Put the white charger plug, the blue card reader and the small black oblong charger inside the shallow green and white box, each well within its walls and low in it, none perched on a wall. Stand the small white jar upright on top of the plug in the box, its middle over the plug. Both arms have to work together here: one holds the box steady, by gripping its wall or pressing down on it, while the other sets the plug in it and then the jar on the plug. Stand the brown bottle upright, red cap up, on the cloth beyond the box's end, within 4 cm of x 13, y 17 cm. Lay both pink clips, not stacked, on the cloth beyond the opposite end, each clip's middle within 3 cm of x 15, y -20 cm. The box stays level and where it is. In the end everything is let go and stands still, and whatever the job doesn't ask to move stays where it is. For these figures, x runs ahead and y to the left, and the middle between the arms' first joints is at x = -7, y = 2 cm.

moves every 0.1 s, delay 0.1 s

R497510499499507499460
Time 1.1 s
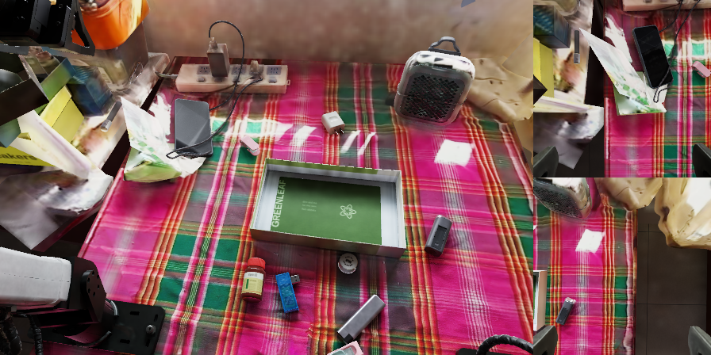C554 R603566325507589545599499485094 L427567350507589545599498487094

R494519499498514499460
R478537495495518501473
R466543492496521503492
R456548489495521506500
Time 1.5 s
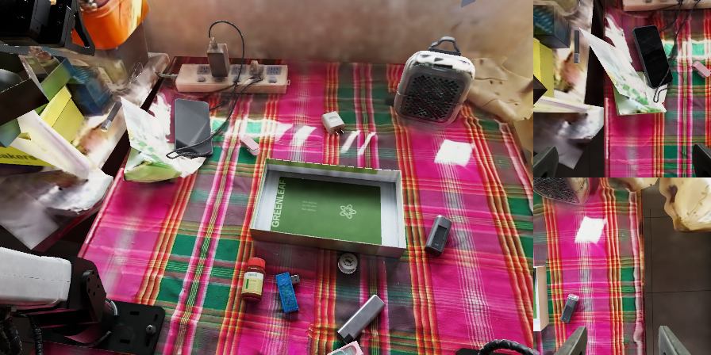C554 R597577324508593536598500479050 L427567350507589545599498487094

R454549489495522508500
R451551491495523510500
R448554492494523512500
R452556488490521509500
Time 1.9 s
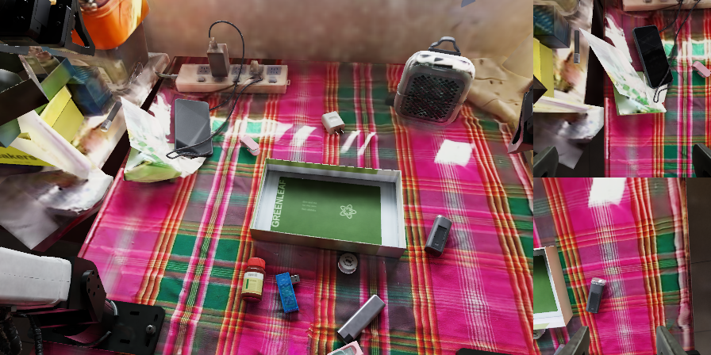C554 R579597318504597522594504466048 L427567350507589545599498487094

R457559484486519507500
R467558487486516505500
R475555489489513504500
R486539493493511503500
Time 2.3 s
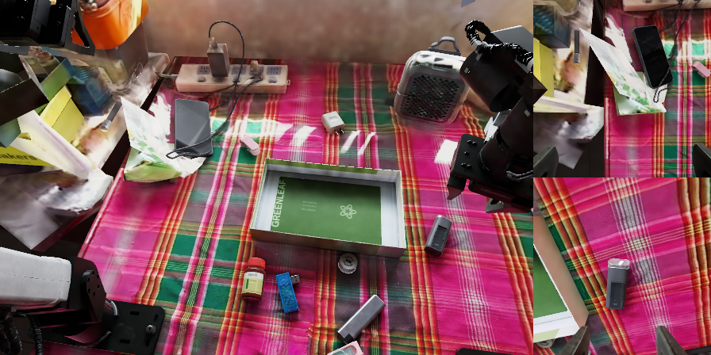C554 R566616313502600506588501453048 L427567350507589545599498487094

R492527495495508503500
R496514497497506502500
R497508497497503501500
R499504496497502501500
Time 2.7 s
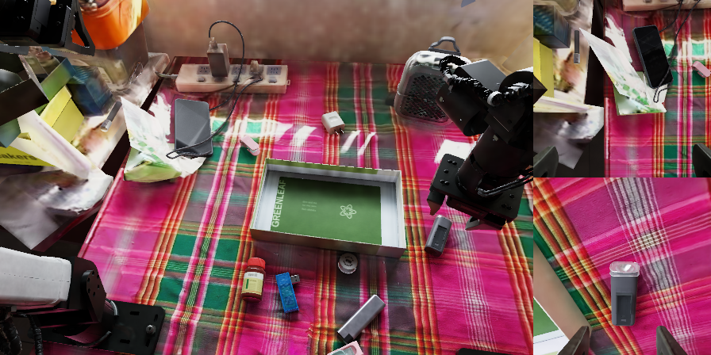C554 R564625312500600502585501447048 L427567350507589545599498487094

R499503495497502500500
R500502494497502500500
R500502494497502500500
R500502494497501500500
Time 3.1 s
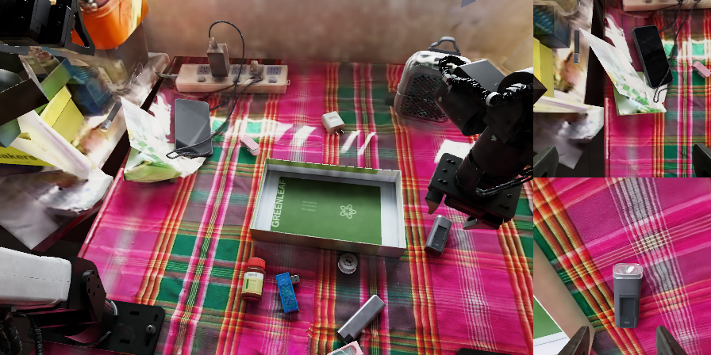C554 R563625313499600503584502446048 L427567350507589545599498487094

R501502494497500500500
R501502494
R501501495
R501500496
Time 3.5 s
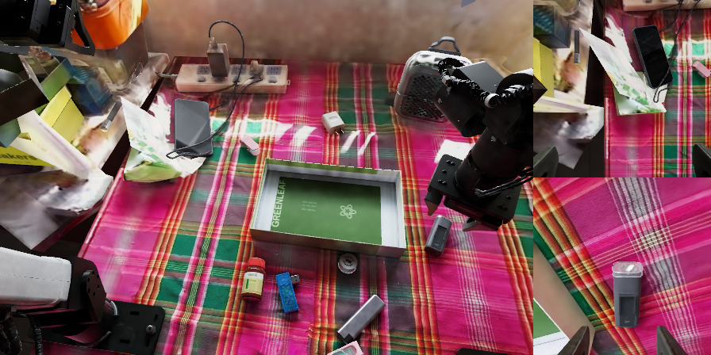C554 R563625312499600502584502446048 L427567350507589545599498487094

R501500496
R501500496
R501500496
R501500497
R501500498
hold
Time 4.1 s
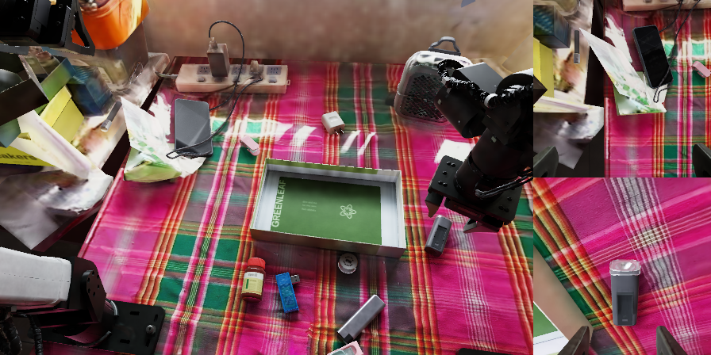C554 R563625311499600500584501446048 L427567350507589545599498487094

hold
hold
hold
R499509503501500500500
R499517506502500501500
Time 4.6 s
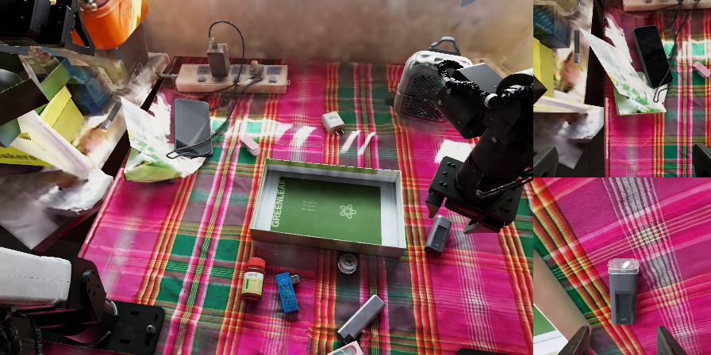C554 R563626311499600500584501446048 L427567350507589545599498487094

R499526506
R497529511505500501500
R496524514506500502500
R496518515507500502500
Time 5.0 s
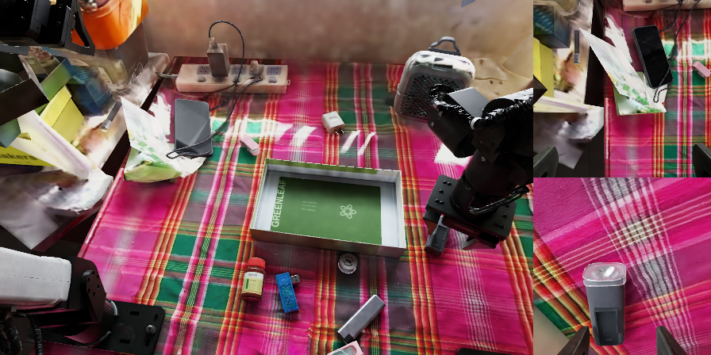C554 R565634308501600494584496446048 L427567350507589545599498487094

R496510515507500502500
R496506514506500502500
R496503514506500502500
R497502513506500502500
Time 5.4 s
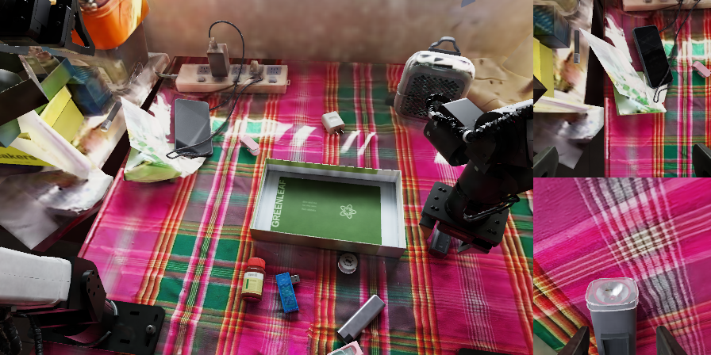C554 R564637308500600495584497446048 L427567350507589545599498487094

R497501512506500501500
R497500512505500501500
R497500512505500501500
R497500512505500501500
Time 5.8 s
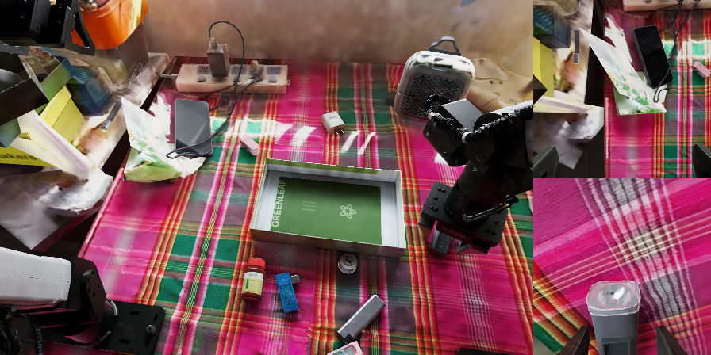C554 R564638308500600495584497446048 L427567350507589545599498487094

R497500511505500501500
R498500508504500501500
R499499505
R500499502
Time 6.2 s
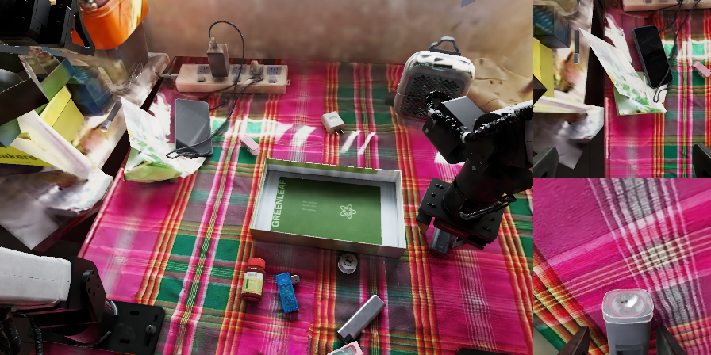C554 R563638311499600499584500446048 L427567350507589545599498487094

hold
hold
R501499500500500500460
R501499500500500500460
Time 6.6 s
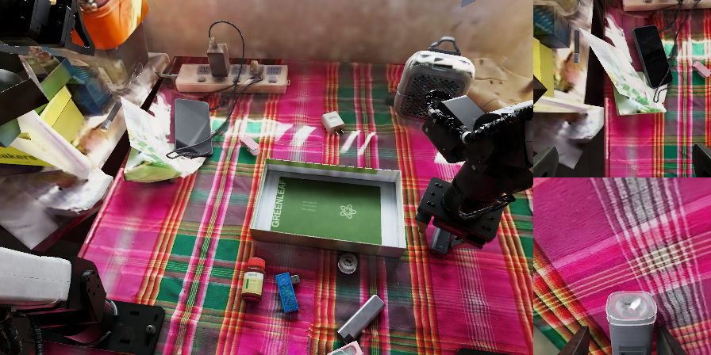C554 R563638311499600500584501446037 L427567350507589545599498487094

R501500499500500500473
R500500499500500500475
R500500499500500500475
R500500499500500500475
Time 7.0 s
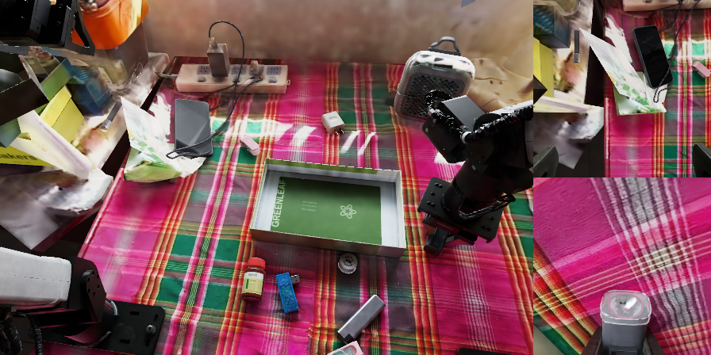C554 R563638311499600500584501446025 L427567350507589545599498487094

R501500500
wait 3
R500490498499500500490
R501481496
R502465493497500499490
R502449491495499498490
R496441495496499498490
R491443494495498498490
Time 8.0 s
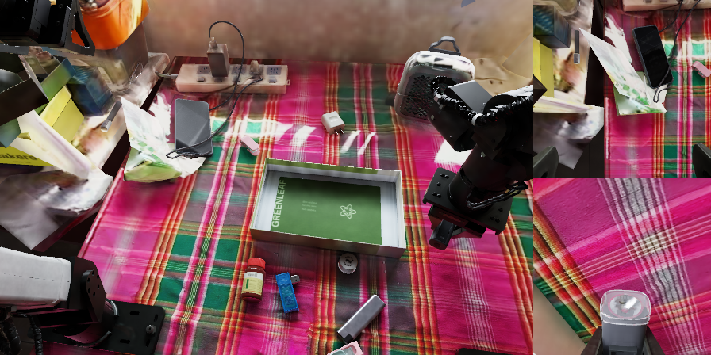C554 R563629312499600500584501446025 L427567350507589545599498487094

R472455499495497498490
R454465507497498498490
R440481516497498498490
R435495520497499498490
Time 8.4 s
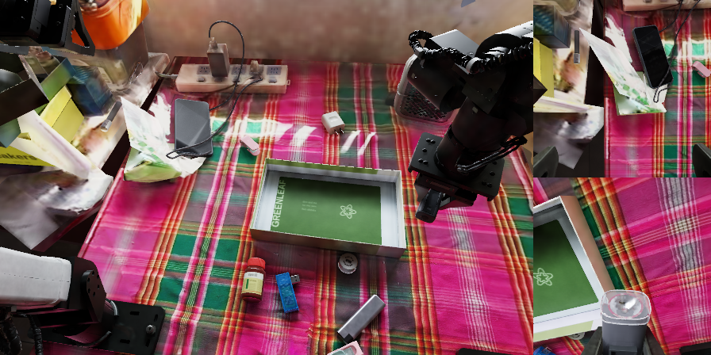C554 R554616315498600502587503451025 L427567350507589545599498487094

R433503524498499499490
R431505527500499500490
R440515524501498501490
R450526519500497500490
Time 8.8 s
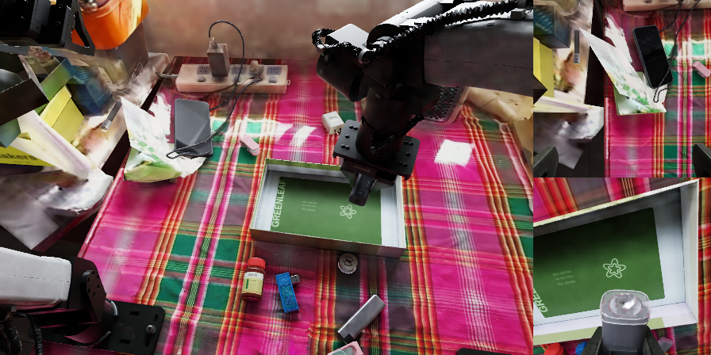C554 R529617324497600501591503459025 L427567350507589545599498487094

R469534511499498499490
R478536509500498500490
R486530508
R492529504501501501490
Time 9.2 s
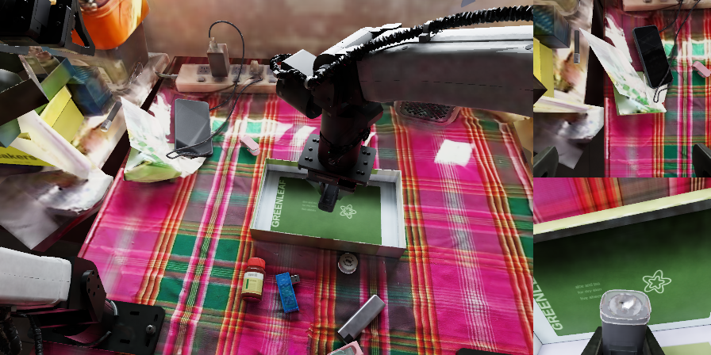C554 R520626326499600499593500463025 L427567350507589545599498487094

R495528501
R496527500
R496522500499501499490
R496518500
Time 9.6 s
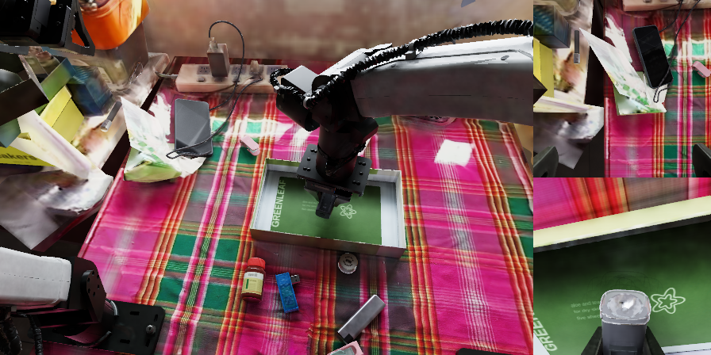C554 R519633327498600500593502463025 L427567350507589545599498487094

R497514500
R498513498
R498511498
R498510498
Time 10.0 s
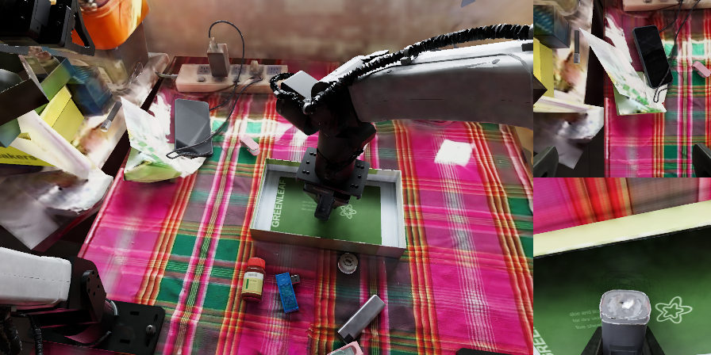C554 R519635327498600501593502463025 L427567350507589545599498487094

R498509498
R498509498
R498508498
R499505499
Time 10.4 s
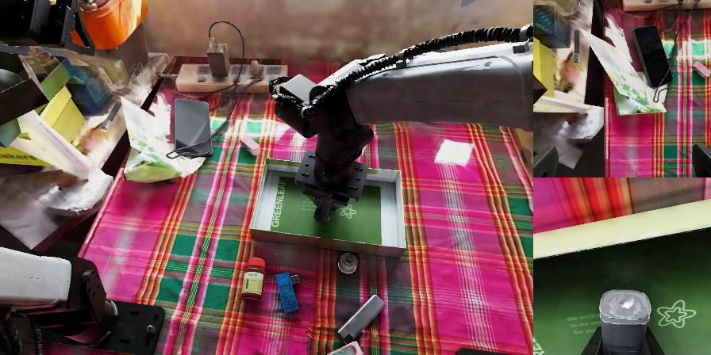C554 R519636327499600500593501463025 L427567350507589545599498487094

hold
hold
hold
R500499500500500500518
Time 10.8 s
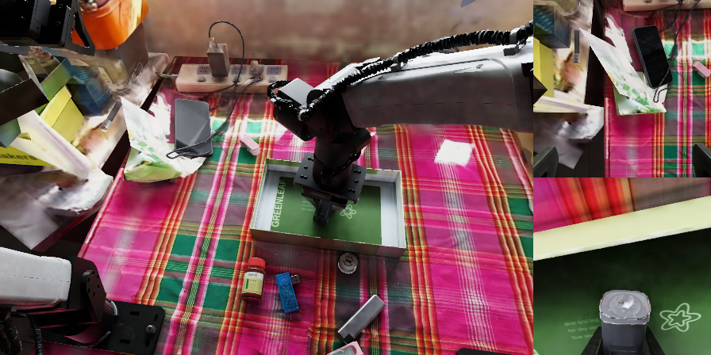C554 R519637327499600499592501462025 L427567350507589545599498487094

R500499500500500500518
R500499500500500499516
hold
hold
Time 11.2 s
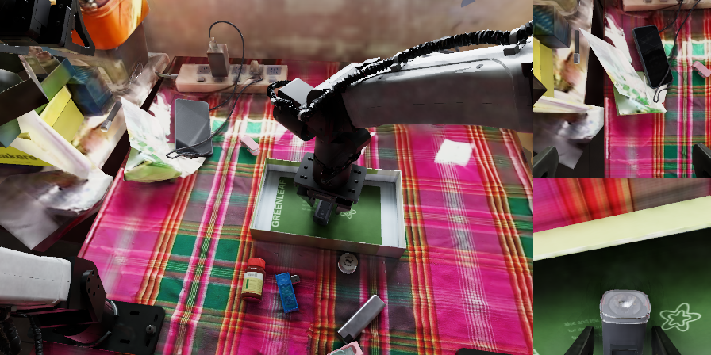C554 R519638327499600499592500462041 L427567350507589545599498487094

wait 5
R500498501
hold
hold
R502500498
R502500498
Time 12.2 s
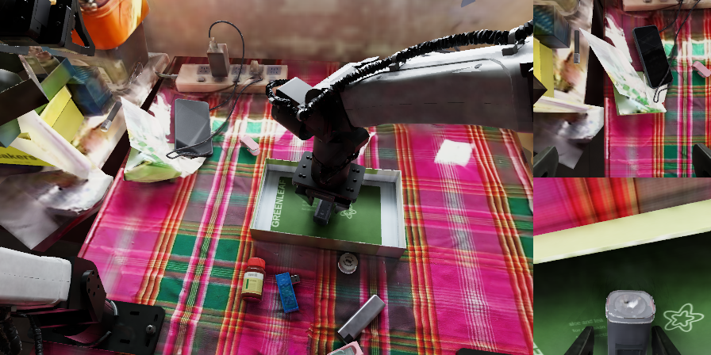C554 R518637327499600500592501462041 L427567350507589545599498487094

R502500498
hold
hold
hold
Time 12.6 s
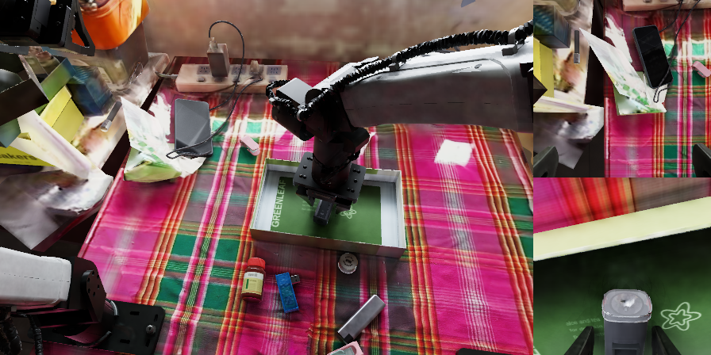C554 R518637327500600500592500462041 L427567350507589545599498487094

hold
R501491499
R502481497498499500500
R502464492498495499500
R501450487498491499500
R493446470499484500500
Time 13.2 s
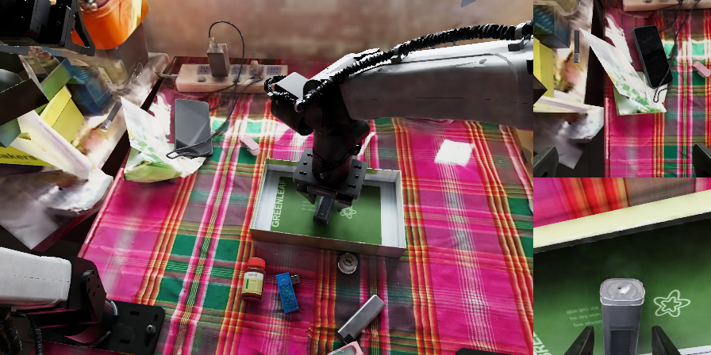C554 R519633326502600497593497463041 L427567350507589545599498487094

R485445456500478501500
R475455443502476503500
R468467440504476505500
R468481437503475505500
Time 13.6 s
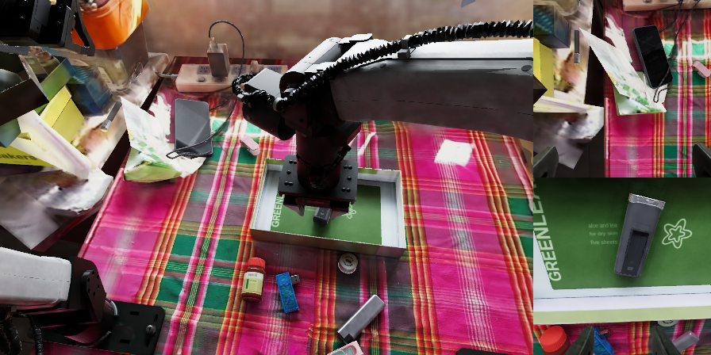C554 R513622315503600497598496479041 L427567350507589545599498487094

R472491435502475504500
R479506447501478503500
R483514460501482504500
R490516481501488505500
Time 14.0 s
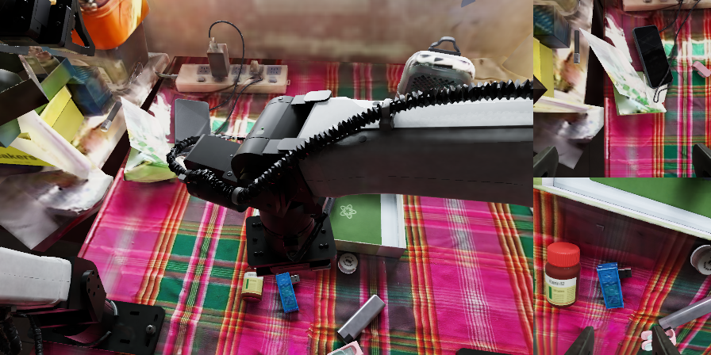C554 R502621291504600498599496510041 L427567350507589545599498487094

R493515493502492506500
R494509501502495506500
R493504504502497506500
R492499505502498507500
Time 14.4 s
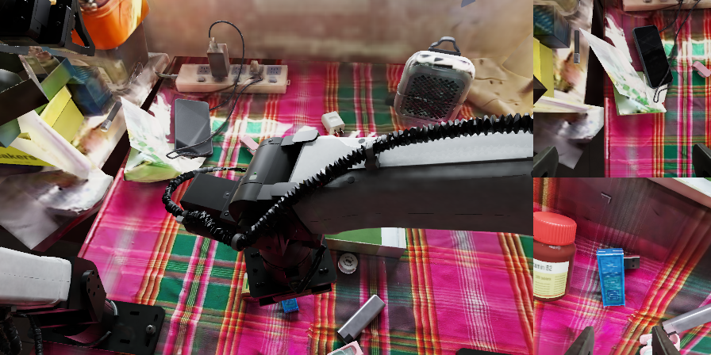C554 R502626286506600497598495517041 L427567350507589545599498487094

R493499504502498506500
R494499504501498506500
R495499504501498505500
R496498503501498505500
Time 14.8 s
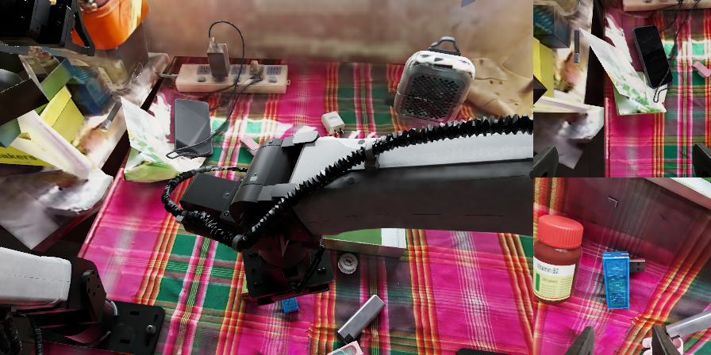C554 R502626287504600498598496518041 L427567350507589545599498487094

R496496502501499504500
R497495501501500503500
R498494500
R499496500
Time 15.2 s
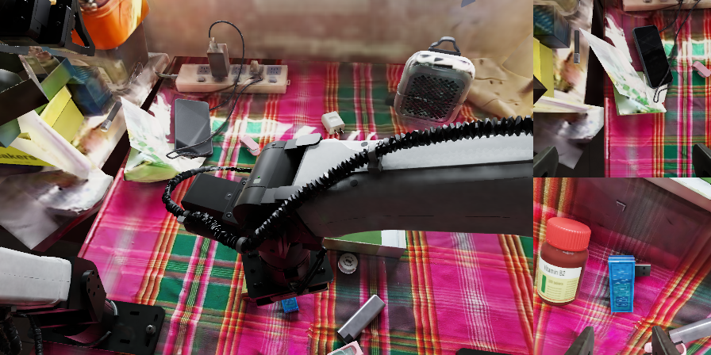C554 R501627287501600499598499520041 L427567350507589545599498487094

R500498500
hold
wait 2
R498509501500499501493
R496517502500498502493
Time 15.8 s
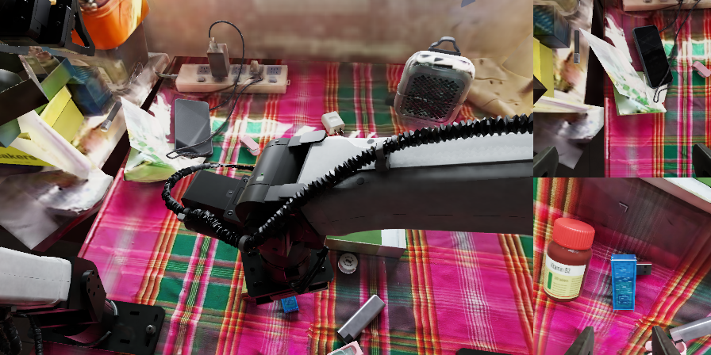C554 R500626287500600500598500520040 L427567350507589545599498487094

R497527502
R498533501
R498531501
R499528501499499499500
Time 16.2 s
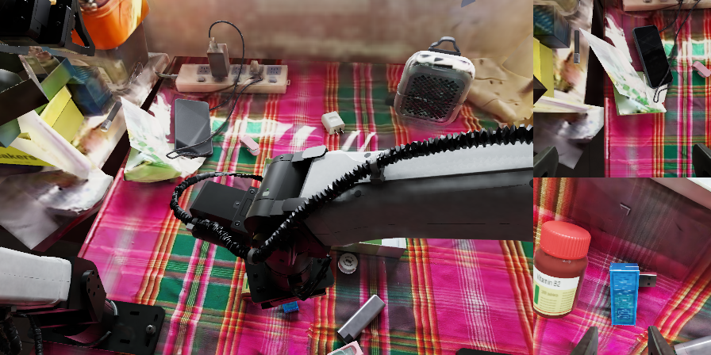C554 R500631287498600500598502521036 L427567350507589545599498487094

R499523501
R501521500498499497500
R502519499498500496500
R503517499498500496500
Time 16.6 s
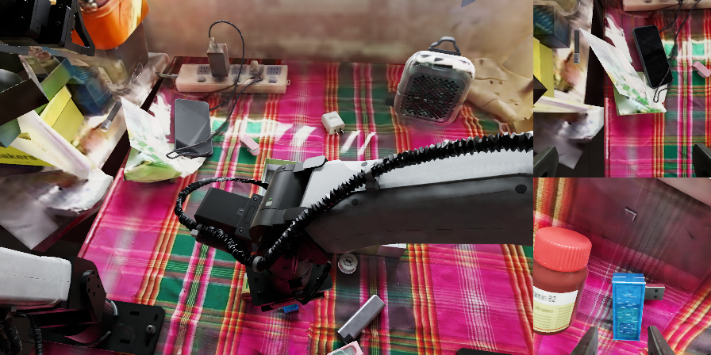C554 R500634287496600501598503521036 L427567350507589545599498487094

R503516499498500496500
R503515499498500496500
R504516499498500496500
R503513499498500496500
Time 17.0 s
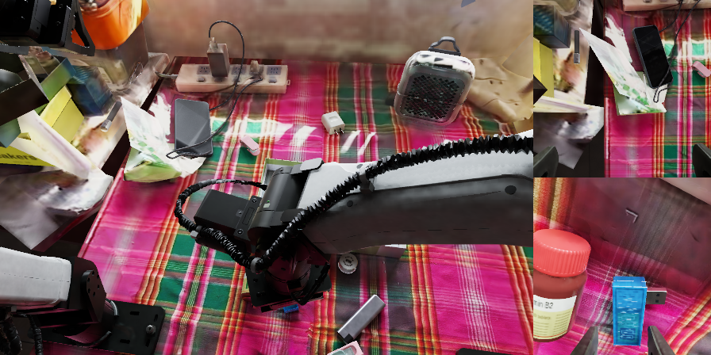C554 R500636287497600501598502521036 L427567350507589545599498487094

R502507499
R501502500
hold
hold
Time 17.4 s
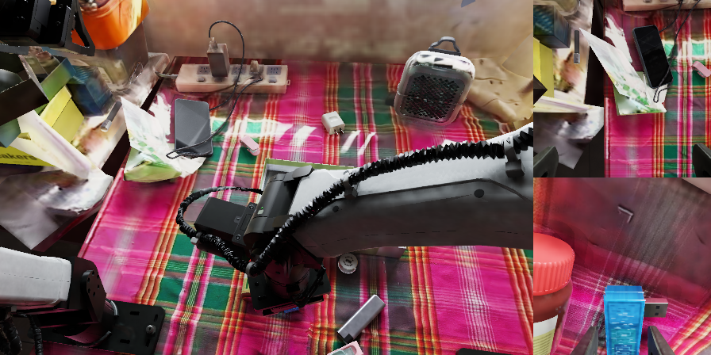C554 R501638287500600499598500521036 L427567350507589545599498487094

hold
R500499500500500500464
R500499500500500500464
R500499500500500500481
R500499500500500500481
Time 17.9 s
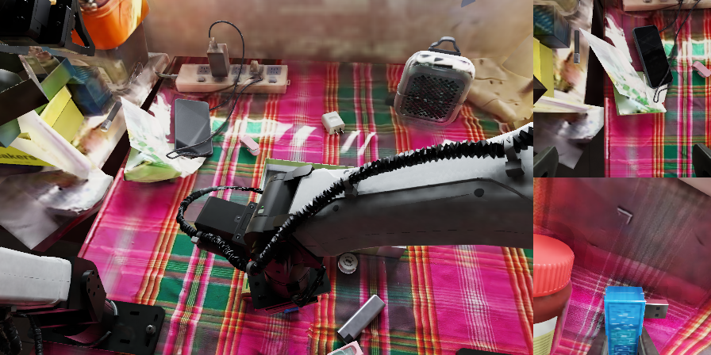C554 R501638287500600499598500521020 L427567350507589545599498487094

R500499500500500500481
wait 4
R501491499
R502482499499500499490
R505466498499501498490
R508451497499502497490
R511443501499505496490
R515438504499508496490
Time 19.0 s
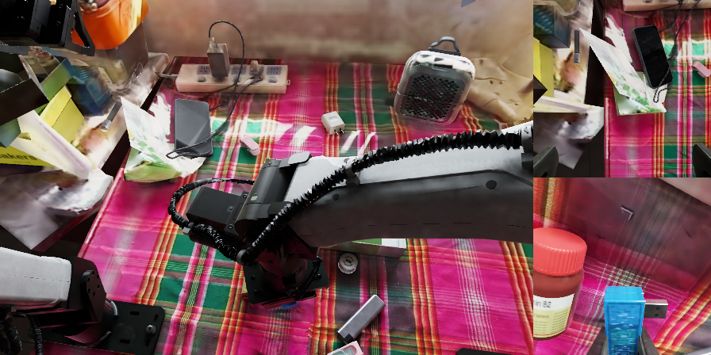C554 R500632288502600498598498521020 L427567350507589545599498487094

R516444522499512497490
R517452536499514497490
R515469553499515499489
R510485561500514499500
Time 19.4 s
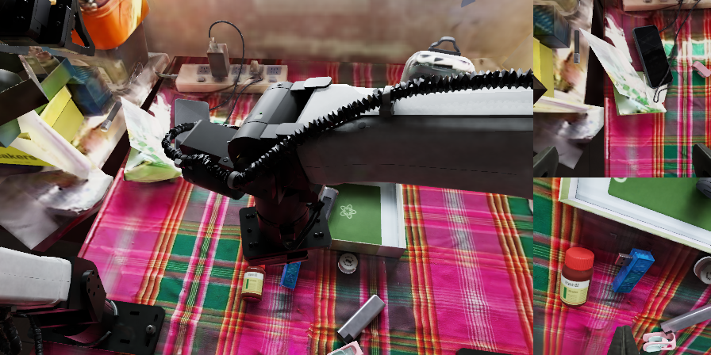C554 R500616298499600499600501510000 L427567350507589545599498487094

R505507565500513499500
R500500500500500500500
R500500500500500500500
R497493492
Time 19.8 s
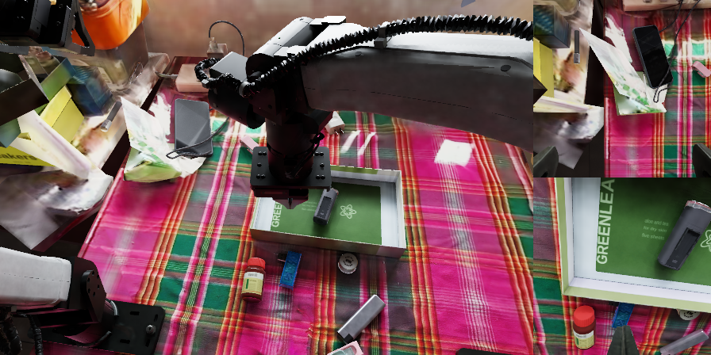C554 R503617314500600499600500496000 L427567350507589545599498487094

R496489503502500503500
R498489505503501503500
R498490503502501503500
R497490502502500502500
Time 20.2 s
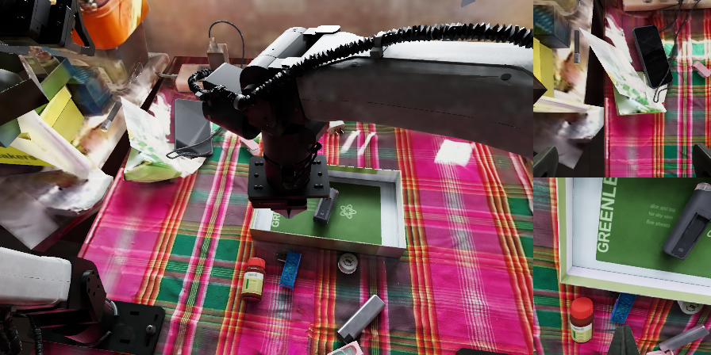C554 R502617312500600499600500498000 L427567350507589545599498487094

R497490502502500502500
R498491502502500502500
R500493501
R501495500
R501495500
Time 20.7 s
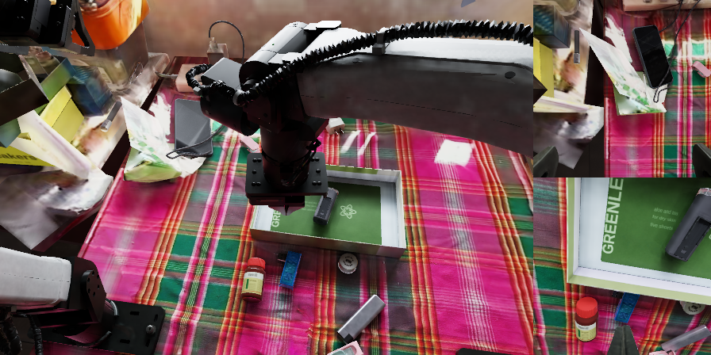C554 R501616313498600500600502498000 L427567350507589545599498487094

R499495491501506502536
R497496483502511502536
R499503467501517501522
R499513454500521500500
R498527460500520499500
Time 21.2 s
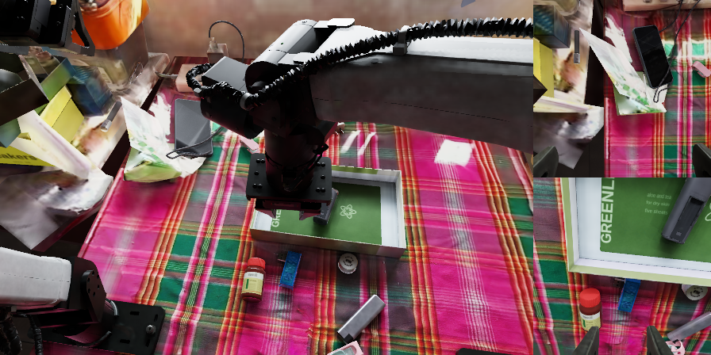C554 R501613310496600501599504490034 L427567350507589545599498487094

R497534474500520500500
R497531490501516500500
R498526496501512500500
R497517500502508501500
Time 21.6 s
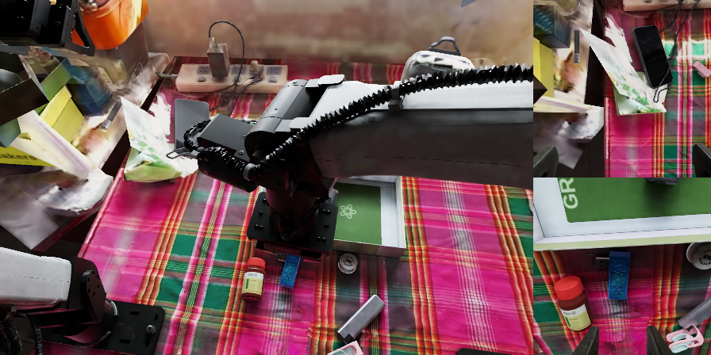C554 R503621298500600499596500473034 L427567350507589545599498487094

R497514500501505500500
R499512499501503500500
R499510499
R500511498
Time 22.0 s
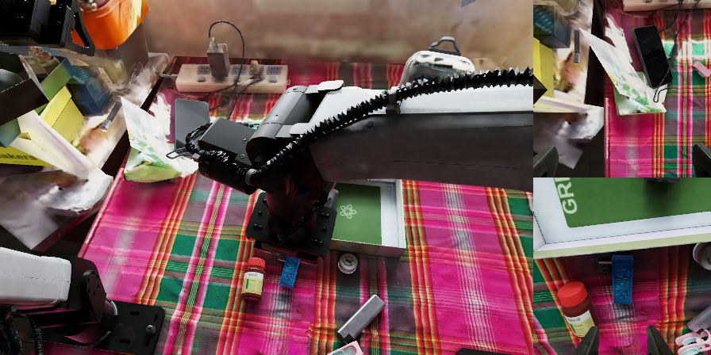C554 R502622298498600499595501469034 L427567350507589545599498487094

R501510498
R500509498
R499505499
R499504499
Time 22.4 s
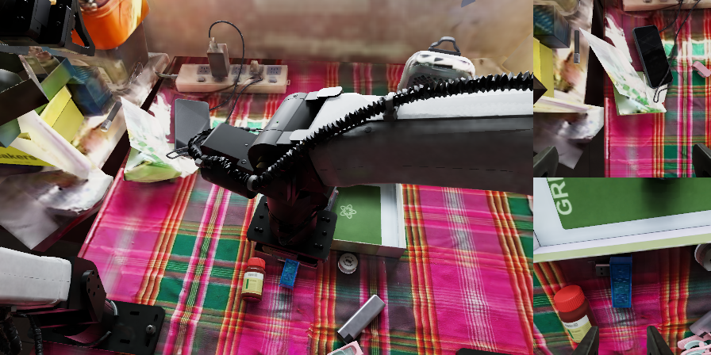C554 R502624298498600500595502468034 L427567350507589545599498487094

R501503500
R502503500
R501502500
hold
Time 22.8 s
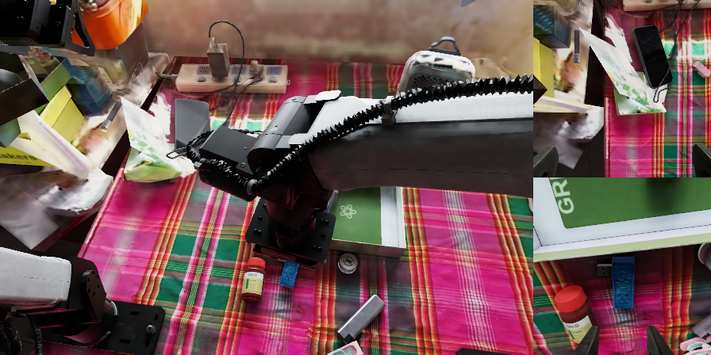C554 R502624298498600500595502468034 L427567350507589545599498487094

hold
R498508500500498499500
R496515500500497499500
R496525500499497499500
R497534500
R499535500
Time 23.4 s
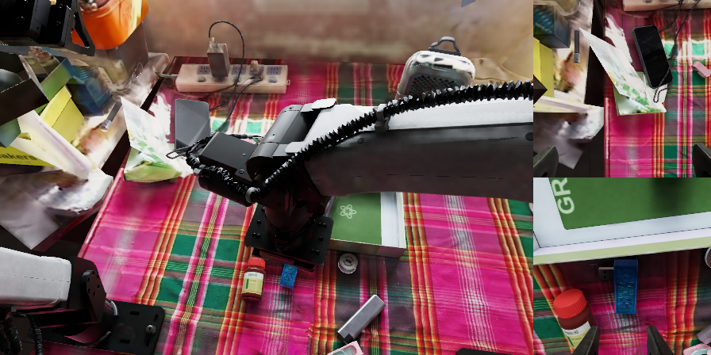C554 R501627298498600501595502468034 L427567350507589545599498487094

R499530500
R497522501
R497517501500498500500
R498513500
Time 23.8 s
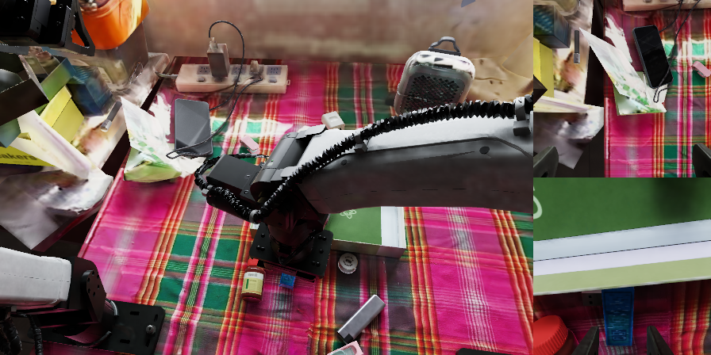C554 R502635297499600500595501468034 L427567350507589545599498487094

R500511499
R501509499
R501508499
R500507500
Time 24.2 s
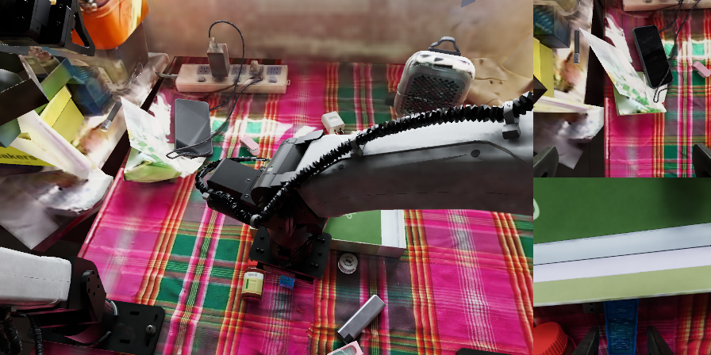C554 R502637297499600501595501469034 L427567350507589545599498487094

R501507499499498498500
R501507499498498498500
R501505499
R500502500
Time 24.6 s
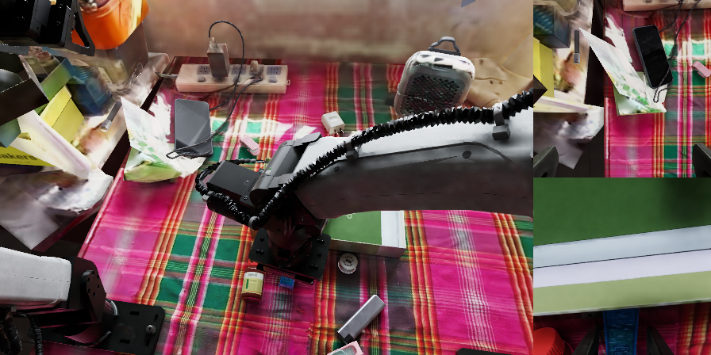C554 R502638297500600500595500469034 L427567350507589545599498487094

hold
hold
hold
hold
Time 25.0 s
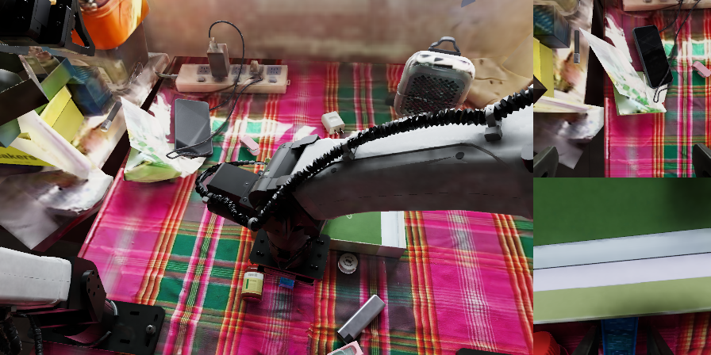C554 R502639297501600500596499471034 L427567350507589545599498487094

hold
hold
hold
hold
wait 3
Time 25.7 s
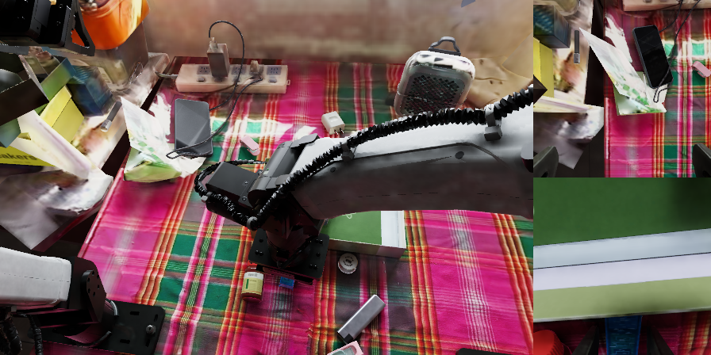C554 R501638297500600500596500471034 L427567350507589545599498487094

hold
R501500499500500499465
R501500499500500499465
R502500499500500499481
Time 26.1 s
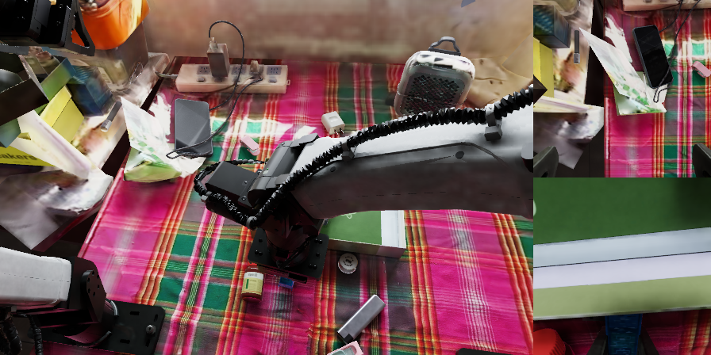C554 R501638297500600499596500471020 L427567350507589545599498487094

R502500500500501499480
R502500500500501499480
R502500500
hold
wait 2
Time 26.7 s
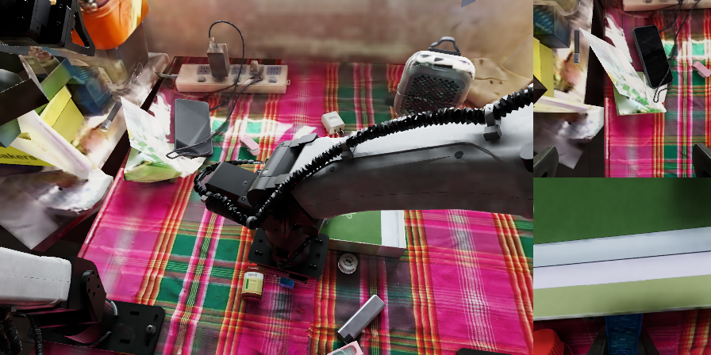C554 R501638297500600499596500471020 L427567350507589545599498487094

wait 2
R502491500
R503482499500500499490
R505466498499500498490
R508453497499500497490
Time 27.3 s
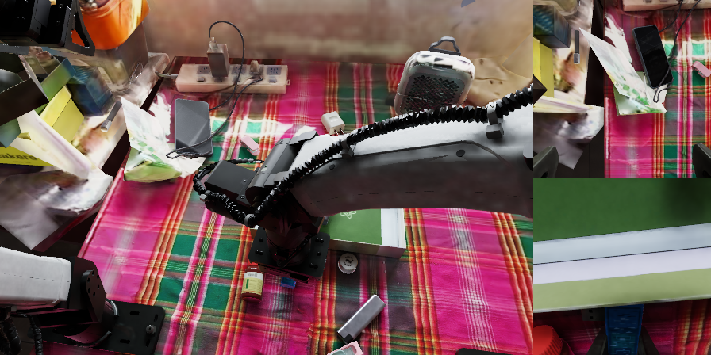C554 R502637297502600498596498471020 L427567350507589545599498487094

R510445501499499497490
R514441504499498497490
R513446523499496499490
R513454542500495500490
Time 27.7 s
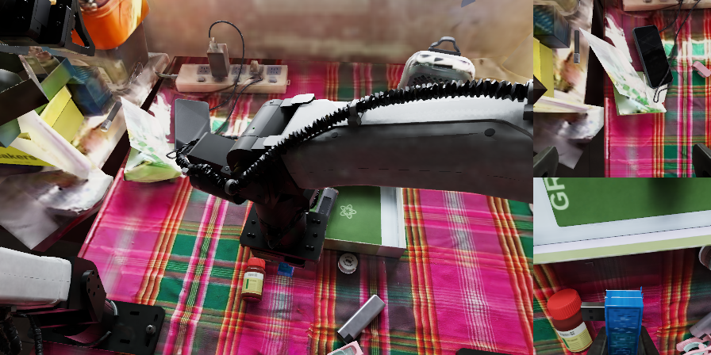C554 R501624298505600497596495471020 L427567350507589545599498487094

R506475564502496504490
R499499574504496504490
R500527560502496501490
R501540545501496500490
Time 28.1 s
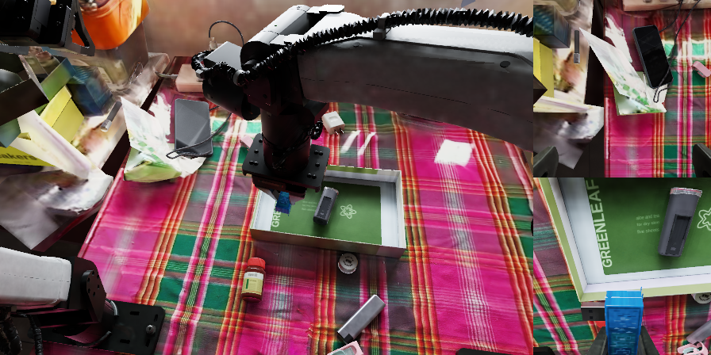C554 R501614317498600501595502469020 L427567350507589545599498487094

R499539527502496501490
R495536520503497503490
R495533511503497503490
R496533508503497502490
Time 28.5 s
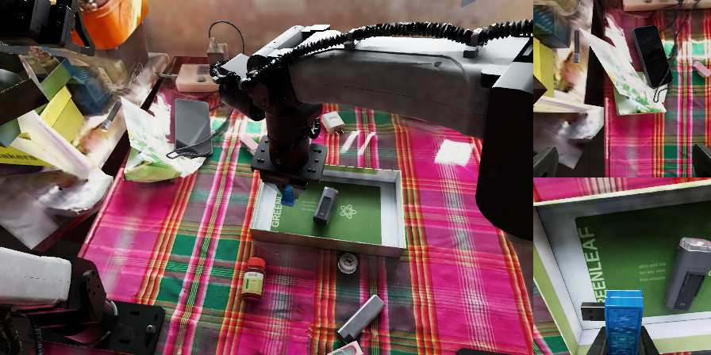C554 R503626327501600498595498470020 L427567350507589545599498487094

R497529507503498502490
R497525507503498502490
R497520507503498502490
R498517507503498502490
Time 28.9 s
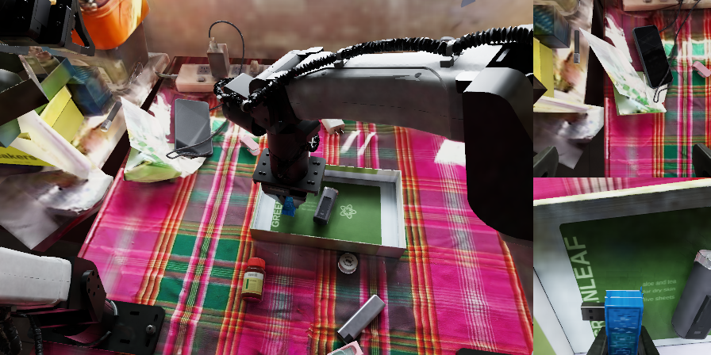C554 R503633326502600497595498470020 L427567350507589545599498487094

R498514506502498502490
R499513505
R499511505
R500510505
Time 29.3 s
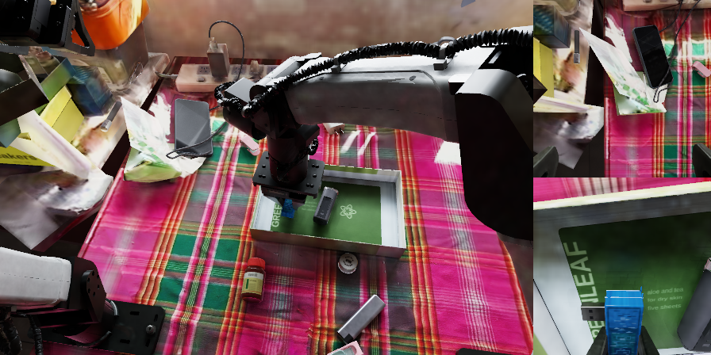C554 R503635327501600498596498471020 L427567350507589545599498487094

R500510505
R500510504
R500510504
R500507504
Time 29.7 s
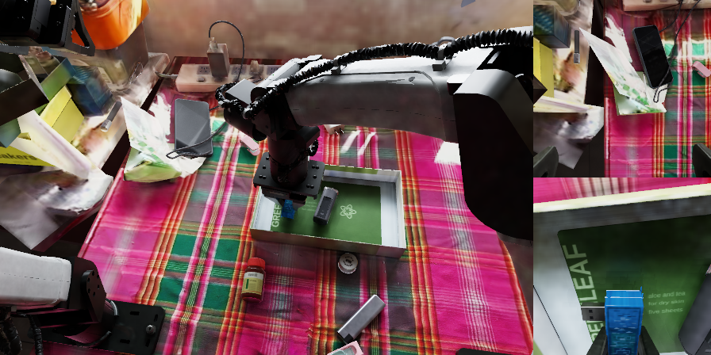C554 R503636327501600498596498471020 L427567350507589545599498487094

R498504504
R498501503
hold
hold
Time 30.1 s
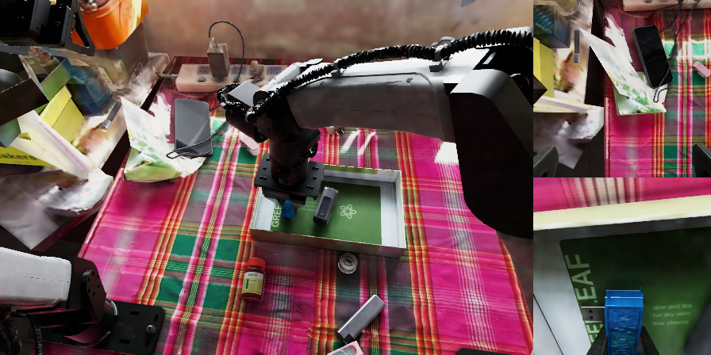C554 R503637328500600499596500472020 L427567350507589545599498487094

hold
hold
R501500499500501499516
R501500499500501499516
R501500499500501499514
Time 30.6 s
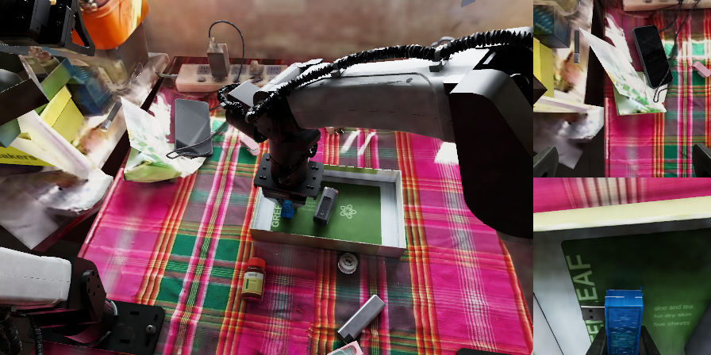C554 R503637328499600499596500472027 L427567350507589545599498487094

hold
hold
hold
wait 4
R502490498499500499521 L504508490497496502462
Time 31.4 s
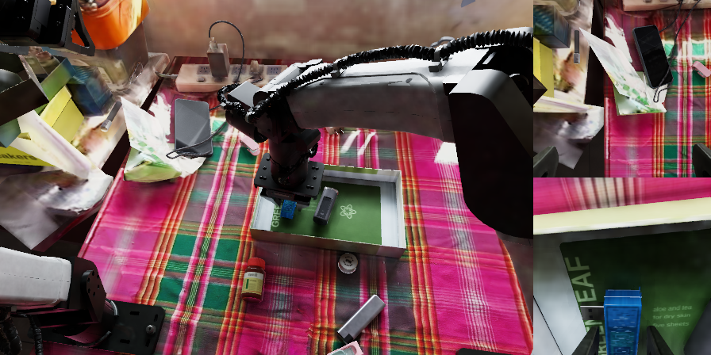C554 R503637328500600500596500471034 L427567350507589545599498487094

R503480497499499498521 L508517480493492504462
R507463501500495498511 L524528466490491505481
R509446507502491498500 L534532455489491505500
R514442526507482499500 L542535450488492503500
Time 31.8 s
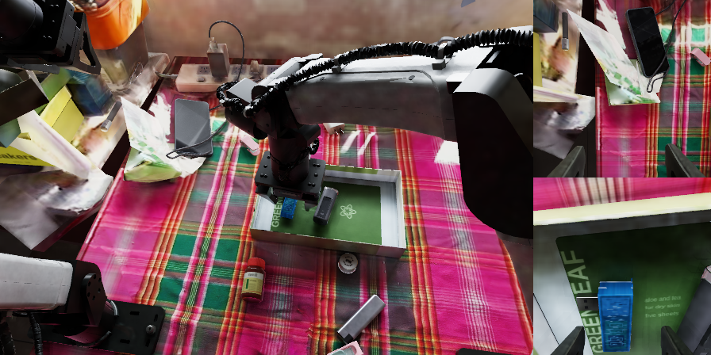C554 R504634328502600499596498472055 L435574345506592538599499487056

R522441543511475500500 L542536450487492501500
R530453560513473501500 L545538451486491500500
R533463570514472502500 L549538452486491499500
R531472573515472503500 L551538450485491498500
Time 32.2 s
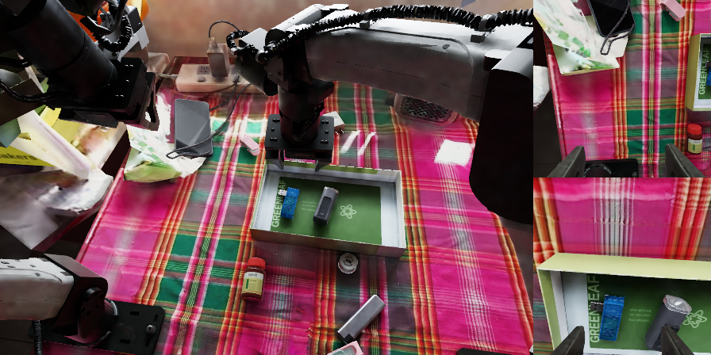C554 R509622342501600508599500489055 L454586329507597524598497483056

R527479574515472503500 L553538452484491498500
R526490574514473502500 L556541453483492498500
R526496575515474502500 L561542452482494497500
R520505565515477502500 L553545453482496501500
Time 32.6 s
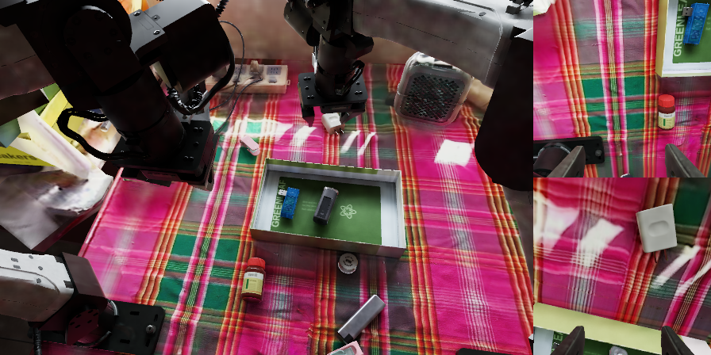C554 R521618361498599516600501507055 L469597314506599510598496482056

R512510556514479503500 L545546455483498505500
R500511537512483504500 L533547465486498506500
R494512522509486504500 L525547472489498504500
R489506513507489504500 L512537483492497503500
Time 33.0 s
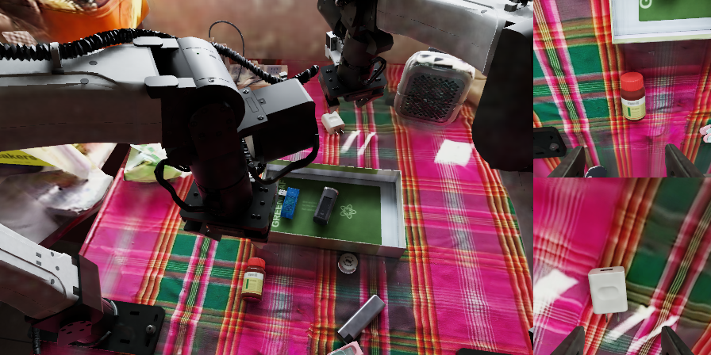C554 R532624376497597523598498521055 L485612300501600494598498479056

R488497512507492505500 L504529489494498503500
R487488514508494506500 L500517494495498502500
R488489512507496506500 L499510495496498502500
R489489510506496506500 L498505496497499502500
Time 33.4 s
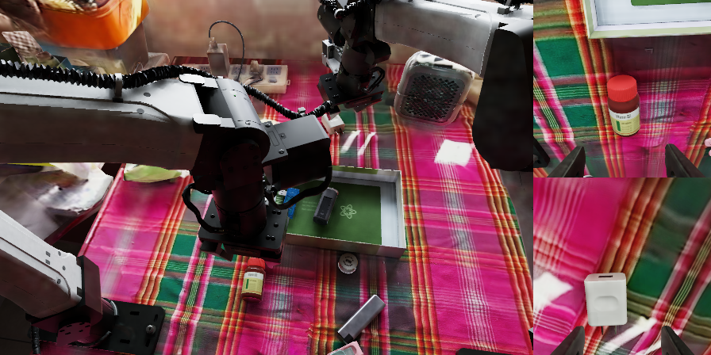C554 R532629377497597524596496527055 L488621296499599488598498480056

R489489509505496506500 L497504496498499502500
R491489508505497505500 L495504496498499503500
R493489506504498504500 L495504496498499503500
R496490505503499502500 L495504496498499503500
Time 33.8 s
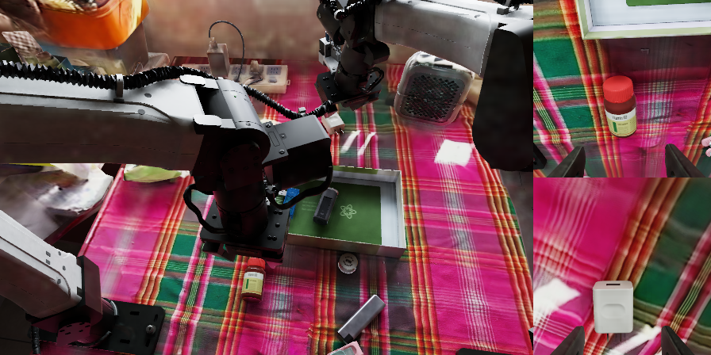C554 R530628378493596526596499529055 L488622296500599488598498481056

R498491502 L495503497498499503500
R499492502 L496502497
R500492502 L497500498
R500492502 L497500499
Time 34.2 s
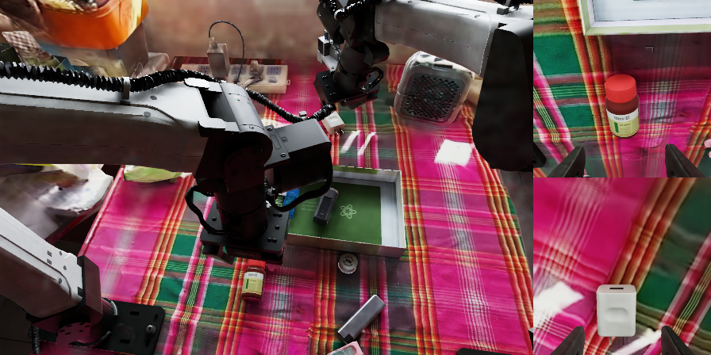C554 R529628379492596526595500530055 L488623296499599486598499482056

R500492502 L497500499
R499492502 L497500499
R500492502 L497500499
R500493501 L497500499
R500495500 L497500499
R500496500 L498500499
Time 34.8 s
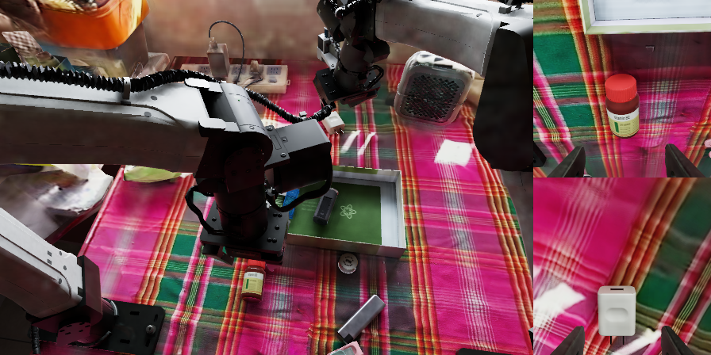C554 R529627379491596527595500530055 L488623296499599486598499482056

hold
hold
R501502498
R501503497
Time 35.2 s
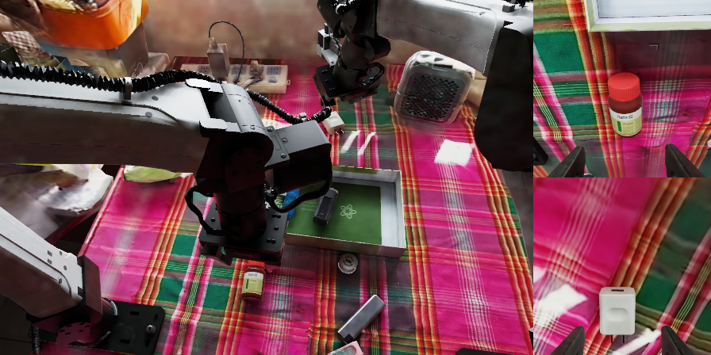C554 R529626380491595529595500530055 L487623295497599486598500482056

R501503497
R501503497
R501503497
R501503497
R501503497
R501503497 L503504500500496499500
R501503497 L506508501500492498500
R501503498 L507519501500491497500
R501503498 L509528501501492496500
R501502498 L511530502501495496500
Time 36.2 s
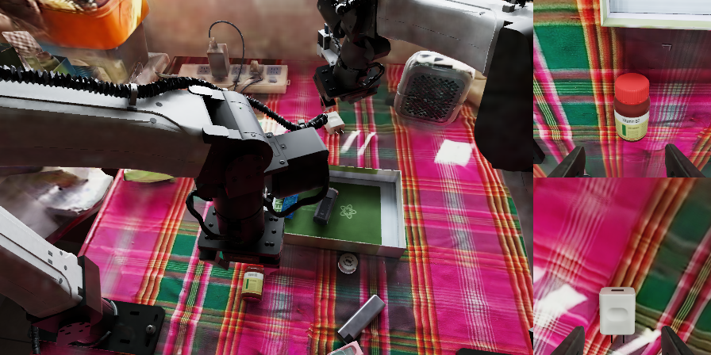C554 R529626380491595529595500530055 L485626294496599484599503487056

R501502498 L513527504502497495500
R500502499 L515520504502499494500
R500502499 L513515504502499494500
L512510504502500494500
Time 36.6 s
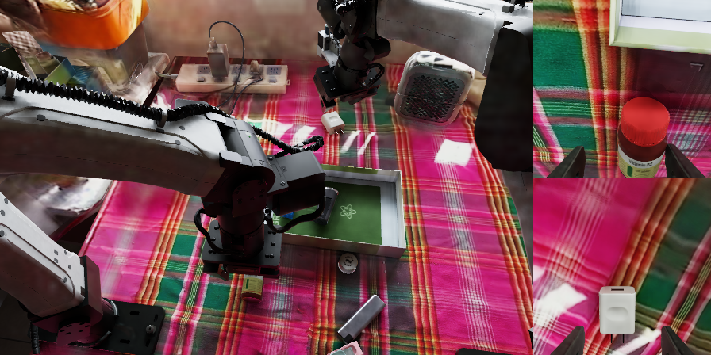C554 R529626380491596528595500530055 L485634294494598484599505491056

L511507503502500495500
L510504503501500495500
L510503503501500495500
L509503503501500496500
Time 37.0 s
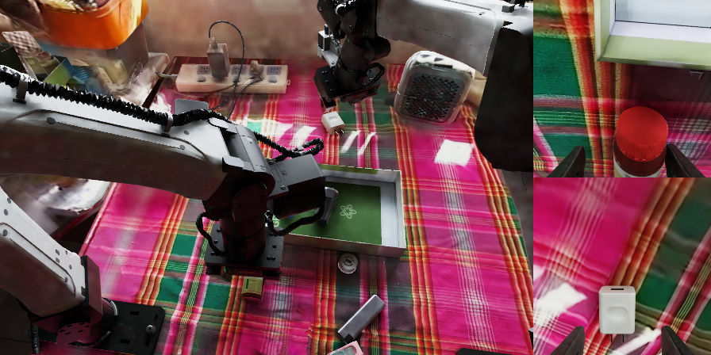C554 R529626380491596528595500530055 L485636294495599484600504491056

L509503503501500496500
L508502503501500496500
L507502502501500496500
L505501502
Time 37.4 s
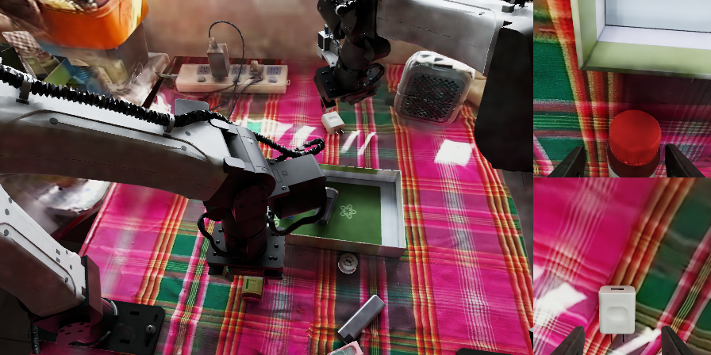C554 R529626380491596528595500530055 L486636295497599484600502491056

L503500501
L502499501
hold
hold
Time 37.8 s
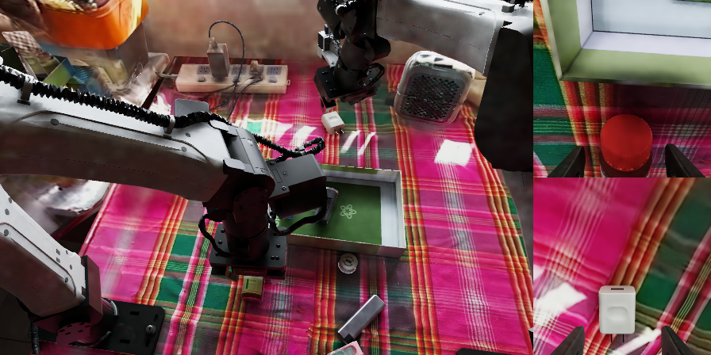C554 R529626380491596528595500530055 L487637295499599485600500491056

hold
L500499500500500500460
L500499500500500500460
L500499500500500500464
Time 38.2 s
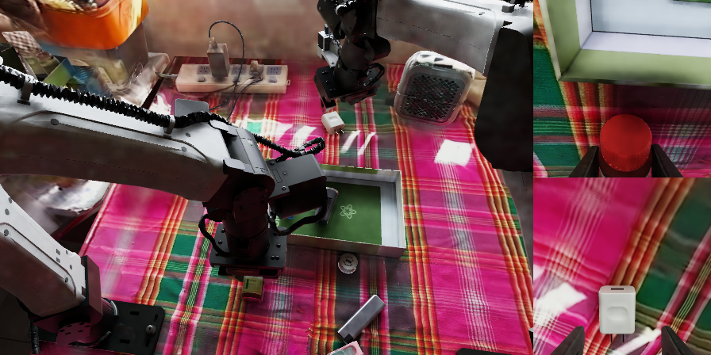C554 R529626380491596528595500530055 L487637295499599485600500491034

L500499500500500500469
L500499500500500500469
L500499500500500500469
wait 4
L498490500
L497482500501500501490
L495468503508499502490
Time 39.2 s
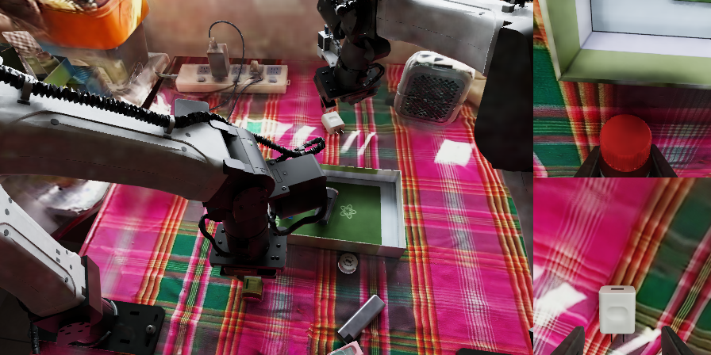C554 R529626380491596528595500530055 L487637295499599485600500491031

L494456507515498503490
L492453514526497502490
L488456521535495503490
L484463528540494503490
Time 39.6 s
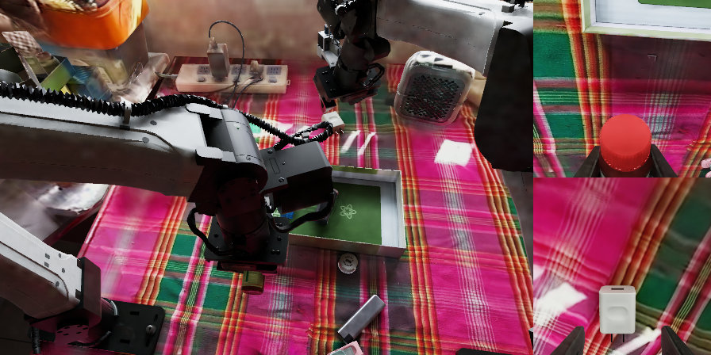C554 R529626380491596528595500530055 L488625295501600497600499490031

L485465535543493502490
L489466542545492498490
L491467545546492495490
L490471548547493494490
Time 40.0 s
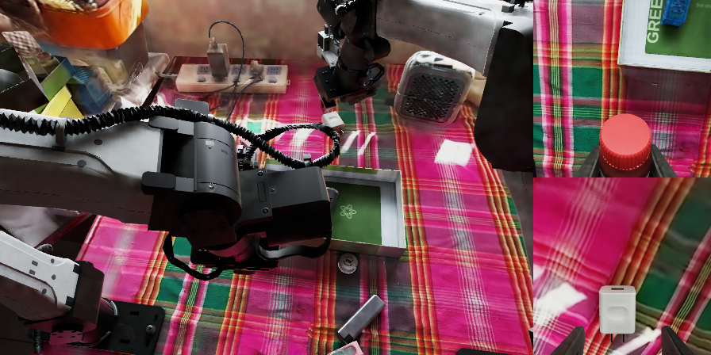C554 R529626380491596528595500530055 L486617301501595532600501493031

L488476550547493493490
L489480549546494491490
L492481546544494489490
L493486539542495489490
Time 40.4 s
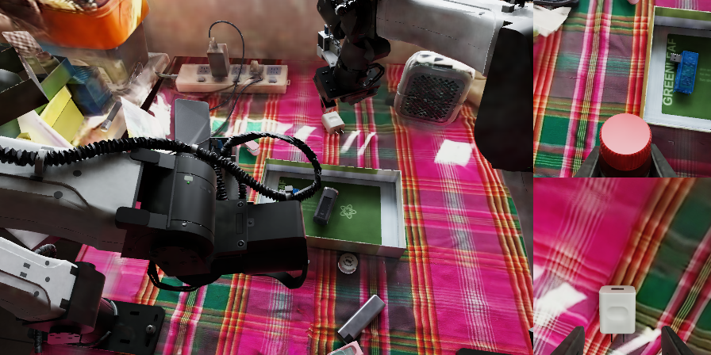C554 R529626380491596528595500530055 L480615312500577564600501498031

L494489534540495490490
L493497528539496491490
L493501525538496492490
L495508520537497494490
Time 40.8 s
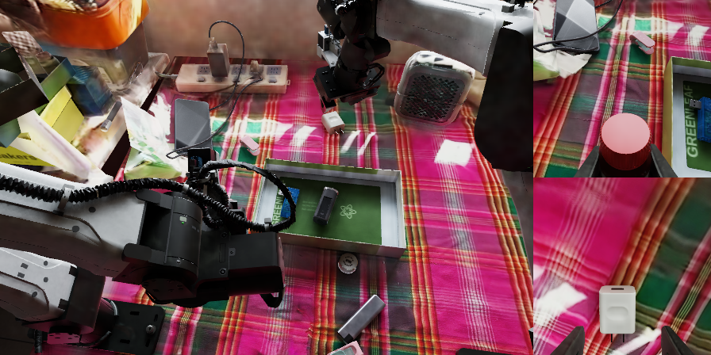C554 R529626380491596528595500530055 L475617319500556583600499501031

L498510516536497494490
L502509511532498494490
L505507507528499493490
L507503504521500492490
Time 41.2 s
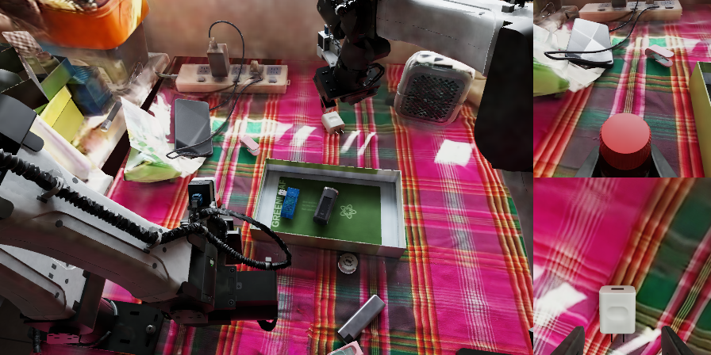C554 R529626380491596528595500530055 L470628324495531595600505504031

L506501502515501492490
L507498501510501492490
L506500501507501494490
L506501500505502496490
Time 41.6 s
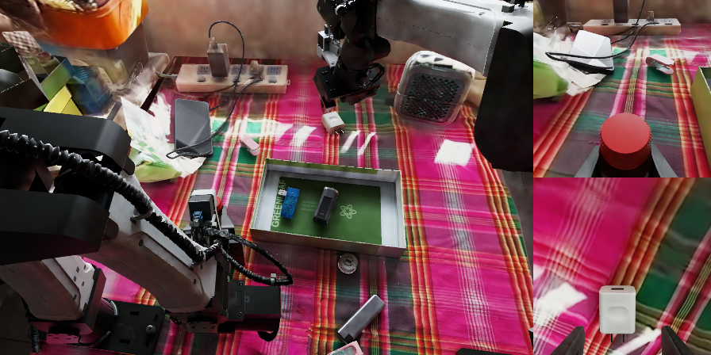C554 R529626380491596528595500530055 L470630325495520598600503505031

L505501500504502497490
L504501500503501498490
L502501500
hold
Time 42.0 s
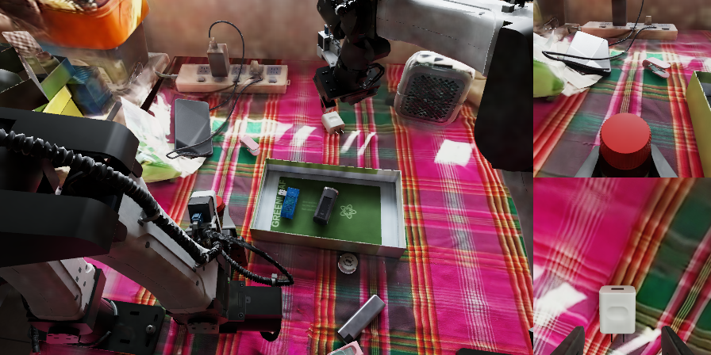C554 R529626380491596528595500530055 L471630325496518598600499504031

hold
hold
hold
hold
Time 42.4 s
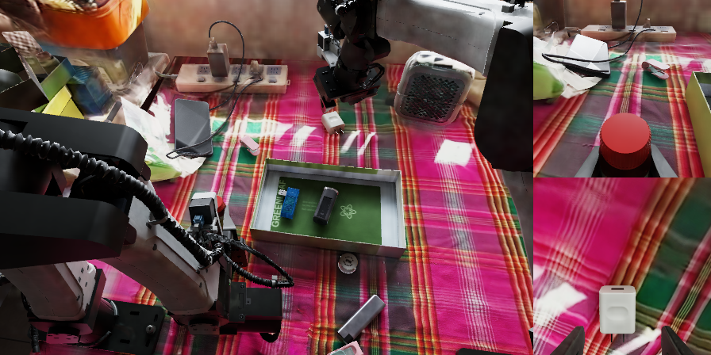C554 R529626380491596528595500530055 L471630325496516599600500504031

hold
hold
L501501499499500499525
L501501499499500499525
L501500499500500499521
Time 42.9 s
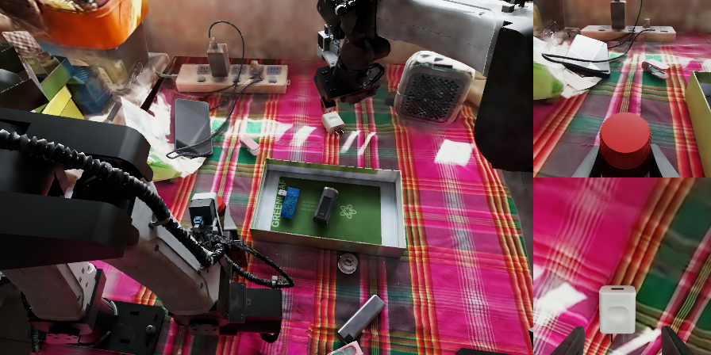C554 R529626380491596528595500530055 L471631325496516599600500504044

L501497500
L500496501
L499496501
L499496501
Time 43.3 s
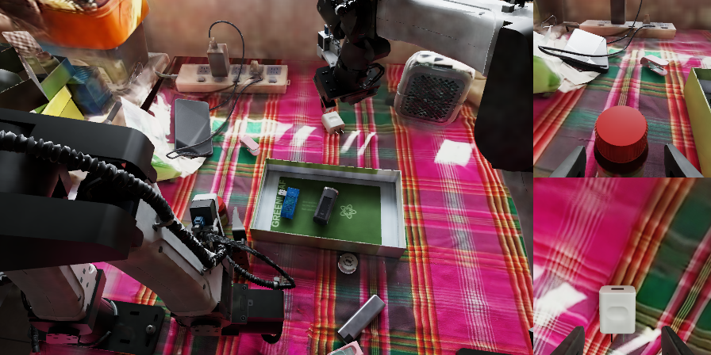C554 R529626380491596528595500530055 L472631324497517598600497504055

L498496501
L498496501
L499496501
L499496501
L498497501
L498498500
L498498500
hold
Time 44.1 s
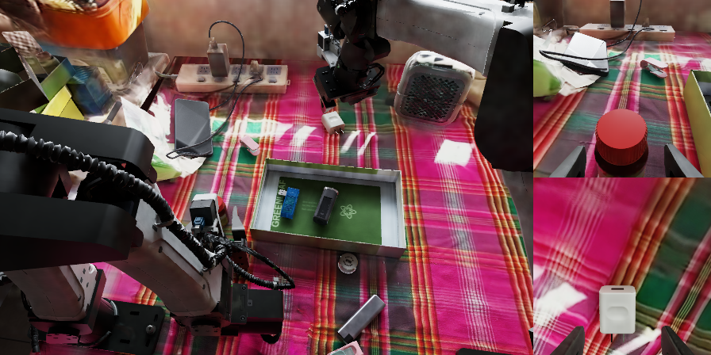C554 R529626380491596528595500530055 L472631325497516599600498504055

hold
hold
L498491500499500501500
L498483500499500502500
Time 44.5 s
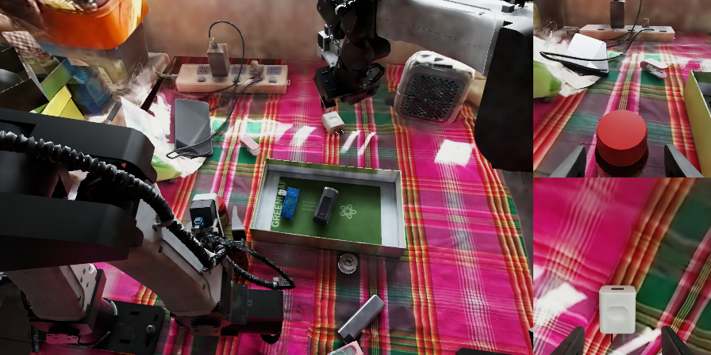C554 R529626380491596528595500530055 L472630325497516599600499503055

L498472500498500503500
L497467500496500507500
L499475499486502508500
L503484498477504509500
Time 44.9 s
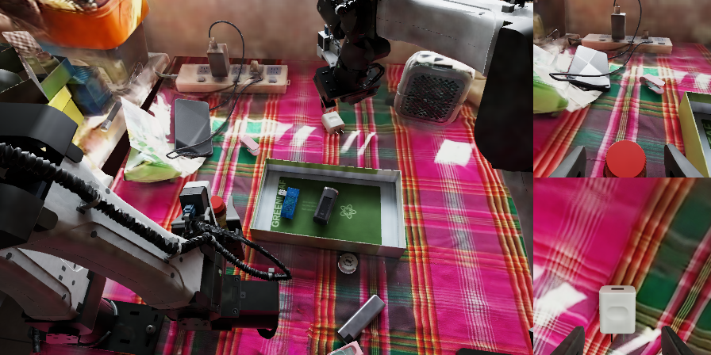C554 R529626380491596528595500530055 L471621325498516599600497503055

L507493497465506511500
L509499497457509514500
L517501497452511513500
L521502496450513511500
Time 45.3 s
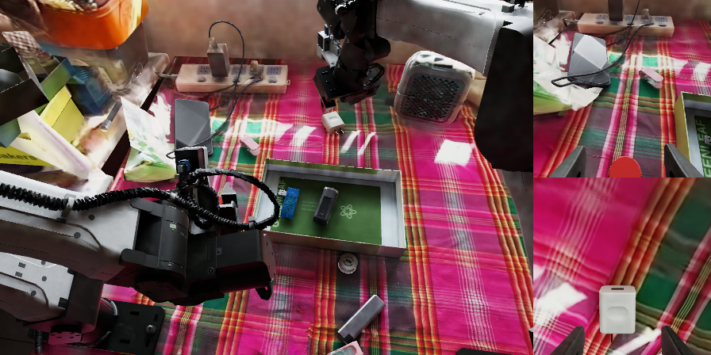C554 R529626380491596528595500530055 L471614326498538593600499502055

L526507494448515509500
L528510492446516506500
L532510498448514504500
L535508505451511501500
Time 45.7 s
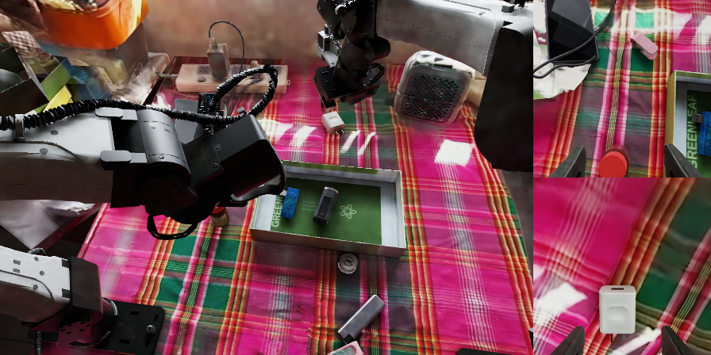C554 R529626380491596528595500530055 L476611330497577564600507496055

L536506510454509499500
L535505512456508497500
L532513509456508497500
L530520506455508496500
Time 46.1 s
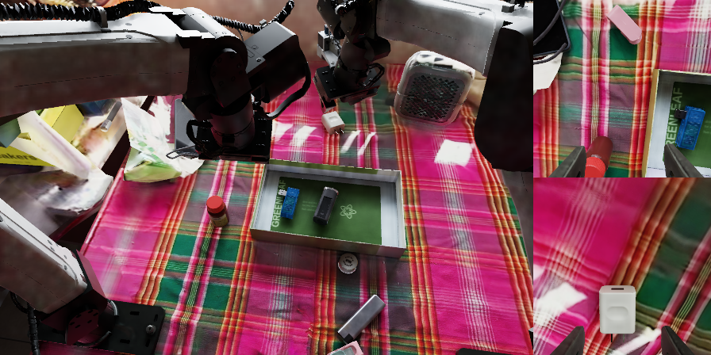C554 R529626380491596528595500530055 L484612339495596528599508492055

L524526498458508496500
L519527493462507496500
L514521490471505495500
L513515492478504494500
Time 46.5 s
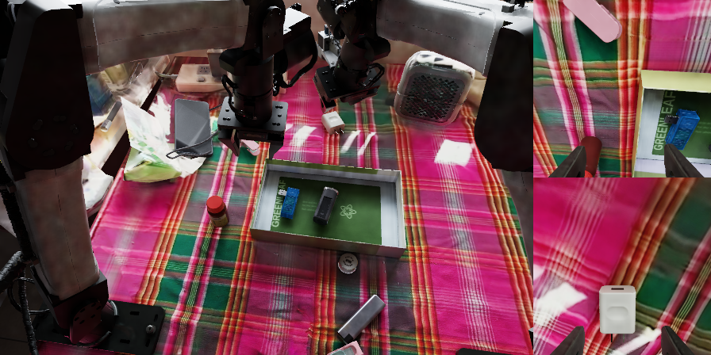C554 R529626380491596528595500530055 L488620344492600497599507487055

L512508492485502494500
L513504494489501493500
L512503494492501494500
L512503495493500494500
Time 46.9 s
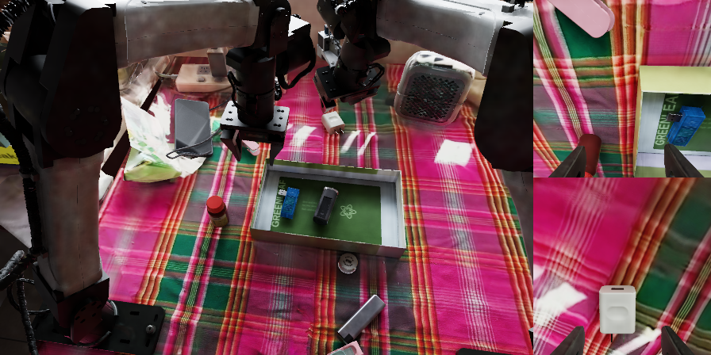C554 R529626380491596528595500530055 L488623344491598485598506483055

L512503496493500494500
L512503497493500494500
L510503497494499495500
L507502497496499496500
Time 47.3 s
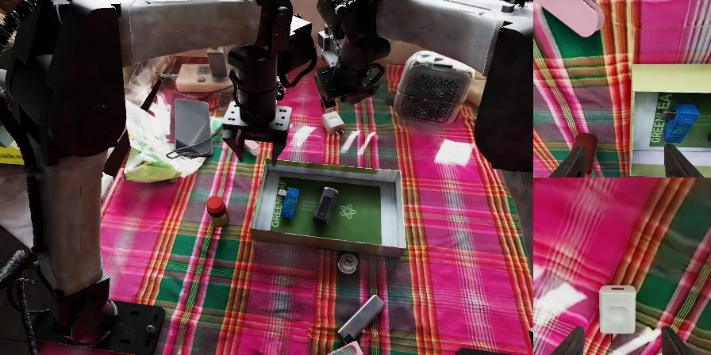C554 R529626380491596528595500530055 L490623343493598482598504483055

L504501496497499497500
L503500498
hold
hold
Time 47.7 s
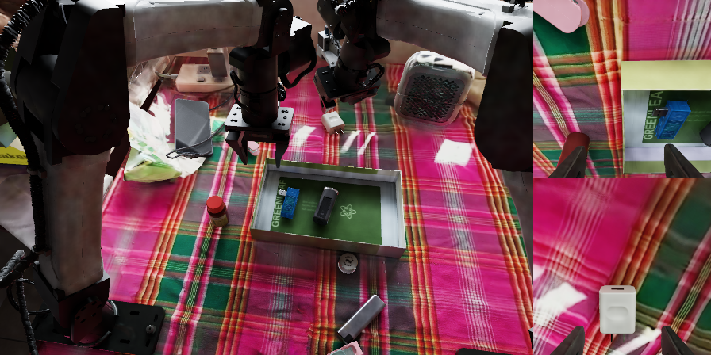C554 R529626380491596528595500530055 L491624342496598478599500483055

hold
hold
R498507500501500501500 L499500501501500501475
R495514501502500502500 L499500501501500500475
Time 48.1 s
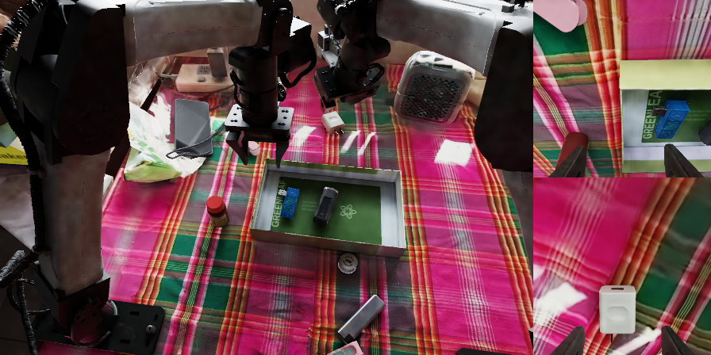C554 R529626379491596528595500530055 L491624342497597478599500483049

R495523501 L500507502501500500487
R493521507505500503500 L501514503502500499500
R492515512506500503500 L501522503
R493509514507500503500 L501529503
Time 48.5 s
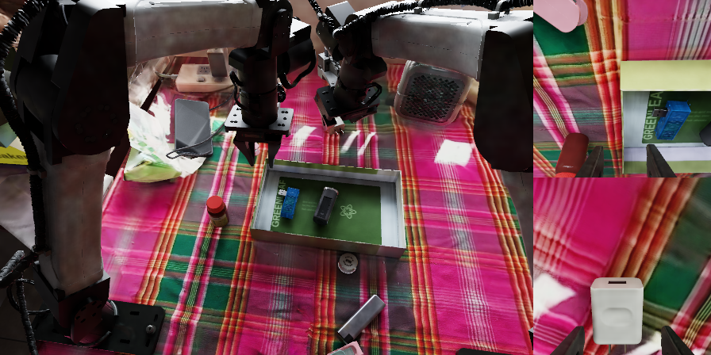C554 R530635375493597523595499530055 L491625342496597478599500484030

R493505513506500503500 L502526504502500499500
R495507509504500502500 L503522505
R495504509504500502500 L503516505
R495504509504500502500 L502512504502500499500
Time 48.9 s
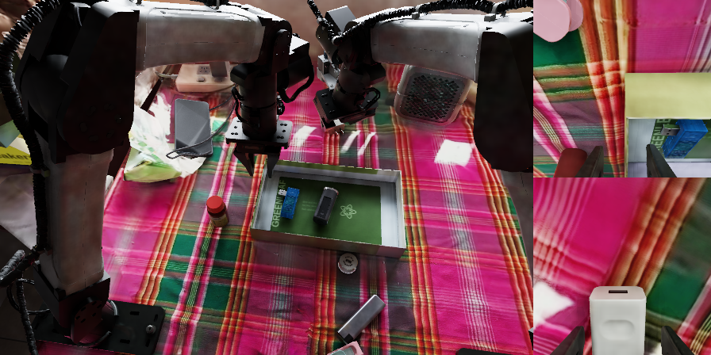C554 R530637376493597525595500530055 L490630341496597477599500484030

R495504508504500502500 L502510504
R495503508503500502500 L502508503
R495502508503500501500 L502508503
R495501509504500502500 L502507503
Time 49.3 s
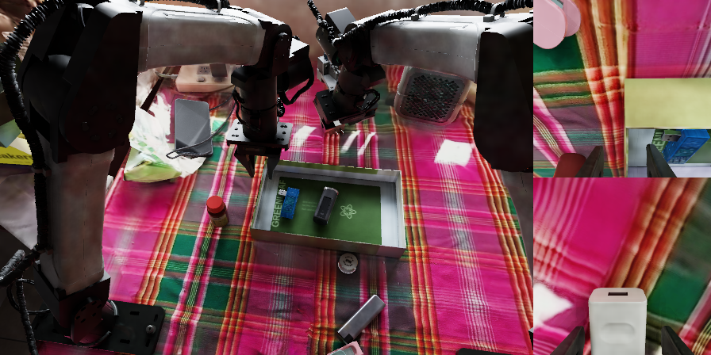C554 R529637376492597525595500530055 L490631341496597477599500484030

R496501508503500501500 L502507503
R497502506 L501506502
R499503503 L500504502
R499503502 L500502501
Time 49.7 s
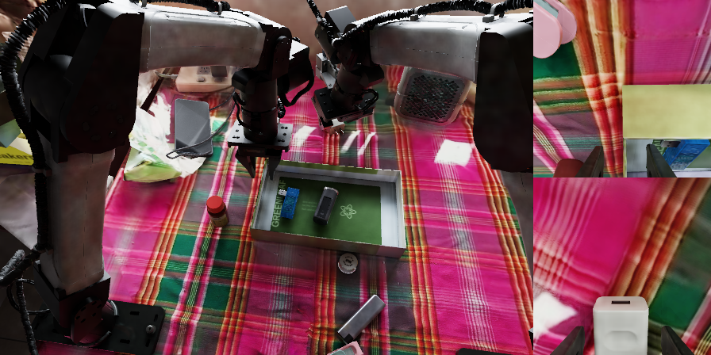C554 R528637378491596528595500530055 L491633342497597478599500484030

R500503501
R500502501
hold
R499498501
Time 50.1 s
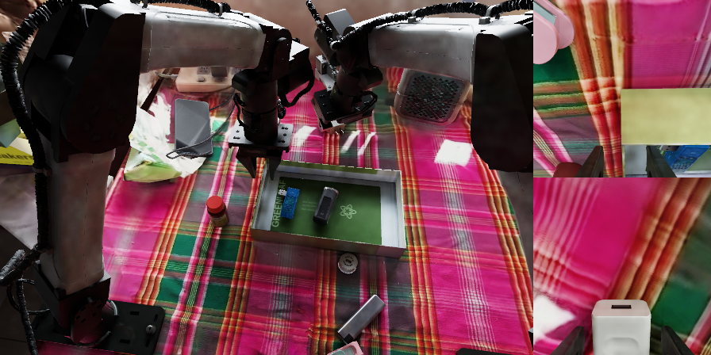C554 R528638378491596527595500530055 L491633342497598478599499484030

R499497502
R499497501
R500498500
hold
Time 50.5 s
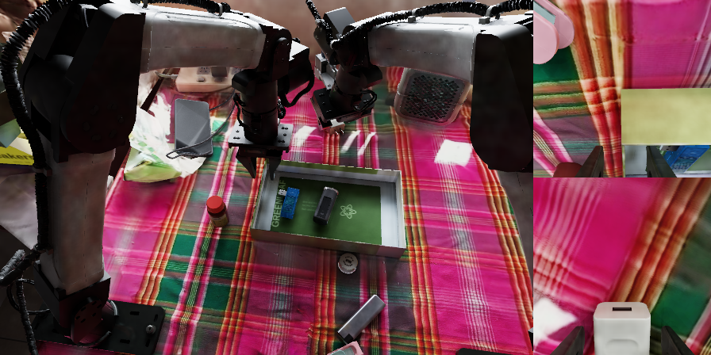C554 R528638379491596528595500530055 L491633342497598478599499484030

hold
hold
R501500499500500500460 L500500500500500500469
R500500499500500500460 L500500500500500500469
R501500499500500500464 L500500500500500500490
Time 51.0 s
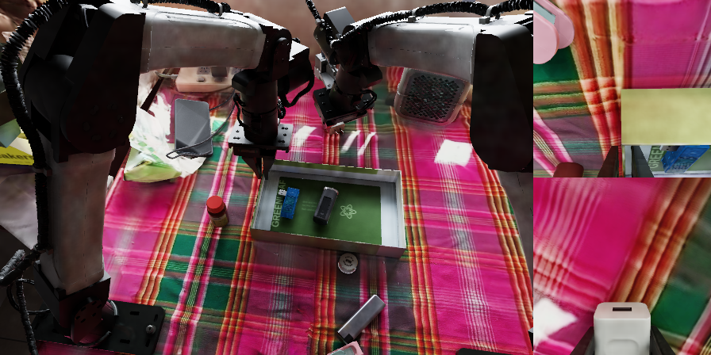C554 R528638379491596528595500530035 L491633342497598478599500484006

R501500499500500500466
R501500499500500500466
R501500499500500500466
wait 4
R501490497499500500490
R502480496
R505462492498503499490
R507443488498506498490
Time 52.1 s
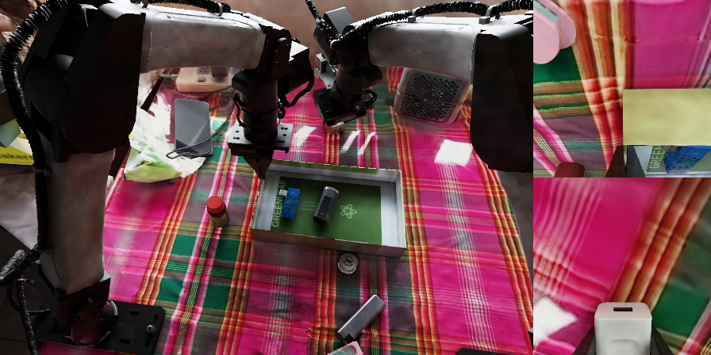C554 R528637378491596527595500530034 L491633342497598478599500484002

R510430481503512500490
R513423474508516502490
R519436455509517502490
R523456443508517501490
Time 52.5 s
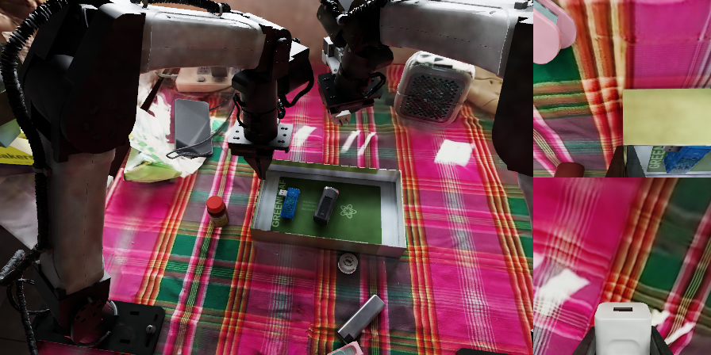C554 R530624372493595529598501521034 L491633342497598478599500484002

R522479433504517499490
R517489434504518499490
R506491439506517501490
R500490441508517503490
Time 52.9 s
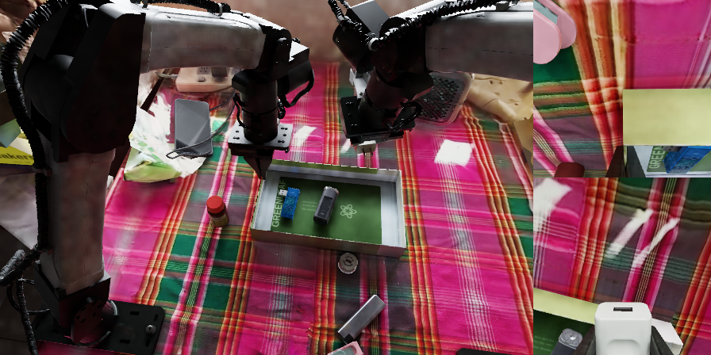C554 R536620346499596527600499507034 L491633342497598478599500484002

R495497450508513504490
R493507456506510504490
R496517473505507502490
R498522485504505501490
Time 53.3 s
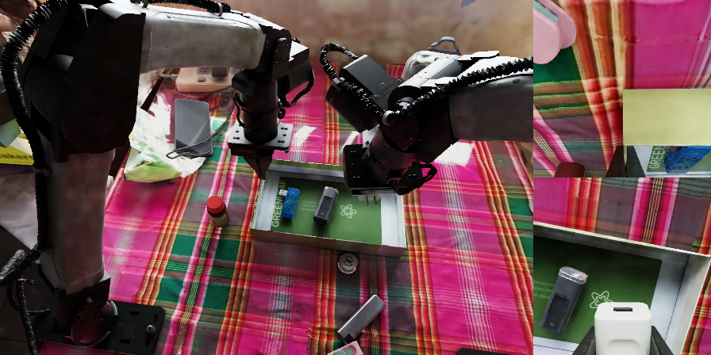C554 R535624325500596527600500499034 L491633342497598478599500484002

R500519499506504501490
R500515506506503501490
R499512509506502501490
R499511509505501500490
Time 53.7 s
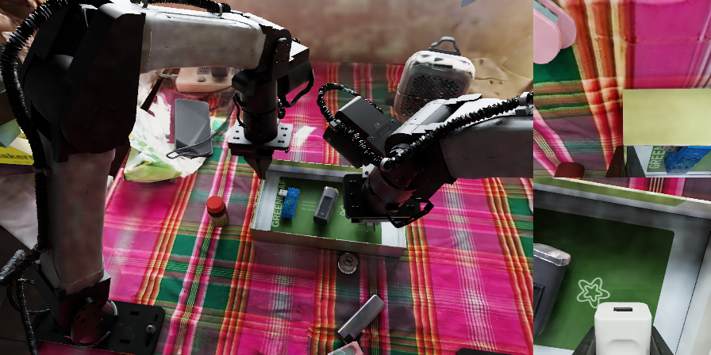C554 R535632321500596527600501497034 L491633342497598478599500484002

R501511507504501499490
R502510505503501498490
R503506505502501497490
R503504505502501497490
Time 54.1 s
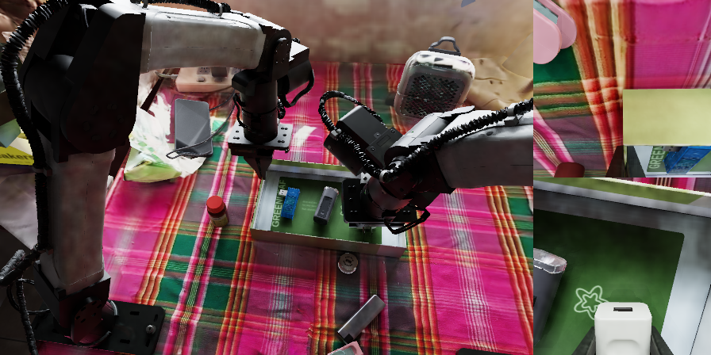C554 R535636321499596528600502497034 L491633342497598478599500484002

R503502505502501497490
R503501505502501497490
R503500504502501497490
R503500504502501497490
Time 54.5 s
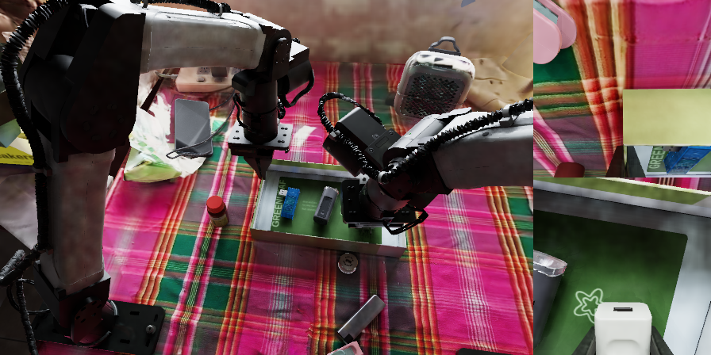C554 R534637321499596528600502497034 L491633342497598478599500484002

R504500504502501497490
R503500504502501498490
R502500503
R501500502
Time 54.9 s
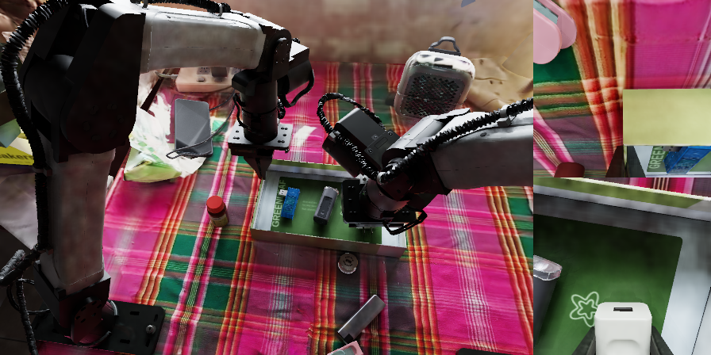C554 R535637322501596529600501496034 L491633342497598478599500484002

hold
hold
hold
hold
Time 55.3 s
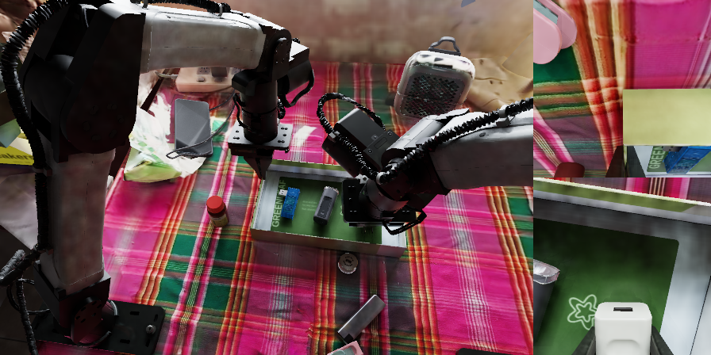C554 R535637322501595530600500496034 L491633342497598478599500484002

R499499500500500500518
R499500500500500500518
R499499500500500500516
hold
hold
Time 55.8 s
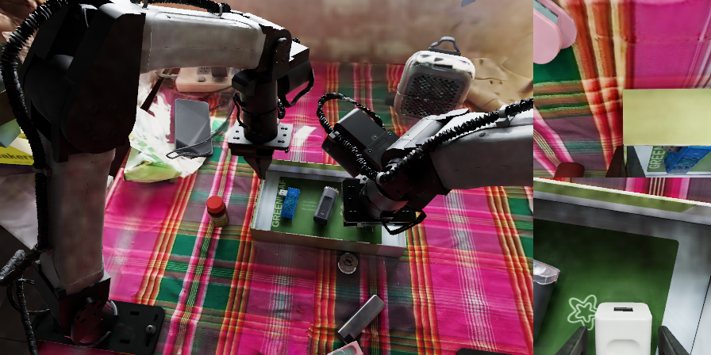C554 R535637322501595530600500496050 L491633342497598478599500484002

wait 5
R501491499
R502483498498500499500
R504468492496501498500
R506456486494503497500
R504450471491506498500
R502449458490508498500
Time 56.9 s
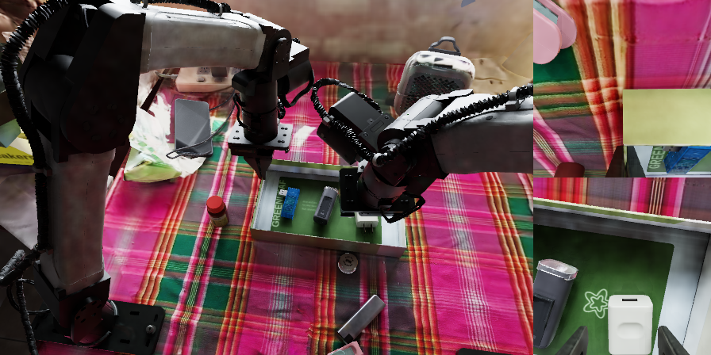C554 R534629323502596529600499494050 L491633342497598478599500484002

R491462446490508500500
R482477439491508502500
R485499446491508502500
R491513457491508503500
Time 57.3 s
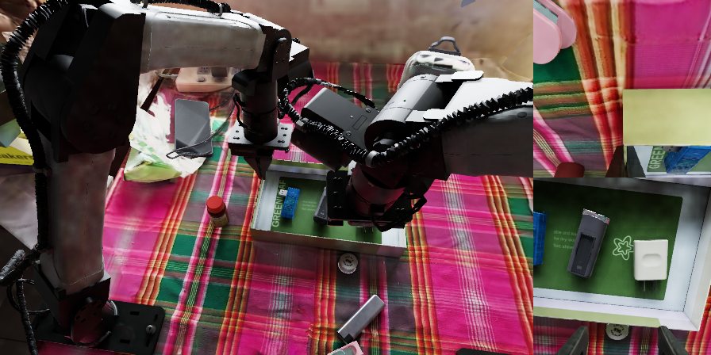C554 R526619310502597525600500492050 L491633342497598478599500484002

R502518474492508501500
R510522482493506499500
R507515489495504500500
R504510492496502500500
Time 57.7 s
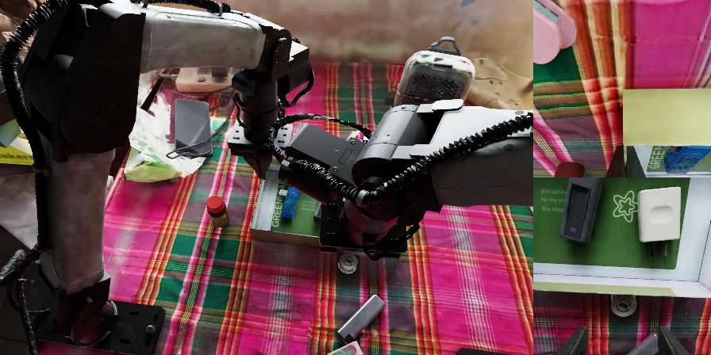C554 R525623303503598520599499486050 L491633342497598478599500484002

R502506493496501501500
R503506493496501500500
R503506493496501500500
R503506493496500500500
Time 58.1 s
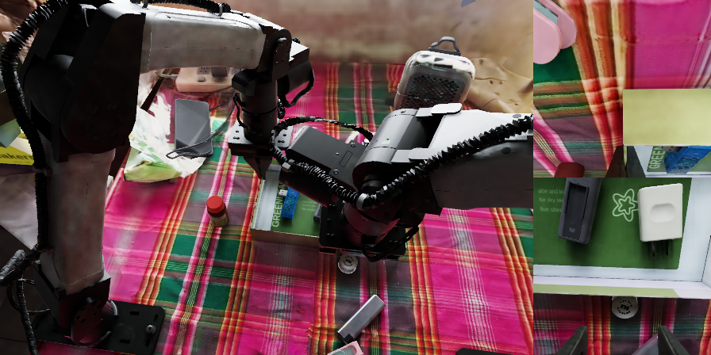C554 R525624303502598520599501485050 L491633342497598478599500484002

R504506493496500500500
R503504495
R502502498
hold
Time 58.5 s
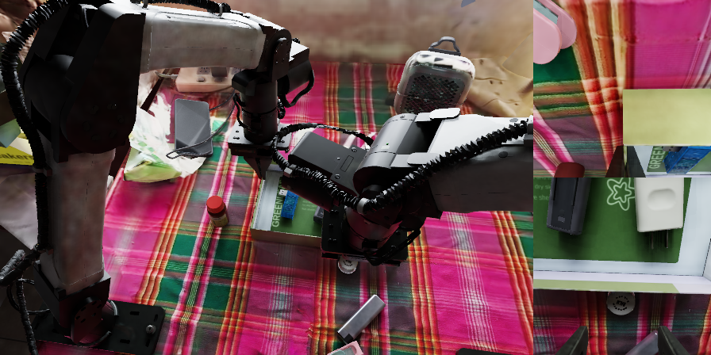C554 R525625301502599516599500484050 L491633342497598478599500484002

hold
hold
hold
R497508502502500501500
R494516503503500502500
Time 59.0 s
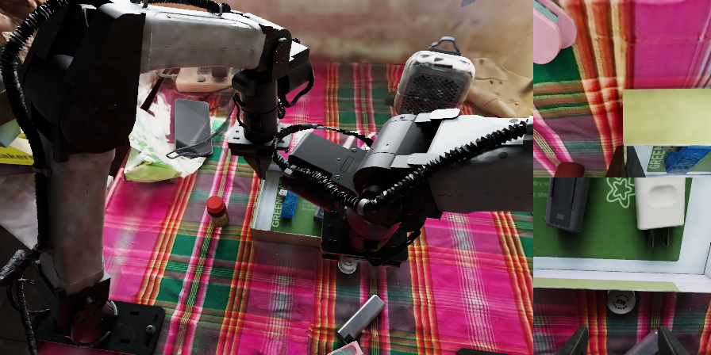C554 R525626301502599516599500484050 L491633342497598478599500484002

R495526503
R496530504
R497526504501500501500
R496519504501500501500
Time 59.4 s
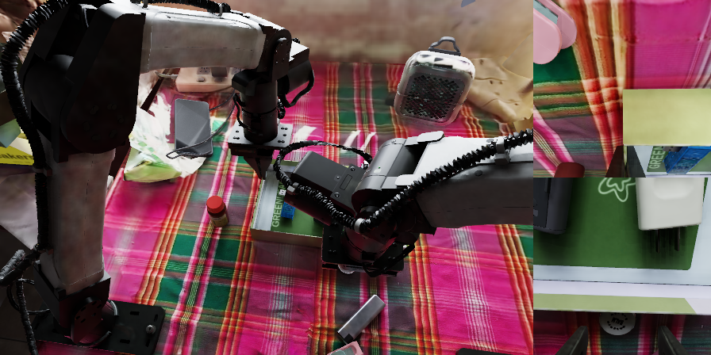C554 R526634300503599516599500484050 L491633342497598478599500484002

R496510504
R497506502501500500500
R499504501
R499503502
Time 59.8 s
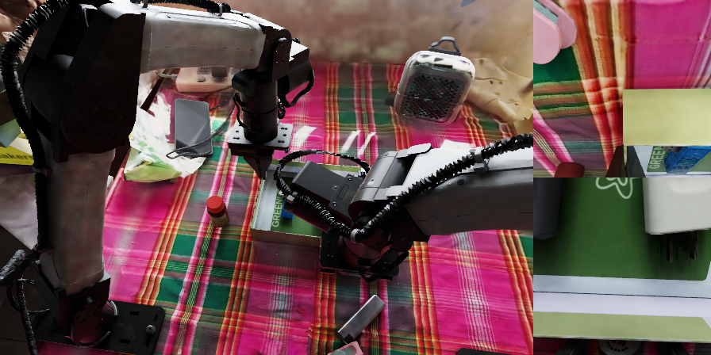C554 R526637300502599516599501484050 L491633342497598478599500484002

R500502502
hold
hold
hold
R500501501501500500460
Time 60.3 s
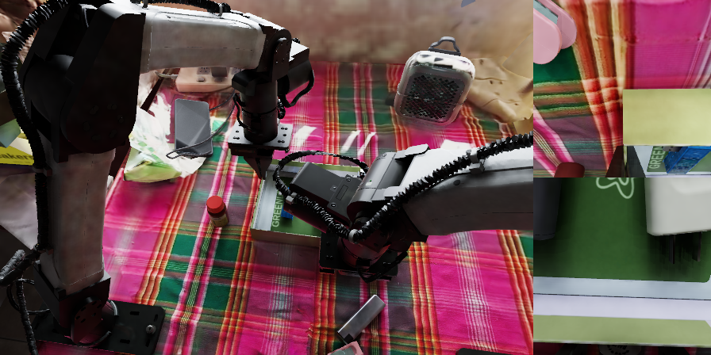C554 R525638300502599516599500484050 L491633342497598478599500484002

R500500501501500500460
R500500501501500500468
R501500501501500500472
R501500501501500499472
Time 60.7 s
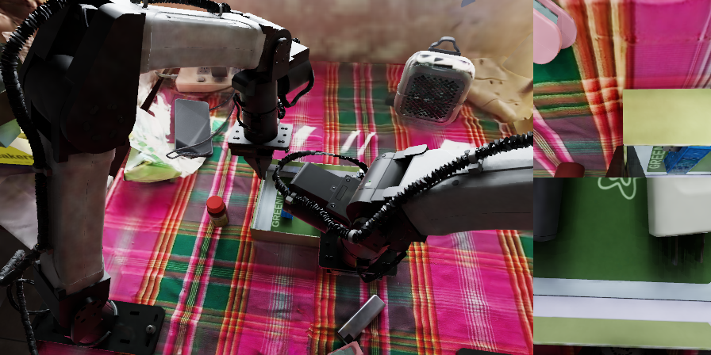C554 R525638301502599516599501484028 L491633342497598478599500484002

R501500501501500499472
hold
hold
hold
hold
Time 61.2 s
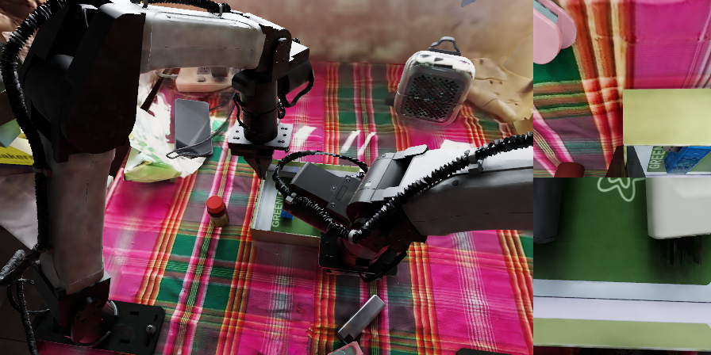C554 R525638301502599517599501484028 L491633342497598478599500484002

hold
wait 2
R501491498
R502482497499500499490
R505467496498500498490
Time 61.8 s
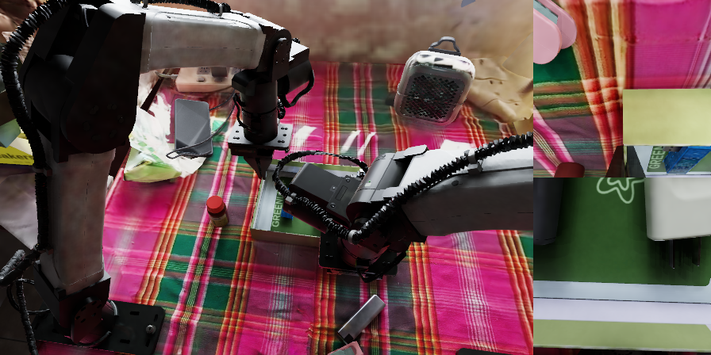C554 R526638301503598517599500484028 L491633342497598478599500484002

R508452494497500497490
R508441498498499498490
R511437500497498498490
R515443517499497500490
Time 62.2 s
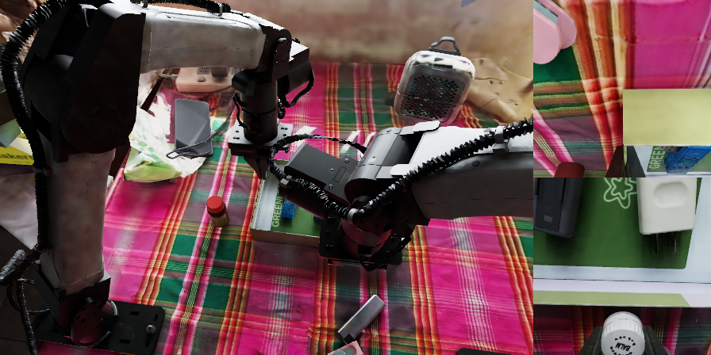C554 R525628301504599516599498485028 L491633342497598478599500484002

R517450534500495502490
R525472549501498503490
R526489555502498503490
R520512539500497502490
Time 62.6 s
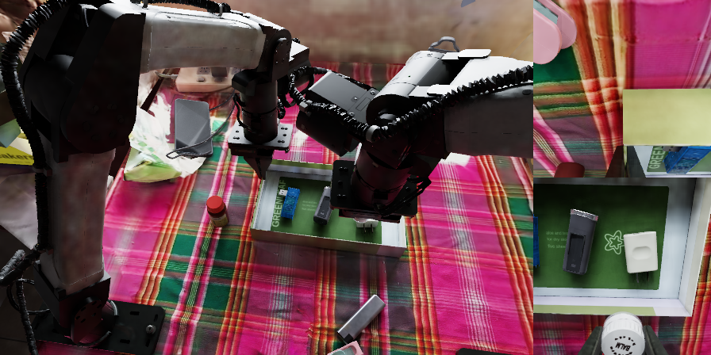C554 R531617314504598518598500482028 L491633342497598478599500484002

R507526527500496503490
R499527513500495503490
R497524503498496503490
R495512503499497504490
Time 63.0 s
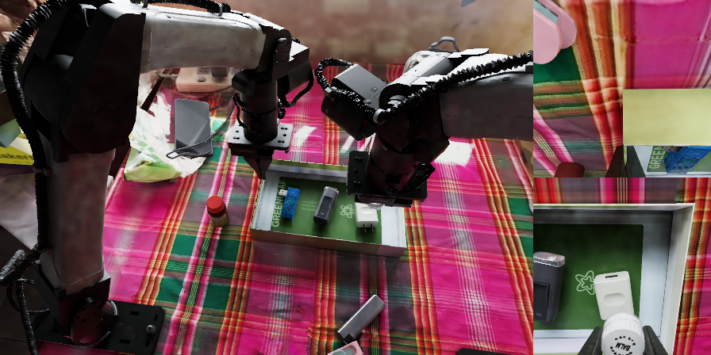C554 R537625321507598517598496482028 L491633342497598478599500484002

R493504504500498505490
R494500504500498505490
R495500502500498504490
R497500501499499503490
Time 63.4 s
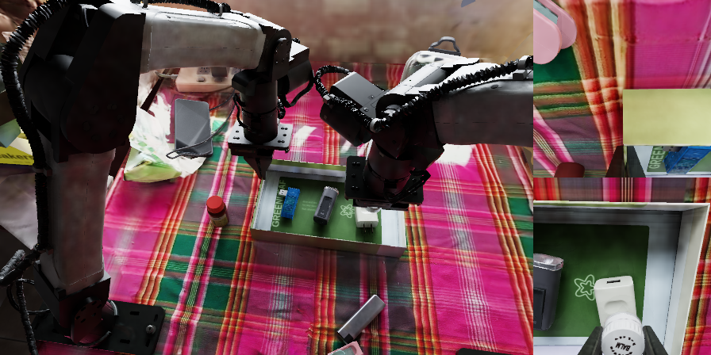C554 R536627321506598517599497483028 L491633342497598478599500484002

R497500501499499503490
R498499501499499503490
R498499501
hold
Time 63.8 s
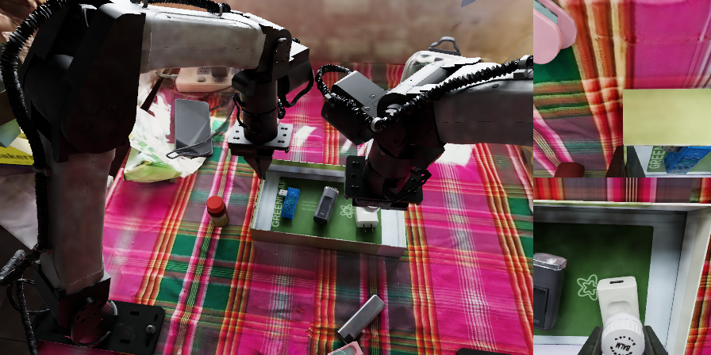C554 R536627321504599516599499484028 L491633342497598478599500484002

hold
hold
hold
R499502502
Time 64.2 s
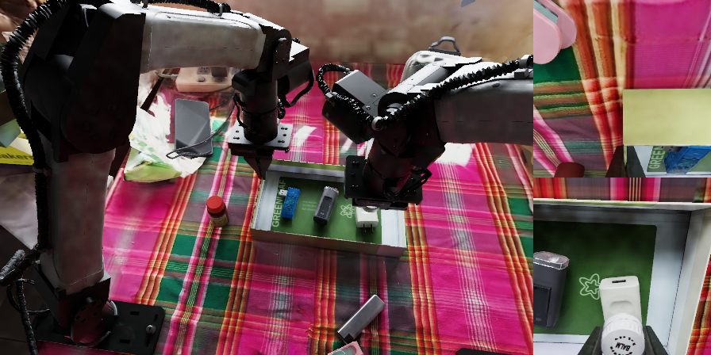C554 R536627321503599516599500485028 L491633342497598478599500484002

R498506503501500501490
R498510503
R499514502
R500514500
R500513500
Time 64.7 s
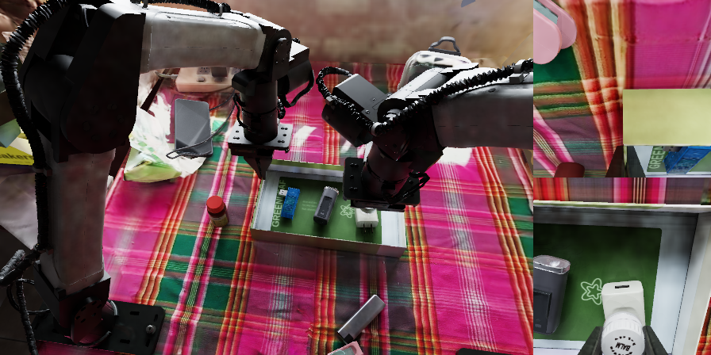C554 R535629322502599517599501485028 L491633342497598478599500484002

R501509500
R500507500500500499490
R500505500
R501504500
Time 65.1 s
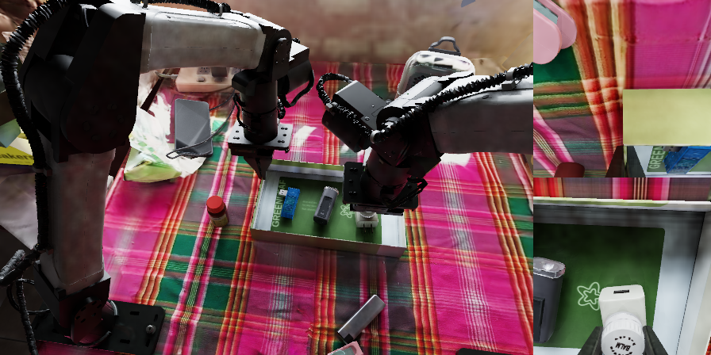C554 R535631322501599517599501485028 L491633342497598478599500484002

R501504500
R501504499
R501503499
R501502499
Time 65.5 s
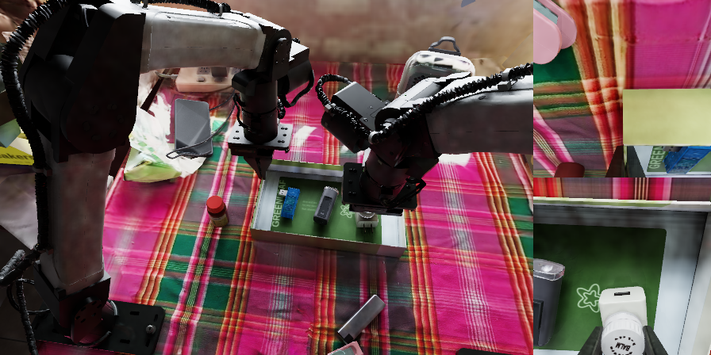C554 R535631322502599517599501485028 L491633342497598478599500484002

R501501499
R501501500
R502501500
R502501500
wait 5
R501501499500501499520
R501501499500501499520
R501501500500500499518
R500498501
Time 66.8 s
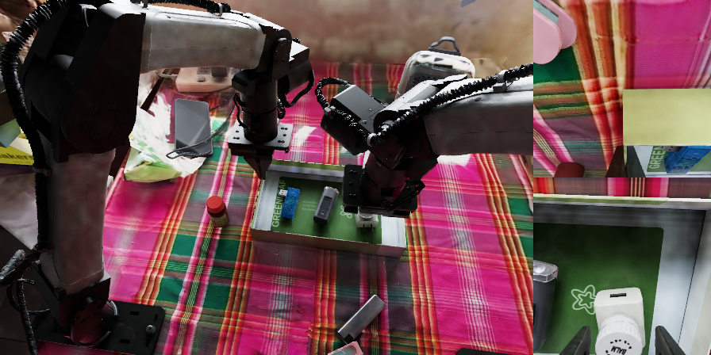C554 R536632322503599516599500485046 L491633342497598478599500484002

R498496502
R498496502
R498496502
R498496502
R498496501
R498496502
R498496502
R498496502
R498496501
R498496502
R498496502
R498496502
R498496501
R498496502
R498497502
R498498501
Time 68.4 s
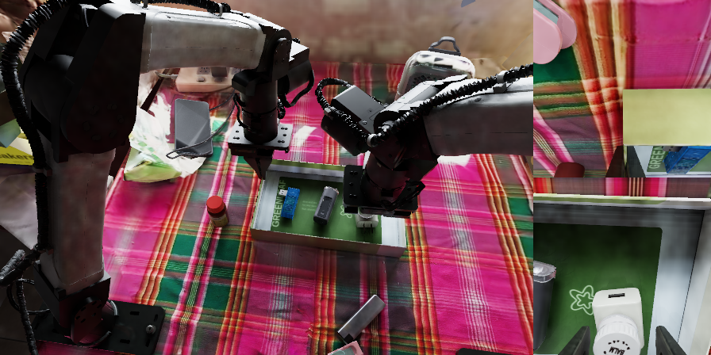C554 R536632322503599516599499485047 L491633342497598478599500484002

hold
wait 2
L500500500500500500525
L500500500500500500525
L499500499500500500517
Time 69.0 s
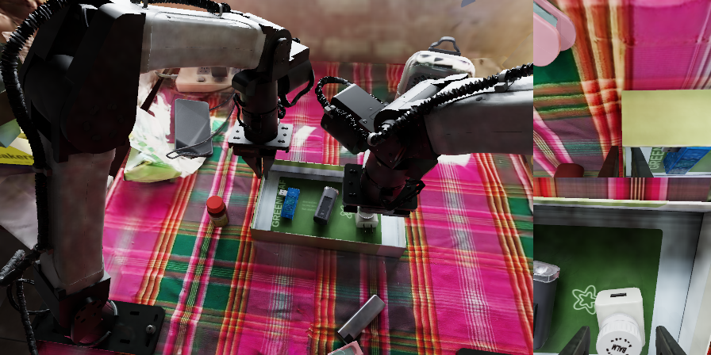C554 R536632322503599517599500485047 L491633343497598479599499484017

L497499497
L497499497
L497499497
L497499497
L497499497
L497499497
L497499497
L497499497
L497499497
L497499497
L497499497
L497499497
L498499498
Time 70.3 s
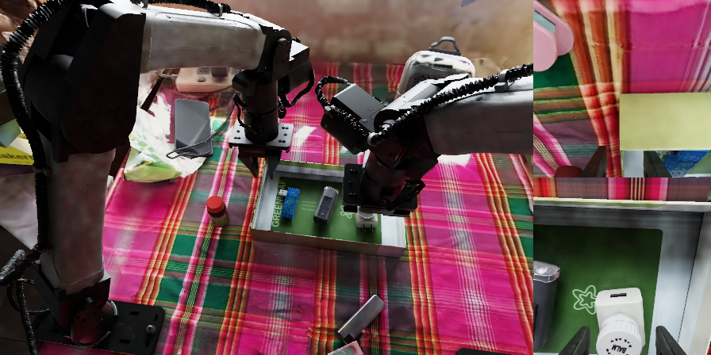C554 R536632322503599517599500485047 L491634343497598479599499484026

L498498498
L499498499
hold
hold
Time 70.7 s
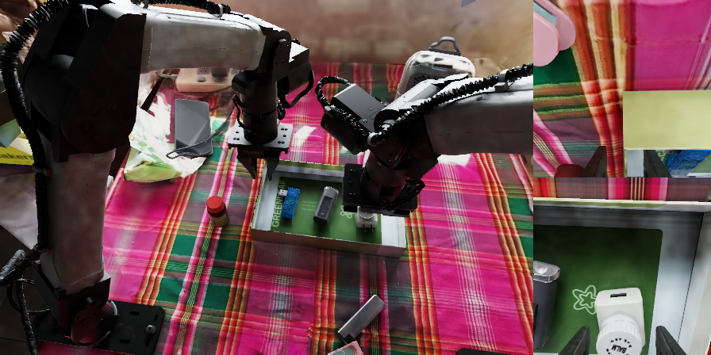C554 R536632322503599517599500485047 L491634342497598478599500484026

hold
hold
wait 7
R501491499499500500500 L499489499499500501500
R502481498 L498478498
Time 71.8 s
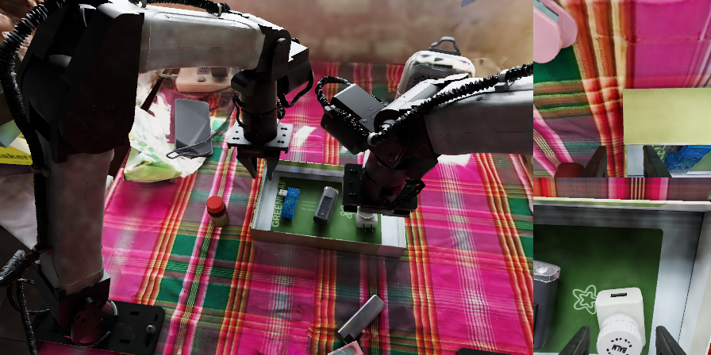C554 R535632322503599517599500485047 L491633342497598478599500484026

R498467501500494499500 L495459497499501502500
R497459500499489498500 L495442498500501502500
R481463512501479498500 L488436498504502501500
R468472524504471498500 L479438497506502501500
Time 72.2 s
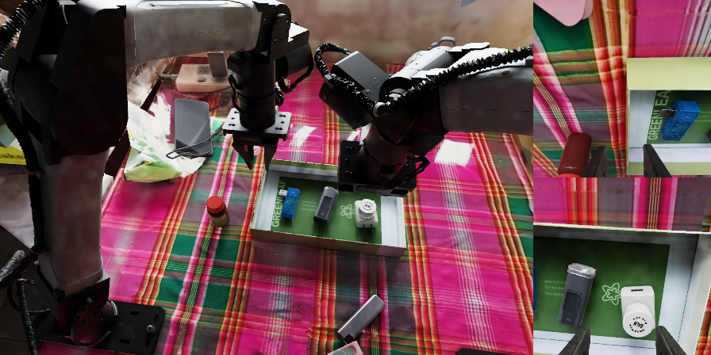C554 R531620327497597523599506489047 L490622341496597478599500483026

R456489532504468497500 L461450495509503501500
R449509534502468495500 L450459499512503500500
R448523532499469493500 L437473495511503500500
R449525531498469493500 L431482491509504501500
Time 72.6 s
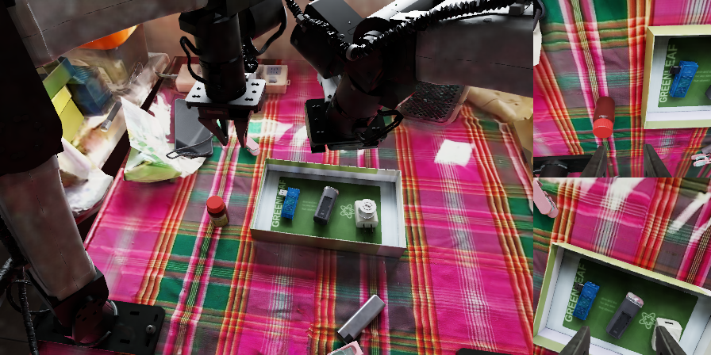C554 R519609338488594531599509512047 L482606340499599485598498482026

R447520534500469495500 L431489488507502501500
R446518534501469496500 L434490489506501501500
R446523537504469496500 L443491491506502501500
R446529539506469497500 L451492494506503501500
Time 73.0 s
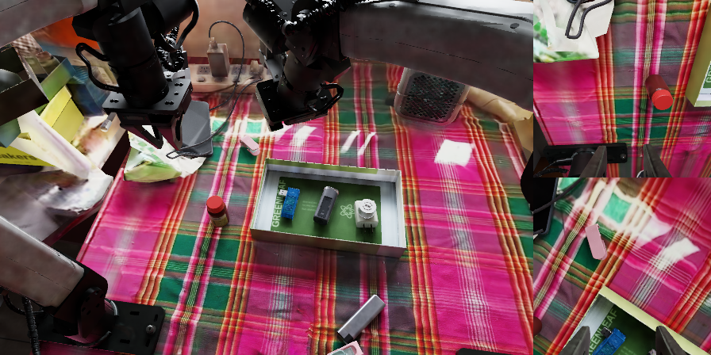C554 R499609355478592533591507541047 L455599333502600494599497486026

R455541532504473496500 L465496497504504502500
R464550524503477496500 L475499500503504502500
R481553509500482494500 L487501503502504502500
R490550501499486495500 L493502504501503502500
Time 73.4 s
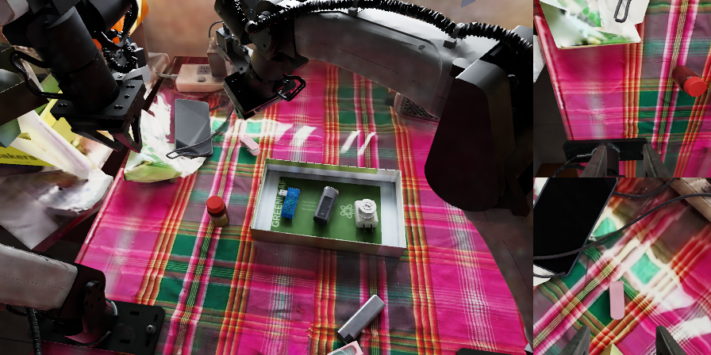C554 R486613367470589536581503559047 L444596331503600498599497486026

R493537500499490497500 L497502505501502502500
R494532500499493498500 L498502505
R495528500499495498500 L498502506
R496528500498496498500 L498502505
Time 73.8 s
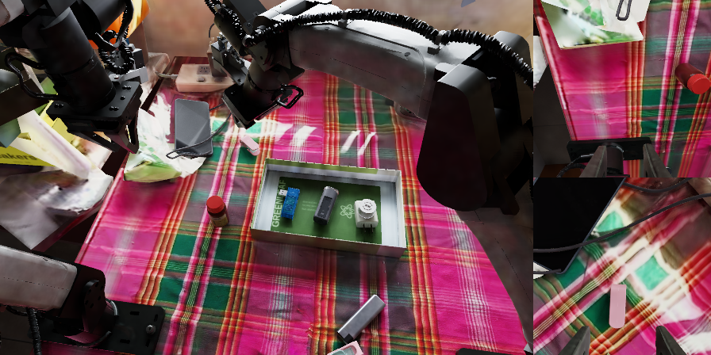C554 R484618367470589533575501566047 L443596331503600498599497483026

R497529499498497498500 L498502505
R497529499498497498500 L499502505
R498527499497498498500 L500502505
R498520500498498498500 L500502505
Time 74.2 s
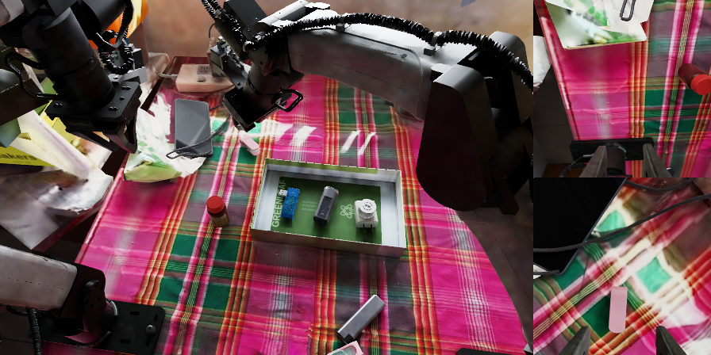C554 R484621367470590533574501567047 L443596331501600499599498483026

R498512500 L501502504
R499502500 L501502504
R499497500 L501501504
R499496500 L501501504
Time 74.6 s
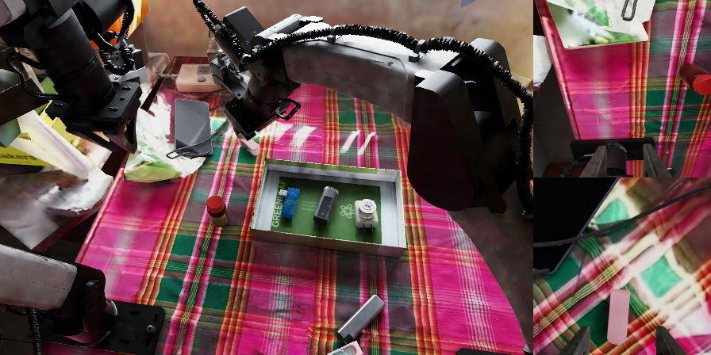C554 R484626367471591530573501568047 L442597331501600498599499483026

R500497499 L501500503
R500497499 L501500502
R500497499
R500497499
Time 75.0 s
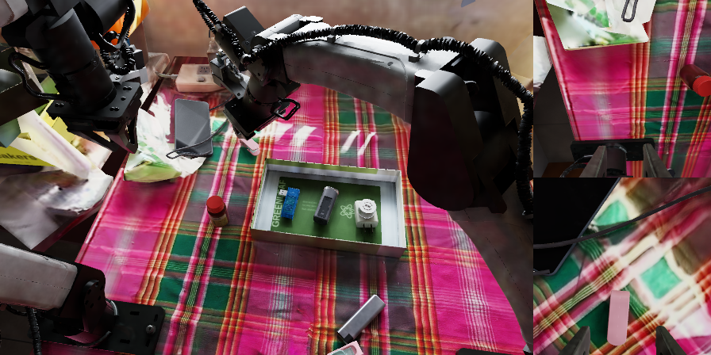C554 R484626367470590531573501568047 L442597331501600498599499483026

R500497499
R500497499
R500498499
R497503501501505501492
R495509502501509502492
R495520502501508501495
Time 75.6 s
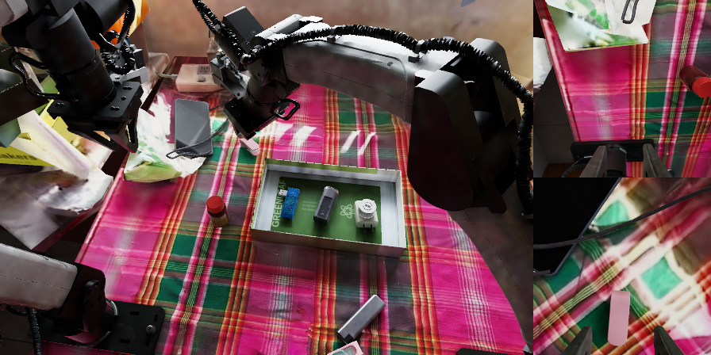C554 R483627367470590531574501567042 L443597331501600499599499483026

R496529502501506501500
R500529504501505500500
R502526505501504499500
R502518506502504499500
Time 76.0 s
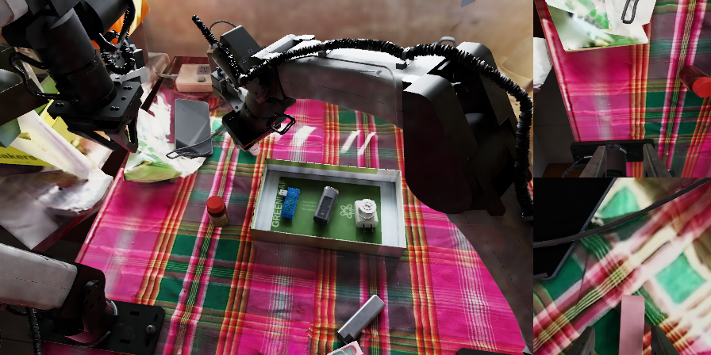C554 R482632365470590530576503565040 L443597331501600499599499483026

R502516506501504499500
R504516504501504498500
R504515504500503498500
R504515503500503497500
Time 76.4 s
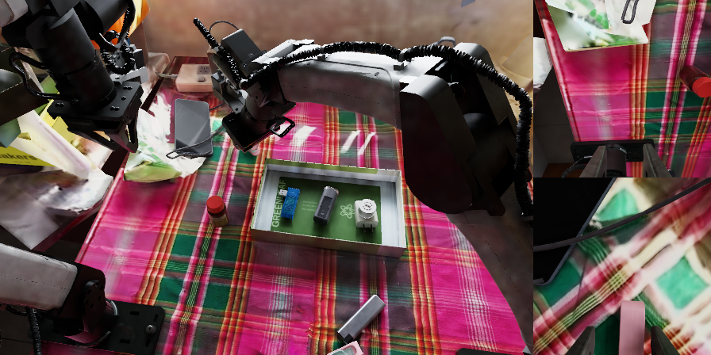C554 R481634366469590532576503565040 L443597331501600499599499483026

R504513503500503498500
R504513503500503498500
R504513503500503498500
R504512503500503497500
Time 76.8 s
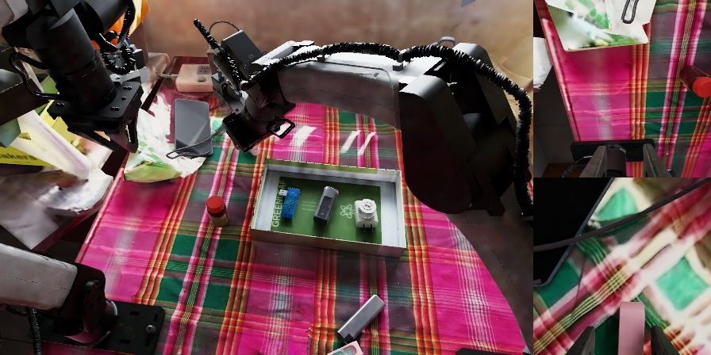C554 R481634366470590532576503565040 L443597331501600499599499483026

R504510502500502498500
R502505501
hold
R499496501
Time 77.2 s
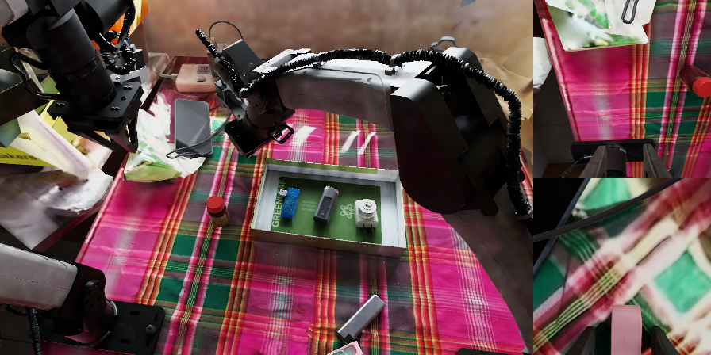C554 R483638366472591532578501563040 L443597331501600499599499483026

R500496501
R500497500
R500497500
R500497500
R500497500
R500497500
R500497500
R500497500
R500496500500500500460
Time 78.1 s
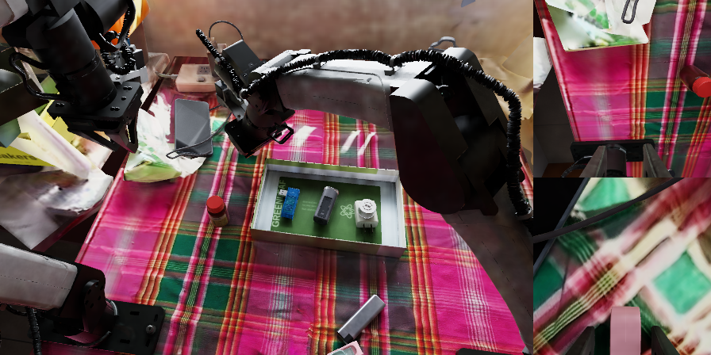C554 R483638366472591532578501563040 L443597331501600499599499483026

R500496500500500500460
R499496500500500500483
R499496500500500500483
R499496500500500500483
R499497500
R499497500
R499497500
R499497500
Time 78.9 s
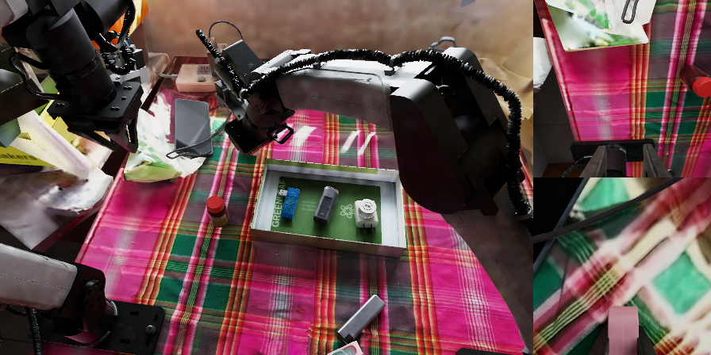C554 R483638367473590533578501563017 L443597331501600499599499483026

R500498499
hold
R501501498
hold
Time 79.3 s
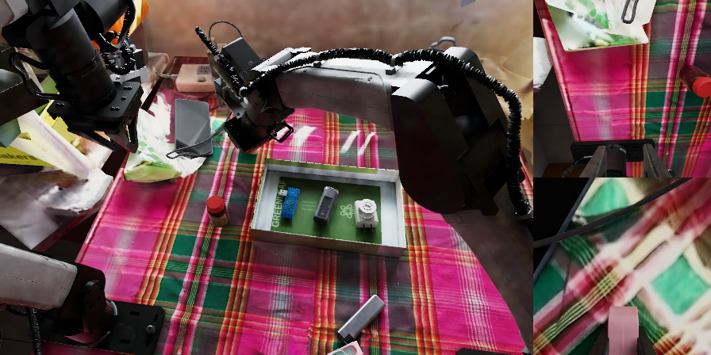C554 R482637367472590533578501563017 L443597331501600499599499483026

hold
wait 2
R504490498
R508480497499500500490
R515463494499498500490
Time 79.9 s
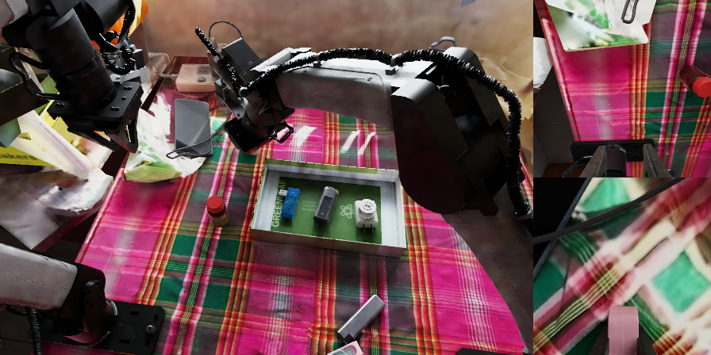C554 R483638366473591532578501563017 L443597331501600499599499483026

R520445493499497501490
R526430493503495505490
R531426492507493508490
R547445484507493507490
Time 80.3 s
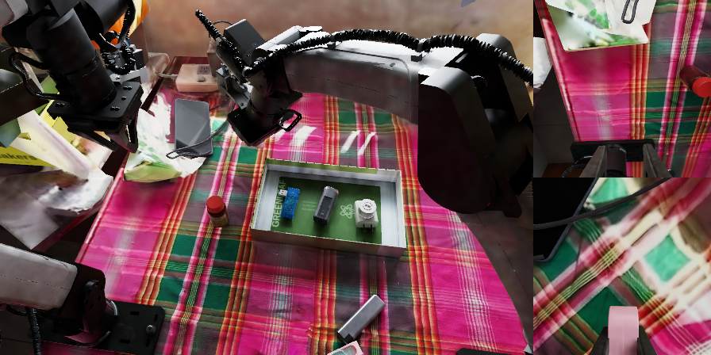C554 R487626363473591531576501564017 L443597331501600499599499483026

R555468479506492506490
R559489473504492504490
R559498470503491504490
R558498468503491504490
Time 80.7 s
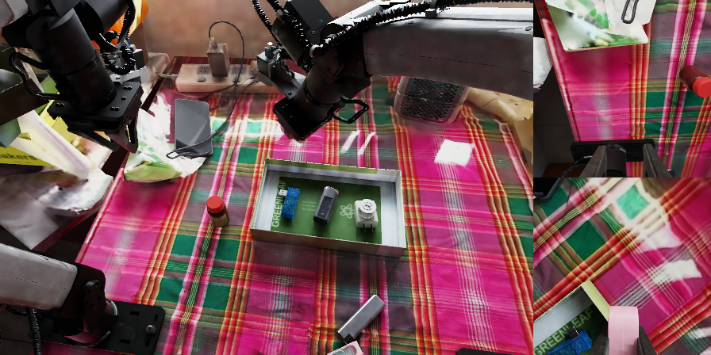C554 R508617353471591530574501567017 L443597331501600499599499483026

R558495466503491505490
R557494465503490505490
R558497462502490504490
R557500460501489504490
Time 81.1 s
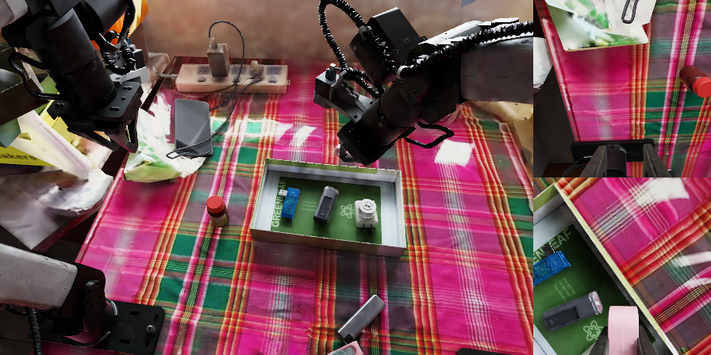C554 R530617340471592527572503570017 L443597331501600499599499483026

R557503456500488504490
R556504458501488504490
R555505458502488504490
R550514467503491502490
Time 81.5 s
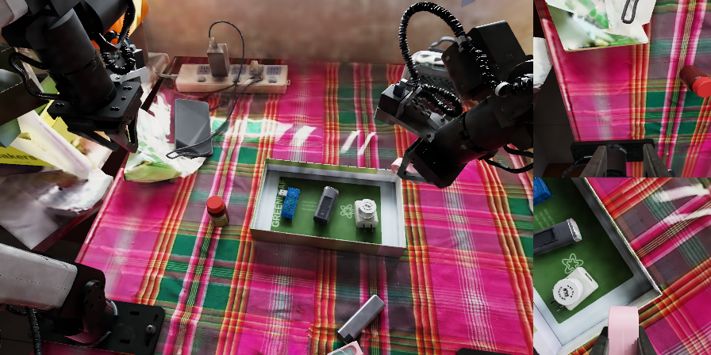C554 R551617329468590528569502572017 L443597331501600499599499483026

R545523474504493501490
R530533480502493500490
R517537486502494501490
R505532496504494502490
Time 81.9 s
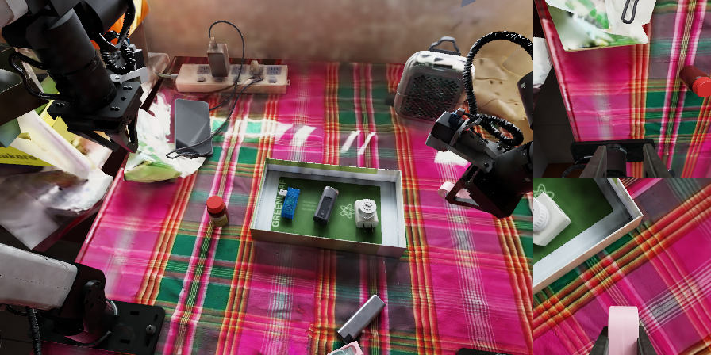C554 R567624321470591528569501572017 L443597331501600499599499483026

R499529501505495503490
R498525504504496503490
R497523503503497504490
R497518502502497504490
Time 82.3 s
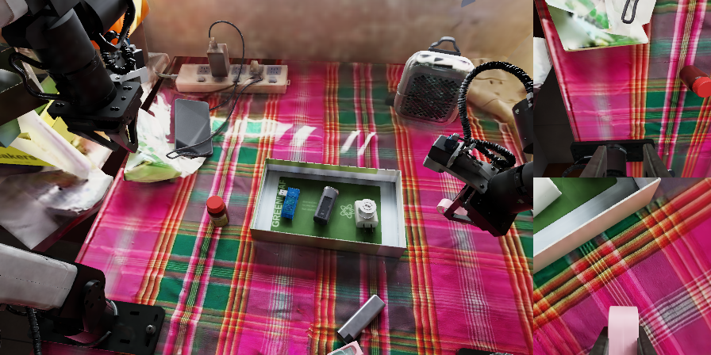C554 R568632320470591527567500574017 L443597331501600499599499483026

R497515500502498504490
R497512498501498504490
R496511497501498504490
R496509497500498504490
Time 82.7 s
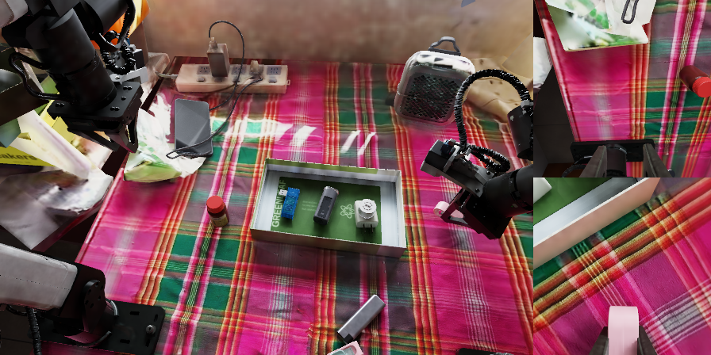C554 R568635320470591528567499575017 L443597331501600499599499483026

R496509496500498504490
R497508496500498504490
R497508496500498504490
R496508496500498504490
R496508496500498504490
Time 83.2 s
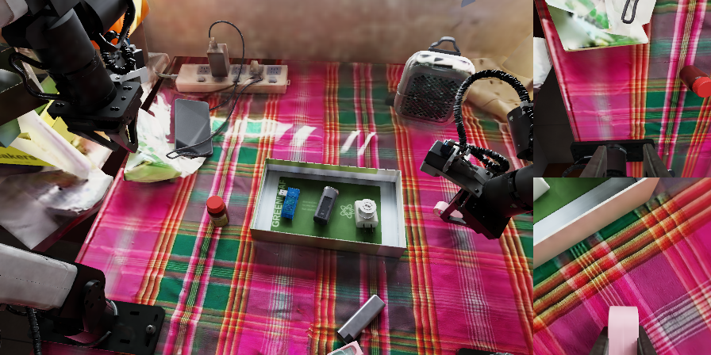C554 R568635321469591528566499575017 L443597331501600499599499483026

R497506496500499503490
R498502499
hold
hold
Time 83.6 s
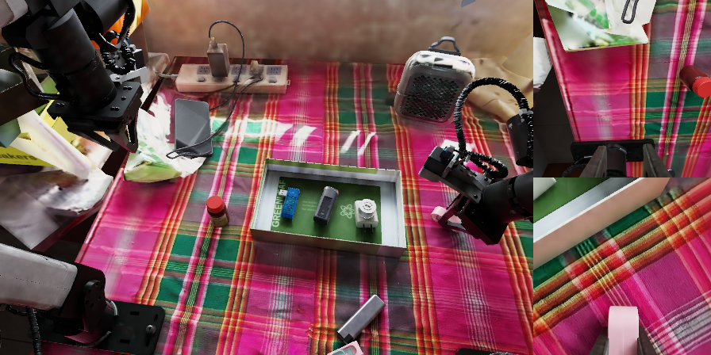C554 R568637320467590527566501575017 L443597331501600499599499483026

hold
hold
hold
R501501499499500500514
R501500499499500500513
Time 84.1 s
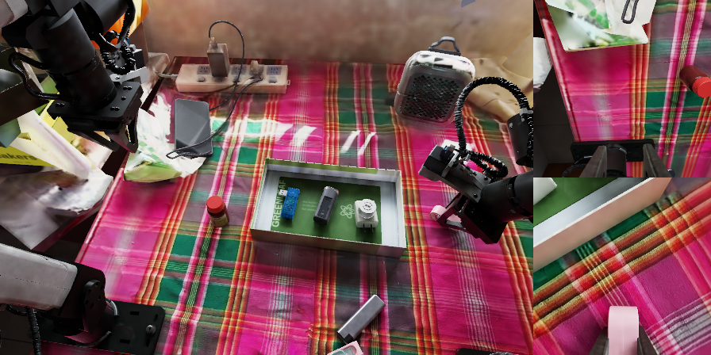C554 R567637320466590528565501576018 L443597331501600499599499483026

R500500499499500500511
hold
hold
hold
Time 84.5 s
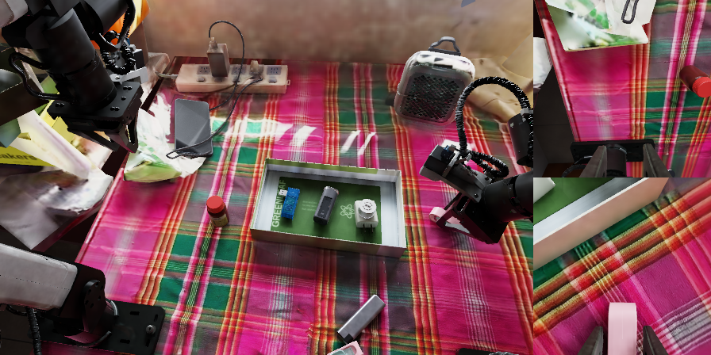C554 R568637320466590528566501575029 L443597331501600499599499483026

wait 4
R500490497
R501481495498500500500
R500465488494505497500
R500450484491509494500
R494450470489517488500
R488459454486523483500
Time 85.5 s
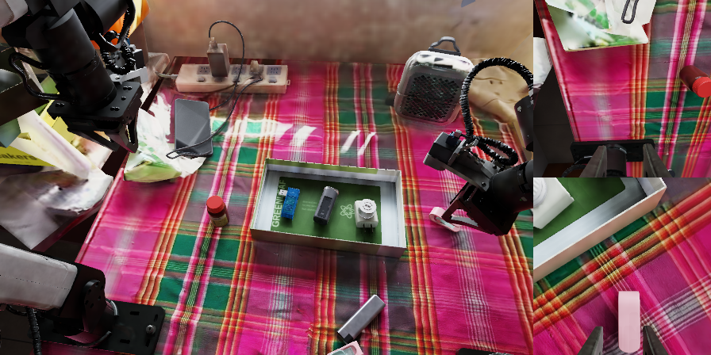C554 R566627318468591526568503573029 L443597331501600499599499483026

R478477443487526484500
R474486444490529485500
R469490448493530488500
R465489452494531491500
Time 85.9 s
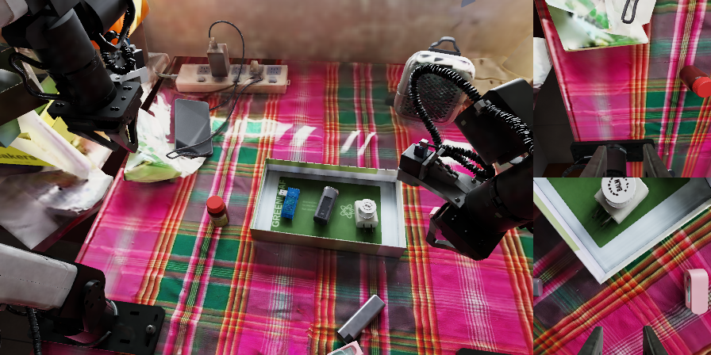C554 R552620301482597516574503567029 L443597331501600499599499483026

R460487453495532493500
R455488453493532494500
R450494453492530494500
R447497456493529495500
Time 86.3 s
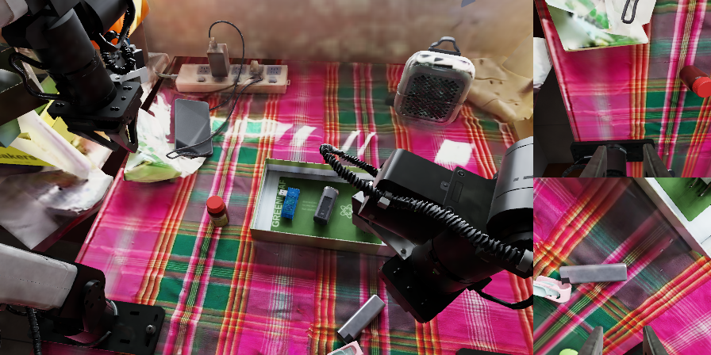C554 R534617281490599507583505555029 L443597331501600499599499483026

R456507464495525495500
R465516471496522496500
R482519486498517497500
R489517496500513499500
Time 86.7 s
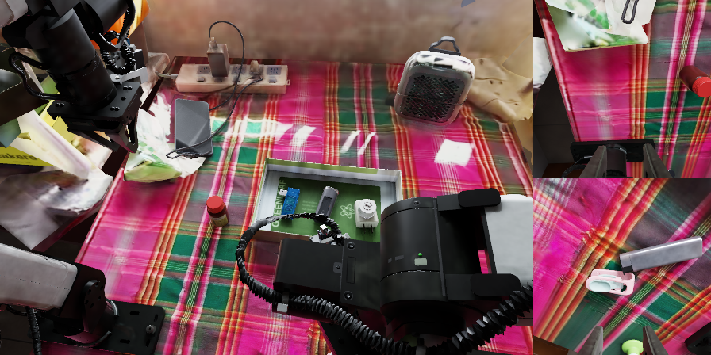C554 R522621269499600500591501541029 L443597331501600499599499483026

R492508502502509502500
R495504503502505502500
R498504503502503500500
R500504503502502500500
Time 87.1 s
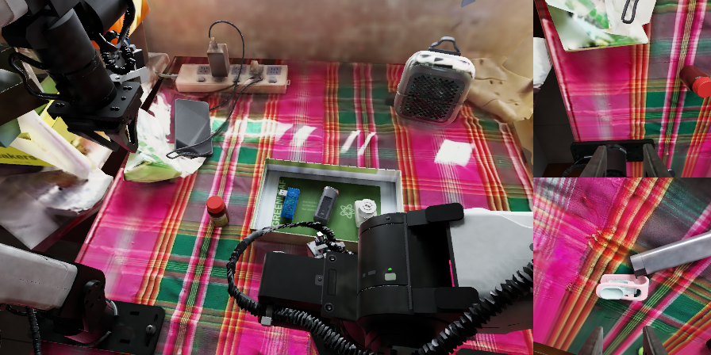C554 R519624267499600498594502533029 L443597331501600499599499483026

R501503503503502499500
R501503504503502500500
R501503504503502499500
R502503503503501499500
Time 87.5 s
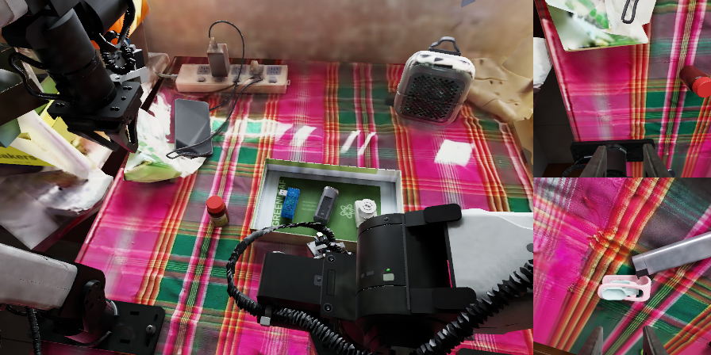C554 R519624267499600497595502532029 L443597331501600499599499483026

R501501503
R501501503
hold
hold
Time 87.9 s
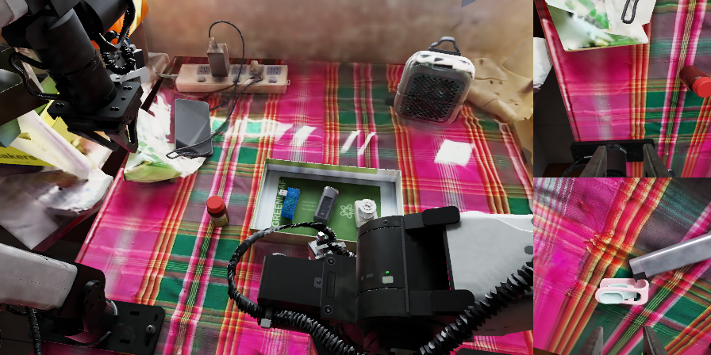C554 R519625268499600499595501531029 L443597331501600499599499483026

hold
hold
hold
hold
R500500499499500500540
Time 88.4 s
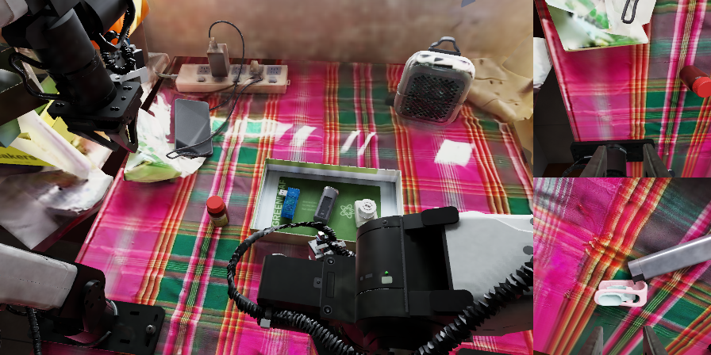C554 R519625268499600500595501531029 L443597331501600499599499483026

R500500499499500500540
R500500499500500500524
R500500499500500500505
hold
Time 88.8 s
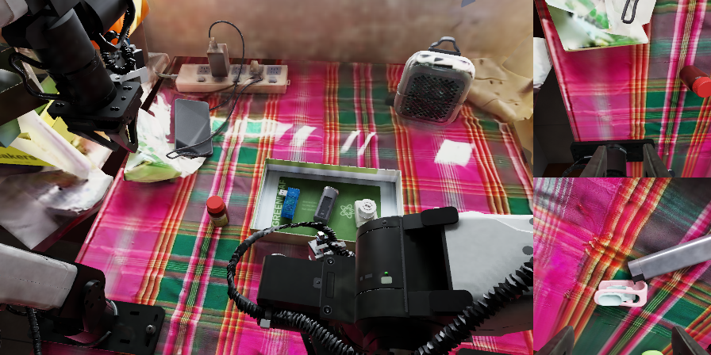C554 R519625268500600500595500531071 L443597331501600499599499483026

hold
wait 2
R497509500500500501500
R493517499500500503500
R494527499
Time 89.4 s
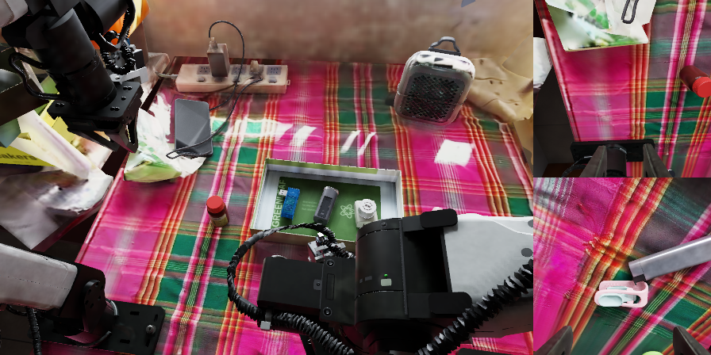C554 R519626268500600500595500531072 L443597331501600499599499483026

R494530499
R494524500500500502500
R494517500
R493509500
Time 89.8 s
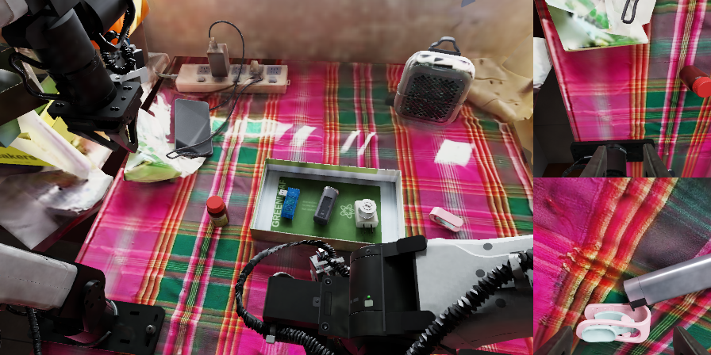C554 R520636267501600500595499531072 L443597331501600499599499483026

R496506500500500502500
R497503500
R497502500
R498501500
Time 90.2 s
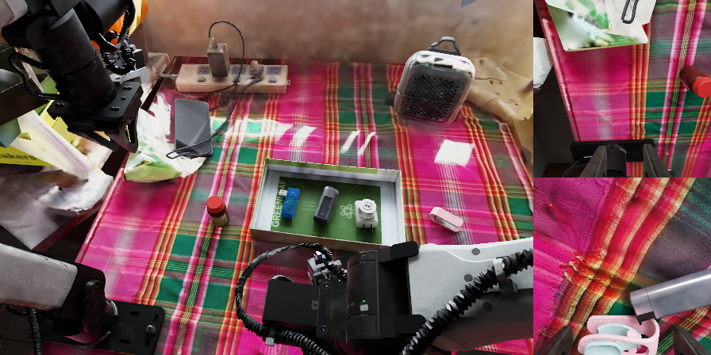C554 R519638267500600500595500531072 L443597331501600499599499483026

hold
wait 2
R499500500499500500495
R500500500499500500495
R500500500499500500491
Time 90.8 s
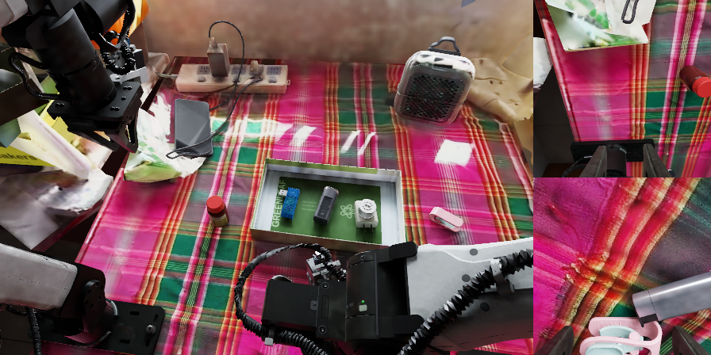C554 R519638267500600500595500531069 L443597331501600499599499483026

R499499500499500500491
R499499500499500500491
R499499499499500500491
R499499499500500500491
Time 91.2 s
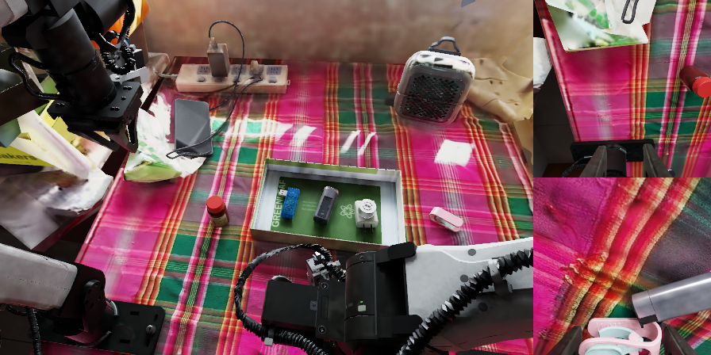C554 R519638267500600500595500531057 L443597331501600499599499483026

R499499499500500501491
R499499500500500500491
R499499500500500500491
R499499500500500500495
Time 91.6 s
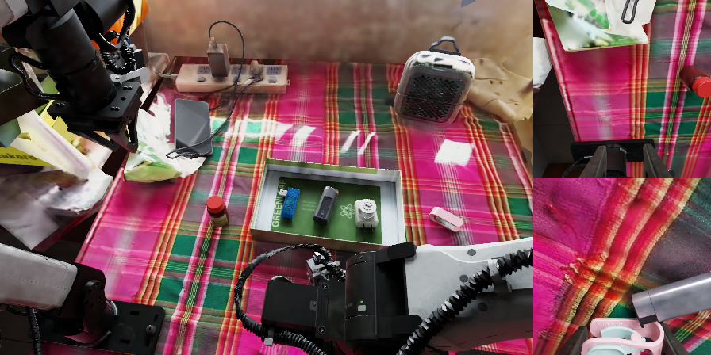C554 R519638267500600500595500531050 L443597331501600499599499483026

R499499500500500501495
R499499500500500501495
R499499500500500500506
hold
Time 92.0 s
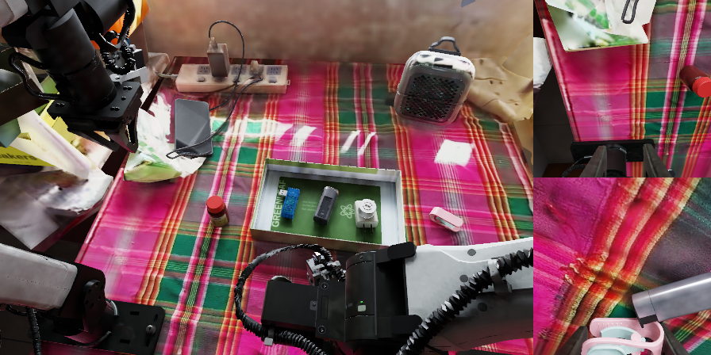C554 R519638267500600500595500531050 L443597331501600499599499483026

hold
R503489497
R507479495499501499500
R517462493499506497500
R525447491500511496500
R536445502500519496500
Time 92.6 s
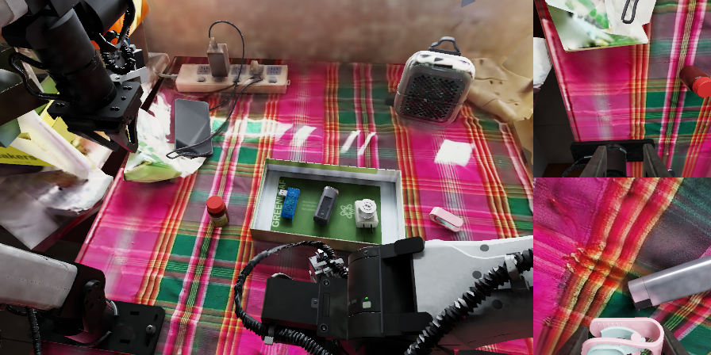C554 R520633267500600499596500529050 L443597331501600499599499483026

R545452513500525495500
R552472531499527495500
R552485544500527497500
R551494549500525499500
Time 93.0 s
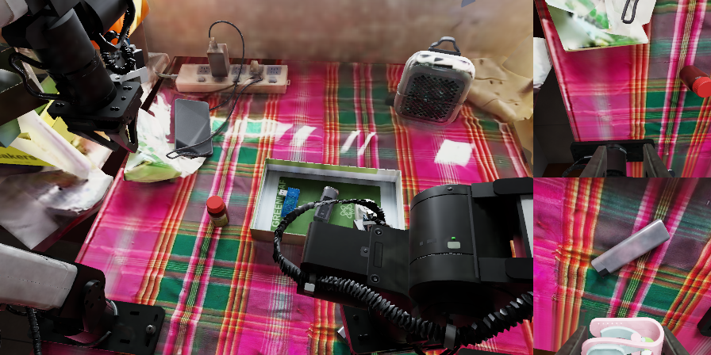C554 R528620273498600500600502504050 L443597331501600499599499483026

R553501548500522498500
R554504547500520498500
R551504547500519498500
R549504548501520499500
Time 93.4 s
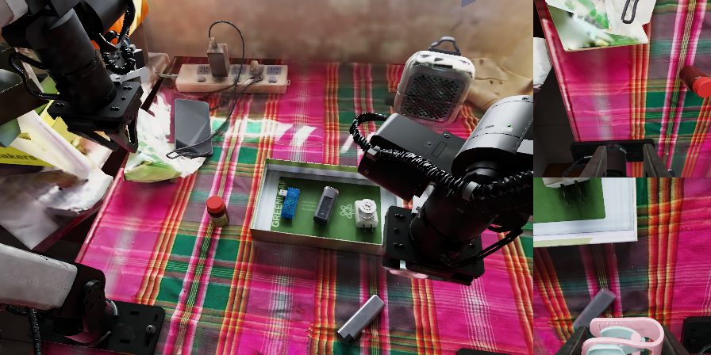C554 R543619293497600501596503471050 L443597331501600499599499483026

R545505551502522500500
R537513546502522500500
R530518542503522500500
R518522531503516501500
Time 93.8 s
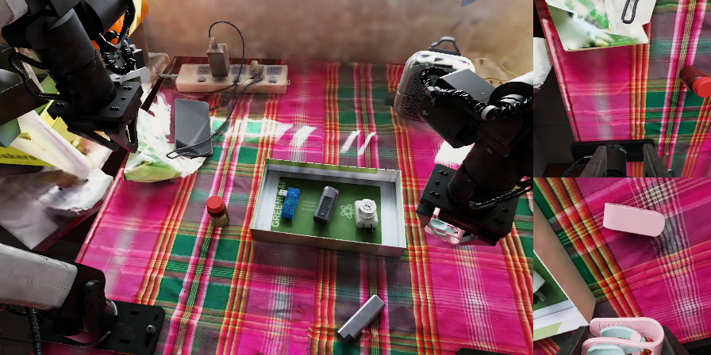C554 R559623307499600499583501444050 L443597331501600499599499483026

R512526522503512501500
R506527512503507500500
R503528504501504500500
R502523502
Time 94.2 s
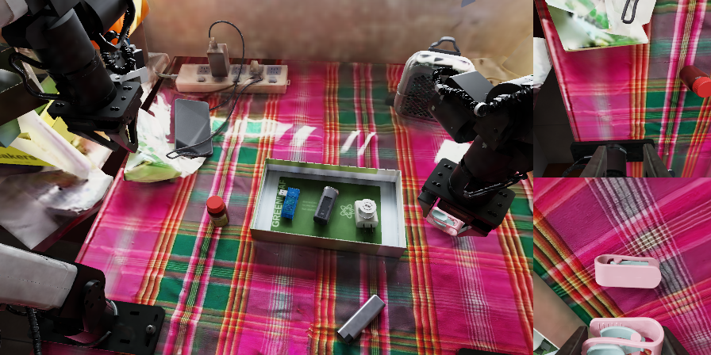C554 R563629312499600501576501435050 L443597331501600499599499483026

R502520502
R502516501
R503514499500501499500
R503510499
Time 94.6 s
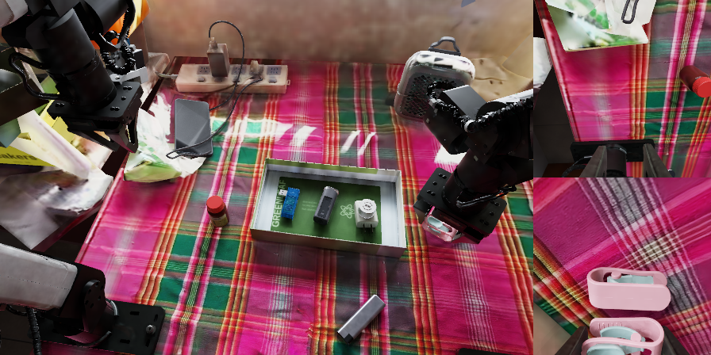C554 R563635313499600501576502435050 L443597331501600499599499483026

R503509498
R503507497
R504506497
R504505497
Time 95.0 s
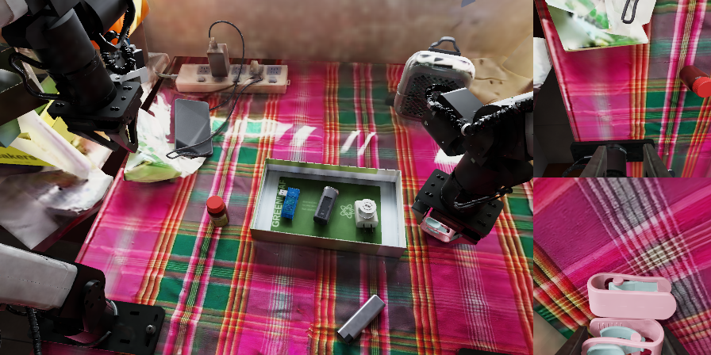C554 R563636313499600501576502435050 L443597331501600499599499483026

R504505497
R503504497
R503503499
R502501500
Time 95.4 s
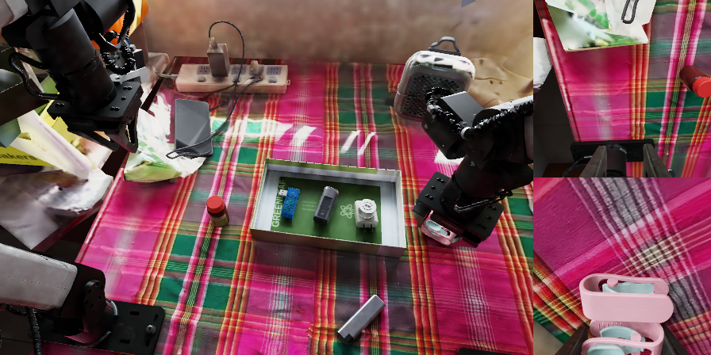C554 R563637312499600500576501435050 L443597331501600499599499483026

R502501501
hold
hold
hold
R501500500500500500514
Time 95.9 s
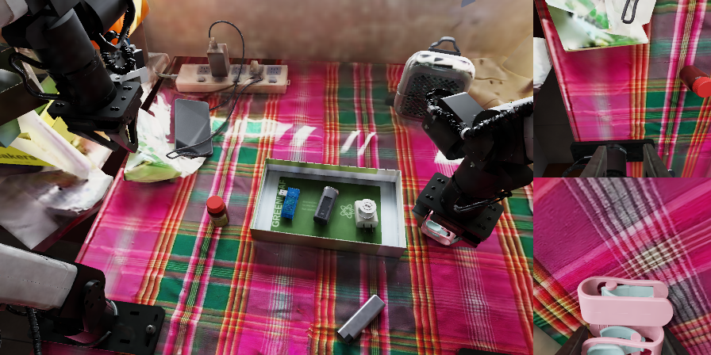C554 R563638312499600500575501434050 L443597331501600499599499483026

R501500500500500500513
R501500500500500500508
hold
hold
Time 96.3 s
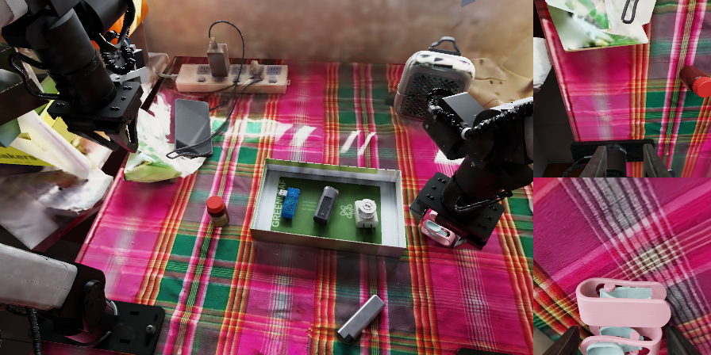C554 R563638312499600500575501434062 L443597331501600499599499483026

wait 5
R500488497499500499500
R501476494498500499500
R503456489495500498500
R503436486494500498500
R505425491498499499500
R509424491499499500500
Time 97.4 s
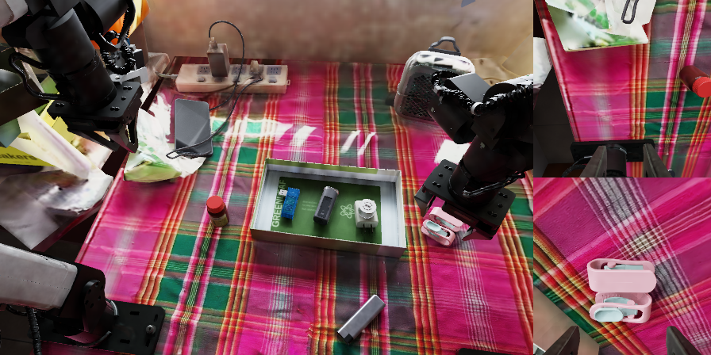C554 R563627313500600499575500434062 L443597331501600499599499483026

R522440487
R533453484497498499500
R532471482497498499500
R525480484498497500500
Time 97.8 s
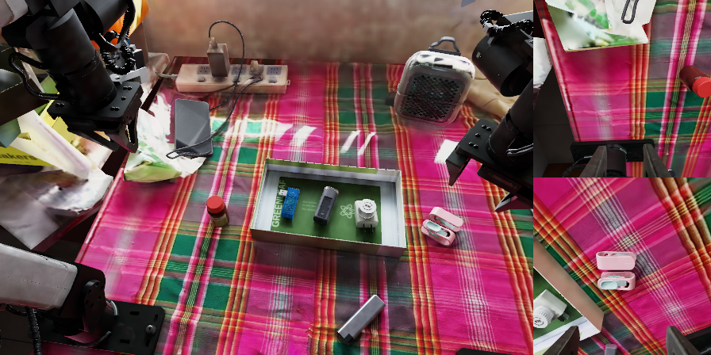C554 R570611314499600501573501431062 L443597331501600499599499483026

R512485489499496500500
R505487492500496500500
R500487493501496500500
R500488494501497501500
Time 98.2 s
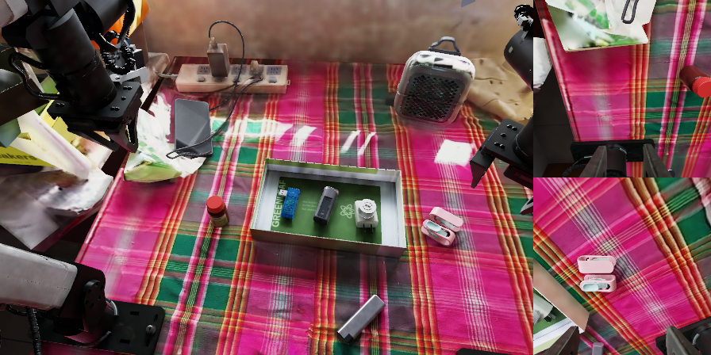C554 R575610312500600500573500432062 L443597331501600499599499483026

R500488494
R500488494
R499489495
R499492497
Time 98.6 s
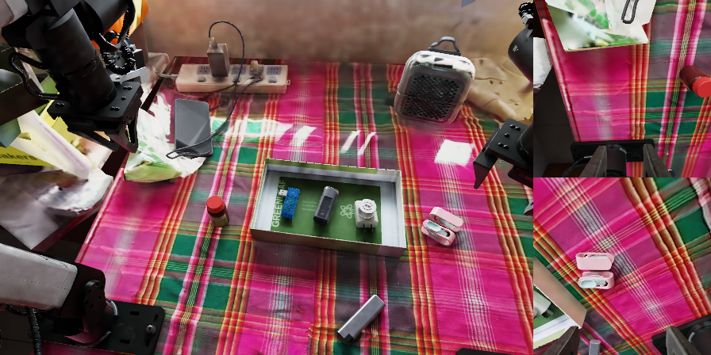C554 R575608311500600500574500433062 L443597331501600499599499483026

R499496499
hold
hold
hold
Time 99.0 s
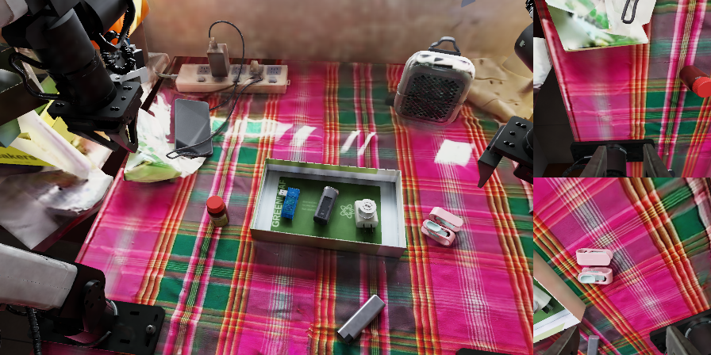C554 R575607310500600500575501434062 L443597331501600499599499483026

hold
hold
hold
hold
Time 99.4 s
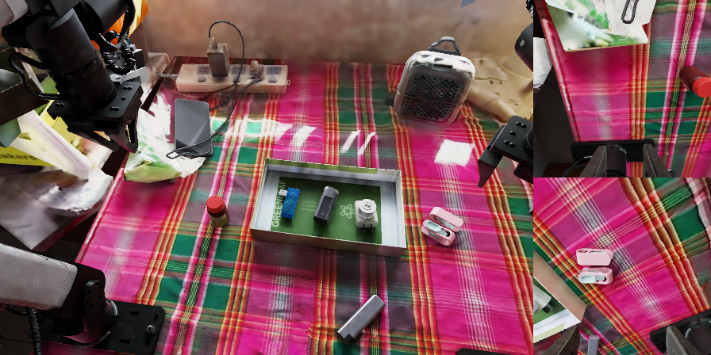C554 R575607310500600500575501434062 L443597331501600499599499483026

hold
hold
hold
hold
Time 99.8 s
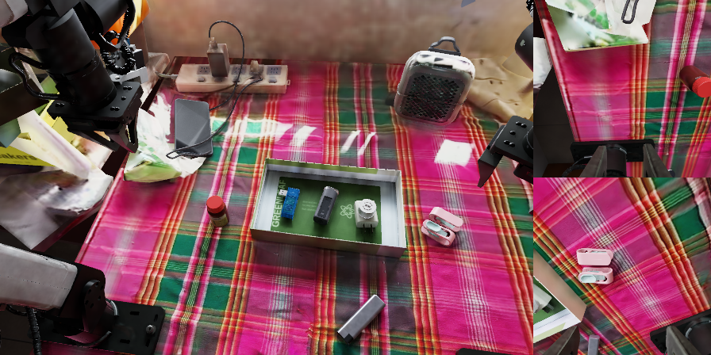C554 R575607310499600500575501434062 L443597331501600499599499483026

hold
hold
hold
hold
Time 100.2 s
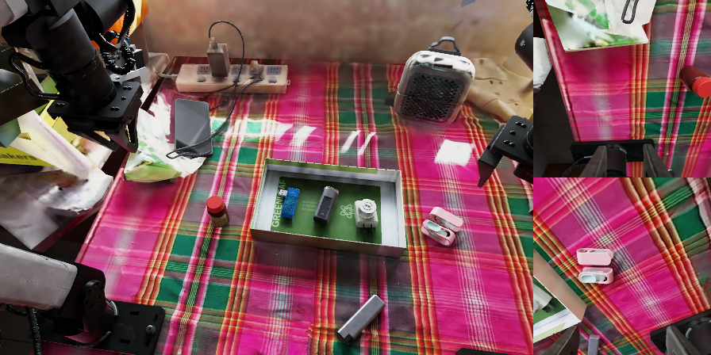C554 R575607310499600500575501434062 L443597331501600499599499483026

done
